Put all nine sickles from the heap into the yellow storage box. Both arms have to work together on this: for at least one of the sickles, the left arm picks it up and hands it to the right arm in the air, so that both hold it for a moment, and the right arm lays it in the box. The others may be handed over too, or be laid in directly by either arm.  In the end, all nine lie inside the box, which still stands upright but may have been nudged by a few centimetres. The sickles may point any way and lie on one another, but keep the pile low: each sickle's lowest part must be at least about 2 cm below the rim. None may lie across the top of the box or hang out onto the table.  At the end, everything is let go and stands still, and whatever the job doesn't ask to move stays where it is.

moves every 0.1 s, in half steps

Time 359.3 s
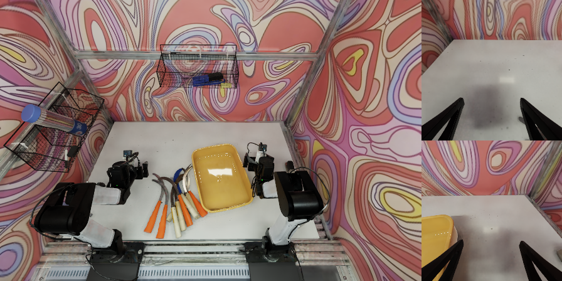C551 R560695389503532595600503496093 L410703377497546589600500504094

R501486492494496505500 L520490483496498498494
R504470485486492508500 L538478464493494498494
R505456476480490513500 L555468447491492494487
R505450474476488515500 L555472437486486495490
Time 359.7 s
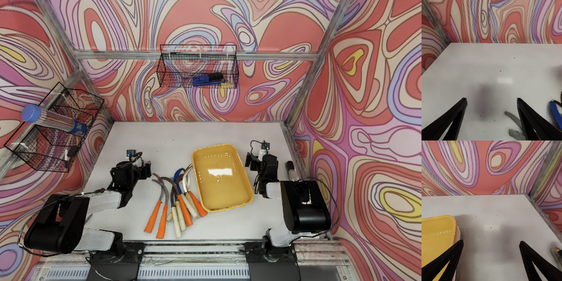C551 R561690386501536593600505497093 L418696373499544590600498502081

R500462473470486517500 L545490429479482495495
R494488472469486515500 L525510439476480498500
R492496466468484517500 L520506443477478499489
R493494460468484517500 L526494444479478498489
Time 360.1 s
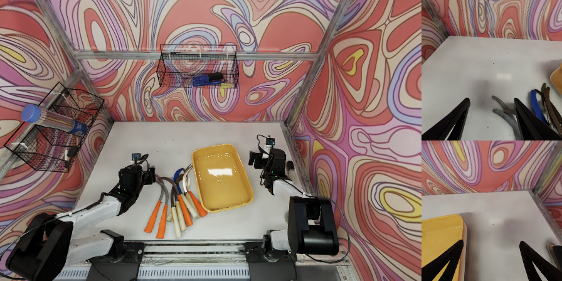C551 R562685383493546588599512501093 L427694364497551586600497506071

R496478458469484518500 L540480440483480498495
R495472466478486517500 L526480451486480498500
R493474463475484516500 L521486447484476499492
R491482457472482516500 L523490441483476500491
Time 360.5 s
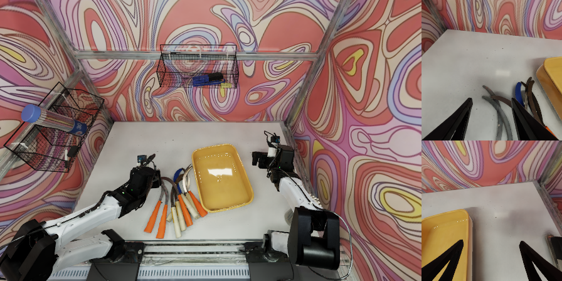C551 R564682379486555582598520504093 L436690357495556582599494510063

R493476453470482517500 L536484434484476499495
R492474459478484514500 L520486446487478500500
R488476454479482515500 L514492445487474502492
R489478448478482517500 L518496440485474504492
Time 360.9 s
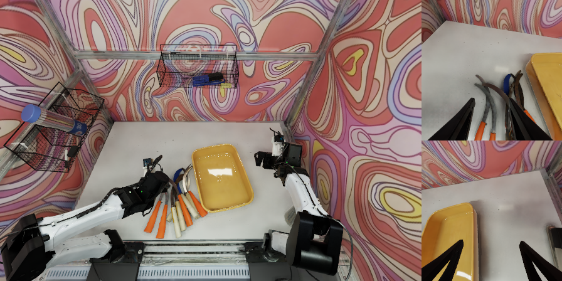C551 R565679373478563574596527506093 L445687348494562579599491515055

R492474446476480518500 L531492435485476504500
R489472456481482514500 L518490447490478503500
R486472451479480515500 L511490447491476504492
R485476446476480518500 L514490442489476506492
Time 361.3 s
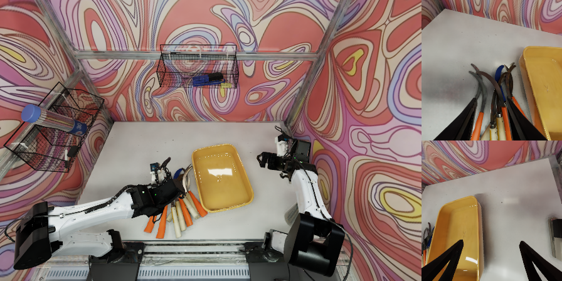C551 R566676368470569566594533508093 L455685340492567574597489520048

R490474443473480520500 L531486435489478506500
R487482450476482518500 L516488448492480506500
R483486448476482518500 L509488448492478509492
R483484443474482519500 L511486444492478509492
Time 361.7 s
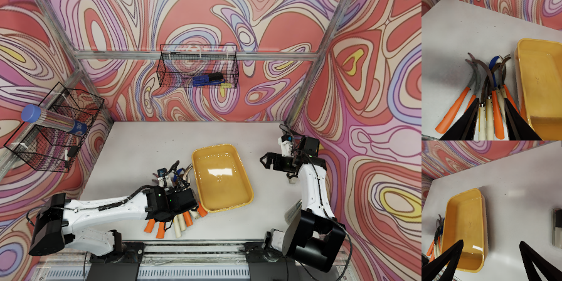C551 R567673363463573558592539509093 L463684333490571570596488526042

R487476442474482522500 L528482437490480507500
R486478451479484518500 L517488445490484507500
R481482454481484519500 L508490447489484508492
R479486458485486516500 L505492449488484511492
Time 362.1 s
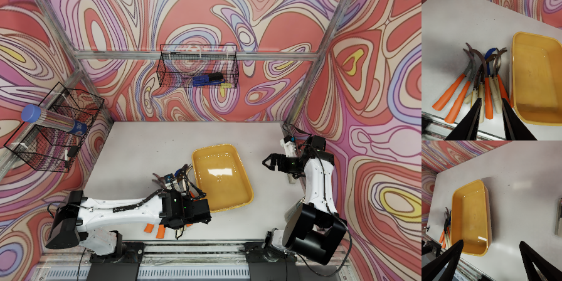C551 R567671357456576547589545509093 L473682324488574566593486533033

R482484466486488515500 L512490449488486511500
R484482472491490514500 L508494454490488513500
R486482478492492513500 L497494462491488514500
R486484481494494512500 L487494472494490515500
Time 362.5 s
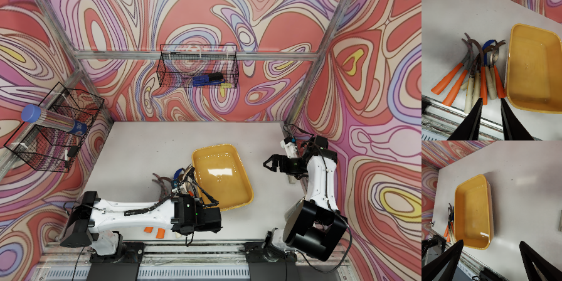C551 R567671354453577543587548510093 L480681318487578562592485537031

R486484485496494511500 L482500479494492515500
R487484490497496510500 L480506483496494515500
R488484491499496508500 L482510483496496515500
R490484493499496508500 L486510485496498515500
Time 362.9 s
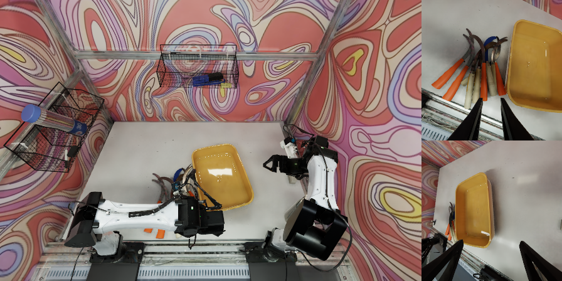C551 R567670354452577541587549510093 L480682315486579560591486540031

R490484493499496508500 L488508487498498514500
R491488494500498507500 L489508488498498514500
R492494493 L489506488498498514500
R495498496 L486504491500498513500
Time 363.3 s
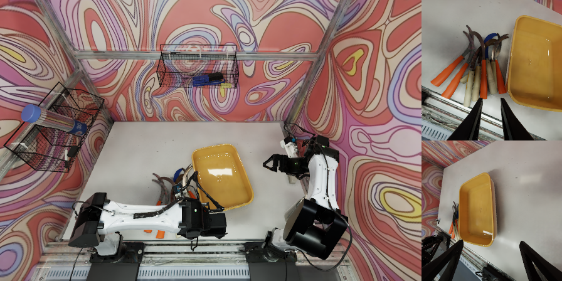C551 R566669353449576541585552511093 L482684314485579559590487541031

L482500493500498513500
L482496496500500513500
L482496496500500513500
L482496496501500514500
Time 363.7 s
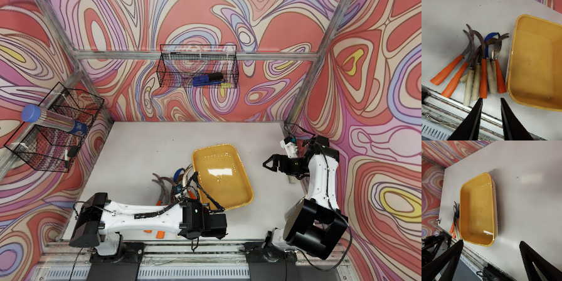C551 R565669353448575541585552511093 L482684314485580559590487541031

L480496497501500514500
L480496497500500513500
L482496499501500512500
L487496500500500507500
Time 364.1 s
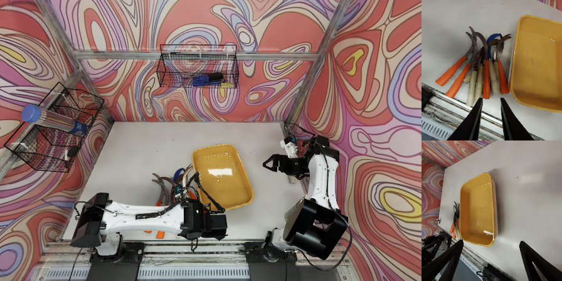C551 R565669353448575541585552511093 L480684313481579558591491541031

L493498500
L496500501
hold
hold
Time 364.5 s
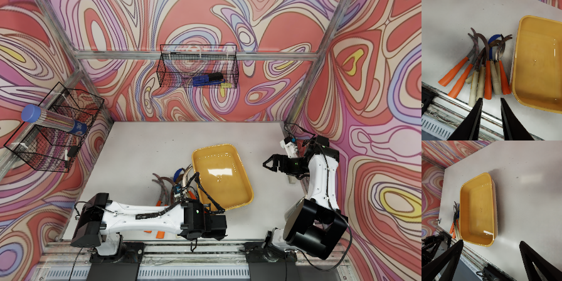C551 R565669353448575541585552511093 L479684313480579558591492542031

hold
L502522496493500498500
L504544489485502494500
L507572482477502489500
L511590477469502485500
L521584477469504481500
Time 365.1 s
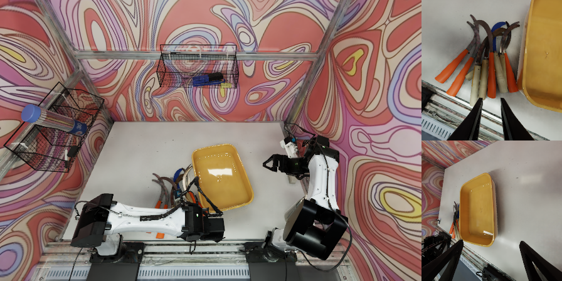C551 R565669353448575541585552511093 L478694310480584551591496542031

L525580479468502477500
L527572480469502475500
L526566481472504476500
L526548485476504478500
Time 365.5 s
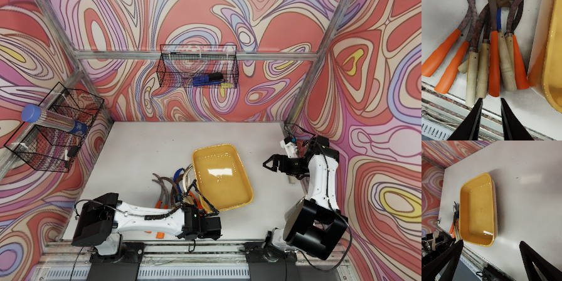C551 R565669353448575541585552511093 L478706307485590540591496542031

L524538492481504481500
L523532498485502484500
L517530500489502486500
L513526500490502490500
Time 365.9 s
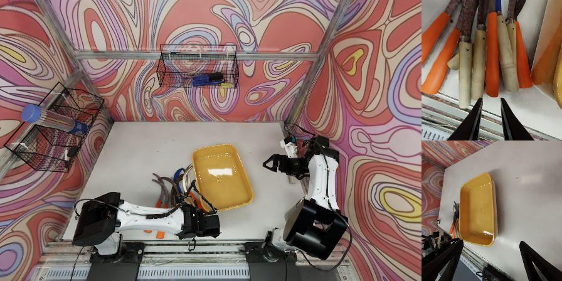C551 R565669353448575541585552511093 L480710307490593535591494542031

L511524502493502490500
L509524506494502492500
L505528506495502494500
L505528506495502496500
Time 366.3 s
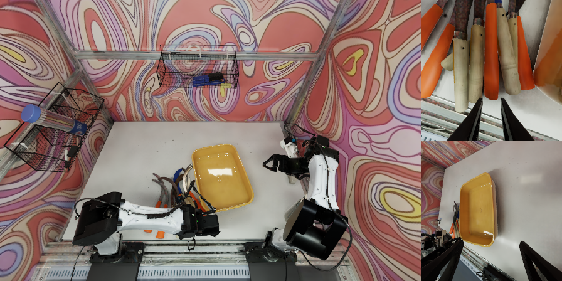C551 R565669353448575541585552511093 L480712307492594534590493542031

L506526505495502496500
L506520505
L505514504
L504510502
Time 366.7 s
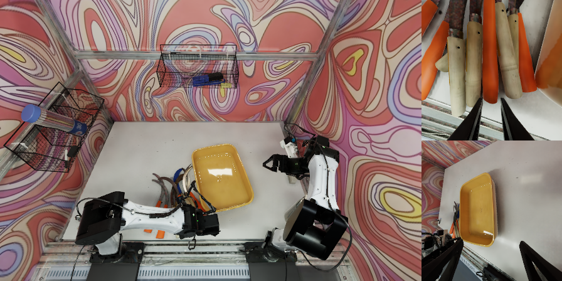C551 R565669353448575541585552511093 L481714307492594533591493542031

L502510503
L501510502
L501510502
L501508502
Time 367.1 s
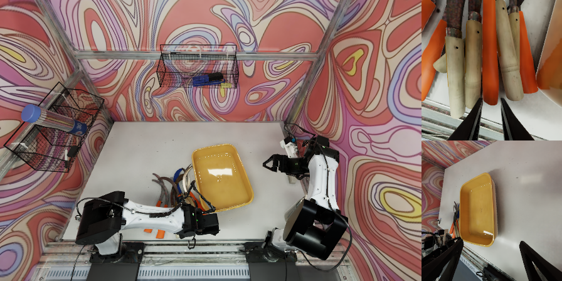C551 R565669353448575541585552511093 L481715308492594532591493542031

L503504500
hold
hold
hold
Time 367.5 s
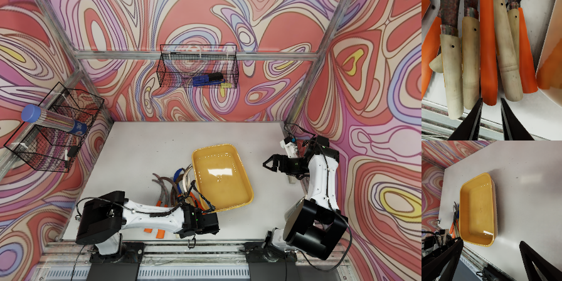C551 R565669353448575541585552511093 L481715308494595532591492541031

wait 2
L494500502500498500508
L490502503500498500508
L488504501500500500512
L489502498502500499508
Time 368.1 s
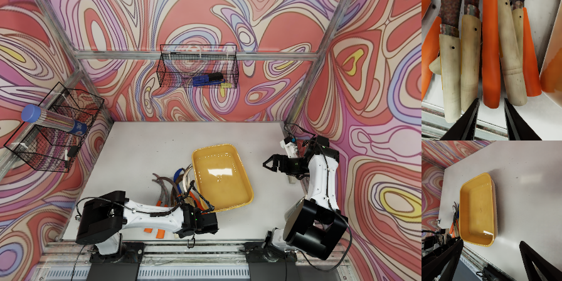C551 R565669353449575541585552511093 L480717308493595531591493542043

L492498499
L494494499
L501492502502500499491
L502494503502500499491
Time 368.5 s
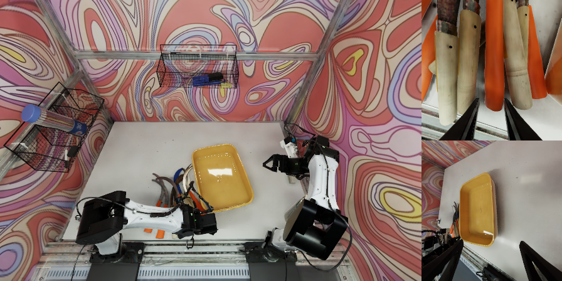C551 R565669353449575541585552511093 L479718308492595531591493542039

L502504506502500499494
L502512509
L500520510
L500524510
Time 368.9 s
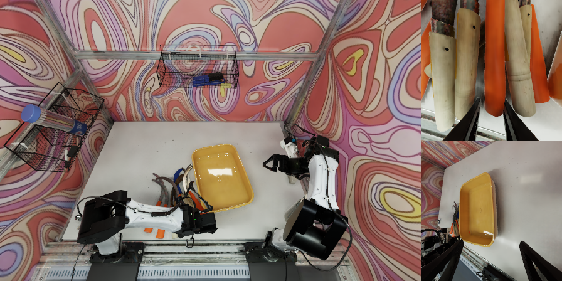C551 R565669353449575541585552511093 L479719309492595531591493542036

L503518508
L505508506
L505508506502500496479
L505508506502500496479
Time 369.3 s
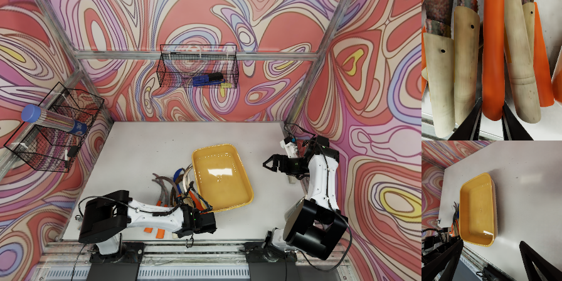C551 R565669353449575541585552511093 L478720309492595531591494541029

L506506505502498496486
L505508504502498496487
L505508504502498496487
L505486504
L505466504
L505426504
L505386504
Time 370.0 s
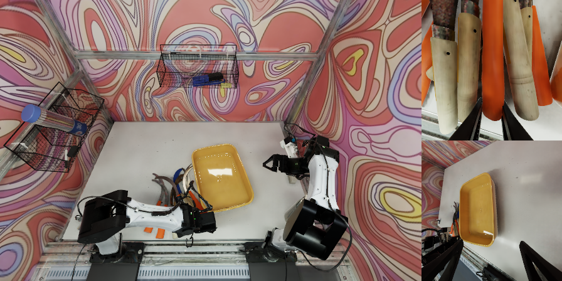C551 R565669353449575541585552511093 L479717309492595531591494541029

L508364504
L498368501
L483414498
L475452496500498510490
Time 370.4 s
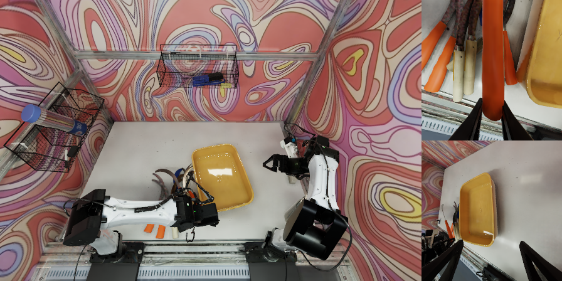C551 R565669353449575541585552511093 L482701310496595532591490541029

L478474497499498508490
L486476498
L494476499
L497476500
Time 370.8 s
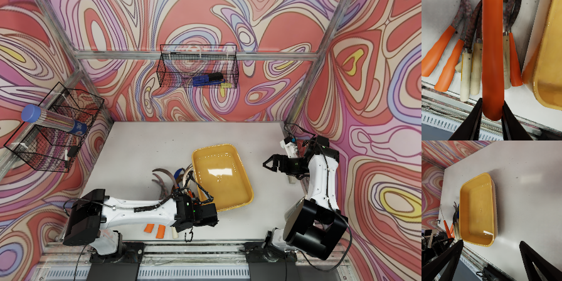C551 R565669353449575541585552511093 L479701309492595531591494541029

L500480500
L501484502
L500490500
L501494502
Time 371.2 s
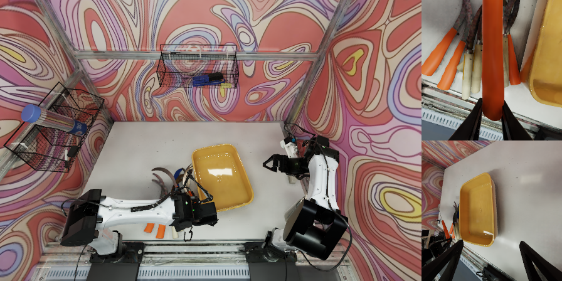C551 R565669353449575541585552511093 L479699309493595531591493542029

L501498502
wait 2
L514500509500508497490
L526498515499516496490
L549498529497532492490
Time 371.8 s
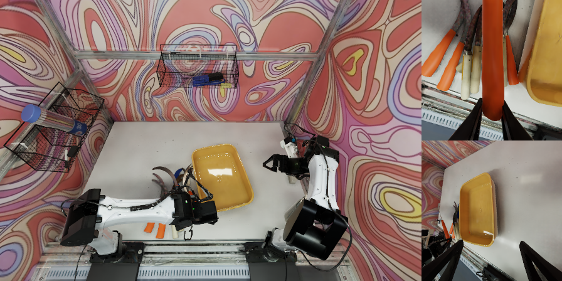C551 R565669353449575541585552511093 L480698311495595532592492539029

L566498538496544491490
L579504543493552490490
L585510541492558493490
L587514540492560493490
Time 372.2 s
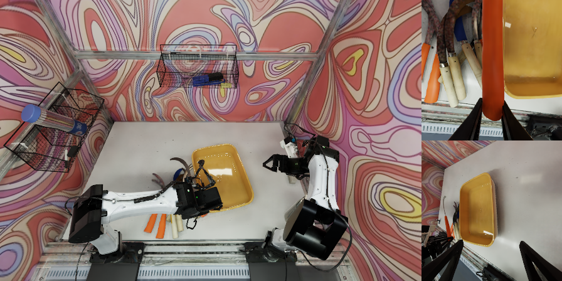C551 R565669353449575541585552511093 L490695318506595529597488521029

L589512539491562492490
L590510541492564489490
L591510539492564489490
L590514538493564488490
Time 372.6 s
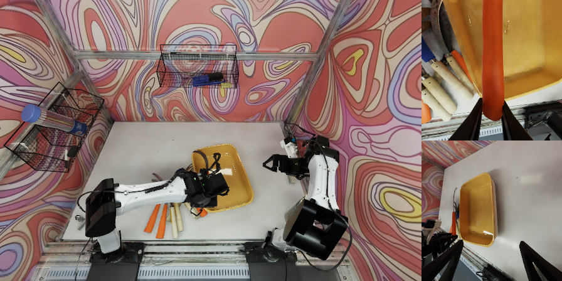C551 R565669353449575541585552511093 L501694325517596523599484496029

L589516536493564488490
L580526530492564486490
L575532527492564486490
L560554518494550489490
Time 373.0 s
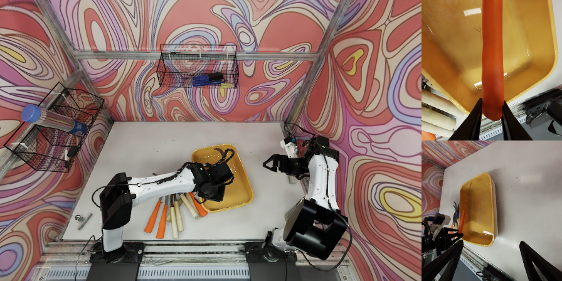C551 R565669353449575541585552511093 L509697330525596513594479472029

L553568511496534491490
L545572507498522491490
L538568507500514493490
L529558506500510493490
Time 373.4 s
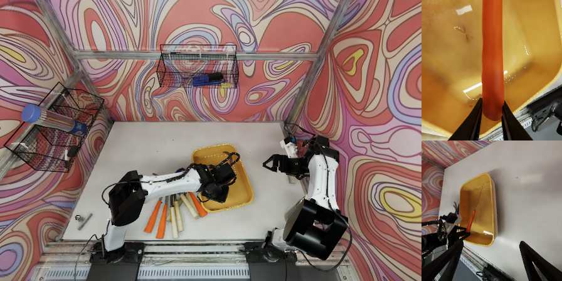C551 R565669353449575541585552511093 L514704331527596509591478465029

L524556505501508494490
L520552503499508496490
L516552501499508496490
L513550500499506496490
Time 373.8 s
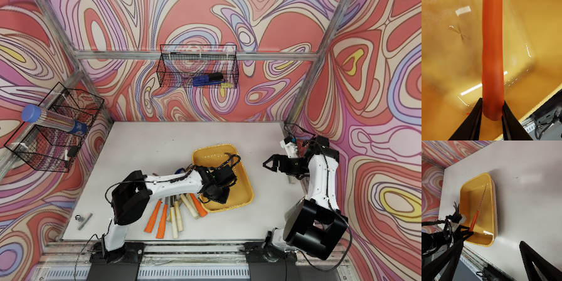C551 R565669353449575541585552511093 L515707332528595509590477464029

L512550499499506496490
L513548500499506496490
L514548502498506497490
L513544500499506498490
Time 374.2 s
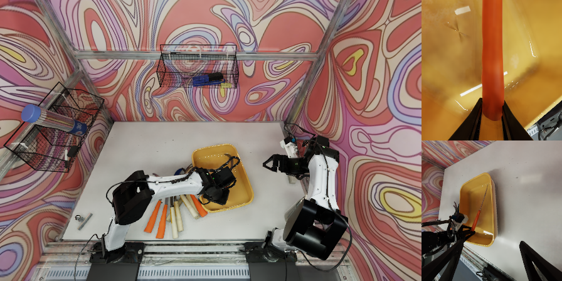C551 R565669353449575541585552511093 L515710332529595509590477464029

L510538500499506498514
L510532500499506498510
L510530500499506498507
L509530498499506498500
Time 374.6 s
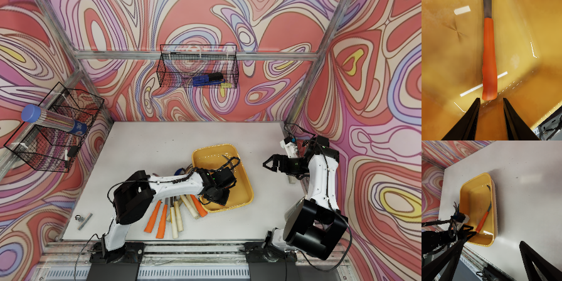C551 R565669353449575541585552511093 L515711332529595510590476463039

L509530498499506498500
L506528498
L502522496
L500510497
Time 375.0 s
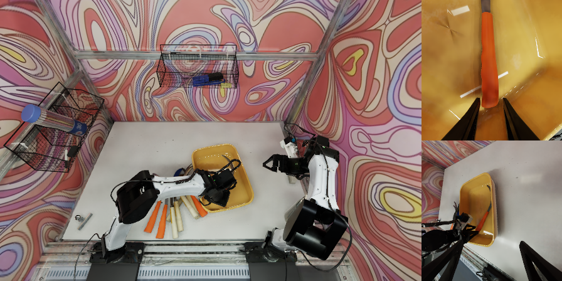C551 R565669353449575541585552511093 L516715332529595509589477461039

hold
hold
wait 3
L496472498
L493444498
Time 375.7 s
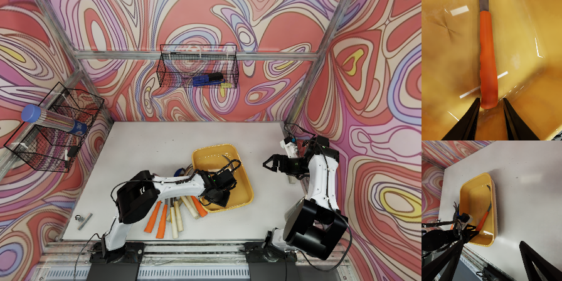C551 R565669353449575541585552511093 L516715332529595508589476461039

L479408488503496500500
L469374481506492498500
L453372470514478499500
L441390461522468503500
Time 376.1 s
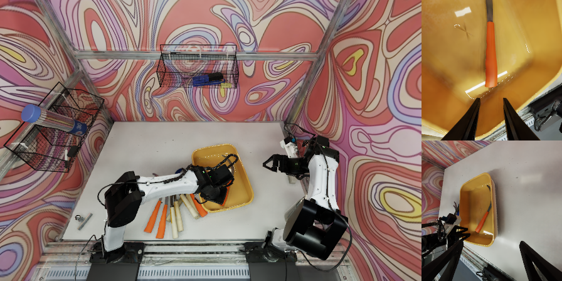C551 R565669353449575541585552511093 L512704330529595510590477463039

L445438466518470507500
L436468460517466512500
L429476465520460513500
L433472470520462510500
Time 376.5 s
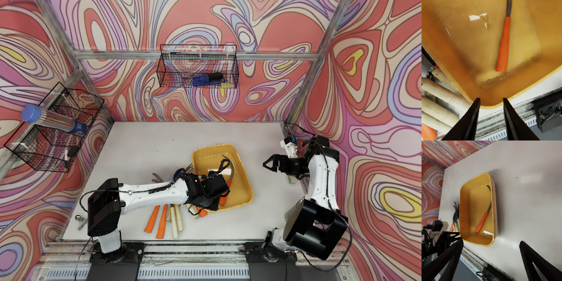C551 R565669353449575541585552511093 L502698322520595522596485476039

L435458466525462507500
L431454467526458505500
L431462471523462508500
L425462469523460508500
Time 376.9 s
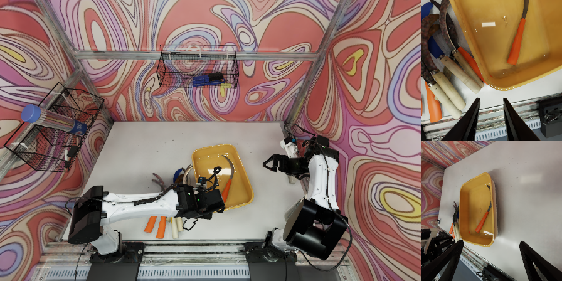C551 R565669353449575541585552511093 L494694316513593533599490489039

L419462468526458508500
L423466470524462509500
L419462468526460508500
L416462470527458510500
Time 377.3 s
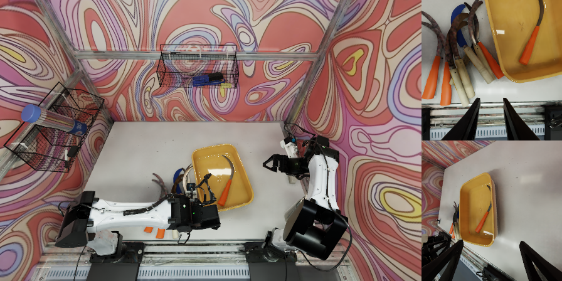C551 R565669353449575541585552511093 L485691309504590543600494504039

L417466472526460511500
L421466477524462509504
L425470483524464509500
L430470487523470511500
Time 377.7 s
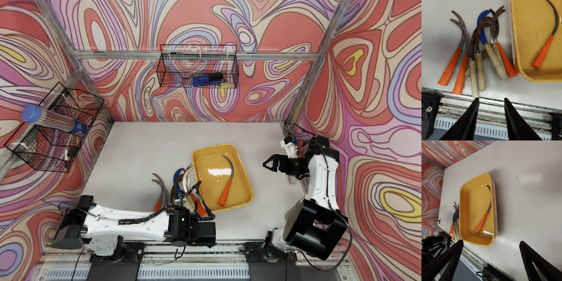C551 R565669353449575541585552511093 L478689304493587549598497519042

L437472489522474509500
L446474495519480509500
L454482499515484506500
L460488500513490508500
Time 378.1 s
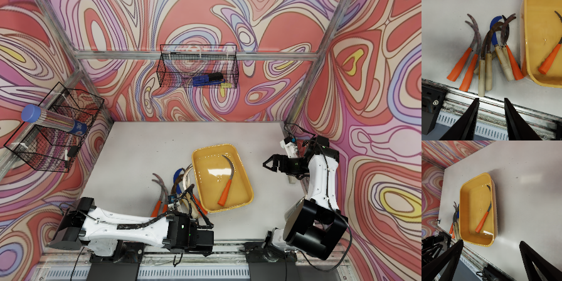C551 R565669353449575541585552511093 L473689302487584552596498528042

L463494500512492506500
L466494501512494506500
L468494501511496504500
L474490502511498504500
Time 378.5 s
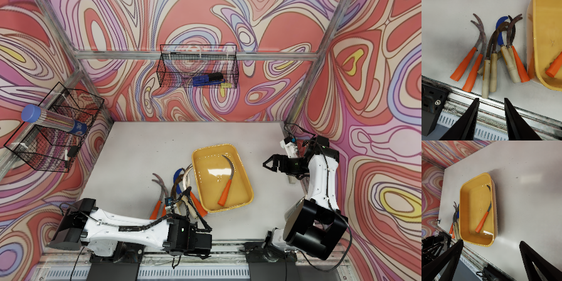C551 R565669353449575541585552511093 L470691302483583553595499531042

L480486503510498503500
L485482504508500501500
L486480505508500501500
L486480505508500501500
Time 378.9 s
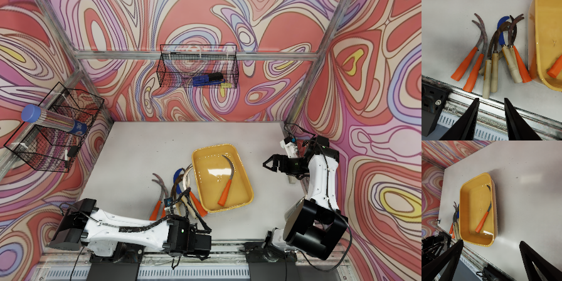C551 R565669353449575541585552511093 L470691301483583553595499531042

L486480505508500501500
L485482504507500502500
L485488504505500504500
L490494503
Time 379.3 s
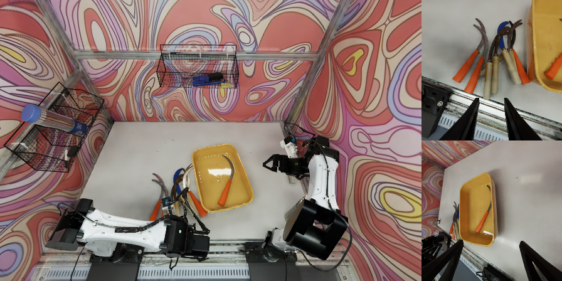C551 R565669353449575541585552511093 L468689302483581556595498531042

L494498502
hold
hold
hold
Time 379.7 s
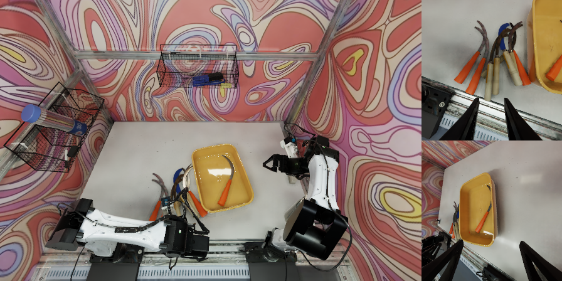C551 R565669353449575541585552511093 L468689302482581556595499531042

hold
R477502499497496510500 L502524489491502502500
R454504502496492518500 L501544482482502503500
R428506504493490528492 L505570469470504503500
R406506507490486537492 L511586462461504501500
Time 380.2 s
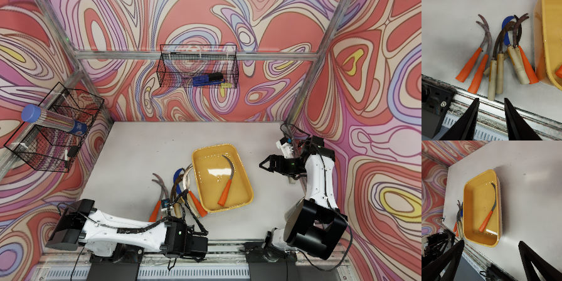C551 R559670352443573537581557513088 L466694300481583552595503531042

R411504511493488538500 L517586460460504500500
R412502513493490540494 L520588460458504501500
R410502512492490543495 L521586462457504499500
R412500515493490540500 L520580463462504499500
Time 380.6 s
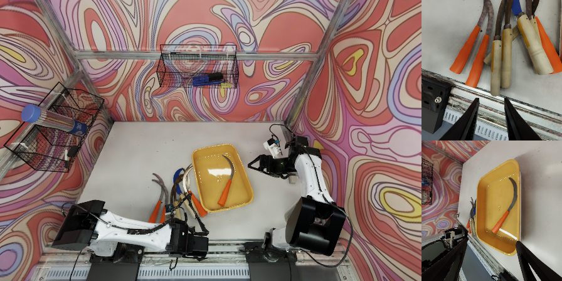C551 R546671353429564529569570516081 L465706295478590538595511528042

R409500515492490543494 L517570475470502497500
R408498516492490543494 L514562489479502495500
R412498515494490542500 L512554499486500495500
R411496518494490542494 L511548502489500496500
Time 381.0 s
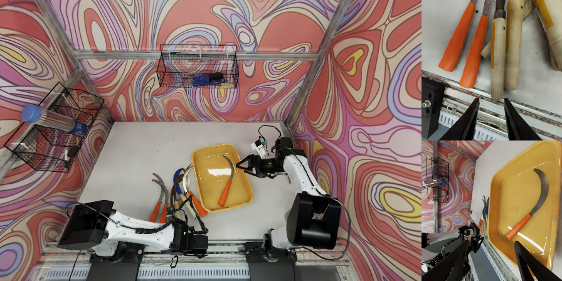C551 R532673353417551521555582516075 L464713294478593531595514527042

R410494519493488545495 L514542502491500494500
R414494519494488542500 L514536502494500495500
R411492518494488542494 L512532503494500495500
R410490519495488544494 L511528502493500498500
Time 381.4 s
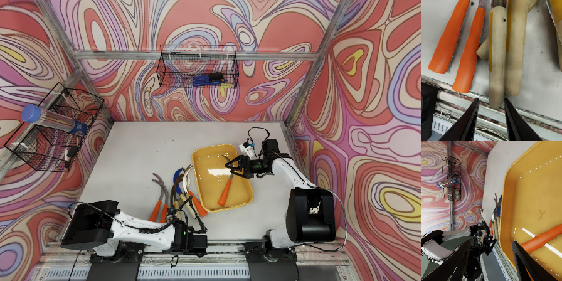C551 R519674354408537513538591513067 L464717295479593530596513526042

R414488519497488542500 L510526503493500498500
R412486523497488542495 L508524501493500498500
R411480524498486544495 L507524500493500498500
R418476524503488540500 L507522500494500499500
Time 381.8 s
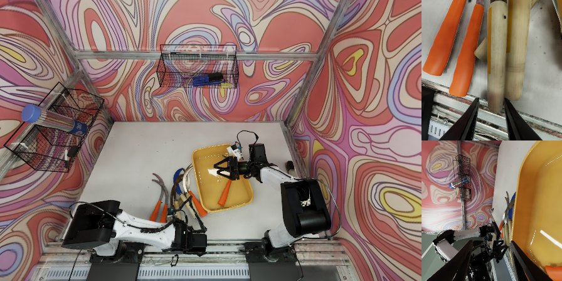C551 R506677355402521506521597507062 L464719295480593530596512526042

R427470522506488538500 L510520500494500499468
R432466516507488537500 L509516498494500499468
R451464511510490527500 L490500500494500499483
R471464504513494520500 L470484500494500499488
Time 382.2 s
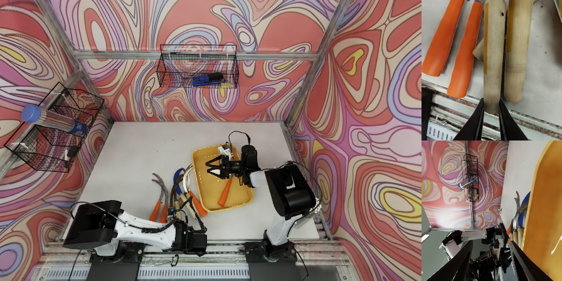C551 R497677357400508502508600504062 L464719295480593530596513526023

R487464500514496515500 L462456499493500498488
R493474498512498509500 L466436498494498499488
R495490496506498505500 L474432499
R495498496504498502500 L479442498495500504490
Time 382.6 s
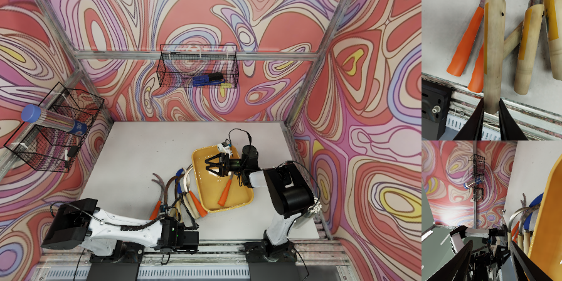C551 R496673358400503502504600508062 L459710295481594530596511526023

R495500496 L489450498495500504490
R495502496 L494454499
R498502497 L500460500
L503466500
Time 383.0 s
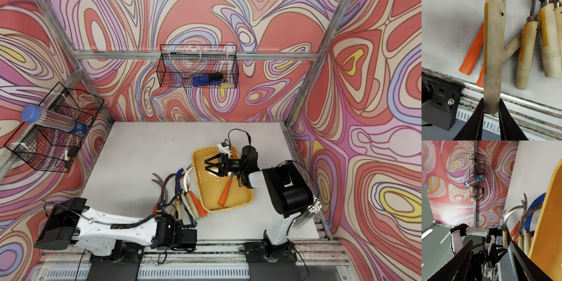C551 R496673357400503501503600509062 L457704295480593530596512526023

L504470499
L504474499
L506474501
L507474500
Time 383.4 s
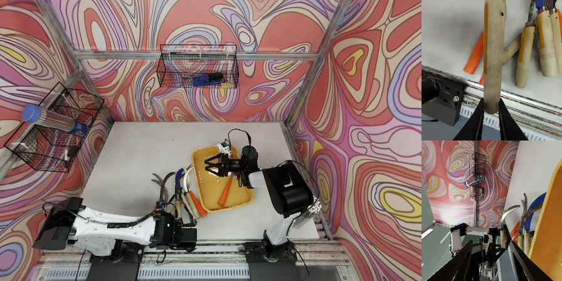C551 R496673357400503501503599510062 L457701295479593530596513526023

L507476500
L507482500
L507488500
L510490500
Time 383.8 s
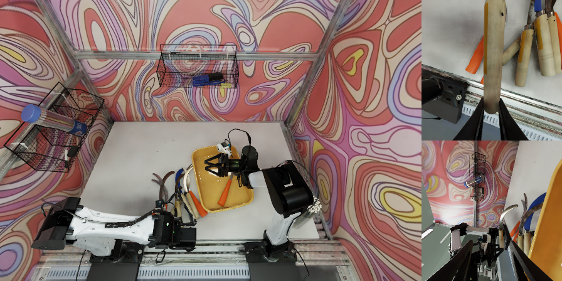C551 R496673357400503501503599510062 L456699295479593530596514526023

L510490500
L510494500
L504498499
hold
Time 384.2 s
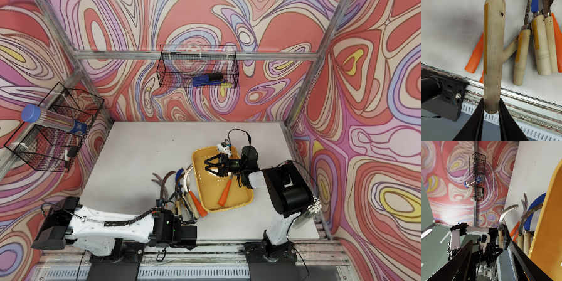C551 R496673357400503501503599510062 L457699295480594528596513526023

hold
hold
hold
hold
L506494511500502490490
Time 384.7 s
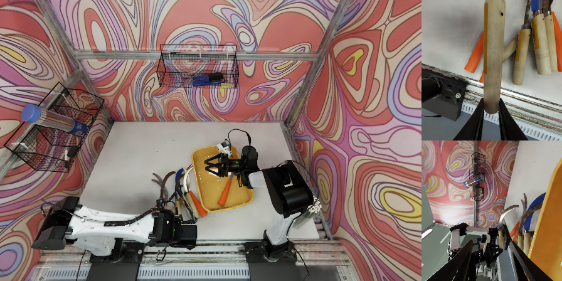C551 R496673357400503501503599510062 L458698295480594528596513526023

L508488521501504482490
L513478538504508465490
L517478547505512456490
L519478553507516452490
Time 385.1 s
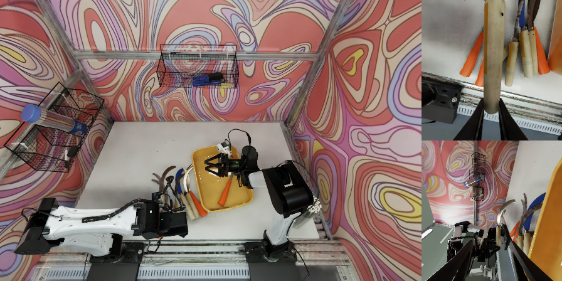C551 R496673357400503501503599510062 L458693301497596528597495525023

L529478556507520450490
L538480554506522448490
L543478555508524447490
L550476555508526444490
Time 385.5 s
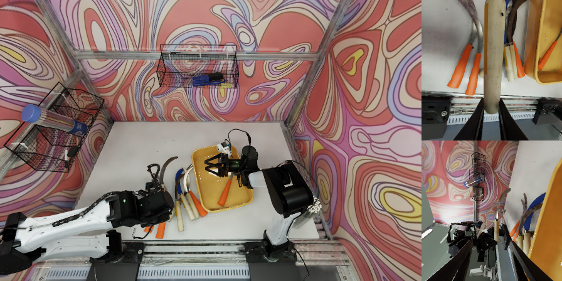C551 R496673357400503501503599510061 L458689309519593530594473522023

L555474554510528443490
L560472555510528440490
L566468556511530437490
L570466558514530435490
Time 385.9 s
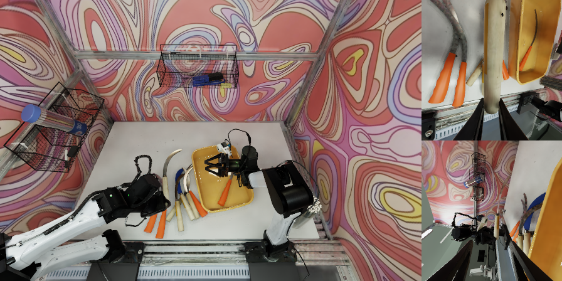C551 R496673357400503501503599510061 L460687318545584529584449518023

L573460558516530434490
L574456557518530430490
L574450560519530429490
L572450561522530429490
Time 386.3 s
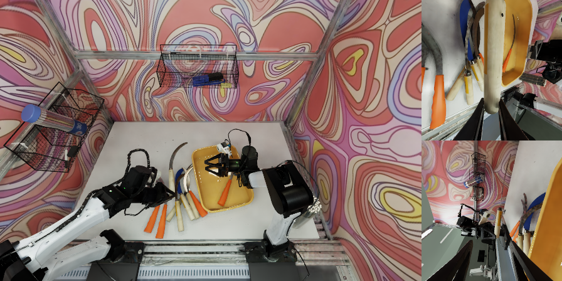C551 R496673357400503501503599510061 L465685327567569527568428514023

L571444562524530428490
L573440558525528427490
L572438554527528425490
R480500500 L573438541527526425490
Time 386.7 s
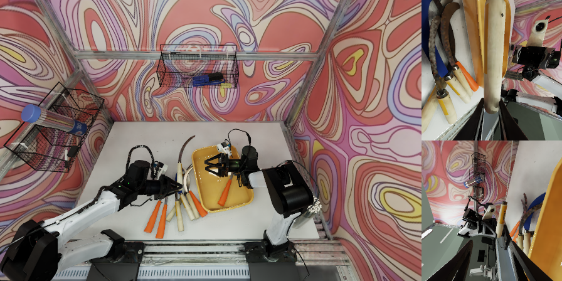C551 R496673357400503501503599510061 L472685335586547522546412509023

R460500500 L572436534528524424490
R446500500 L568434522529520429490
R447498509 L561430515531518435490
R456492518504506502500 L555432507530516440490
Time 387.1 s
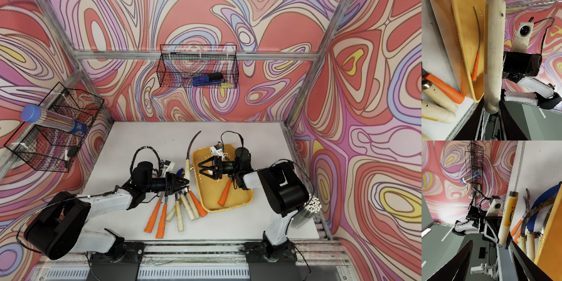C551 R488675354400504497504600508061 L480685341595525520524403507023

R468488521505506504500 L543434498530514450490
R474488519505506504500 L534436489529514459490
R476486518504506502500 L525434487528512464490
R476486515504506502500 L519444486526512471490
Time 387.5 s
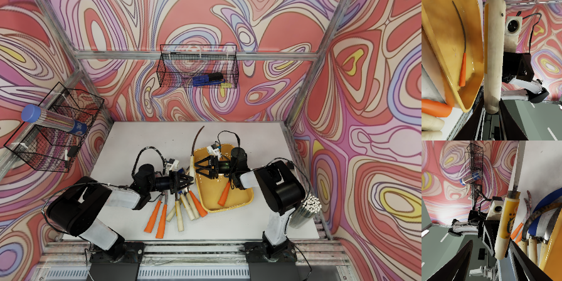C551 R485675355400504498504600509061 L484681342598510519509400502023

R475486513504504502500 L517458482521510475490
R475490513 L517464482518510477490
R476492515 L516468481517510480490
R481492514 L513470480517510482490
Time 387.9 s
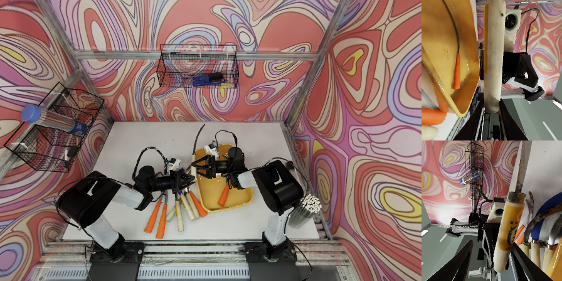C551 R482674355400504498504599510061 L486680343598503518503400500023

R488492514 L509470481516508485490
R492492513 L509470481516508488490
R494492512 L506472481514508489490
R494492512 L506476481514508489490
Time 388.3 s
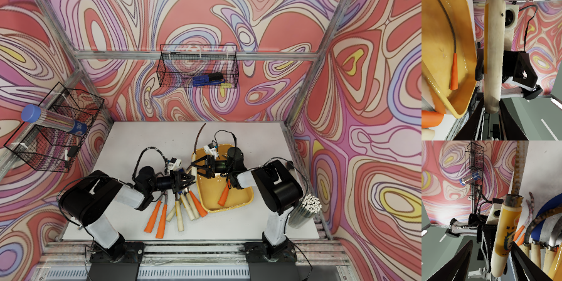C551 R481674355400504499504599510061 L486679342599501516501400499023

R494492512 L505478484513506490490
R494494509 L503482488512504493490
R496496505 L500484493511502494490
R497496502 L498486497509500496490
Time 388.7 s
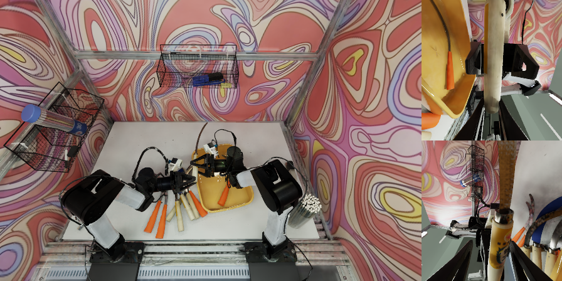C551 R481674357400503500503599510061 L487677340599497514498400495023

L497490500506500498490
L498496501
hold
hold
hold
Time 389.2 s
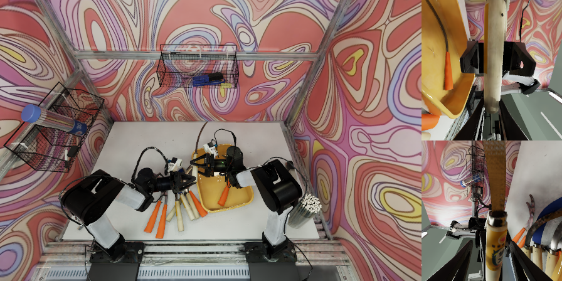C551 R481674357400503500503599510061 L487677340599497514497400494023

R504504499500500500476
R508510501500500500476
R508510501500500500460
R508510501500500500470
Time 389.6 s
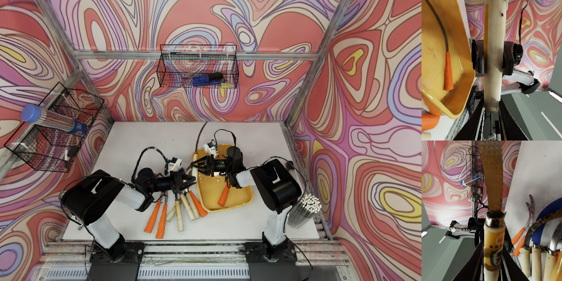C551 R480674357400503500503599510023 L487677340599497514497400493023

R507506500500500500484
R507504500500502500488
R507504500500502500488
R509504498500502500488
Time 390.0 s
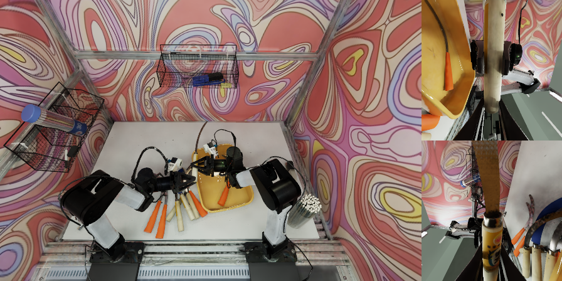C551 R480674357400503500503599510021 L487676340599497514498400493023

R508504497
R506504498
R506504498
R504504499
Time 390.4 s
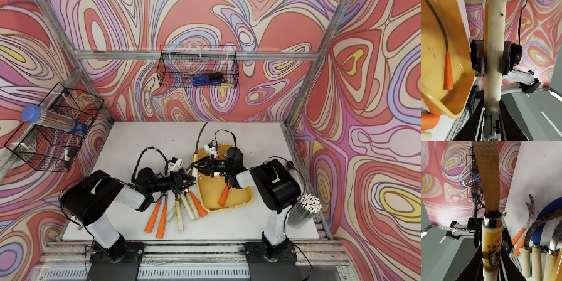C551 R481674357400503501503599510021 L487677340599497513498400493023

R504502499 L501500502499498498520
R504502499 L501498502499498498520
L500498503499498498515
hold
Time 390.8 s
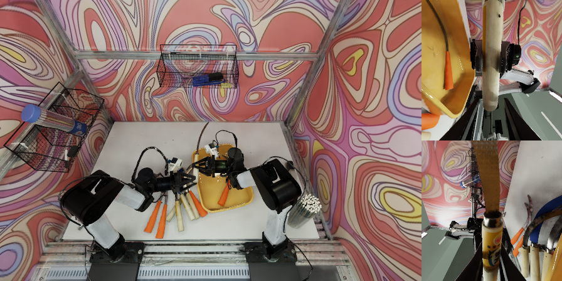C551 R482675357400503502503599510021 L487677340599497513498400494041

R496496498
R496498498
R496498498
R497498500
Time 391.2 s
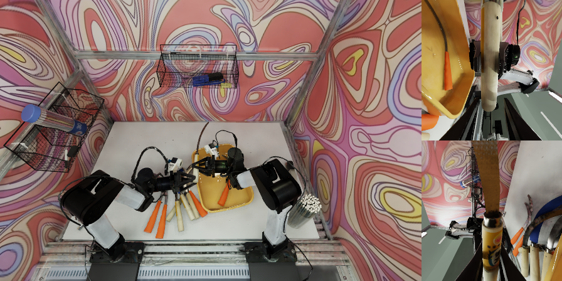C551 R482675357400503501503599510021 L487676340599496513497400494041

R522500499499498498490 L476504491
R545502497499498496490 L449508481
R556506496500498480490 L448512477500496517500
R556508491499498466490 L464506475501494532500
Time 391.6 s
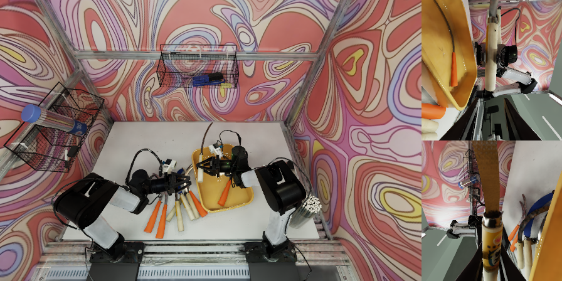C551 R488676358400508502508599509021 L481676339598499517500400493041

R547512483500496453490 L483504473501494544500
R543524481495494446490 L486534478492488556500
R549546479490496440490 L488566484480484564500
R557558473487498435490 L486582481477482569500
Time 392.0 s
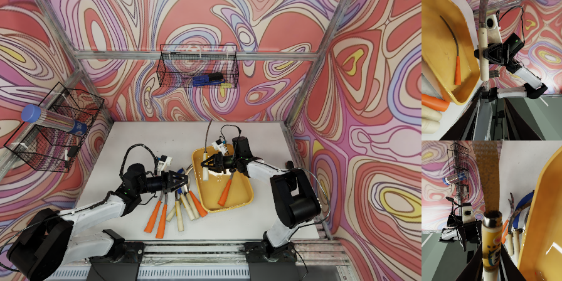C551 R493676358404530501530595513021 L480670336596515524518402488041

R562554469487498432490 L481580477478480571500
R562546466488496434490 L478570474482480570500
R562538466492496436490 L477562475487480570500
R565534470492496436490 L471558477488480568500
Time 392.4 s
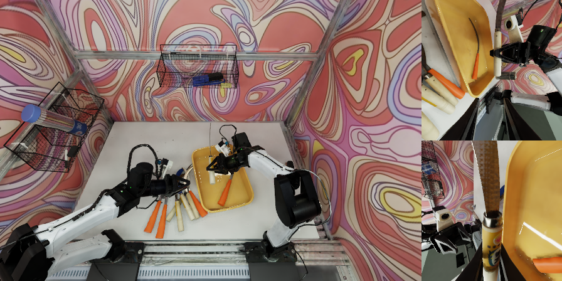C551 R500682356418557499556582511021 L480675333585543530546411495041

R564534472492498436490 L468554477488480568500
R564528475494498438490 L463548477491478569500
R562528476494498438490 L463540477493478568500
R562530476492498436490 L462540479493478568500
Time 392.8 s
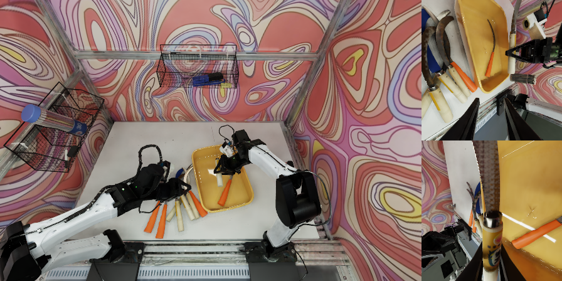C551 R508686355437578499577563510021 L480677329568564535568427500041

R559530476492498436490 L459544481491476569500
R559530476491498437490 L454542482491474569500
R562532476490498436490 L453538480493474568500
R565532477490500436490 L450532480496474568500
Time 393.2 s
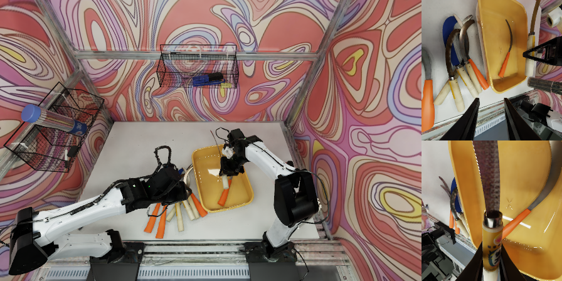C551 R515690353461592498591539511021 L479680326545581538586449507041

R563530478491500434490 L449530478496474568500
R563528478491500434490 L445528479496474568500
R561528482491502434490 L443526480497474570500
R560528483493504433490 L440522480497474570500
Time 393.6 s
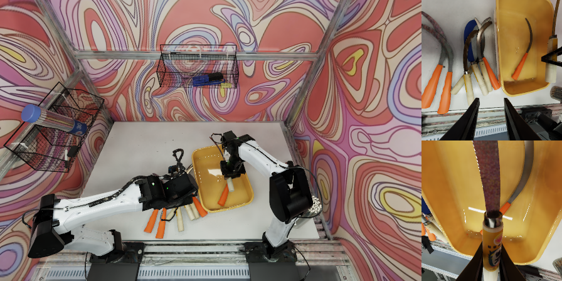C551 R522695352488599496598513513021 L478682324518590540595473516041

R557532483494504435490 L441518481498474568500
R555534484495504436490 L439516481500476570500
R550550487495506454490 L437512482499478566500
R544560489496506468490 L438508484498482558500
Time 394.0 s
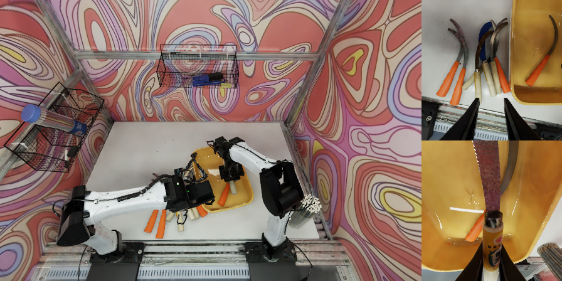C551 R527702351511599495599490514021 L477685322493591540597497526041

R539564489497506480490 L439502485498486551500
R532562489496506485490 L443498487499490546500
R522548493499504488490 L449498488499492538500
R518540497500504490490 L452504489499494533500
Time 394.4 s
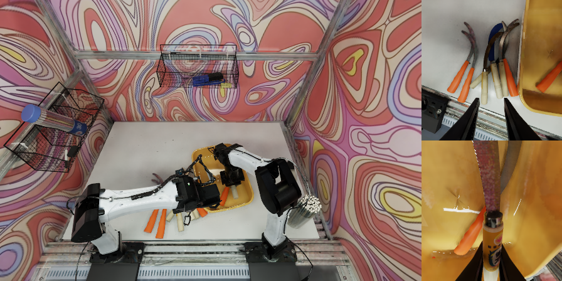C551 R529710350514599495598487514021 L475686322480590539595508531041

R519534496497504490490 L453506487499496528500
R518532494497504490490 L456508488499498526500
R520530490494504489490 L458512487499500526500
R520528487494504489490 L455516486497500527500
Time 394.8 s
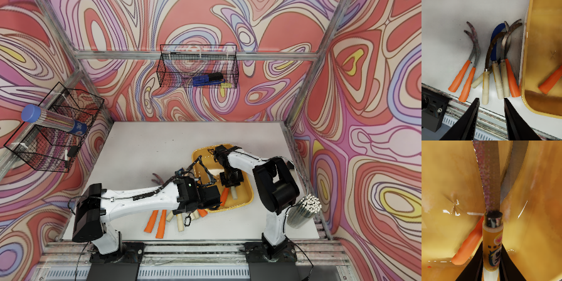C551 R528714350514599496598487514021 L475687321478590539594509532041

R520528487494504489490 L455518486497500527500
R520528487494504489490 L458518487497500527500
R520524487494504489490 L459516488499500526500
R520518487494504489514 L463512490498500524500
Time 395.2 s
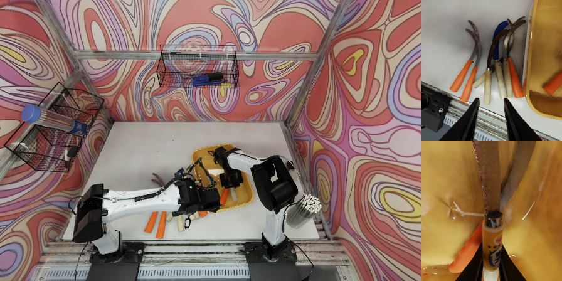C551 R528716351514599496598487514022 L474688320476589538594511533041

R522512486494504489511 L462510493499500523500
R521510485494504489508 L465508493499500523500
R520510483493504490500 L464506495499502523500
R518508484493504490500 L462506493499502523500
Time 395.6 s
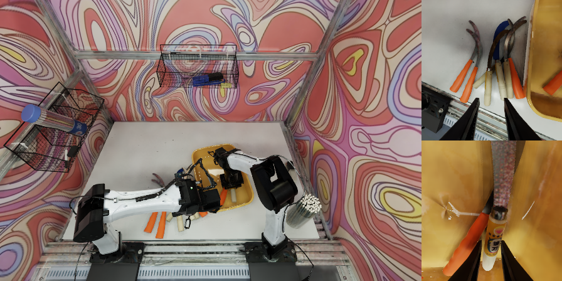C551 R529717350515599496598485513032 L473689320475589539594512533042

R514506489494504492500 L465504493498502521500
R510502490495504494500 L471500494498500517500
R507500492 L479498495498500511500
R504498495 L486498495498500507500
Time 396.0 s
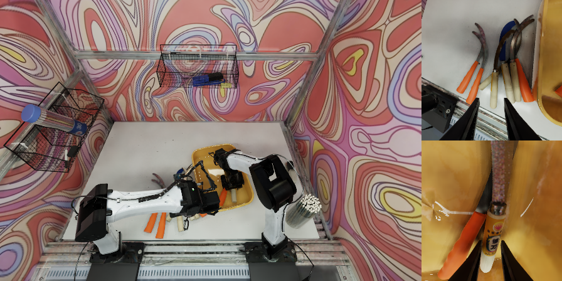C551 R531718349518598494598483512032 L470689319468587538593519532042

L493498498
hold
hold
hold
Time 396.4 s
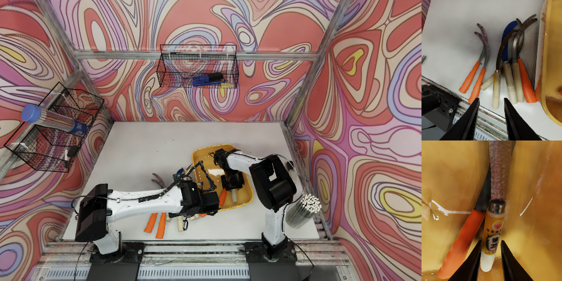C551 R531718349519598493598482512032 L469689319467586538592521532042

hold
R497470502 L500516500496500498500
R497442502 L500534500492500496500
R499414506 L498550501488500494500
R500396510505500504500 L507558502487500490500
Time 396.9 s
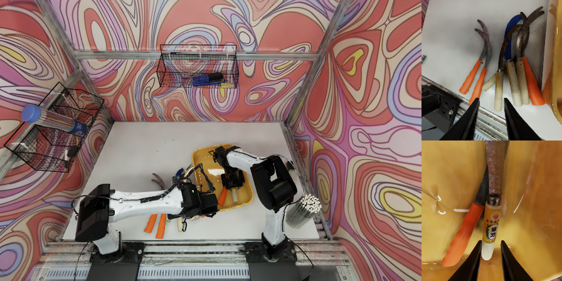C551 R531712349520598491598481512032 L467694318465587536592524531042

R506386508505500504500 L511562504485498486500
R508410501 L516548505488498487500
R520420500511500514509 L516558505485500486500
R530426497517500527509 L514568505482500486500
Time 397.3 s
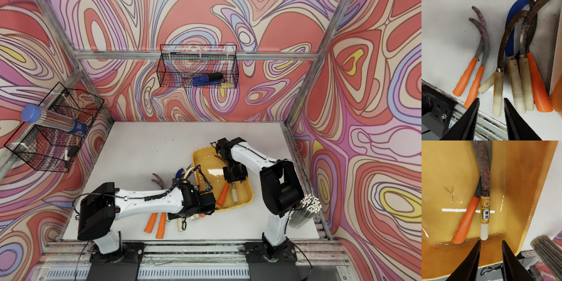C551 R532701350518598493598482510035 L466700319467589531592523532042

R544422502527500540515 L506576508486500488500
R545426504530498547510 L505572514492500489500
R543438511533496551515 L511558514496502488500
R538444517534492552511 L513546518498502487500
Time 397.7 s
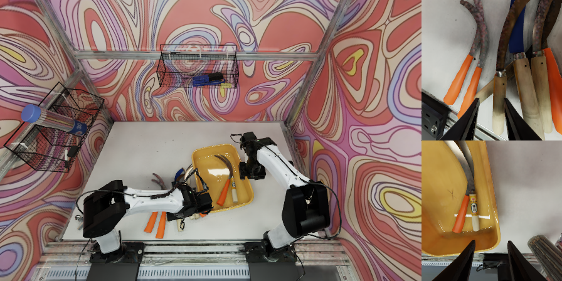C551 R546689349499600506600501500056 L463711320467591527592524531042

R534444519538490554516 L515536516499502488500
R531440522540488555511 L510530513497502490500
R531436522543488555516 L510524510497502492500
R531432525545486554511 L510520510497500492500
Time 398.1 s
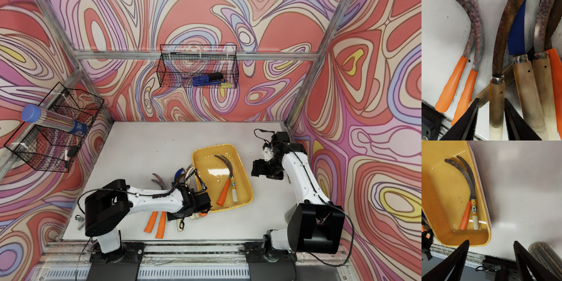C551 R557682350477595520597525496076 L463715321469591527593523530042

R529432523547486553515 L510516507497500492468
R525430521547484550510 L509512506498500494468
R513432520545484544510 L510490503498500494483
R504434519542484536505 L508472504498500494488
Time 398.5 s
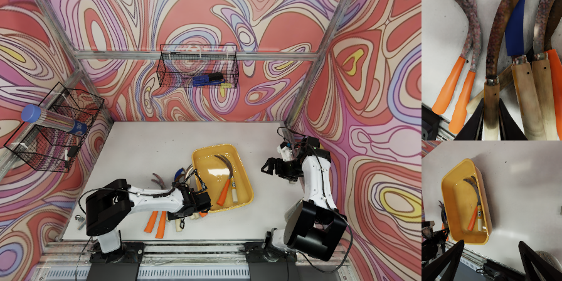C551 R566676351458584534589545498091 L463716321469591527593522530022

R491446522533482525500 L508446504498500494488
R485458521526484515500 L510428503498500494488
R483466520522486509500 L511420504498500491490
R486468518519490506500 L507428502498500494490
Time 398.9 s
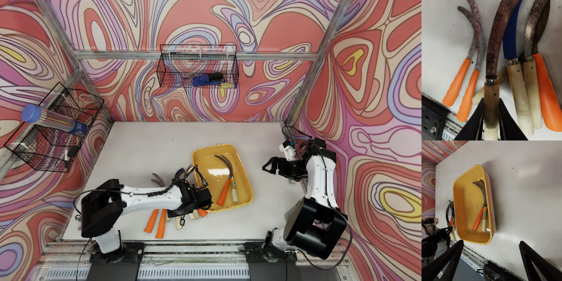C551 R566674351451579536586551505092 L465708322470591527593522530022

R489470518519492506500 L500442500
R490472517518494504500 L499452498
R492476516515494504500 L500458500
R497482512511496502500 L503458500497500492490
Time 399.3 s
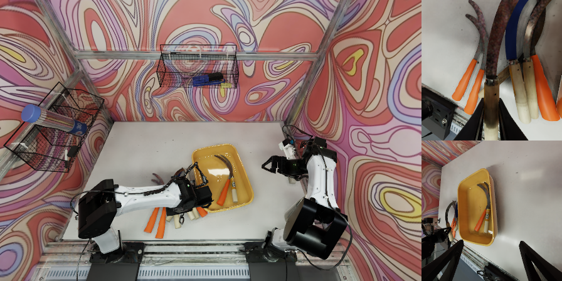C551 R565672352449577538585552509092 L464703321468591526592524530022

R499488508507498500500 L507460502498500491490
R499494506 L507462502498500491490
L507462502498500491490
L507466502498500491490
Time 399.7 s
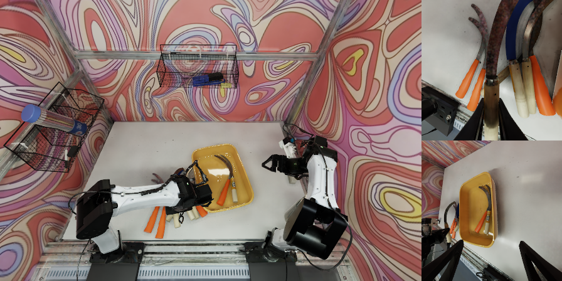C551 R565670353448575540585552511092 L464700321468591526592524530022

L507470502500500490490
L507476502500500490490
L508478504500500490490
L508480504500500490490
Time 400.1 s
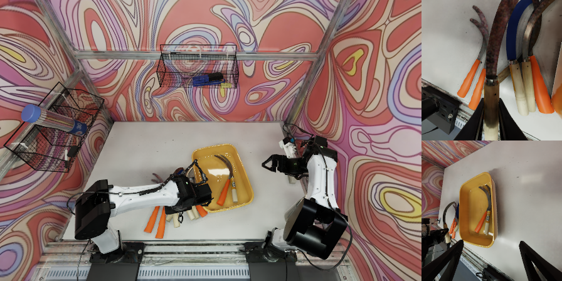C551 R565670354448575541585552511092 L464699321468591526592524530022

L508482504500500490490
L508484504500500493490
L505490504
L504498502
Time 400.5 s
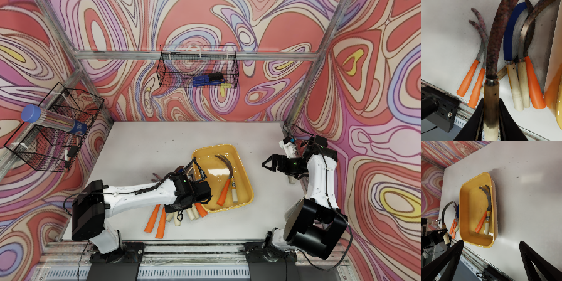C551 R565670354448575541584552511092 L465696322472592526593520530022

hold
hold
hold
L524502512501494494490
L548502524500490487490
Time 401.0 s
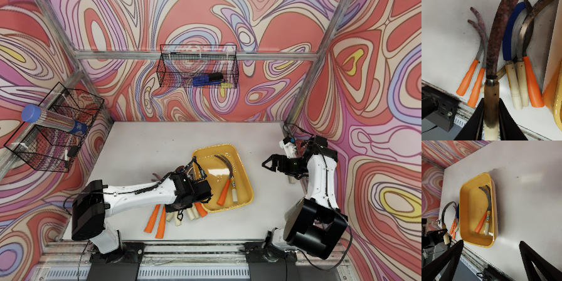C551 R565670354448575541585552511092 L466695322473593526593519530022

L572504536500488483490
L581512539499484481490
L587516540499484478490
L566516528500486483490
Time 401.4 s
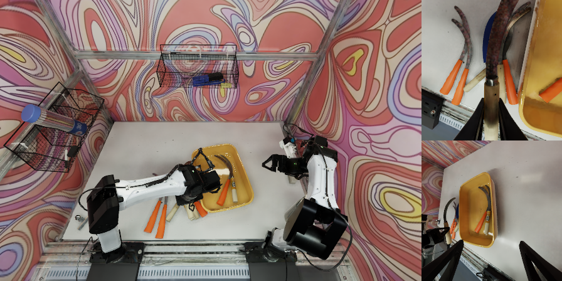C551 R565670354449576541585552511092 L478694329480595524593510535022

L567514530501486482490
L572514534500484480490
L588514542501482477490
L569518533501484482490
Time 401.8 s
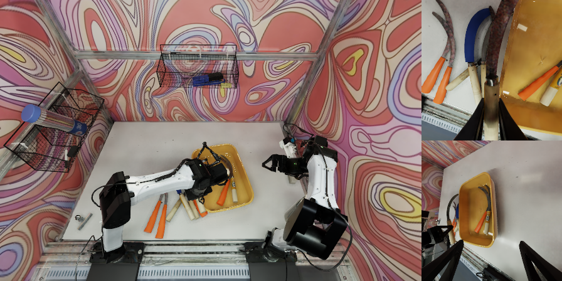C551 R565670353449576541585552511092 L488694334488597523591502541022

L571518532500484483490
L574518532499484481490
L589516543501482477490
L567518530500484483490
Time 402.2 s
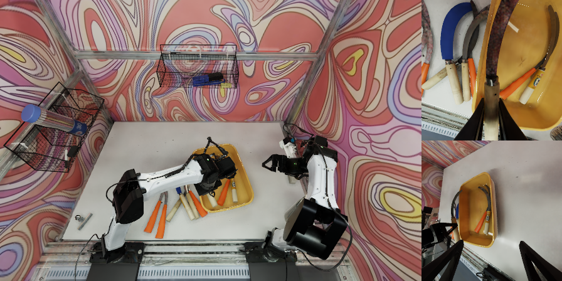C551 R565670353449576541585552511092 L499694340496597523588493546022

L567524530499482481490
L574528532499482478490
L588532542498480474490
L569532533499484478490
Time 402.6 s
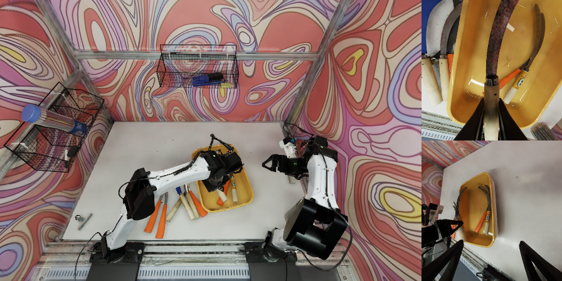C551 R565670353449576541585552511092 L509696344503597522584485553022

L552554523499488486490
L538566514500490490490
L538576514500492493490
L532582513500494493490
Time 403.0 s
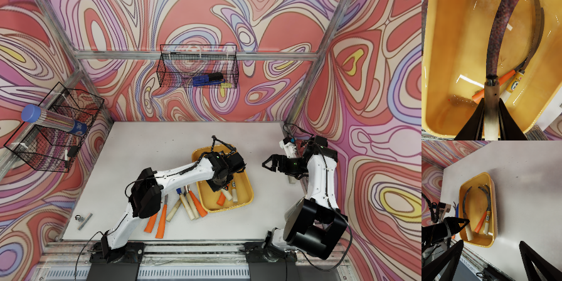C551 R565670353449576541585552511092 L514701347506597522581482555022

L527572510499496496490
L520562507499496496490
L519552506501496494490
L514550505499496496490
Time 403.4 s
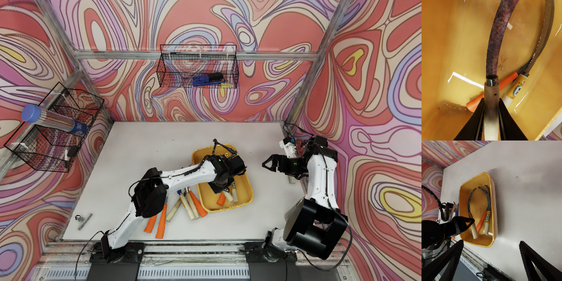C551 R565670353449576541585552511092 L515707347507597522581482555022

L511552502
L512548503
L510552503
L510552503
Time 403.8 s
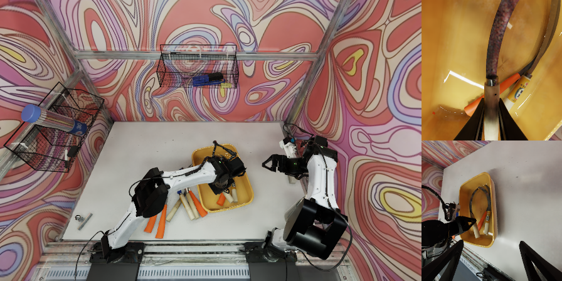C551 R565670353449576541585552511092 L516710347508597522581481556022

L507550502
L507542502499496498514
L507538502499496498510
L507534502500496500507
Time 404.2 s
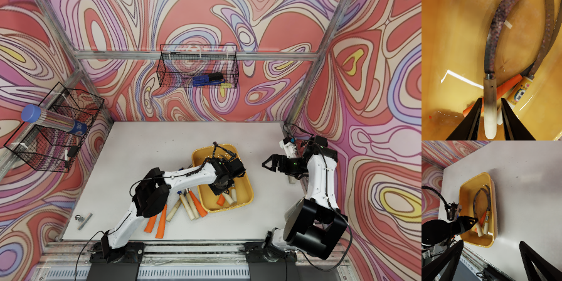C551 R565670353449576541585552511092 L516711347508597522581481556032

L506534501
L506534501
L506534501
L503530500
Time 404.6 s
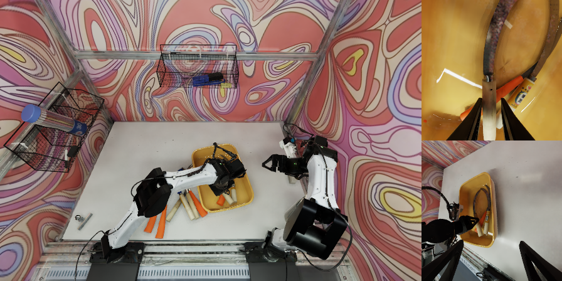C551 R565670353449576541585552511092 L516713348508597522580481556032

L502520499
L502506499
hold
hold
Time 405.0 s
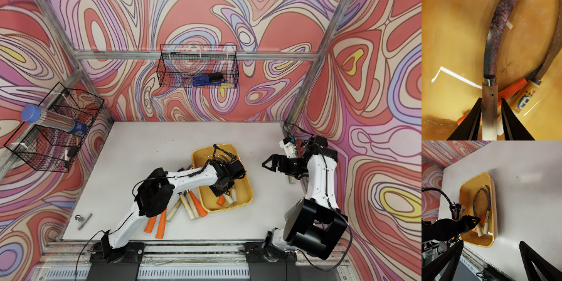C551 R565670353449576541585552511092 L516716348508597522580481557032

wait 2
L499474498
L498448497
L483410488
L473376480504500499500
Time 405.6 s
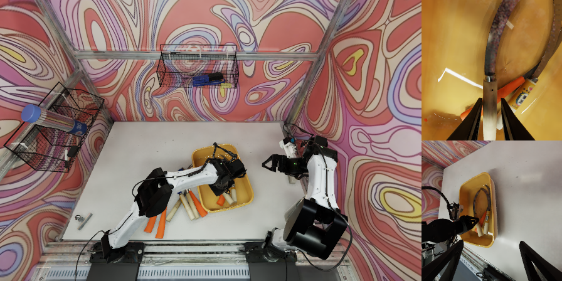C551 R565670353449576541585552510092 L515712347506598521580483558032

L447376469507502500500
L433380467514502499500
L423402460516504501500
L423428460516504505505
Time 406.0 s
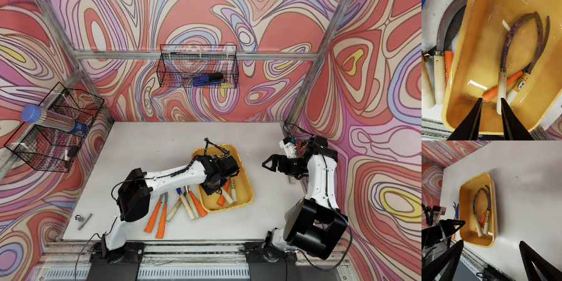C551 R565670353449576541585552510092 L505698342505597525580481557032

L424444462516504505505
L427446465515504504500
L453452480514504499500
L455448483516504498500
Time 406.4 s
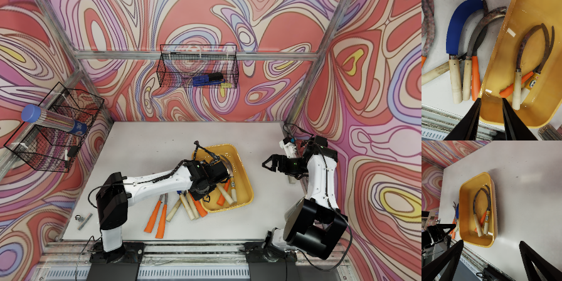C551 R565670353449576541585552510092 L494693336502596529582482555036

L448450477516504498500
L429450465517506502500
L451452477514504499500
L454452482514504499506
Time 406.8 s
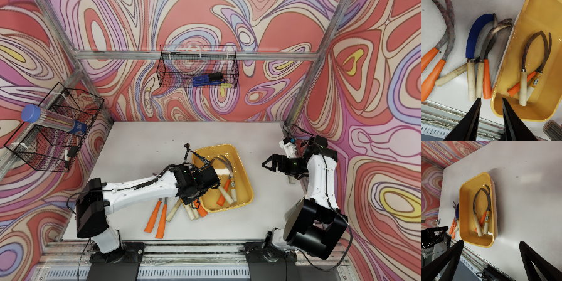C551 R565670353449576541585552510092 L486689332501594534583480552036

L454462482513504500506
L448470477512504503500
L453464480511504502500
L461466484511502502500
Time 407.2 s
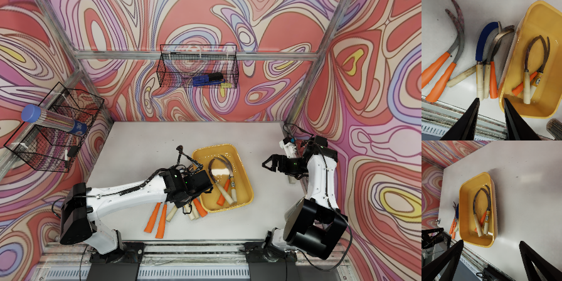C551 R565670353449576541585552510092 L479686329501592538584478550041

L467472489508502501500
L470484490507502502500
L474492492507502502500
L477494492506502501500
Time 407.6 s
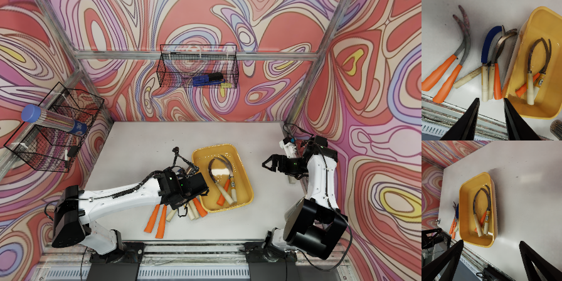C551 R565670353449576541585552510092 L475686327499592540584480550041

L481494494507502500500
L485492496508502497500
L488490497508502497500
L494486499506502495500
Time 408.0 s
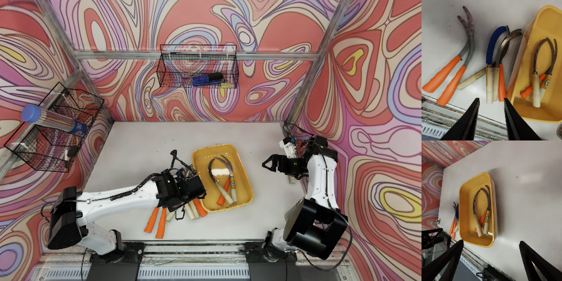C551 R565670353449576541585552510092 L473688326498592540585481549041

L498482501506502495500
L500482500506502495500
L498482501506502495500
L498482501506502495500
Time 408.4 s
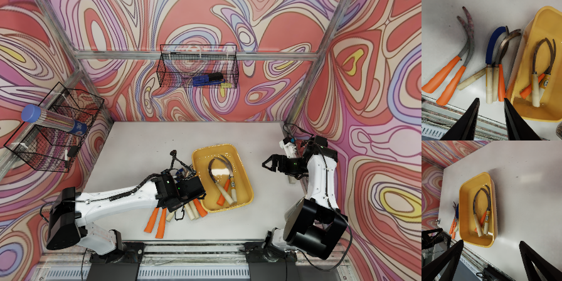C551 R565670353449576541585552510092 L473687326499591541585479549041

L498484501505500496500
L498490501
hold
hold
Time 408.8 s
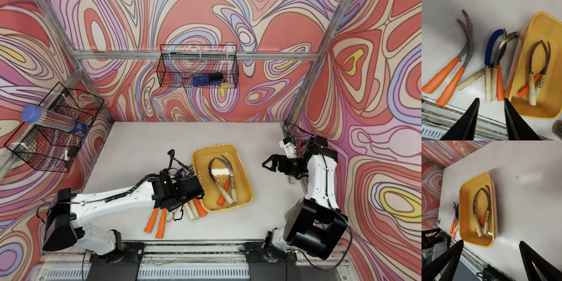C551 R565670353449576541585552510092 L472686326500590543585477548041

hold
L502522499496502495500
L502542499493502490500
L504570499488504484500
L514580499486506478500
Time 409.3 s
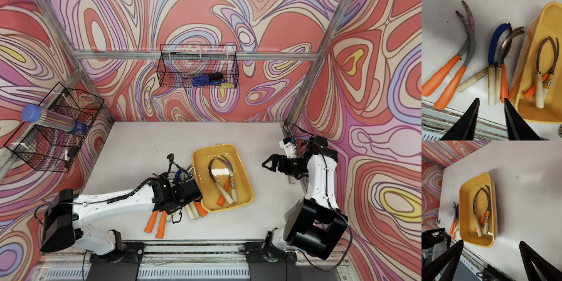C551 R565670353449576541585552510092 L471693325501592540585478549041

L521572505487506475500
L529570506487508470500
L535572507488510467500
L532556506490508473500
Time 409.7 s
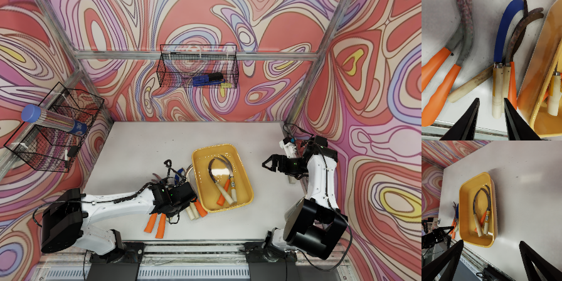C551 R565670353449576541585552510092 L470706325509594534583474549041

L537546513493508478500
L540542520497506482500
L530550520497506490500
L519550516495504494500
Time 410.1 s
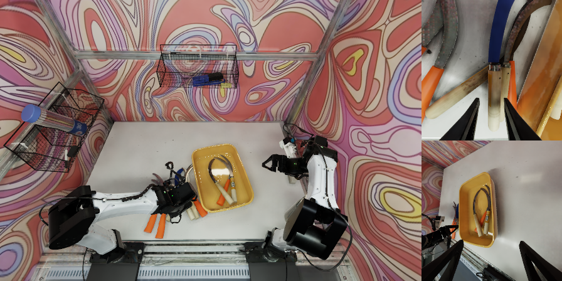C551 R565670353449576541585552510092 L473713327515593533582469548041

L518536514496504495500
L517528512498504494500
L514524509496504495500
L509524506
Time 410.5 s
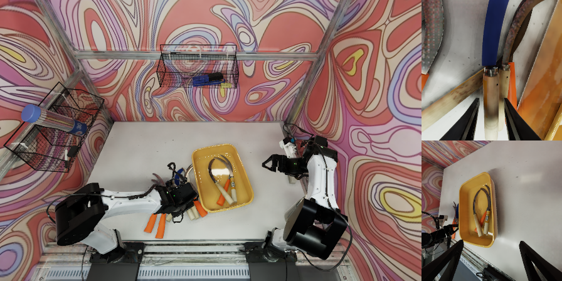C551 R565670353449576541585552510093 L475715328517593533582468547041

L505520504496502498469
L503518500496502498469
L501516502494502499483
L501514502494502499488
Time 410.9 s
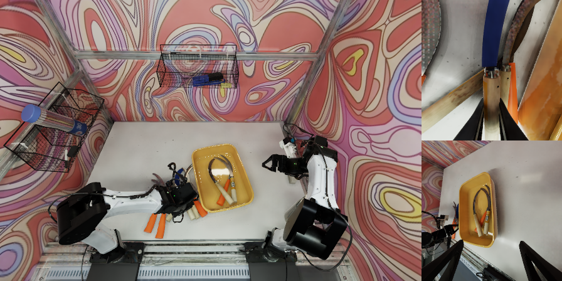C551 R565670353449576541585552510093 L475716329517593533582468547022

L500514500494502499489
L500514500494502499489
L494498492
L484480482
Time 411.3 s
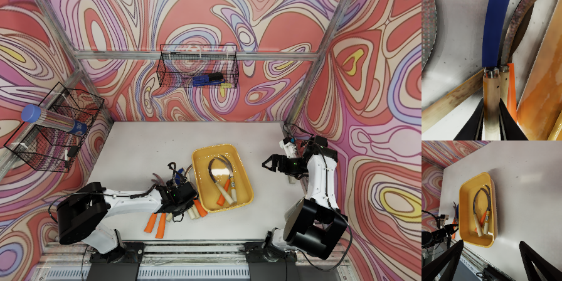C551 R565670353449576541585552510093 L476716329518593533582467547022

L480440480
L478402477
L486380485
L498378494
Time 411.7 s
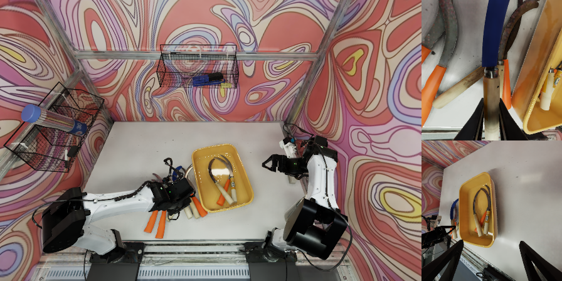C551 R565670353449576541585552510093 L474704327519593532582467547022

L494420492
L488462487
L485484486
L494482492
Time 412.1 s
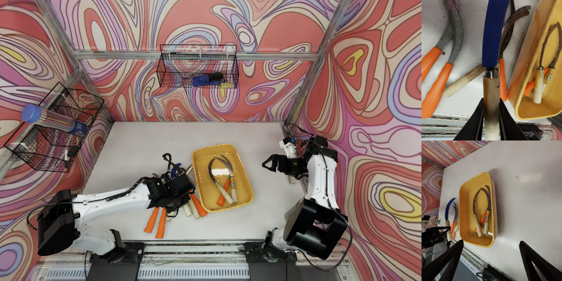C551 R565670353449576541585552510093 L473699327517594530583470547022

L500480497
L503480498
L506478501504498495490
L507480502504498495490
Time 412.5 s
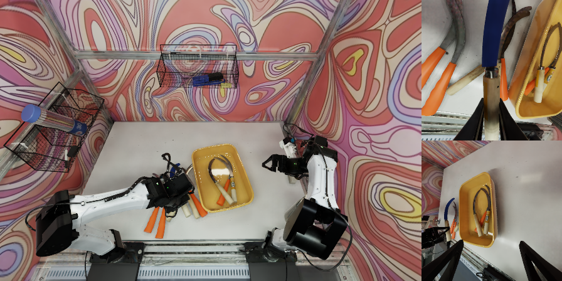C551 R565670353449576541585552510093 L472698326517594530583470547022

L505486504
L501496502
hold
hold
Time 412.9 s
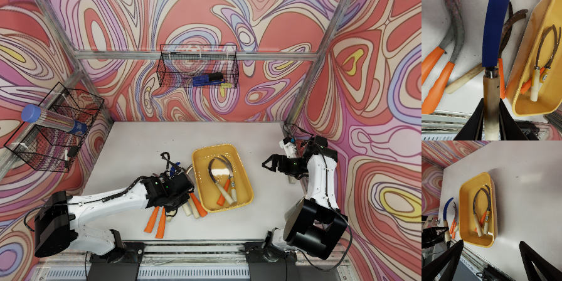C551 R565670353449576541585552511093 L473696327518593531582468548022

L518498511499504506490
L538496521497506510490
L562496534496510515490
L569502536494514522490
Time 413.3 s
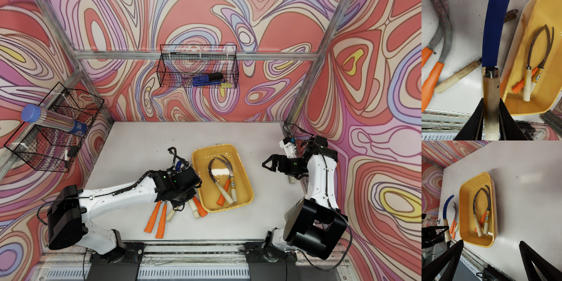C551 R565670353449576541585552511093 L481694331517594530583470547022

L557506530493516525490
L554506530493518528490
L551508529493518530490
L551510529491518532490
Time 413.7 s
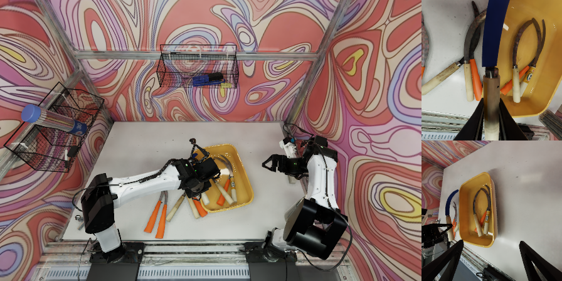C551 R565670353449576541585552511093 L494691338511595528588477543022

L546532525489518533490
L539550523489518536490
L526558515489516533490
L509572506492512526490
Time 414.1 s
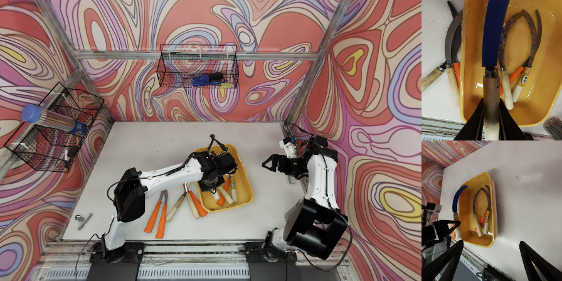C551 R565670353449576541585552511093 L504696343503597524592487538022

L492574496494510519490
L486572495496508515490
L490572497497506512490
L497568500497506510490
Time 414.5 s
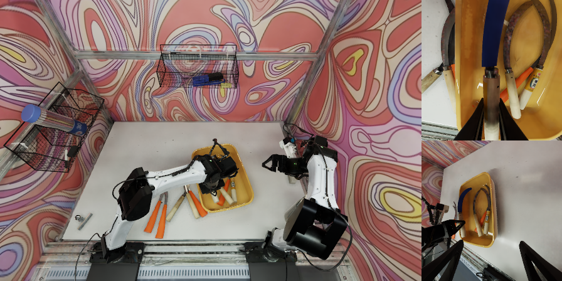C551 R565670353449576541585552511093 L503702343500597523593492537022

L497564500499504508490
L496558498499504508490
L493554498499504508490
L493554498499504508490
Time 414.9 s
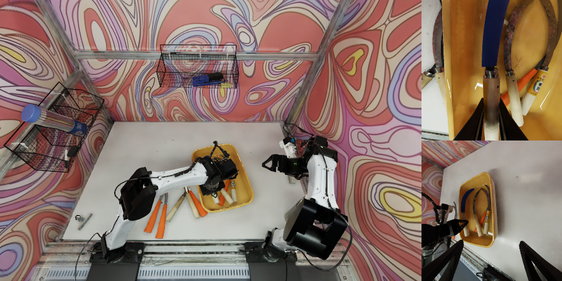C551 R565670353449576541585552511093 L504706343501597523593491537022

L492554496497504510490
L490554497497504510490
L489552496497504510490
L488546494497504510514
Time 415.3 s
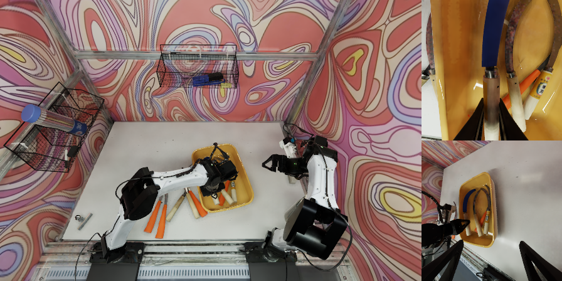C551 R565670353449576541585552511093 L504708343501597523593491537023

L489540496497504510510
L489536496497504510507
L488536494497504510500
L488536494497504510500
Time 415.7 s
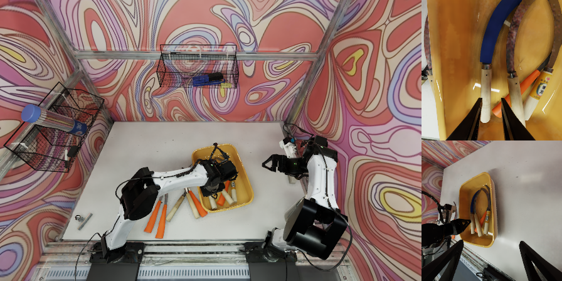C551 R565670353449576541585552511093 L504709343501597523593490536032

L488536494497504510500
L488534494497504510500
L492522496498504507500
L496510498
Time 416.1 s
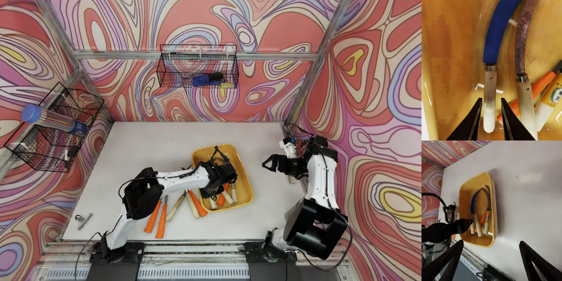C551 R565670353449576541585552511093 L502713343497598522594495535032

hold
hold
hold
L499468496
L498440494
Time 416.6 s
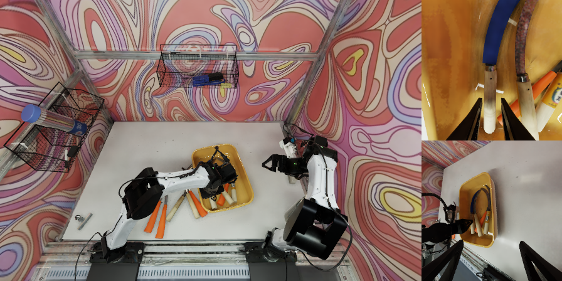C551 R565670353449576541585552511093 L502713342497598522594496534032

L478400484504496495500
L461366477509494488500
L437366469512490483500
L426386468516488481500
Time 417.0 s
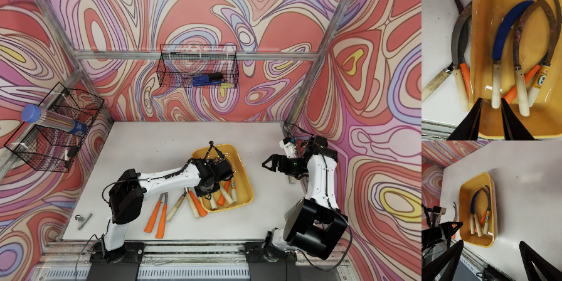C551 R565670353449576541585552511093 L496698339501597525593490535032

L423418467516486481500
L447450479512488483500
L459456485513488480500
L466456488513488478500
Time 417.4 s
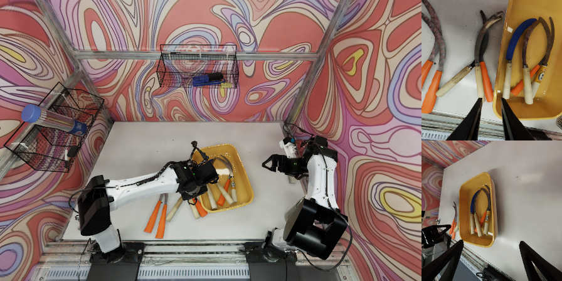C551 R565670353449576541585552511093 L485692334504595530591484537032

L463456487513488480500
L468452491513488480500
L478458497511490482500
L479468495510492483500
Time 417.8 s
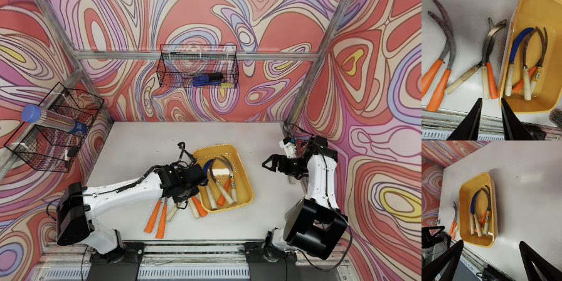C551 R565670353449576541585552511093 L479687331509593535589477539032

L489474498508492487500
L490480500506492488504
L494486502506492488500
L490492500506494488500
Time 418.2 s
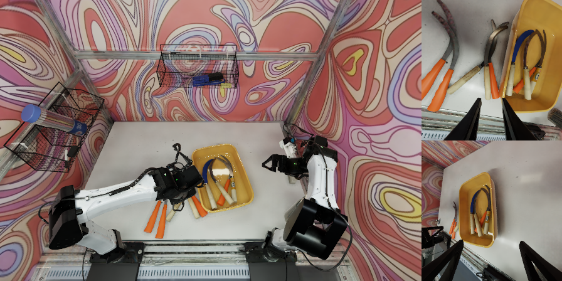C551 R565670353449576541585552511093 L477687331510593536588475540035

L488490501508494487500
L491488502506494485500
L495484504508494487500
L502482506506494488500
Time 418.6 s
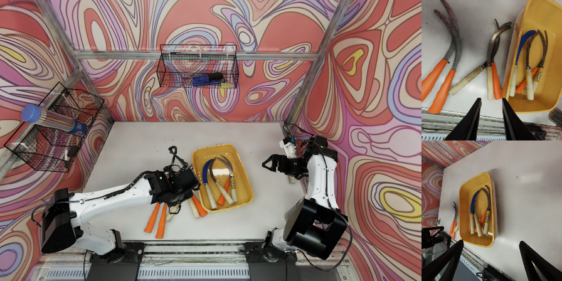C551 R565670353449576541585552511093 L475689330512592537588473540035

L503482508504494489500
L503482508504494489500
L502482506503494490500
L501482504503494490500
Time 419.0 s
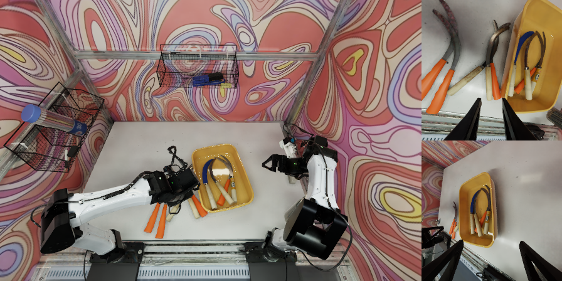C551 R565670353449576541585552511093 L475688330513591538587471540035

L502484503502496493500
L502488503501496494500
L501496502
hold
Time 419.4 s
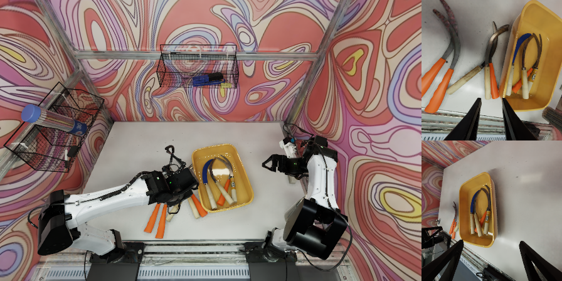C551 R565670353449576541585552511093 L475687330514591539585469541035

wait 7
L503498500
L506518501494502505500
L510538503487500510500
L515568504478500517500
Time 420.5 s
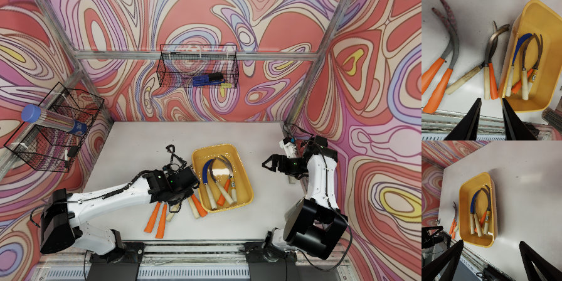C551 R565670353449576541585552511093 L476688331513592537585471543035

L516592501468502521500
L512584496470502520500
L510578493471502519500
L511568492473504517500
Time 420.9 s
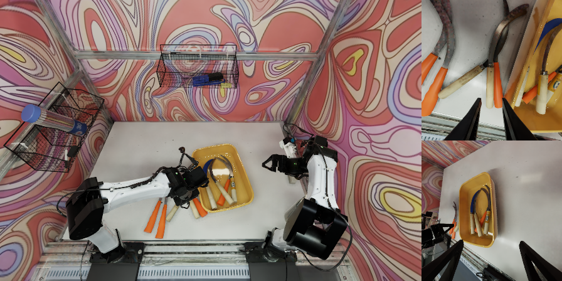C551 R565670353449576541585552511093 L478700332505596526587483547035

L507566492473504517500
L499554488478504517500
L492546486481504514500
L490540487484504512500
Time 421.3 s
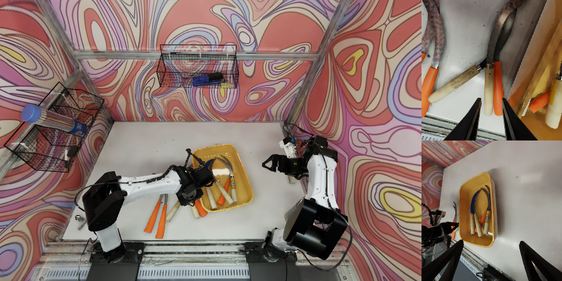C551 R565670353449576541585552511093 L481707333500599517587492548035

L489542488486504511500
L489538488487504512500
L490536490490506510500
L491534492492506509500
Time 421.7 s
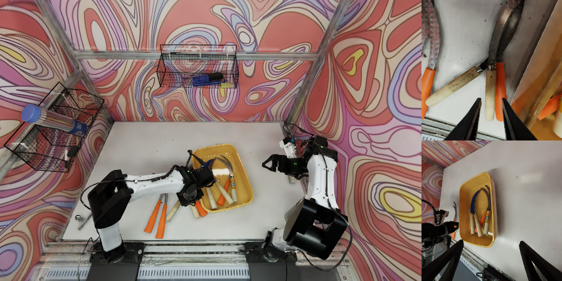C551 R565670353449576541585552511093 L480711332497599514587496549035

L491534492493504508500
L490536493493504508500
L488540491493504508500
L486536488493504508500
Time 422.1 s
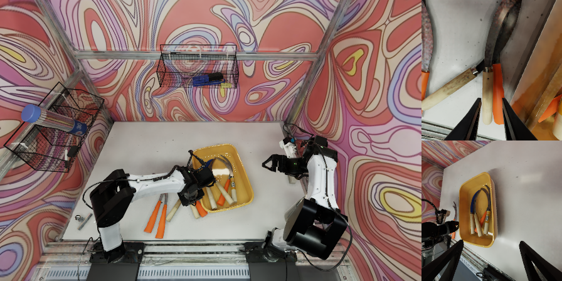C551 R565670353449576541585552511093 L481712333498599514588494548035

L482532486492504509500
L482530486492504509500
L482528486492504509500
L482528483492504509500
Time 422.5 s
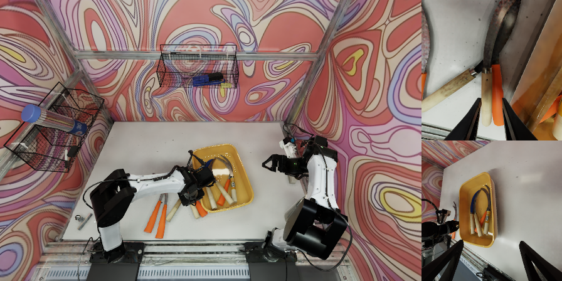C551 R565670353449576541585552511093 L481713334499599514588494548035

L481528481492504509500
L484524485492502509500
L491514492495502506500
L496504495
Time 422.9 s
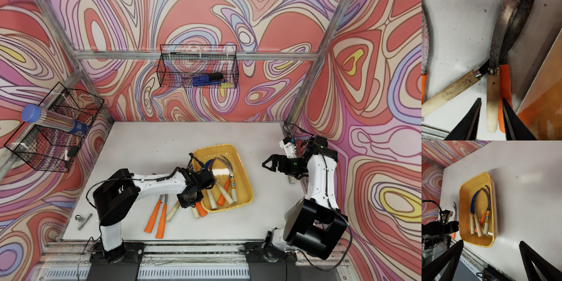C551 R565670353449576541585552511093 L480716332496599511588499547035

L498498497
L498498497
L499498498
hold
hold
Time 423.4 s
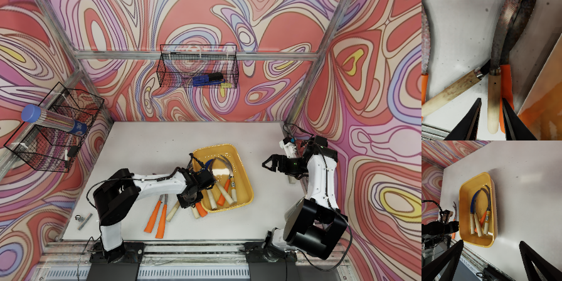C551 R565670353449576541585552511093 L479717331495599511588500547035

hold
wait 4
L492498496
L481500491
L473502487
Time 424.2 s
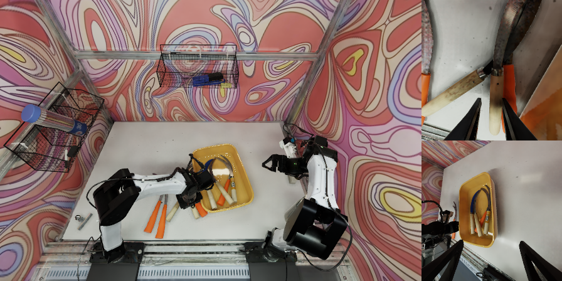C551 R565670353449576541585552511093 L478717330493599510588501547036

L469500485
L480492493504500495500
L490490500504500495500
L503492508504498495506
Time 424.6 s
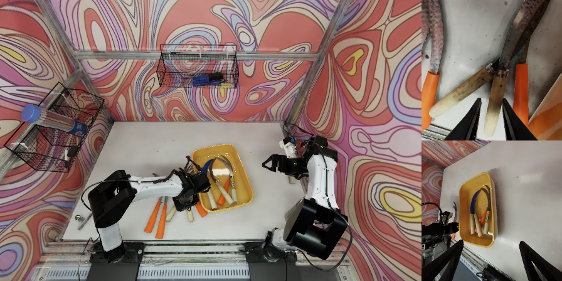C551 R565670353449576541585552511093 L474718328493599509589502546037

L508494511504498495506
L508506511504498495500
L508516514504498495500
L505524514504498495500
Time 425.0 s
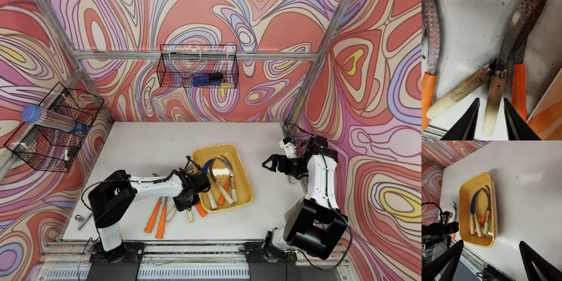C551 R565670353449576541585552511093 L475718329494599510589501546041

L501530512
L498524507502500499468
L496518505502500499468
L498512504502500499484
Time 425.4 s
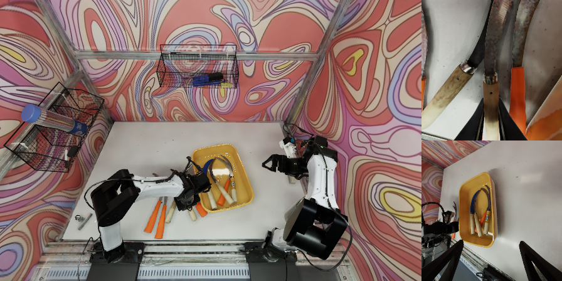C551 R565670353449576541585552511093 L476720330495599511589500546021

L495510504502498499489
L494510502500498500489
L494510502500498500489
L494490502
L494468502
L494426502
L494386502
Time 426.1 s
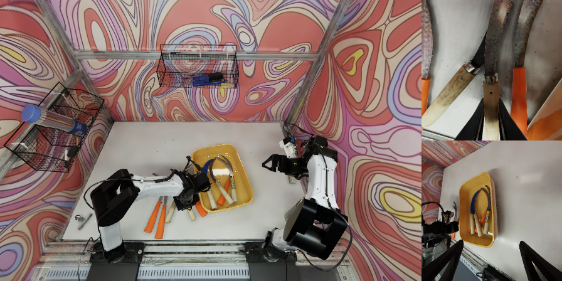C551 R565670353449576541585552511093 L475718330494599509588501547021

L500362503
L500358500
L490404493
L482446489
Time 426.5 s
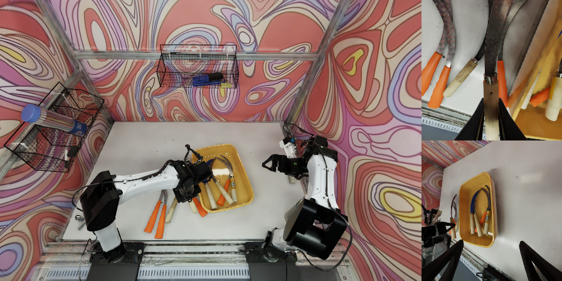C551 R565670353449576541585552511093 L478702332497599512588498547021

L480472487496500505490
L487476492
L495476496
L496476498
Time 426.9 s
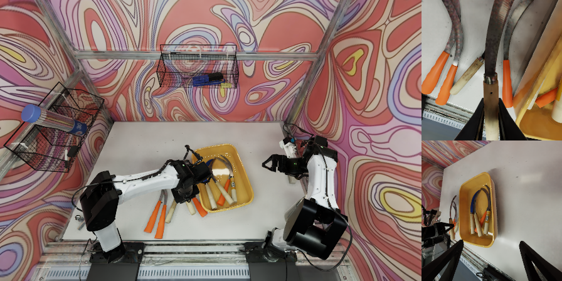C551 R565670353449576541585552511093 L475701330493599509588501547021

L499476498
L501478502
L504486502
L502494503
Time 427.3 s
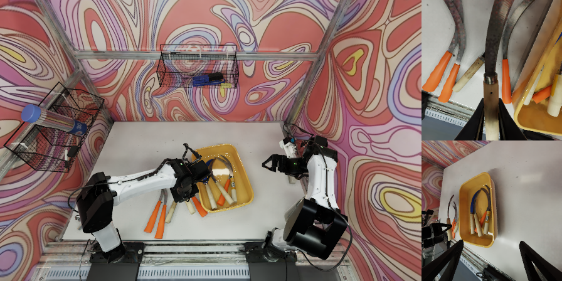C551 R565670353449576541585552511093 L475698330495599510588499547021

hold
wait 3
L523502511
L543500521
L567504533499502498490
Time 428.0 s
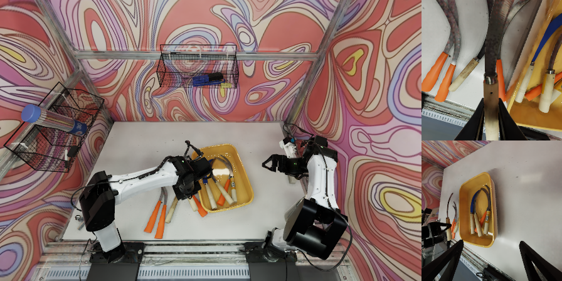C551 R565670353449576541585552511093 L480696333498599512588496547021

L572514534496504501490
L566518526492504503490
L567522523491504502490
L568526522491506502490
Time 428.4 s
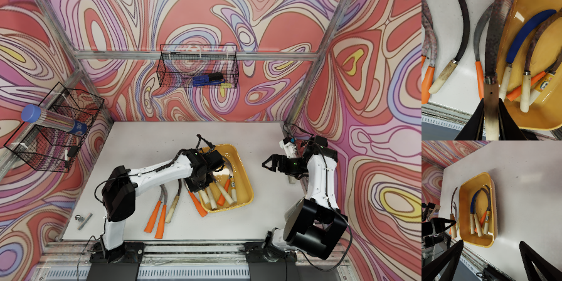C551 R565670353449576541585552511093 L492696341500599512588494547021

L567530520490506503490
L554550512491506504490
L536566501491504504490
L520572493492504506490
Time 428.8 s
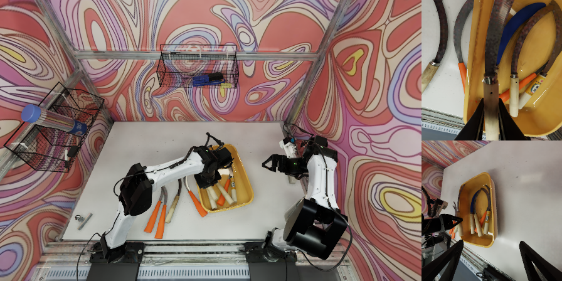C551 R565670353449576541585552511093 L500700345500599510589495546021

L522566493494504502490
L522558496496504501490
L518556494
L513554490
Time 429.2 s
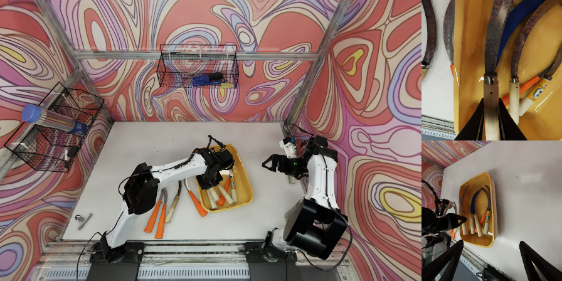C551 R565670353449576541585552511093 L501705346500600510589495546021

L509552488
L508554487495504504490
L508554487495504504490
L506556485495502504490
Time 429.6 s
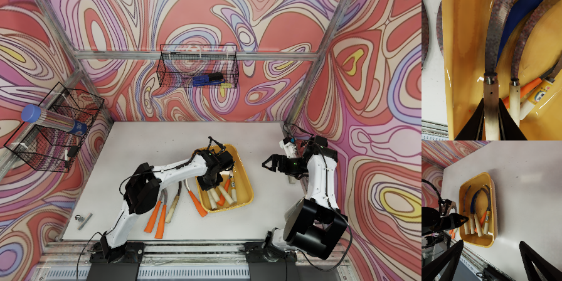C551 R565670353449576541585552511093 L502707347501600510589495545021

L504554485495502504490
L504546485495502504514
L506540485495502504510
L506536485495502504507
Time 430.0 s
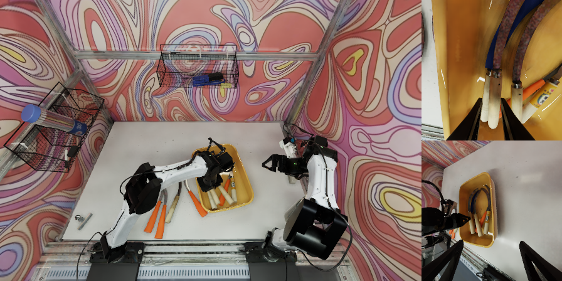C551 R565670353449576541585552511093 L502709347501600510589495546031

L504536485495502504500
L504536485495502504500
L502532486495502504500
L502522489
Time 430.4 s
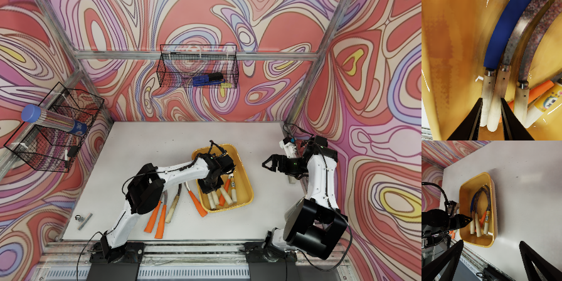C551 R565670353449576541585552511093 L503712345500600509589496545031

L499510496
L496508495
L496504498
hold
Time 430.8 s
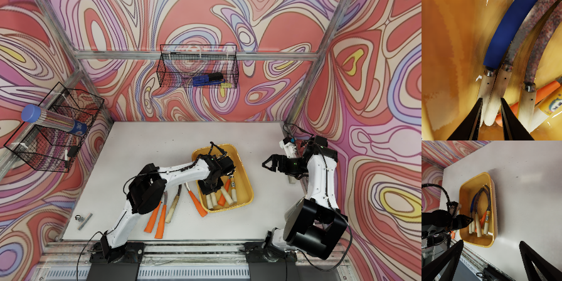C551 R565670353449576541585552511093 L502714345499600508590497544031

L500496500
L500496500
L500496500
hold
L500496500
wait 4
L500470500
L499444498
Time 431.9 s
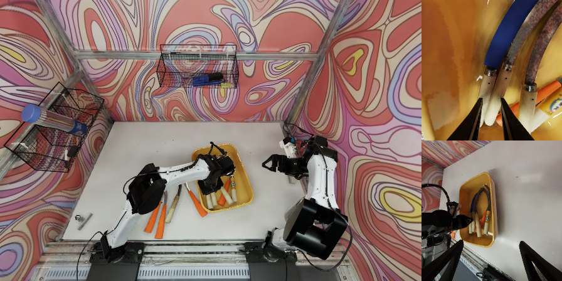C551 R565670353449576541585552511093 L502714344498600507590498544031

L486410495502506499500
L474386492505512496500
L454388485508526494500
L445398483511538492500
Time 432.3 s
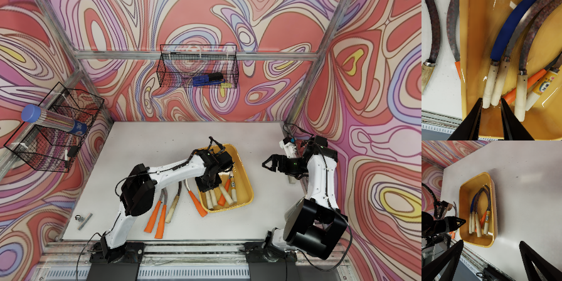C551 R565670353449576541585552511093 L499701342500600508592497538031

L429424481511548492500
L428444484514554492500
L428454491516556491500
L433450497518556487500
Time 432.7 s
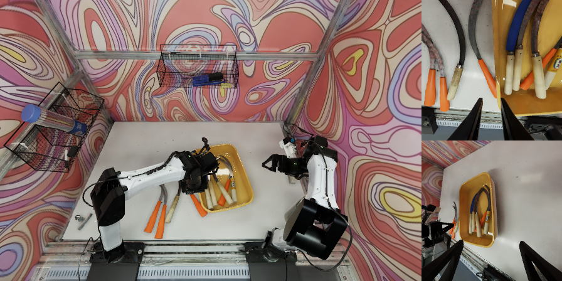C551 R565670353449576541585552511093 L485694335503599510599495514031

L439448498520556483505
L440448497520558483505
L444452494518558484500
L450456497516554485500
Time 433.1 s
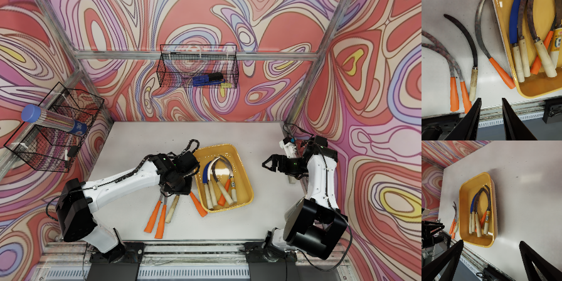C551 R565670353449576541585552511093 L473688332512598514599490488035

L464464499513544488500
L473472500513540488500
L477478499512538489500
L477480499512534489500
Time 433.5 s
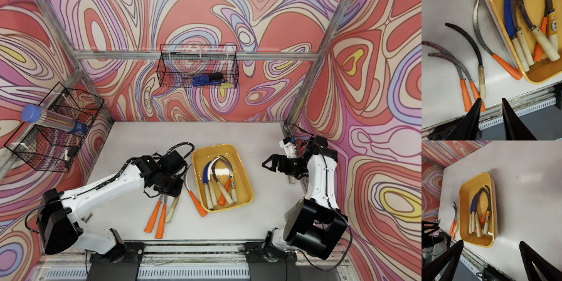C551 R565670353449576541585552511093 L466685330517597514595487470035

L482476503512528489500
L492480506510520490500
L498488507508514491500
L498498507507510492500
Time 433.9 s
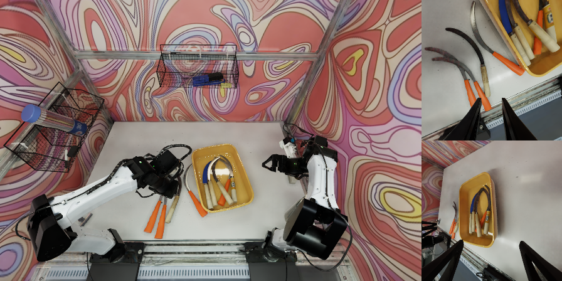C551 R565670353449576541585552511093 L463685329520597514591487461035

L495502506507508492500
L497500510508508491500
L500496513508506491500
L505490514509504488500
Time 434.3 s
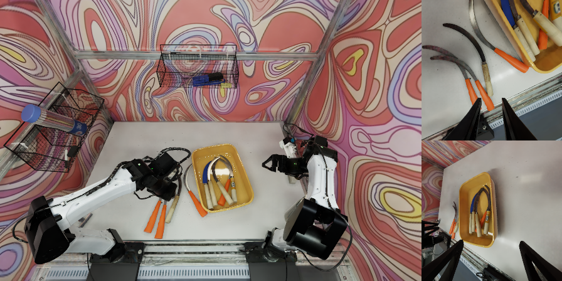C551 R565670353449576541585552511093 L461687328519597513590488459035

L506488515507502490500
L508486514507502490500
L508484514508502491500
L508484514508502491500
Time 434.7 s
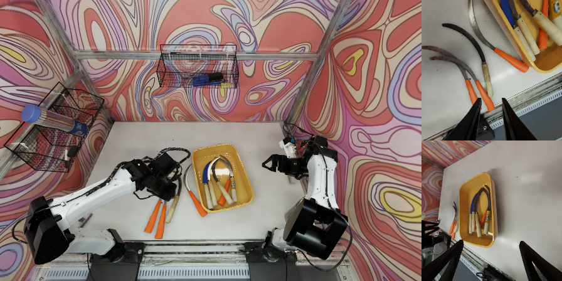C551 R565670353449576541585552511093 L461687328520597513590487458035

L508484514508500491500
L507486512507500492500
L506492508505500494500
L504496505
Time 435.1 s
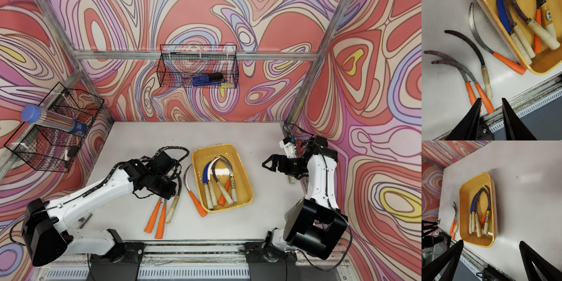C551 R565670353449576541585552511093 L462686329523596516589485457035

hold
hold
hold
hold
L496526498494496502500
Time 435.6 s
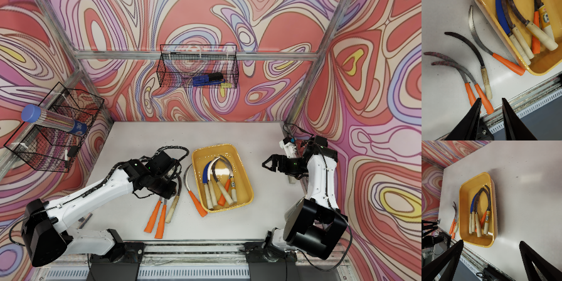C551 R565670353449576541585552511093 L462686330524596516589485457035

L494550495489490506500
L490576493485484506500
L492588493480480507500
L494592495480476507500
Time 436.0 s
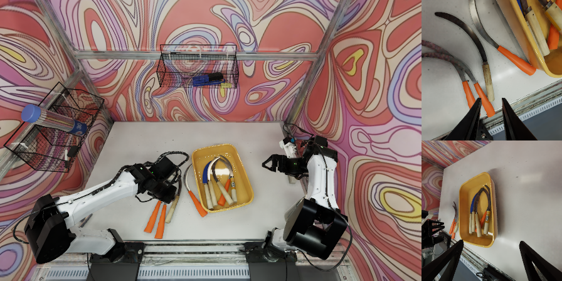C551 R565670353449576541585552511093 L459697327519598510592486463035

L496590498482476506500
L497590500484474505500
L498576501485476504500
L505568504491482502500
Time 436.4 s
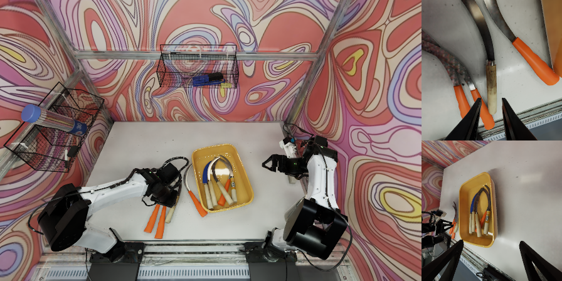C551 R565670353449576541585552511093 L458710327515599504595486473035

L511560504496488498500
L514554505499492498500
L512548503
L511536504
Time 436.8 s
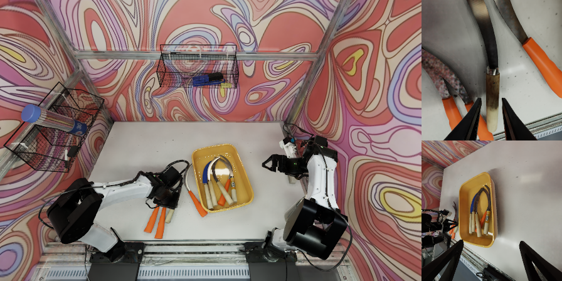C551 R565670353449576541585552511093 L459717328516599504596485476035

L508530501
L507524500
L505524496
L501520494495498504474
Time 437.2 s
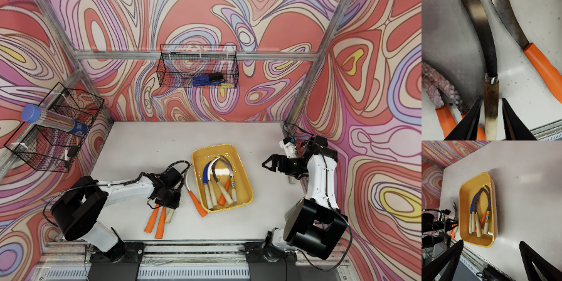C551 R565670353449576541585552511093 L460720329517598505596484477029

L498516491495498504474
L498514491495498504487
L498512491495498504490
L497512490495498504490
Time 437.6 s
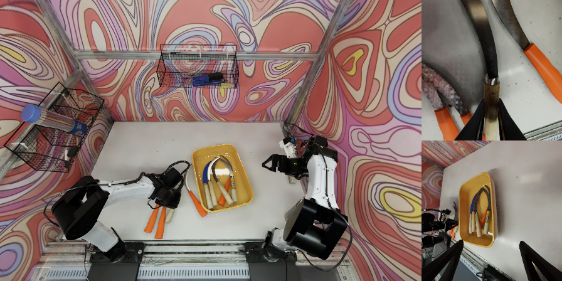C551 R565670353449576541585552511093 L460720329517598505596484477021

L496514491494498505490
L496492491495498504490
L497470492495498504490
L497430492495498504490
L497390492
L502370496
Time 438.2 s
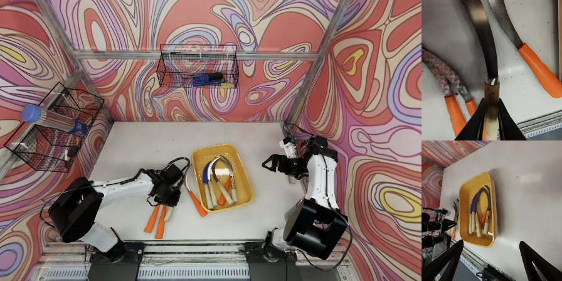C551 R565670353449576541585552511093 L461712329516599504596485478021

L498372494
L491418484
L486458481494500505490
L487480482494500505490
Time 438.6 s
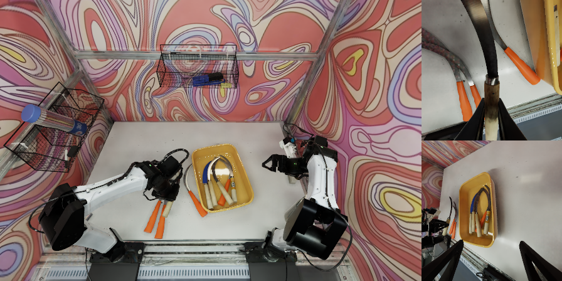C551 R565670353449576541585552511093 L460701329516599504596485478021

L494482489
L499480496
L502480499
L503480500
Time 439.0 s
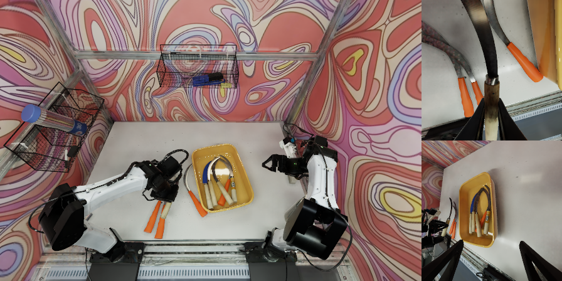C551 R565670353449576541585552511093 L460700328515599502597486479021

L504482502
L504488502
L503496500
hold
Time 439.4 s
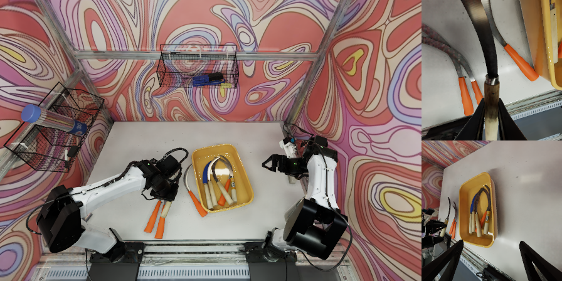C551 R565670353449576541585552511093 L460698328516599503597485478021

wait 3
L522500509502498499490
L545500517505496496490
L570498528505492494490
L583504535507488492490
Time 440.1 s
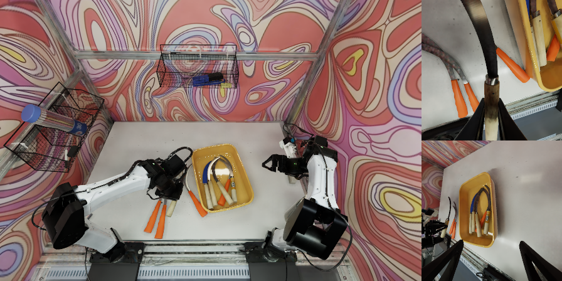C551 R565670353449576541585552511093 L467697329518598504596483479021

L583506538507486492490
L586504538507486492490
L587504540508484491490
L587504543508484491490
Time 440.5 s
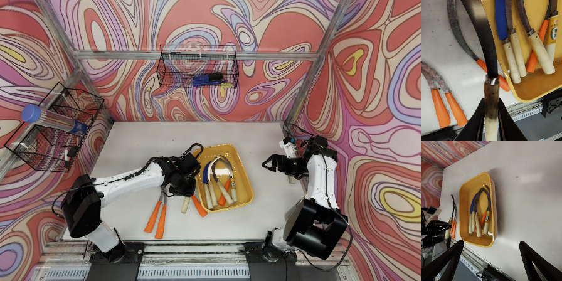C551 R565670353449576541585552511093 L481696333522597507596479483021

L587506543510484493490
L587506543510484493490
L587506543510484493490
L585506544510482493490
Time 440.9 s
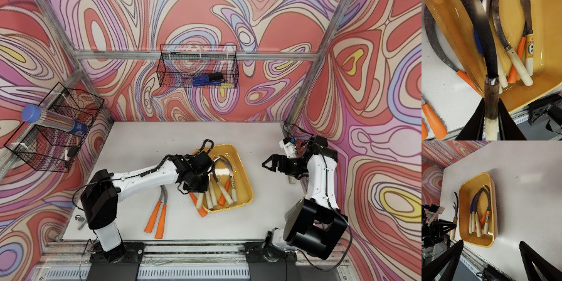C551 R565670353449576541585552511093 L495696338526596511596475488021

L585508544510482493490
L585508544510484493490
L585510544511484494490
L585510544511484494490
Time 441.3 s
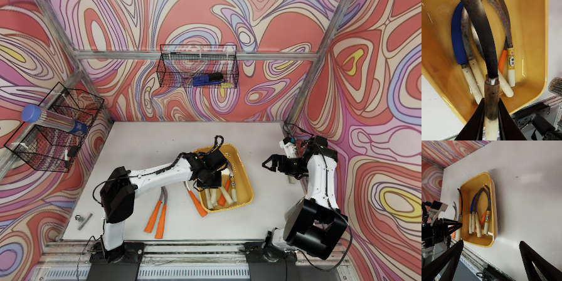C551 R565670353449576541585552511093 L510695343530594517595471493021

L585512544509484496490
L581518542509484496490
L580524540509482496490
L573530538508482497490
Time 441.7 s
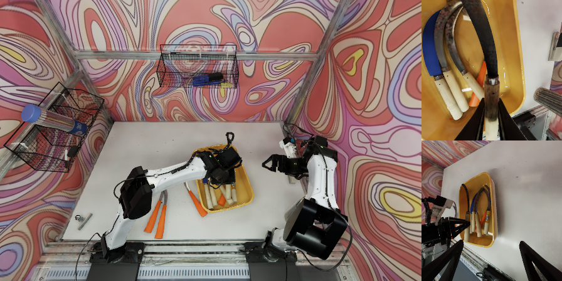C551 R565670353449576541585552511093 L523694348534591522594466497021

L558550532506486498490
L539566526504490502490
L524574522505492504490
L523566525506492501490
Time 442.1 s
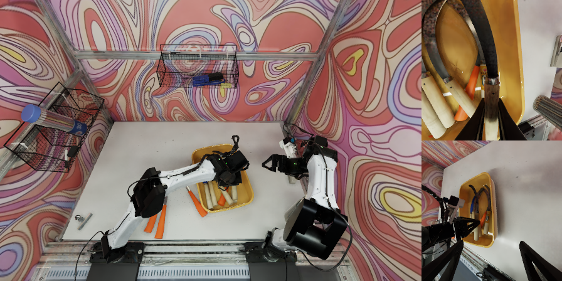C551 R565670353449576541585552511093 L530702350533591524594466501021

L522548523507494500490
L518540521506496498490
L513536518507496500490
L510536517507498500490
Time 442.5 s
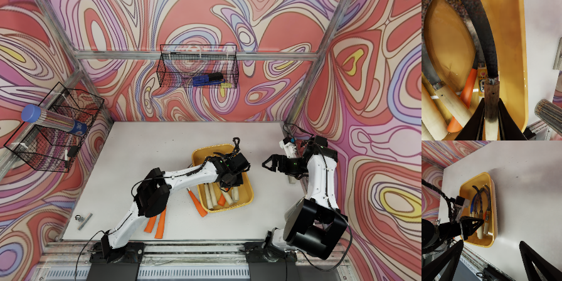C551 R565670353449576541585552511093 L532705351534591524594465502021

L506542515506498501490
L504550512
L499558508504498505490
L496560508504498505490
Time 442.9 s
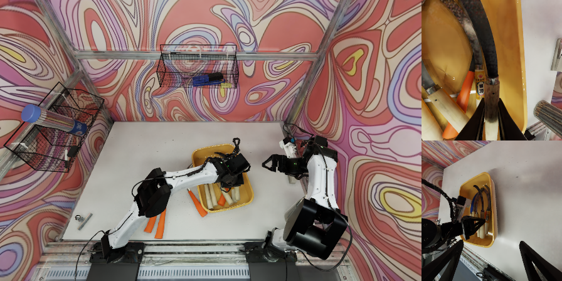C551 R565670353449576541585552511093 L534706352536590526593463502021

L496552508504498505514
L497542510504498505510
L500534510504498505507
L497536510504498505500
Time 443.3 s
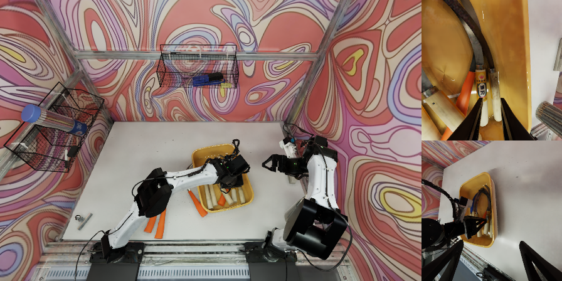C551 R565670353449576541585552511093 L533708352536590526593463502031

L497536510502498506500
L496536508502498506500
L495534506502498506500
L496520505
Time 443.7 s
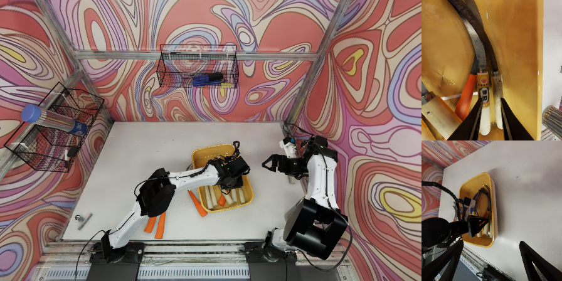C551 R565670353449576541585552511093 L533712353533590527594465502031

L498508504
hold
hold
L498502497
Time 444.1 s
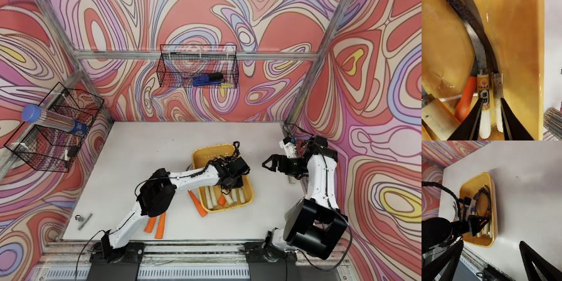C551 R565670353449576541585552511093 L533712353533590528594465502031

L498502497
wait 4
L494472495
L490444493
L460412483498492501500
L438374476500484497500
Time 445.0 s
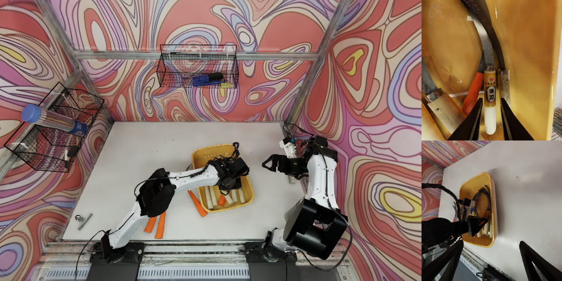C551 R565670353449576541585552511093 L529712351529592526595469504031

L421368474502476493500
L415382476504472492500
L415418479501470494500
L435454486500474497500
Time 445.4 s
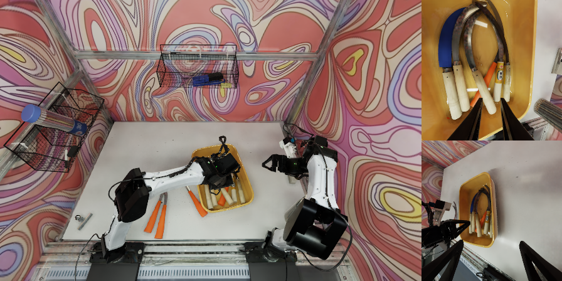C551 R565670353449576541585552511093 L517697346528591530593467515031

L433464487499474498500
L425458486499472498500
L415444483501468494500
L436440490504474492500
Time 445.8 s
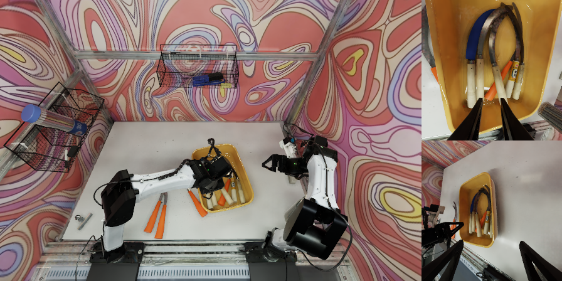C551 R565670353449576541585552511093 L507695342522592531592469526031

L434442492502474493500
L426450490502472496500
L409456485499468498500
L423458490500472497500
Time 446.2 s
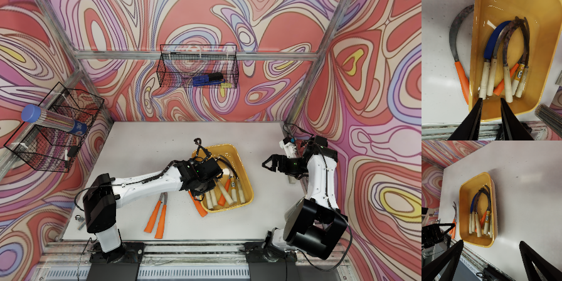C551 R565670353449576541585552511093 L497690339520592533588469536031

L427456492500472497500
L431462494502474499500
L428468491500474500500
L434468492500476500500
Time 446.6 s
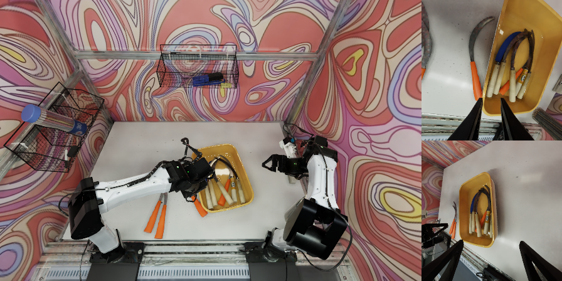C551 R565670353449576541585552511093 L488687337516592535583468545031

L442470493502480499500
L452474496502482499500
L459484498500486500500
L464490502500488500500
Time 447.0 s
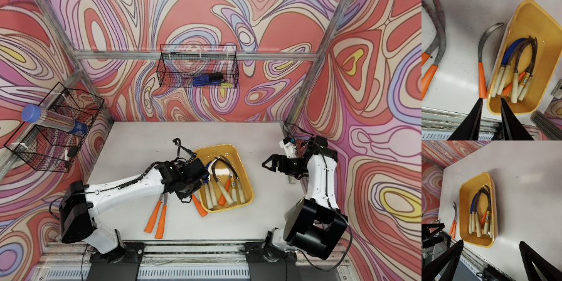C551 R565670353449576541585552511093 L483686336514593535581469550031

L467496502502490499500
L468496501502490499500
L475492503502490496500
L480488507504492495500
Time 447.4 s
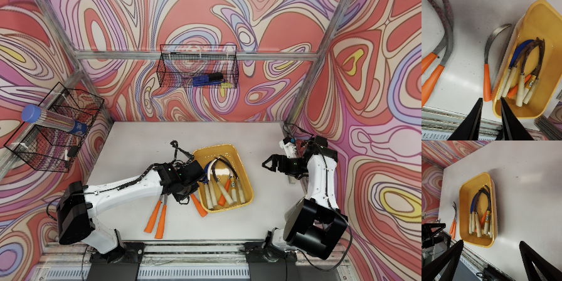C551 R565670353449576541585552511093 L480688335511593534580471553031

L484484509505492494500
L488482507505494494500
L492478509505494494500
L492478509504494495500
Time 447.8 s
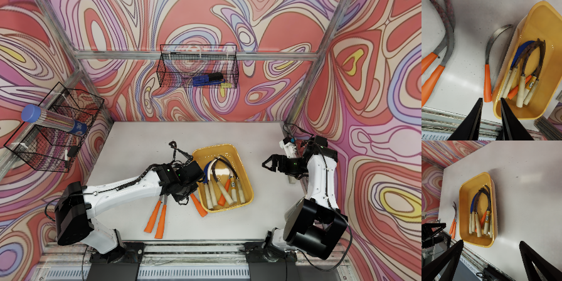C551 R565670353449576541585552511093 L479689335511593535579470554031

L492478509505496496500
L492478509505496496500
L492480506505496496500
L494486505
L497494502
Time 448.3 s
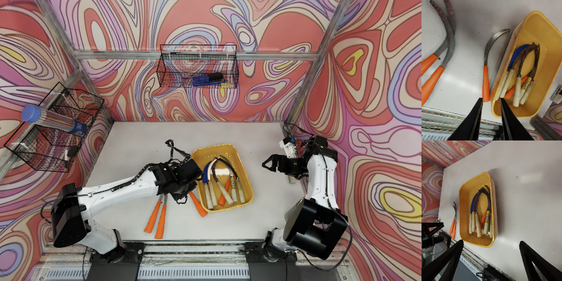C551 R565670353449576541585552511093 L478686336513592537577467554031

hold
hold
hold
hold
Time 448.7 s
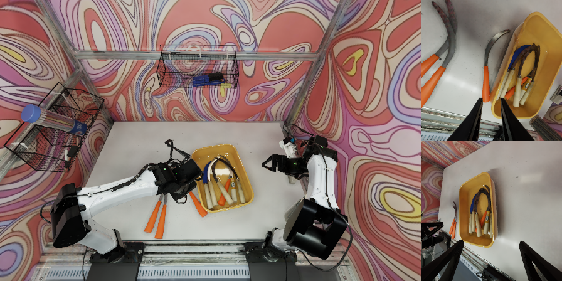C551 R565670353449576541585552511093 L478686336512592537577468555031

hold
L501526504494502499500
L503550510489504498500
L505578514483506500500
L508602511477508499500
L514606509476512498500
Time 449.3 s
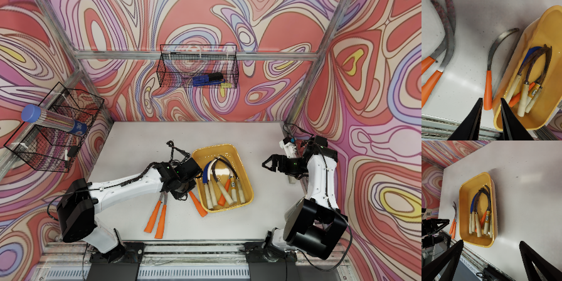C551 R565670353449576541585552511093 L477696339510595531577473558031

L516598508479512495500
L519586509482514493500
L519574506484514492500
L517556502487512492500
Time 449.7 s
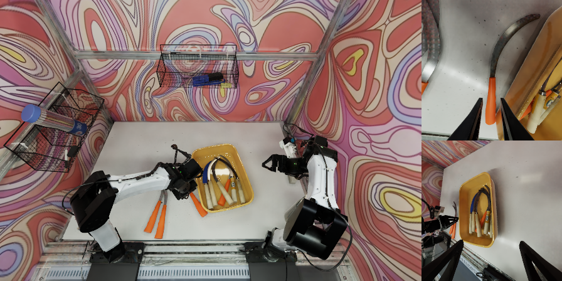C551 R565670353449576541585552511093 L477708342512597522578477559031

L516548501491510494500
L513546498492508496500
L509546496493508498500
L505542494492506499500
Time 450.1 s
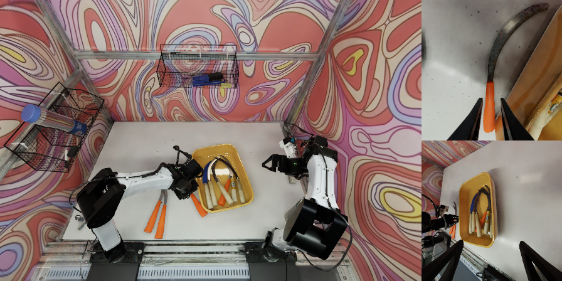C551 R565670353449576541585552511093 L479712343513597521578477558031

L505536494493506498500
L506534495494506499500
L505536494494506499500
L504540492494506499500
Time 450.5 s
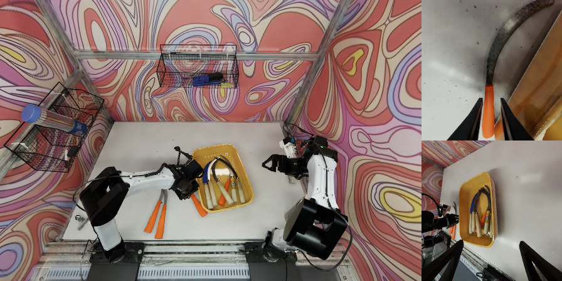C551 R565670353449576541585552511093 L479715343514597520578477558031

L502538493494506499500
L501532492494506499500
L501526492494506499500
L500522490494506499500
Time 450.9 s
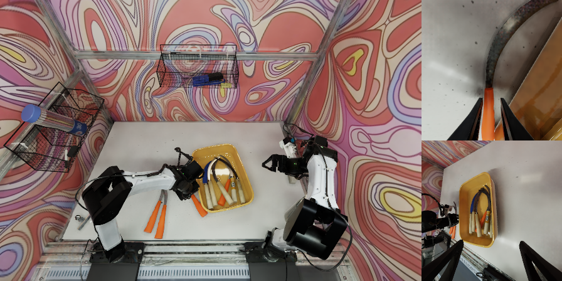C551 R565670353449576541585552511093 L480717344514597520578476557031

L499522488494506499500
L499522488494506502500
L500518490496504501500
L501510494
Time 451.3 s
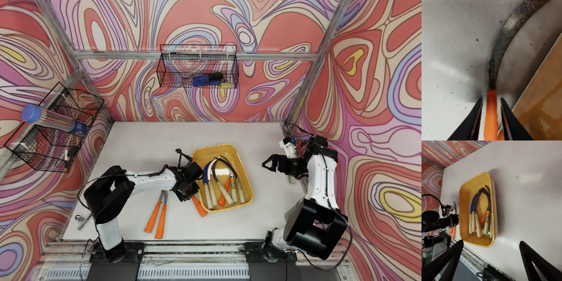C551 R565670353449576541585552511093 L479719343514597518579478557031

L502502496
hold
hold
hold
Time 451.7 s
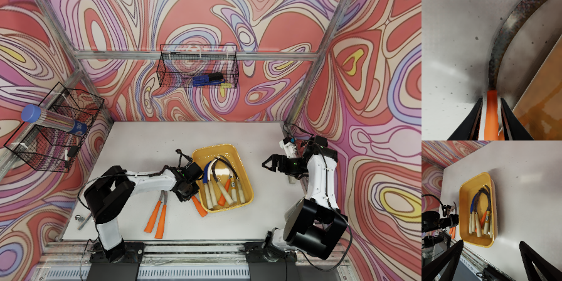C551 R565670353449576541585552511093 L480719342515597518580478556031

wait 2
L491500492493500510500
L482502486485502521500
L473502480478502531500
L467504479477502537500
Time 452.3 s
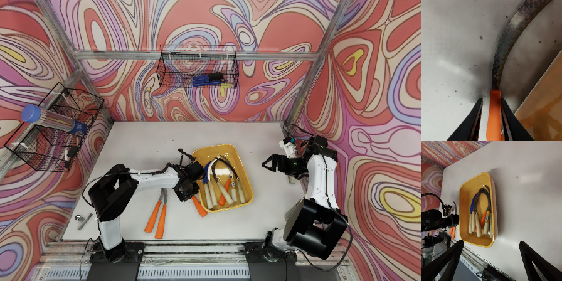C551 R565670353449576541585552511093 L479720342510599513581485557031

L470502480483502530500
L471500484488500521500
L480500490494500515506
L492502499496500511506
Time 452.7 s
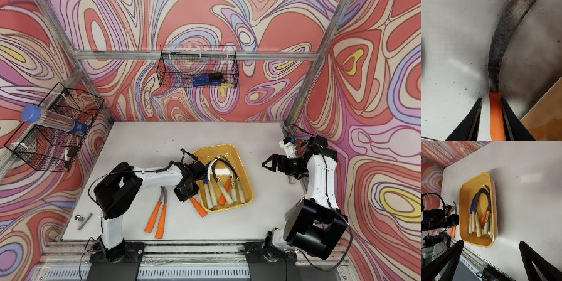C551 R565670353449576541585552511093 L476720340500600506582496558034

L497508502499500508500
L496512505500500507500
L495512504500500507472
L495512504500500507472
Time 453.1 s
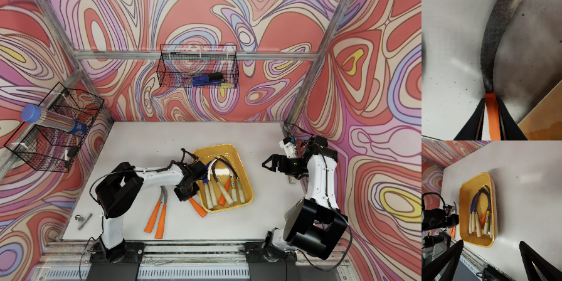C551 R565670353449576541585552511093 L476721340499600505582498558021

L498512504501500504486
L498512504501500504489
L498512504501500504489
L498512504501500504489
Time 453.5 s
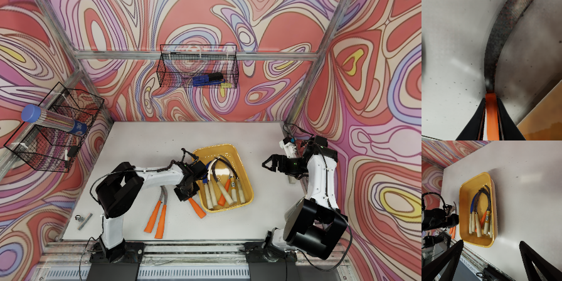C551 R565670353449576541585552511093 L476721340499600505582498558019

L489492496
L481472484
L476430481
L473388477
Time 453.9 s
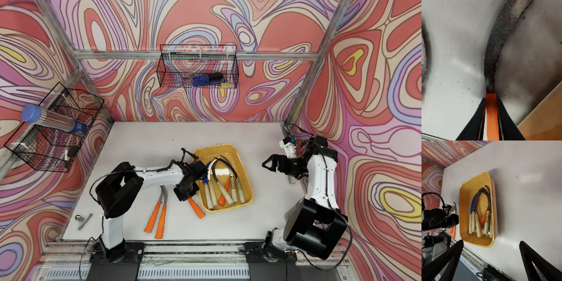C551 R565670353449576541585552511093 L474719339497600505582500557019

L480362483
L493352490
L492392489
L483436480
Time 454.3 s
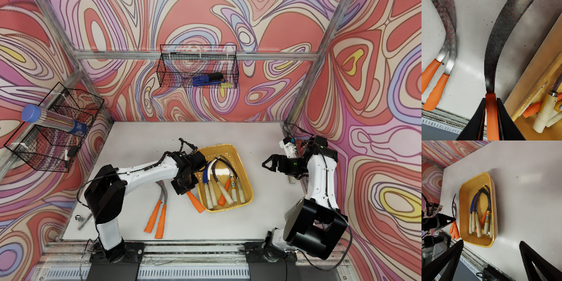C551 R565670353449576541585552511093 L475703340498600507582498557019

L481464477495500504490
L487470482
L493470488
L497470492
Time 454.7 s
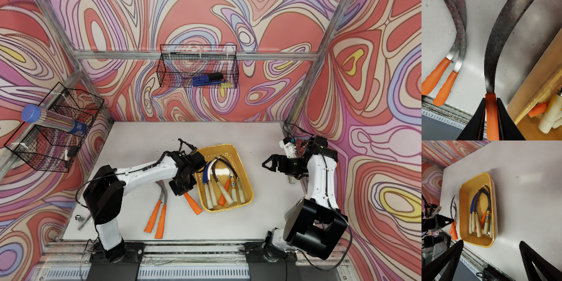C551 R565670353449576541585552511093 L472701338495600504582502557019

L500474497
L503484500
L504496502
L503504500
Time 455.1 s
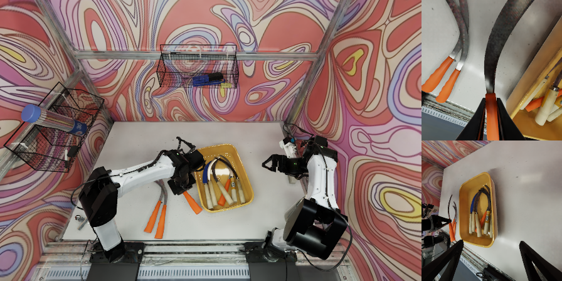C551 R565670353449576541585552511093 L472698337497600505582499557019

L503504500
L503504500
L503504500
L503504500
L503504500
L503504500
L503504500
L503504500
L520502510503502500490
L540502520
L562502534506506501490
L567504537505506504490
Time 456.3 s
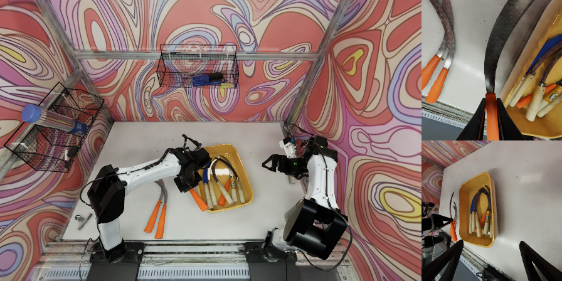C551 R565670353449576541585552511093 L481698341500600508583496555019

L554506530505506506490
L553508531504504509490
L551508532504504509490
L549510533504504509490
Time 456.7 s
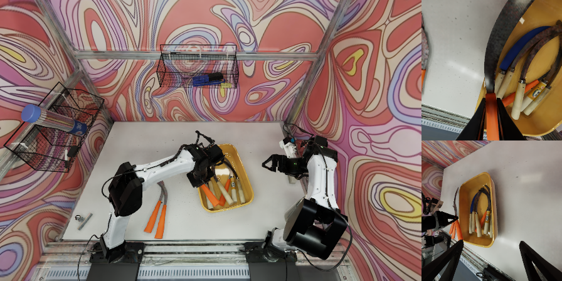C551 R565670353449576541585552511093 L494698347501599511585493552019

L536530525504504509490
L520542517503504510490
L512546513503502510490
L514542515503502508490
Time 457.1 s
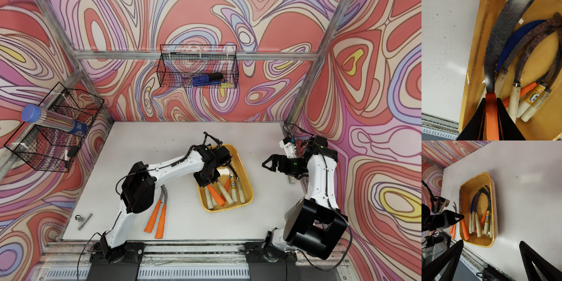C551 R565670353449576541585552511093 L498702349499599511586495551019

L513532518505502504490
L509526516505500504490
L505524514
L503526510
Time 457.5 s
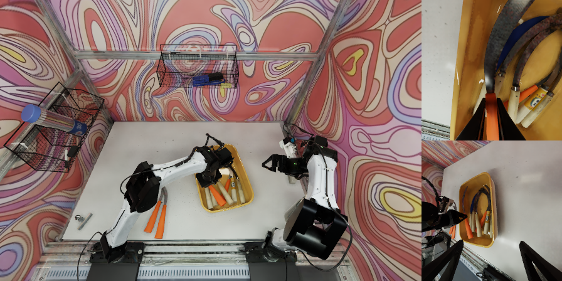C551 R565670353449576541585552511093 L500706350499599512586495551019

L500528510
L499530508
L495534506
L492536503502500506490
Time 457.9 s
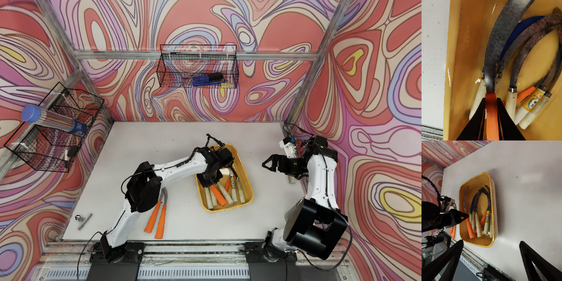C551 R565670353449576541585552511093 L502707351500599513586493551019

L488532501500500507514
L490526503500500507510
L490522503500500507507
L488522501500500507500
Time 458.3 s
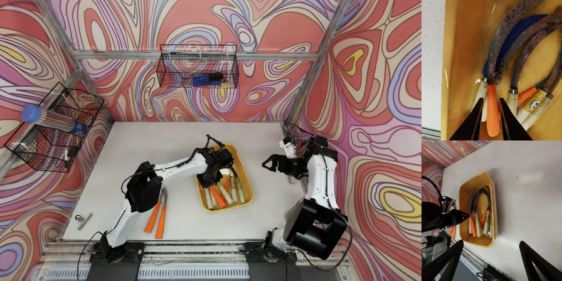C551 R565670353449576541585552511093 L502708351500599513586493551029

L488522501500500507500
L488522501500500507500
L491516502
L496508501
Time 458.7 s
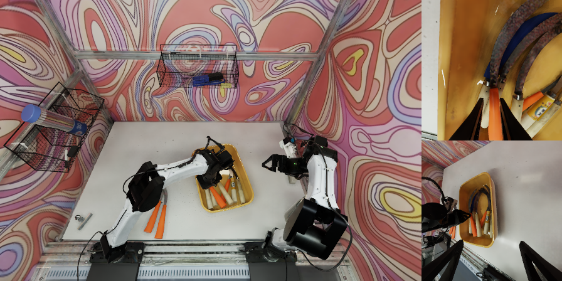C551 R565670353449576541585552511093 L500711351497599513586496551029

hold
hold
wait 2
L498474497
L497450492
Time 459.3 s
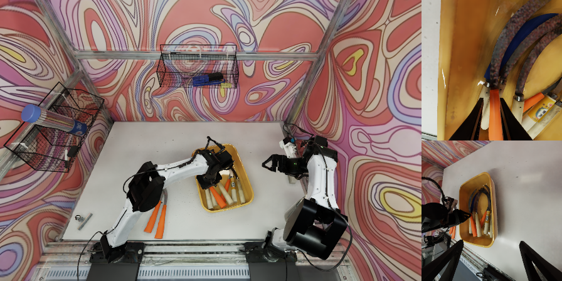C551 R565670353449576541585552511093 L500711351496599513586497551029

L475418476503508500500
L457390462504514499500
L437392449507520500500
L430404445509524498500
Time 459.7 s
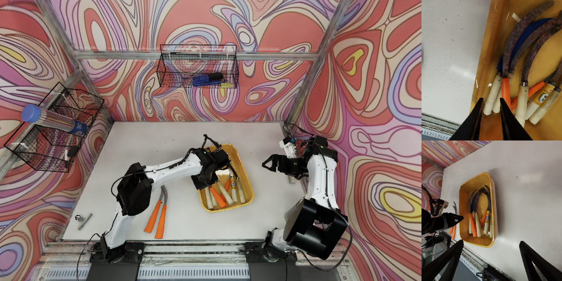C551 R565670353449576541585552511093 L495702347496599514588497548029

L429430448510526500500
L431450451510528503505
L438456456512528499505
L442454458513528498500
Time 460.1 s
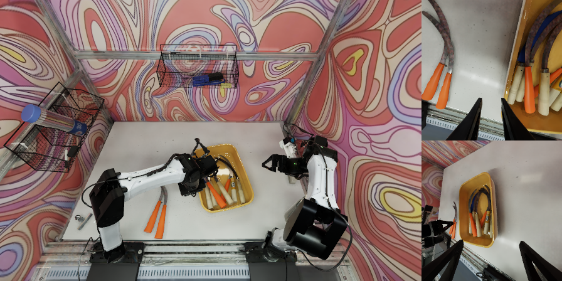C551 R565670353449576541585552511093 L480695336494598516594500535033

L443450460512528496500
L443450460514528495500
L440454460512528496500
L438458456512528499500
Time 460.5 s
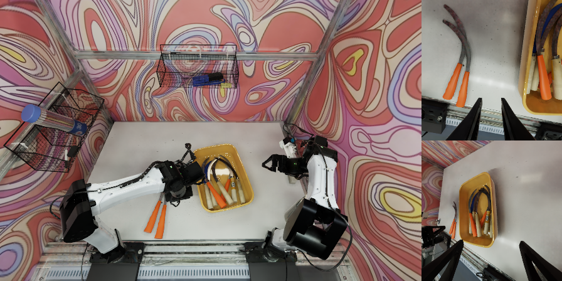C551 R565670353449576541585552511093 L470690328497598521597498524033

L438458456512528499500
L434460454510526500500
L434464454510526503507
L440468460508524504507
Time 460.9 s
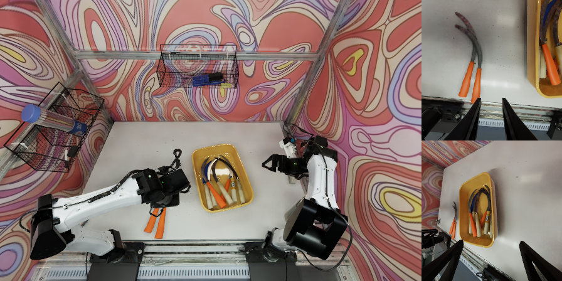C551 R565670353449576541585552511093 L460685321500596526599497512038

L448476467506520505500
L455482473505518504500
L463484477505514504500
L472486483504512502500
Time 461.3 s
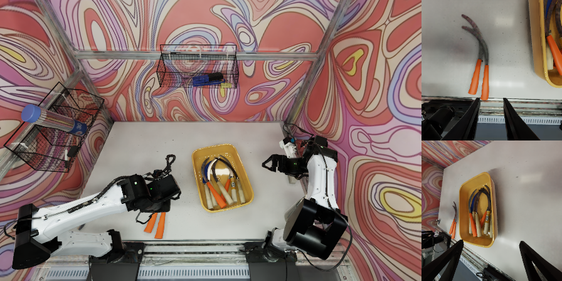C551 R565670353449576541585552511093 L454683316501596529600498504039

L479492488503510500500
L481500491501508502500
L483504490503506500500
L486504491502506499500
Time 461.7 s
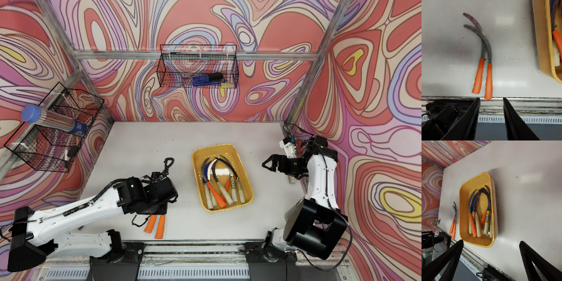C551 R565670353449576541585552511093 L451685314499596528600500502039

L487502492503506498500
L492498496505504496500
L497494500504504495500
L501492502504504495500
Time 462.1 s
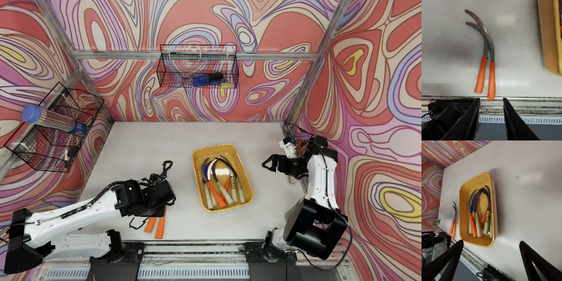C551 R565670353449576541585552511093 L449686313499596528600501501039

L504490502505504494500
L504490502504502495500
L504490502504502495500
L502490503504502495500
L502490503504502495500
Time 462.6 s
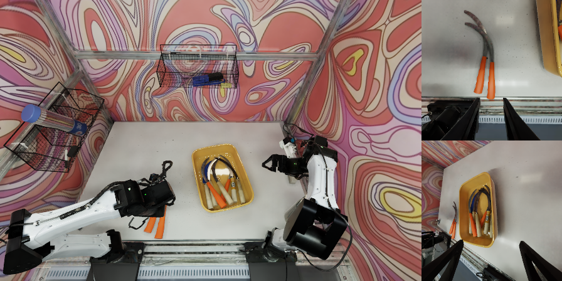C551 R565670353449576541585552511093 L450686313500596529600500500039

L502492503
L501496502
hold
hold
L502524499494500499500
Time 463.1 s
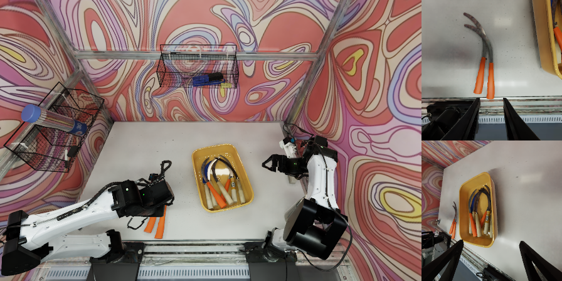C551 R565670353449576541585552511093 L450685314501595530600499499039

L501550494487500500500
L500578490481502501500
L500590487476502501500
L508592487473502497500
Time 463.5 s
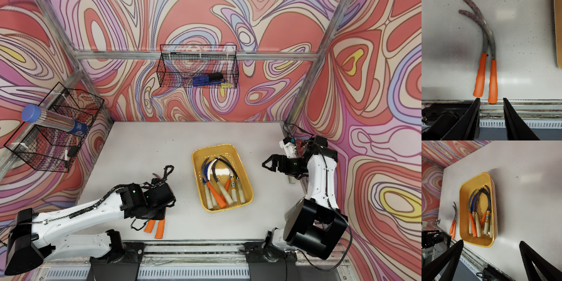C551 R565670353449576541585552511093 L448696312498597522600502499039

L512592489474502495500
L513592488474502492500
L514578489477502492500
L517568492484502492500
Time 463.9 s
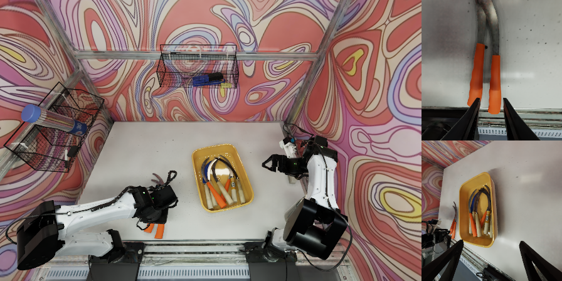C551 R565670353449576541585552511093 L447710311497599511600503498039

L519560499490502490500
L514554499494500492500
L511548502495498494500
L511536502497498492500
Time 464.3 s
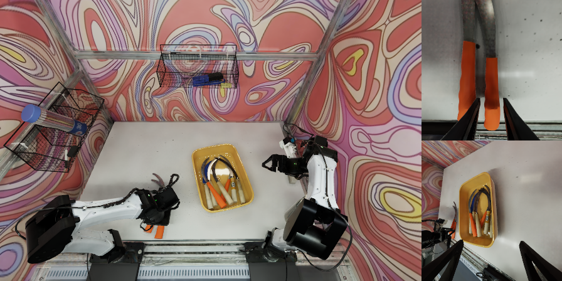C551 R565670353449576541585552511093 L449718311499600510600501497039

L507530500496498495500
L503524498496498495500
L502522496495498496500
L499516496493498498472
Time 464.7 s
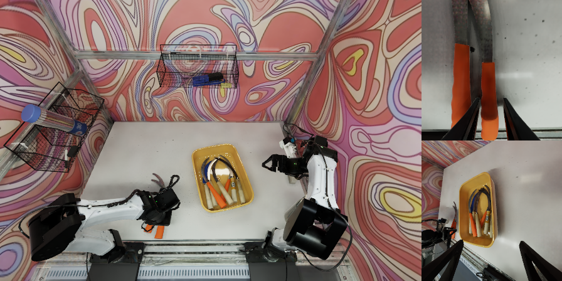C551 R565670353449576541585552511093 L450720312501599511600499497033

L500512493494498499472
L498510491493498500485
L496510491493498500486
L497510490493498500486
L497510490493498500486
L496488491493498500490
L497468492493498500490
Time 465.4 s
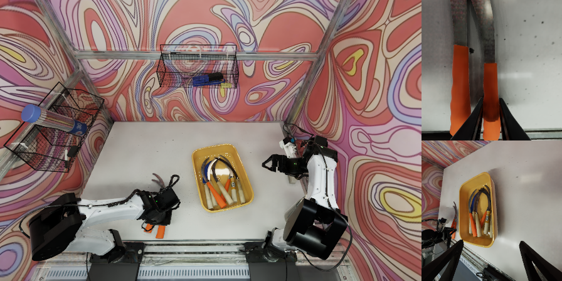C551 R565670353449576541585552511093 L450720312501599510600499497026

L497426492494498502490
L498388494
L496376495
L486384488
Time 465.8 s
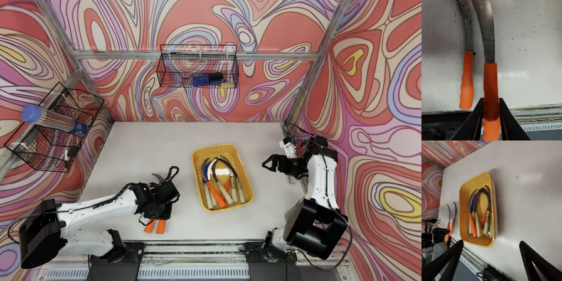C551 R565670353449576541585552511093 L453705314505599512600495497026

L475432479492498509490
L475466479490498510490
L479488481493498508490
L488488487495498504490
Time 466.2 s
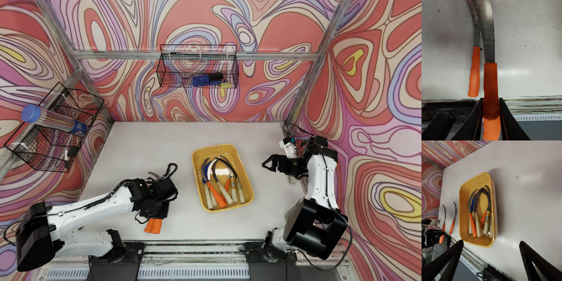C551 R565670353449576541585552511093 L450700312501600509600499497026

L495488494
L496488495
L500488497
L502490499
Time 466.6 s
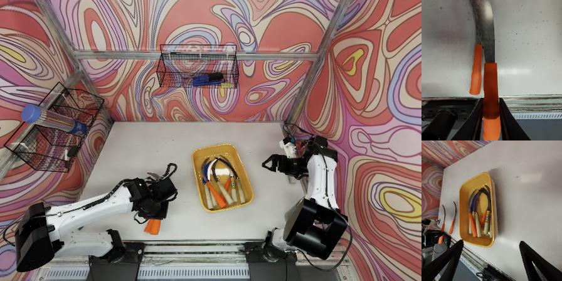C551 R565670353449576541585552511093 L449699311500600508600500497026

L503494500
hold
hold
hold
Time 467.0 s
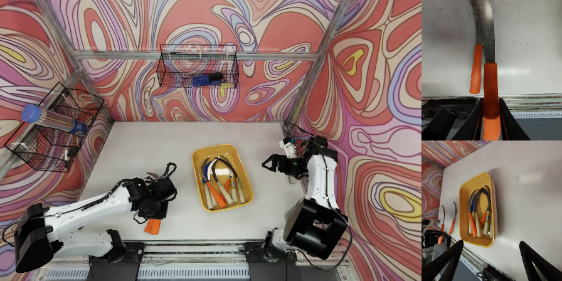C551 R565670353449576541585552511093 L449698311501600508600499498026

L524498512502500496490
L548498521504500495490
L572498534506500491490
L586502538507498490490
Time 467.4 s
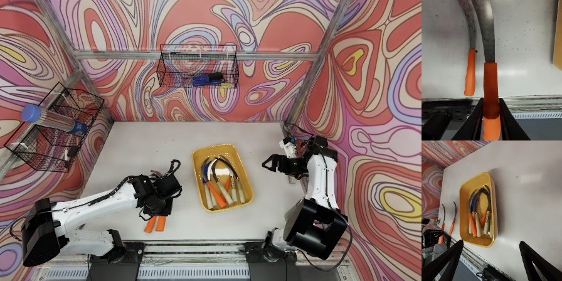C551 R565670353449576541585552511093 L456697314503600509600497499026

L593502541509498488490
L570502530507498490490
L571502532507498490490
L572504534507498490490
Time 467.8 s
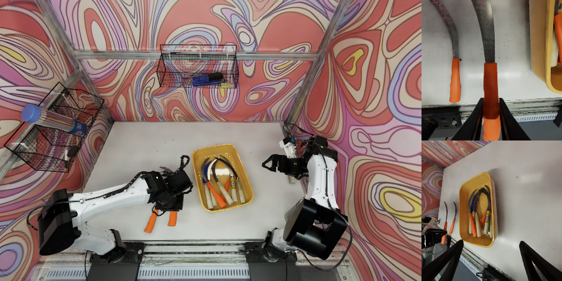C551 R565670353449576541585552511093 L467697319507599512600493500026

L589502539509498488490
L571506532508498491490
L571504532508498491490
L575504534508498491490
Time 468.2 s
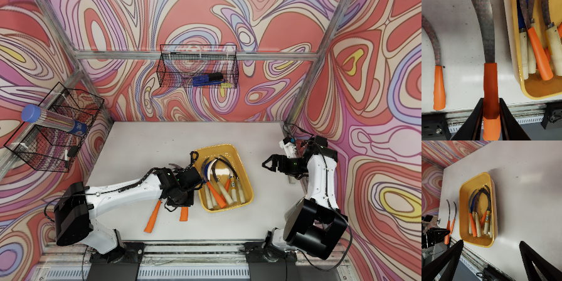C551 R565670353449576541585552511093 L478696324511598514599488501026

L588502542510498490490
L569506533511500492490
L568506532511498492490
L571506535511498492490
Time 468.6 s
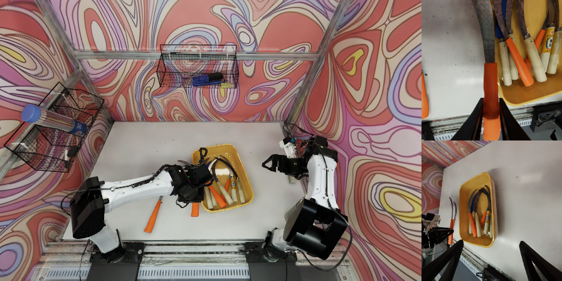C551 R565670353449576541585552511093 L488696328516597517599484501026

L589504543511498492490
L569508536510498493490
L568508534510498493490
L571506535510498493490
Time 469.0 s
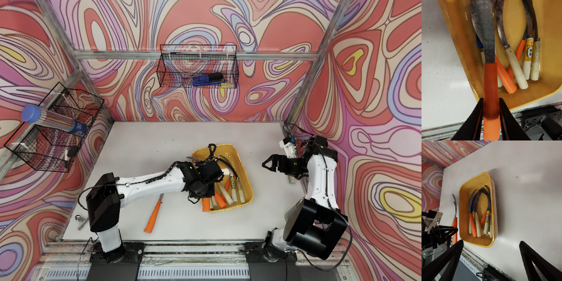C551 R565670353449576541585552511093 L500695334520596520598479502026

L587506540511498492490
L567510530509500496490
L564512530509498496490
L569510533511498494490
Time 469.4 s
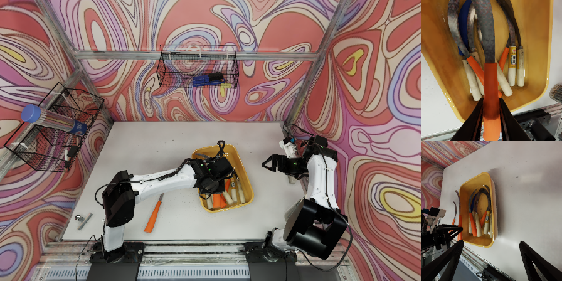C551 R565670353449576541585552511093 L511694338524594523597475502026

L585508541511498492490
L565514531509498496490
L564518530509498496490
L567520530509498496490
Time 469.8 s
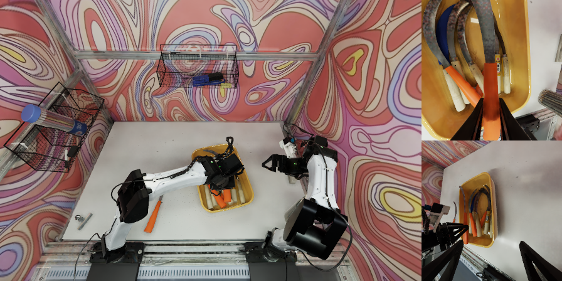C551 R565670353449576541585552511093 L522694344528592526595470502026

L583520538511498492490
L563522528509498496490
L545548521507498500490
L534562515506500501490
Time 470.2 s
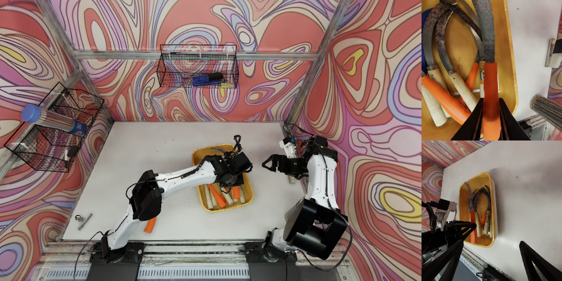C551 R565670353449576541585552511093 L531696348531591529594467502026

L535570517506500501490
L538568517506500498490
L534550515508500497490
L528538511509500496490
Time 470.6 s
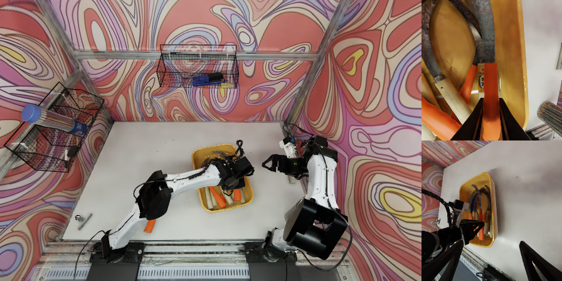C551 R565670353449576541585552511093 L533705349529591528595469503026

L524532509508500494490
L519534509508500497490
L512544506506500498490
L507552502
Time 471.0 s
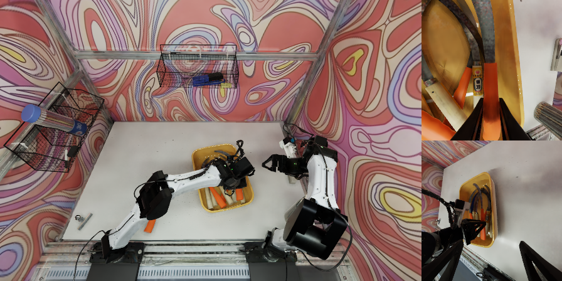C551 R565670353449576541585552511093 L535706350532590530594465502026

L506554501
L507550502
L508544504
L507542502504500502514
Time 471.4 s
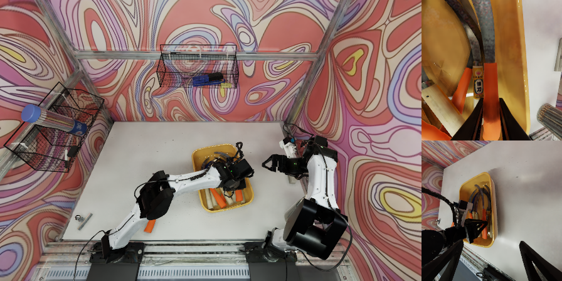C551 R565670353449576541585552511093 L535708350533589530594465502026

L506538501504500505510
L504536502504500505507
L503536500
L504532502
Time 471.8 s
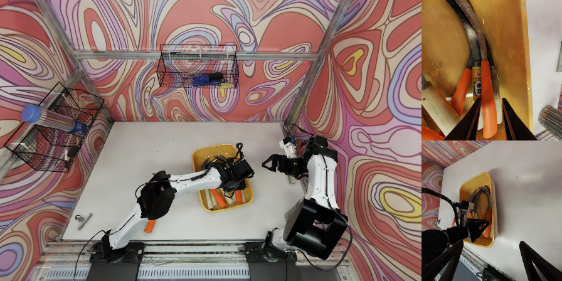C551 R565670353449576541585552511093 L535710350532590531594466502036

L504526499
L502518499
L500508500
L498504501
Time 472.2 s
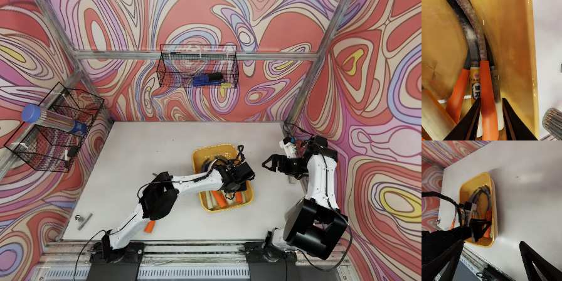C551 R565670353449576541585552511093 L536712350532589532594466502036

L496504501
L497504500
L497504500
L497504500
hold
L497502500
L497502500
L497502500
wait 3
L494478495
L490452493
L465420483500502503500
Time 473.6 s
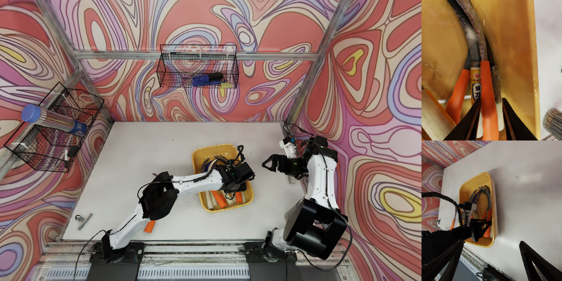C551 R565670353449576541585552511093 L536712350531590532594467502036

L439388475500504503500
L420384470502506503500
L419388471504508499500
L424410474504508499500
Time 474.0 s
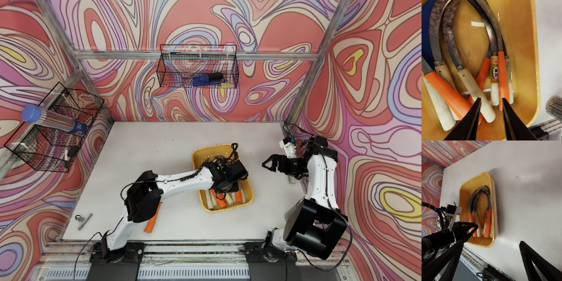C551 R565670353449576541585552511093 L523702343526592530596473500036

L448440487504506499500
L446454490504506499500
L434456489503506500500
L420446487504506499500
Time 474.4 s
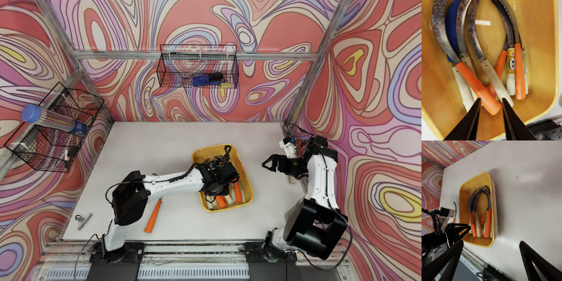C551 R565670353449576541585552511093 L512701339521594527598479498036

L449436495508504494500
L451436494507506492500
L443446490505506496500
L421452484504506502500
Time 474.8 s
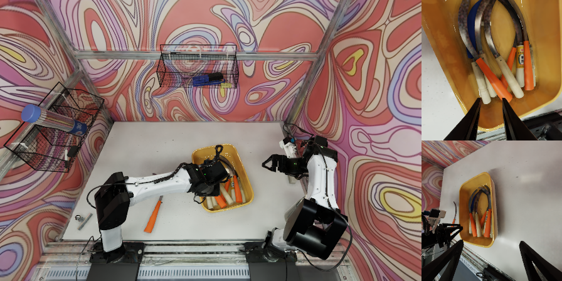C551 R565670353449576541585552511093 L504698337521594528598480495036

L444452492506504498500
L444450489506506498500
L436454488504506499500
L418456484504506502500
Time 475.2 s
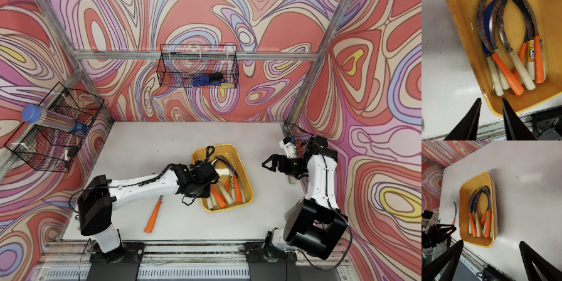C551 R565670353449576541585552511093 L492695334518595527598483493036

L438456491504504499500
L440456487504506499504
L434462484504506502500
L416464478504508505500
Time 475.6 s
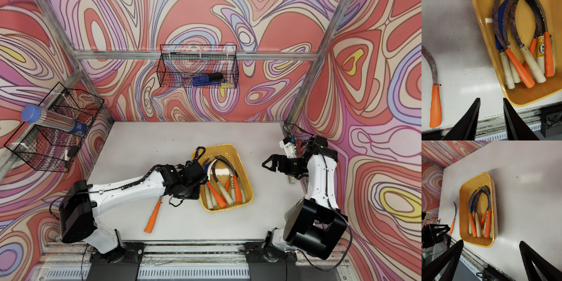C551 R565670353449576541585552511093 L481692331516595526599486491039

L436462485504506502500
L436462485506506501500
L431466484504506502500
L412468478502506506500
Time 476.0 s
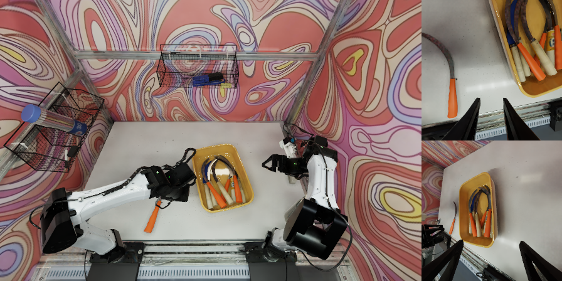C551 R565670353449576541585552511093 L471689328514595526599489488039

L435468486504504505500
L435468483504506505500
L427474479502508506500
L409474475503508508500
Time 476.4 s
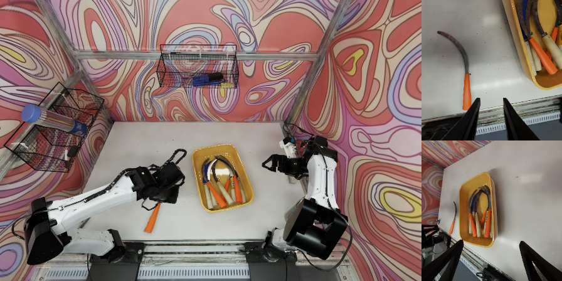C551 R565670353449576541585552511093 L460686326511596526599492486039

L433472480504506505500
L439474481504508505500
L441482481502506506500
L436484480502506506500
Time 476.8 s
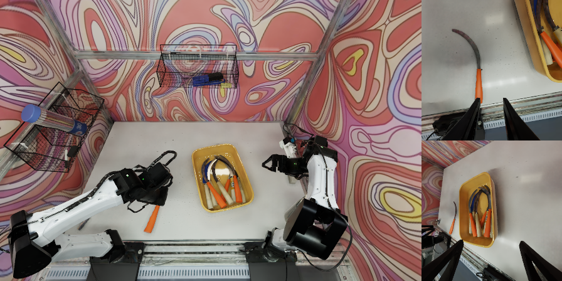C551 R565670353449576541585552511093 L451684323508596526599496484039

L441480481502506503500
L452482486502506503500
L467486489
L476496491
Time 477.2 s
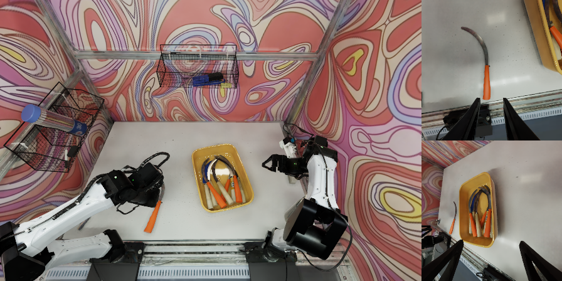C551 R565670353449576541585552511093 L444683321507596526598498482039

L480500493
L480502493
L484500495
L488500497505502496500
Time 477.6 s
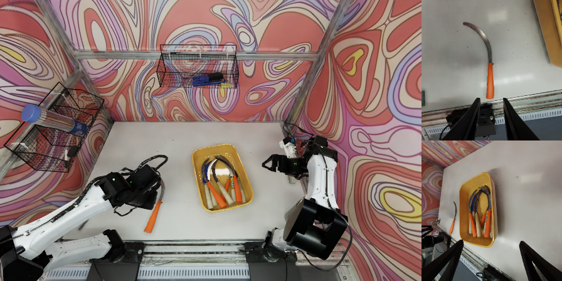C551 R565670353449576541585552511093 L441685320505597525598500482039

L489500498505502496500
L494496502506502495500
L497490502505502494500
L501486504507500492500
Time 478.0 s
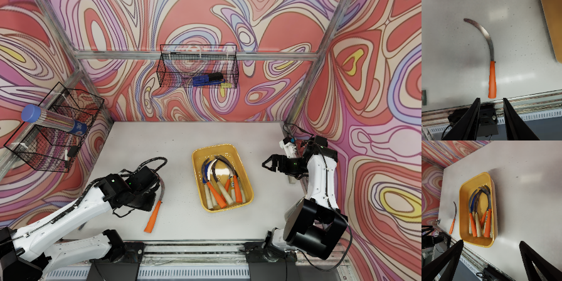C551 R565670353449576541585552511093 L440687319503597524598501481039

L502486506507500492500
L504486505507500492500
L504486505507500492500
L502488503505500494500
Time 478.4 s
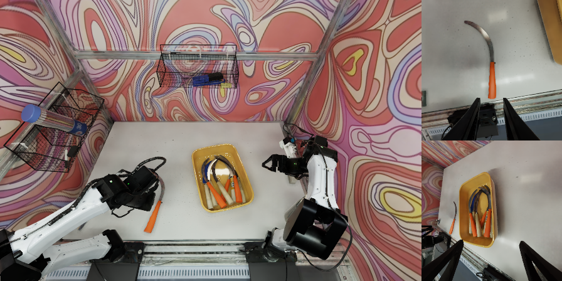C551 R565670353449576541585552511093 L439686319505597526598500481039

L501492502
hold
hold
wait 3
L503524500496500501500
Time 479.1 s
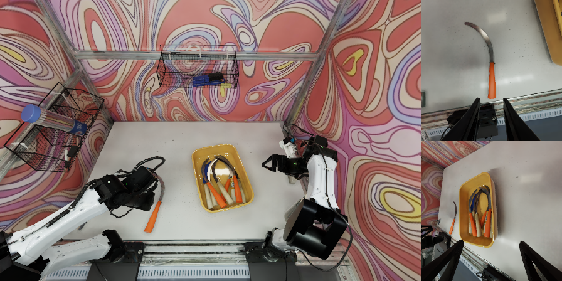C551 R565670353449576541585552511093 L440685320506596526598499481039

L503548500491500502500
L499578498484500502500
L499594496479500505500
L503592498480500503500
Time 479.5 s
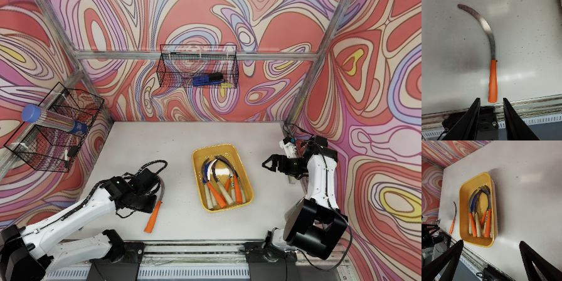C551 R565670353449576541585552511093 L439697319503598518598500482039

L508590501481502501500
L508588504484500499500
L507576502487502500500
L508568504492502499500
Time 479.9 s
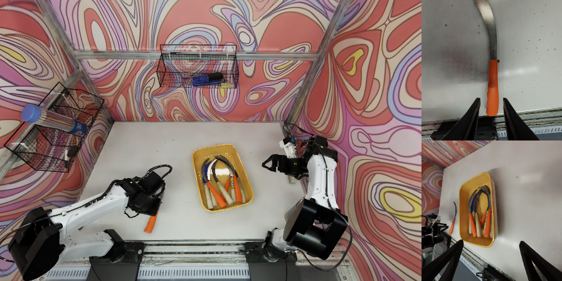C551 R565670353449576541585552511093 L439710319502600509598500483039

L509562506
L506556505
L504548505
L504534505
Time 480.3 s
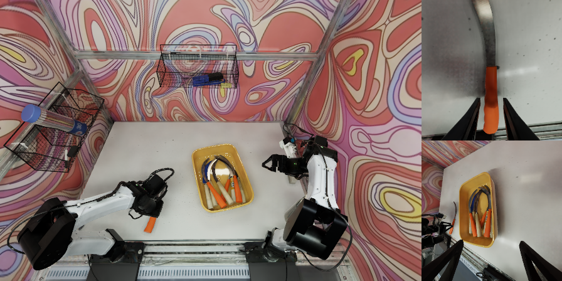C551 R565670353449576541585552511093 L440717320503600508598499482039

L502530503
L499526498
L496524495
L495518494497500502471
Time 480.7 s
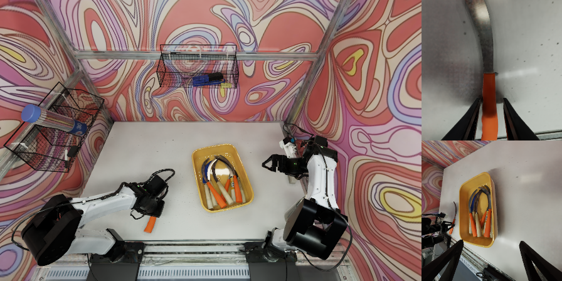C551 R565670353449576541585552511093 L441720321504599510598498482032

L494514492497500502471
L493512490497500502484
L493512490497500502487
L493512490497500502487
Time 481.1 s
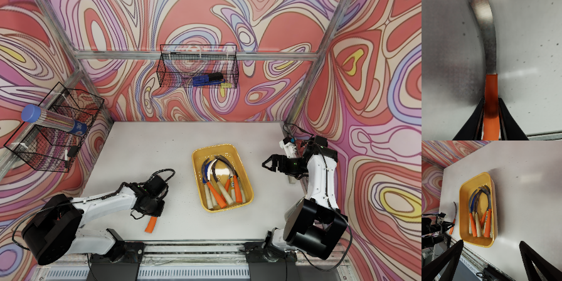C551 R565670353449576541585552511093 L441720321504599510598498482023

L493512490495500504487
L492490489
L492468489
L493428490
L495388494
L500372500
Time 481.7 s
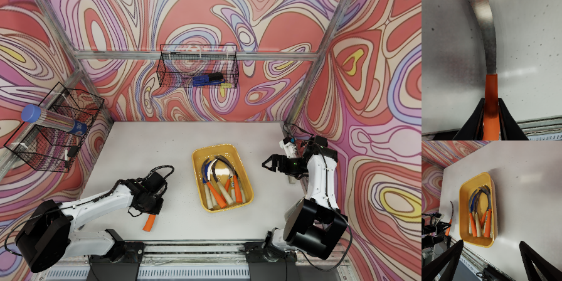C551 R565670353449576541585552511093 L441710322505599510598497482023

L494380492
L485426479492498506490
L482462476490498507490
L485482479492498506490
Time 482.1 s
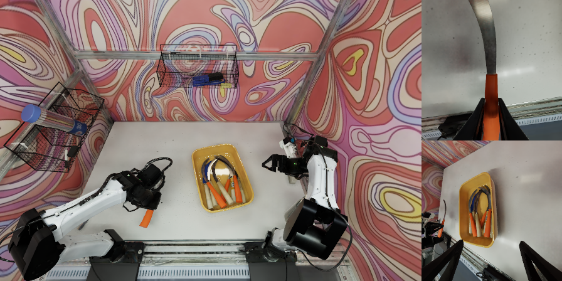C551 R565670353449576541585552511093 L441700321504600509598498482023

L492484489
L496484495
L499484498
L501484502
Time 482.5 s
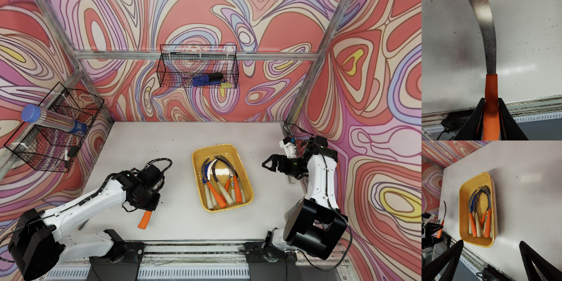C551 R565670353449576541585552511093 L440700320502600507598499482023

L502486503
L501492502
hold
hold
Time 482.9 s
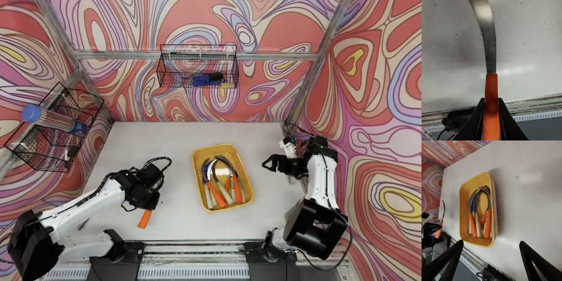C551 R565670353449576541585552511093 L440698320503600508598499482023

hold
hold
L524500509500500497490
L549498519501498494490
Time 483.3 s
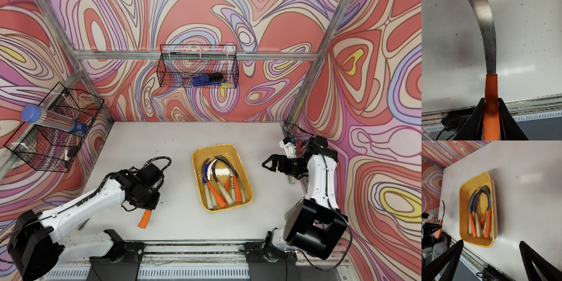C551 R565670353449576541585552511093 L441698321503600508599498483023

L573498528501498492490
L589500533500496490490
L593500535500494487490
L595500537500494487490
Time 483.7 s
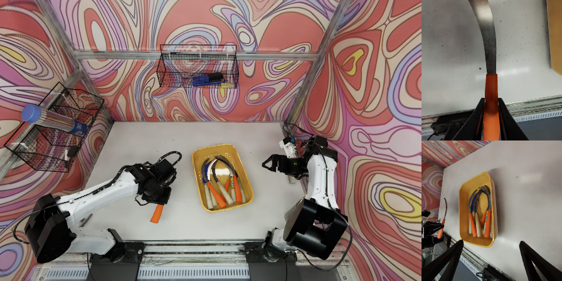C551 R565670353449576541585552511093 L453697326506599508599495484023

L595500534502494486490
L597502533500494487490
L569504523500496490490
L569504523500496490490
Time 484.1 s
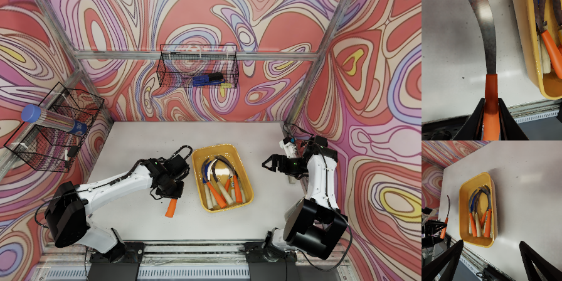C551 R565670353449576541585552511093 L465696331511599509599490487023

L575504524499496488490
L591504529499496488490
L571508522498498491490
L570508520498496491490
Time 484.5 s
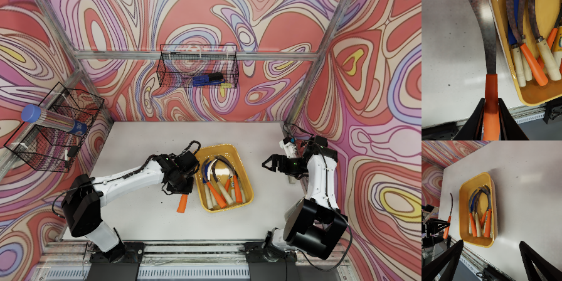C551 R565670353449576541585552511093 L476695335516598509598485489023

L575506521498496491490
L590504528499496488490
L570508518498498491490
L568512517498498491490
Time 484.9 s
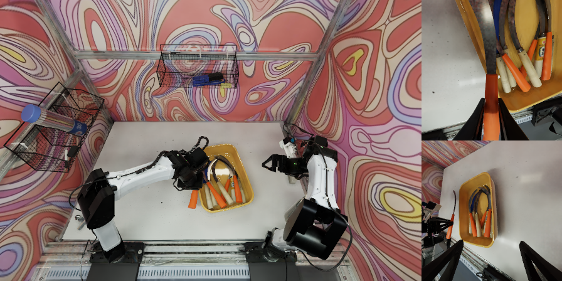C551 R565670353449576541585552511093 L486694339520598510598481491023

L574510520498498491490
L592510527498498491490
L570514518498498494490
L557534510496498495490
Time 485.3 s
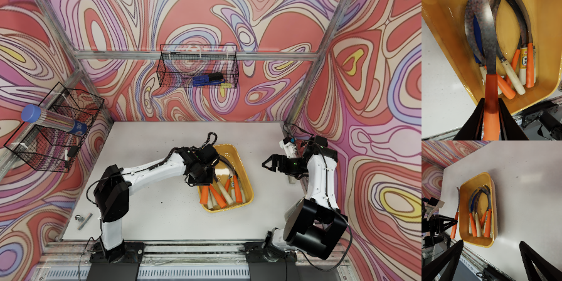C551 R565670353449576541585552511093 L498694344524596511597477493023

L545548507496498495490
L550554510
L553552511
L547538510500502493490
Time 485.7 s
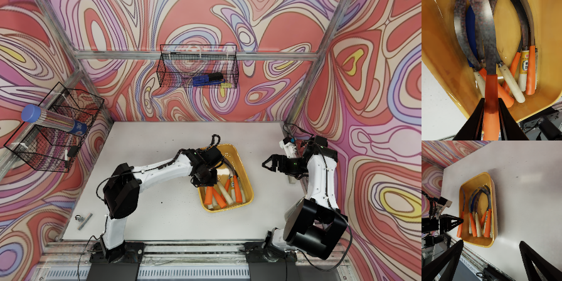C551 R565670353449576541585552511093 L503700346524597510597476495023

L534538502500502493490
L524538499
L518538497
L511546494
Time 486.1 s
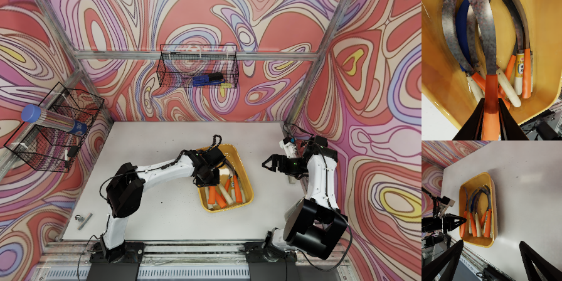C551 R565670353449576541585552511093 L506701347527596511596473495023

L508550491
L508550491
L508550491
L508544491
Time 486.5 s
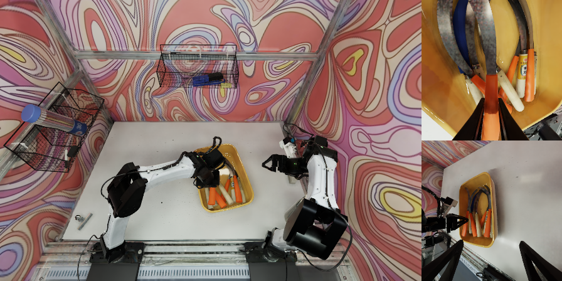C551 R565670353449576541585552511093 L506704347527596511596473495023

L508540491497504502514
L506534491497504502510
L506532491497504502507
L504532489
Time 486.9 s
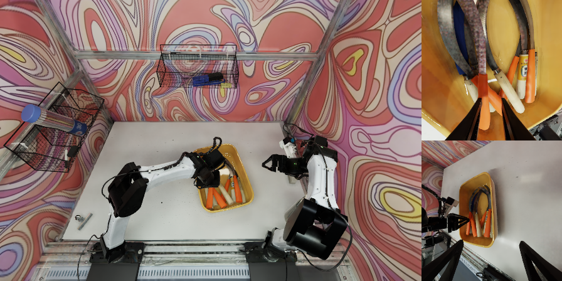C551 R565670353449576541585552511093 L506705347528595511596473495033

L504532489498504504500
L503530490498504504500
L501520492
L498518494
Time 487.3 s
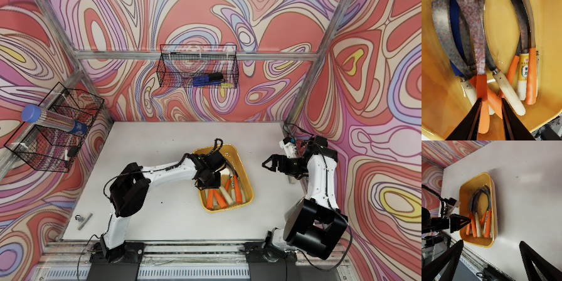C551 R565670353449576541585552511093 L507707347528595511596473494033

L495518494
L495518494
L495516494
L495516494
L495516494
L495516494
L495516494
L495516494
L495516494
L495516494
L495516494
L495516494
L492492493
L488470491
L488442491501496504504
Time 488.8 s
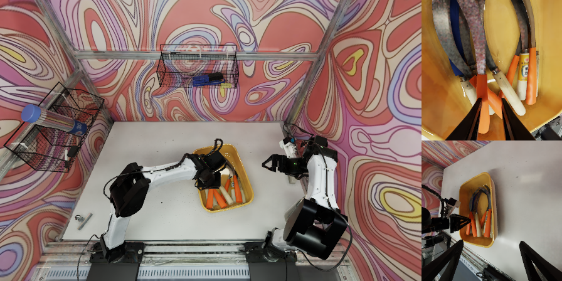C551 R565670353449576541585552511093 L507707346527596510596474494034

L486414491505490504500
L494398499517480502513
L493390508528468501511
L491384512536462501515
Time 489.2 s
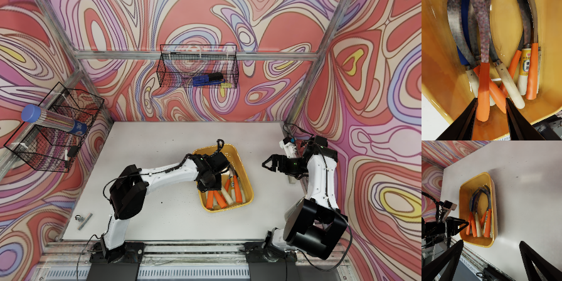C551 R565670353449576541585552511093 L506702343520597514598480500049

L488380517537456500510
L488380524539454499514
L483382525539454499510
L481394521536460498510
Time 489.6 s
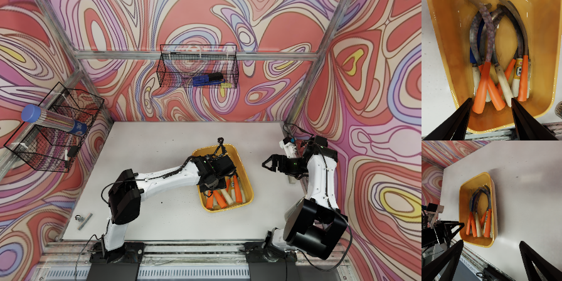C551 R565670353449576541585552511093 L507694343512594531598483513066

L480402520530466497505
L481414519524474495500
L484422519518482494500
L485432516515488494500
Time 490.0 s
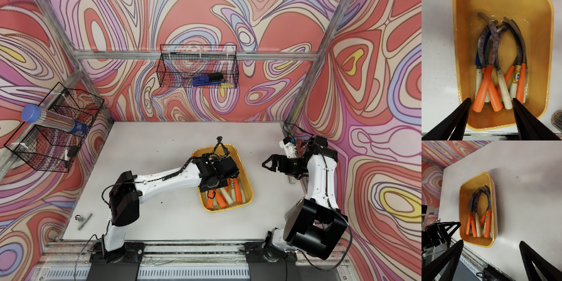C551 R565670353449576541585552511093 L506690344507592538596484521070

L488438514512492493500
L491440512511492492500
L492440513511494492500
L496444511511496492500
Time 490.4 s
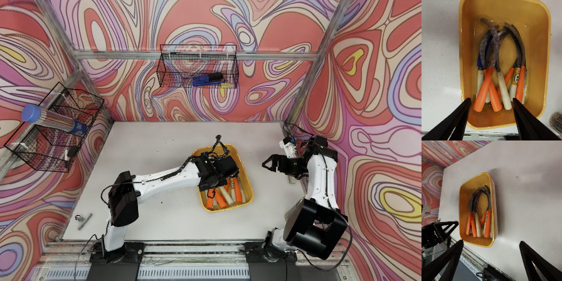C551 R565670353449576541585552511093 L505688344506592540596484523070

L496456508508498491500
L496476505505498496500
hold
L500510503
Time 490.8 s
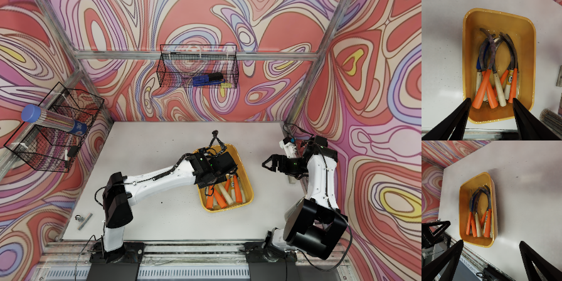C551 R565670353449576541585552511093 L504681345509589544595478523070

L501514502
L503512500
L503512500
L503512500
L503512500
L502510499
L502508499
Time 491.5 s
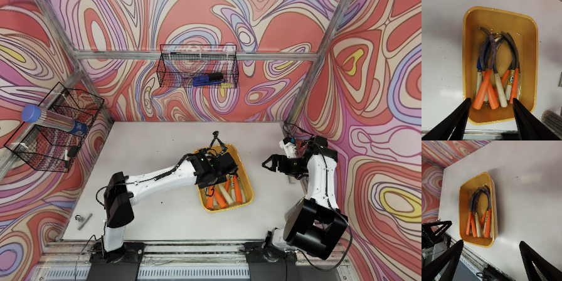C551 R565670353449576541585552511093 L504682345509590544595480524070

hold
hold
hold
hold
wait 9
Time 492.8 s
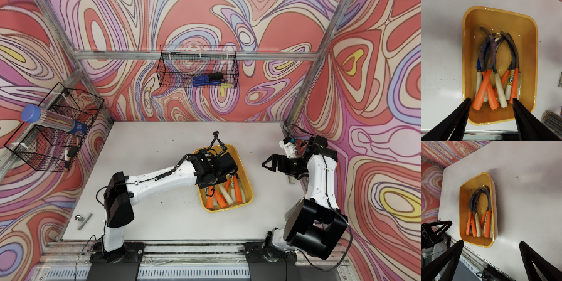C551 R565670353449576541585552511093 L504683345509590544595479524070

done
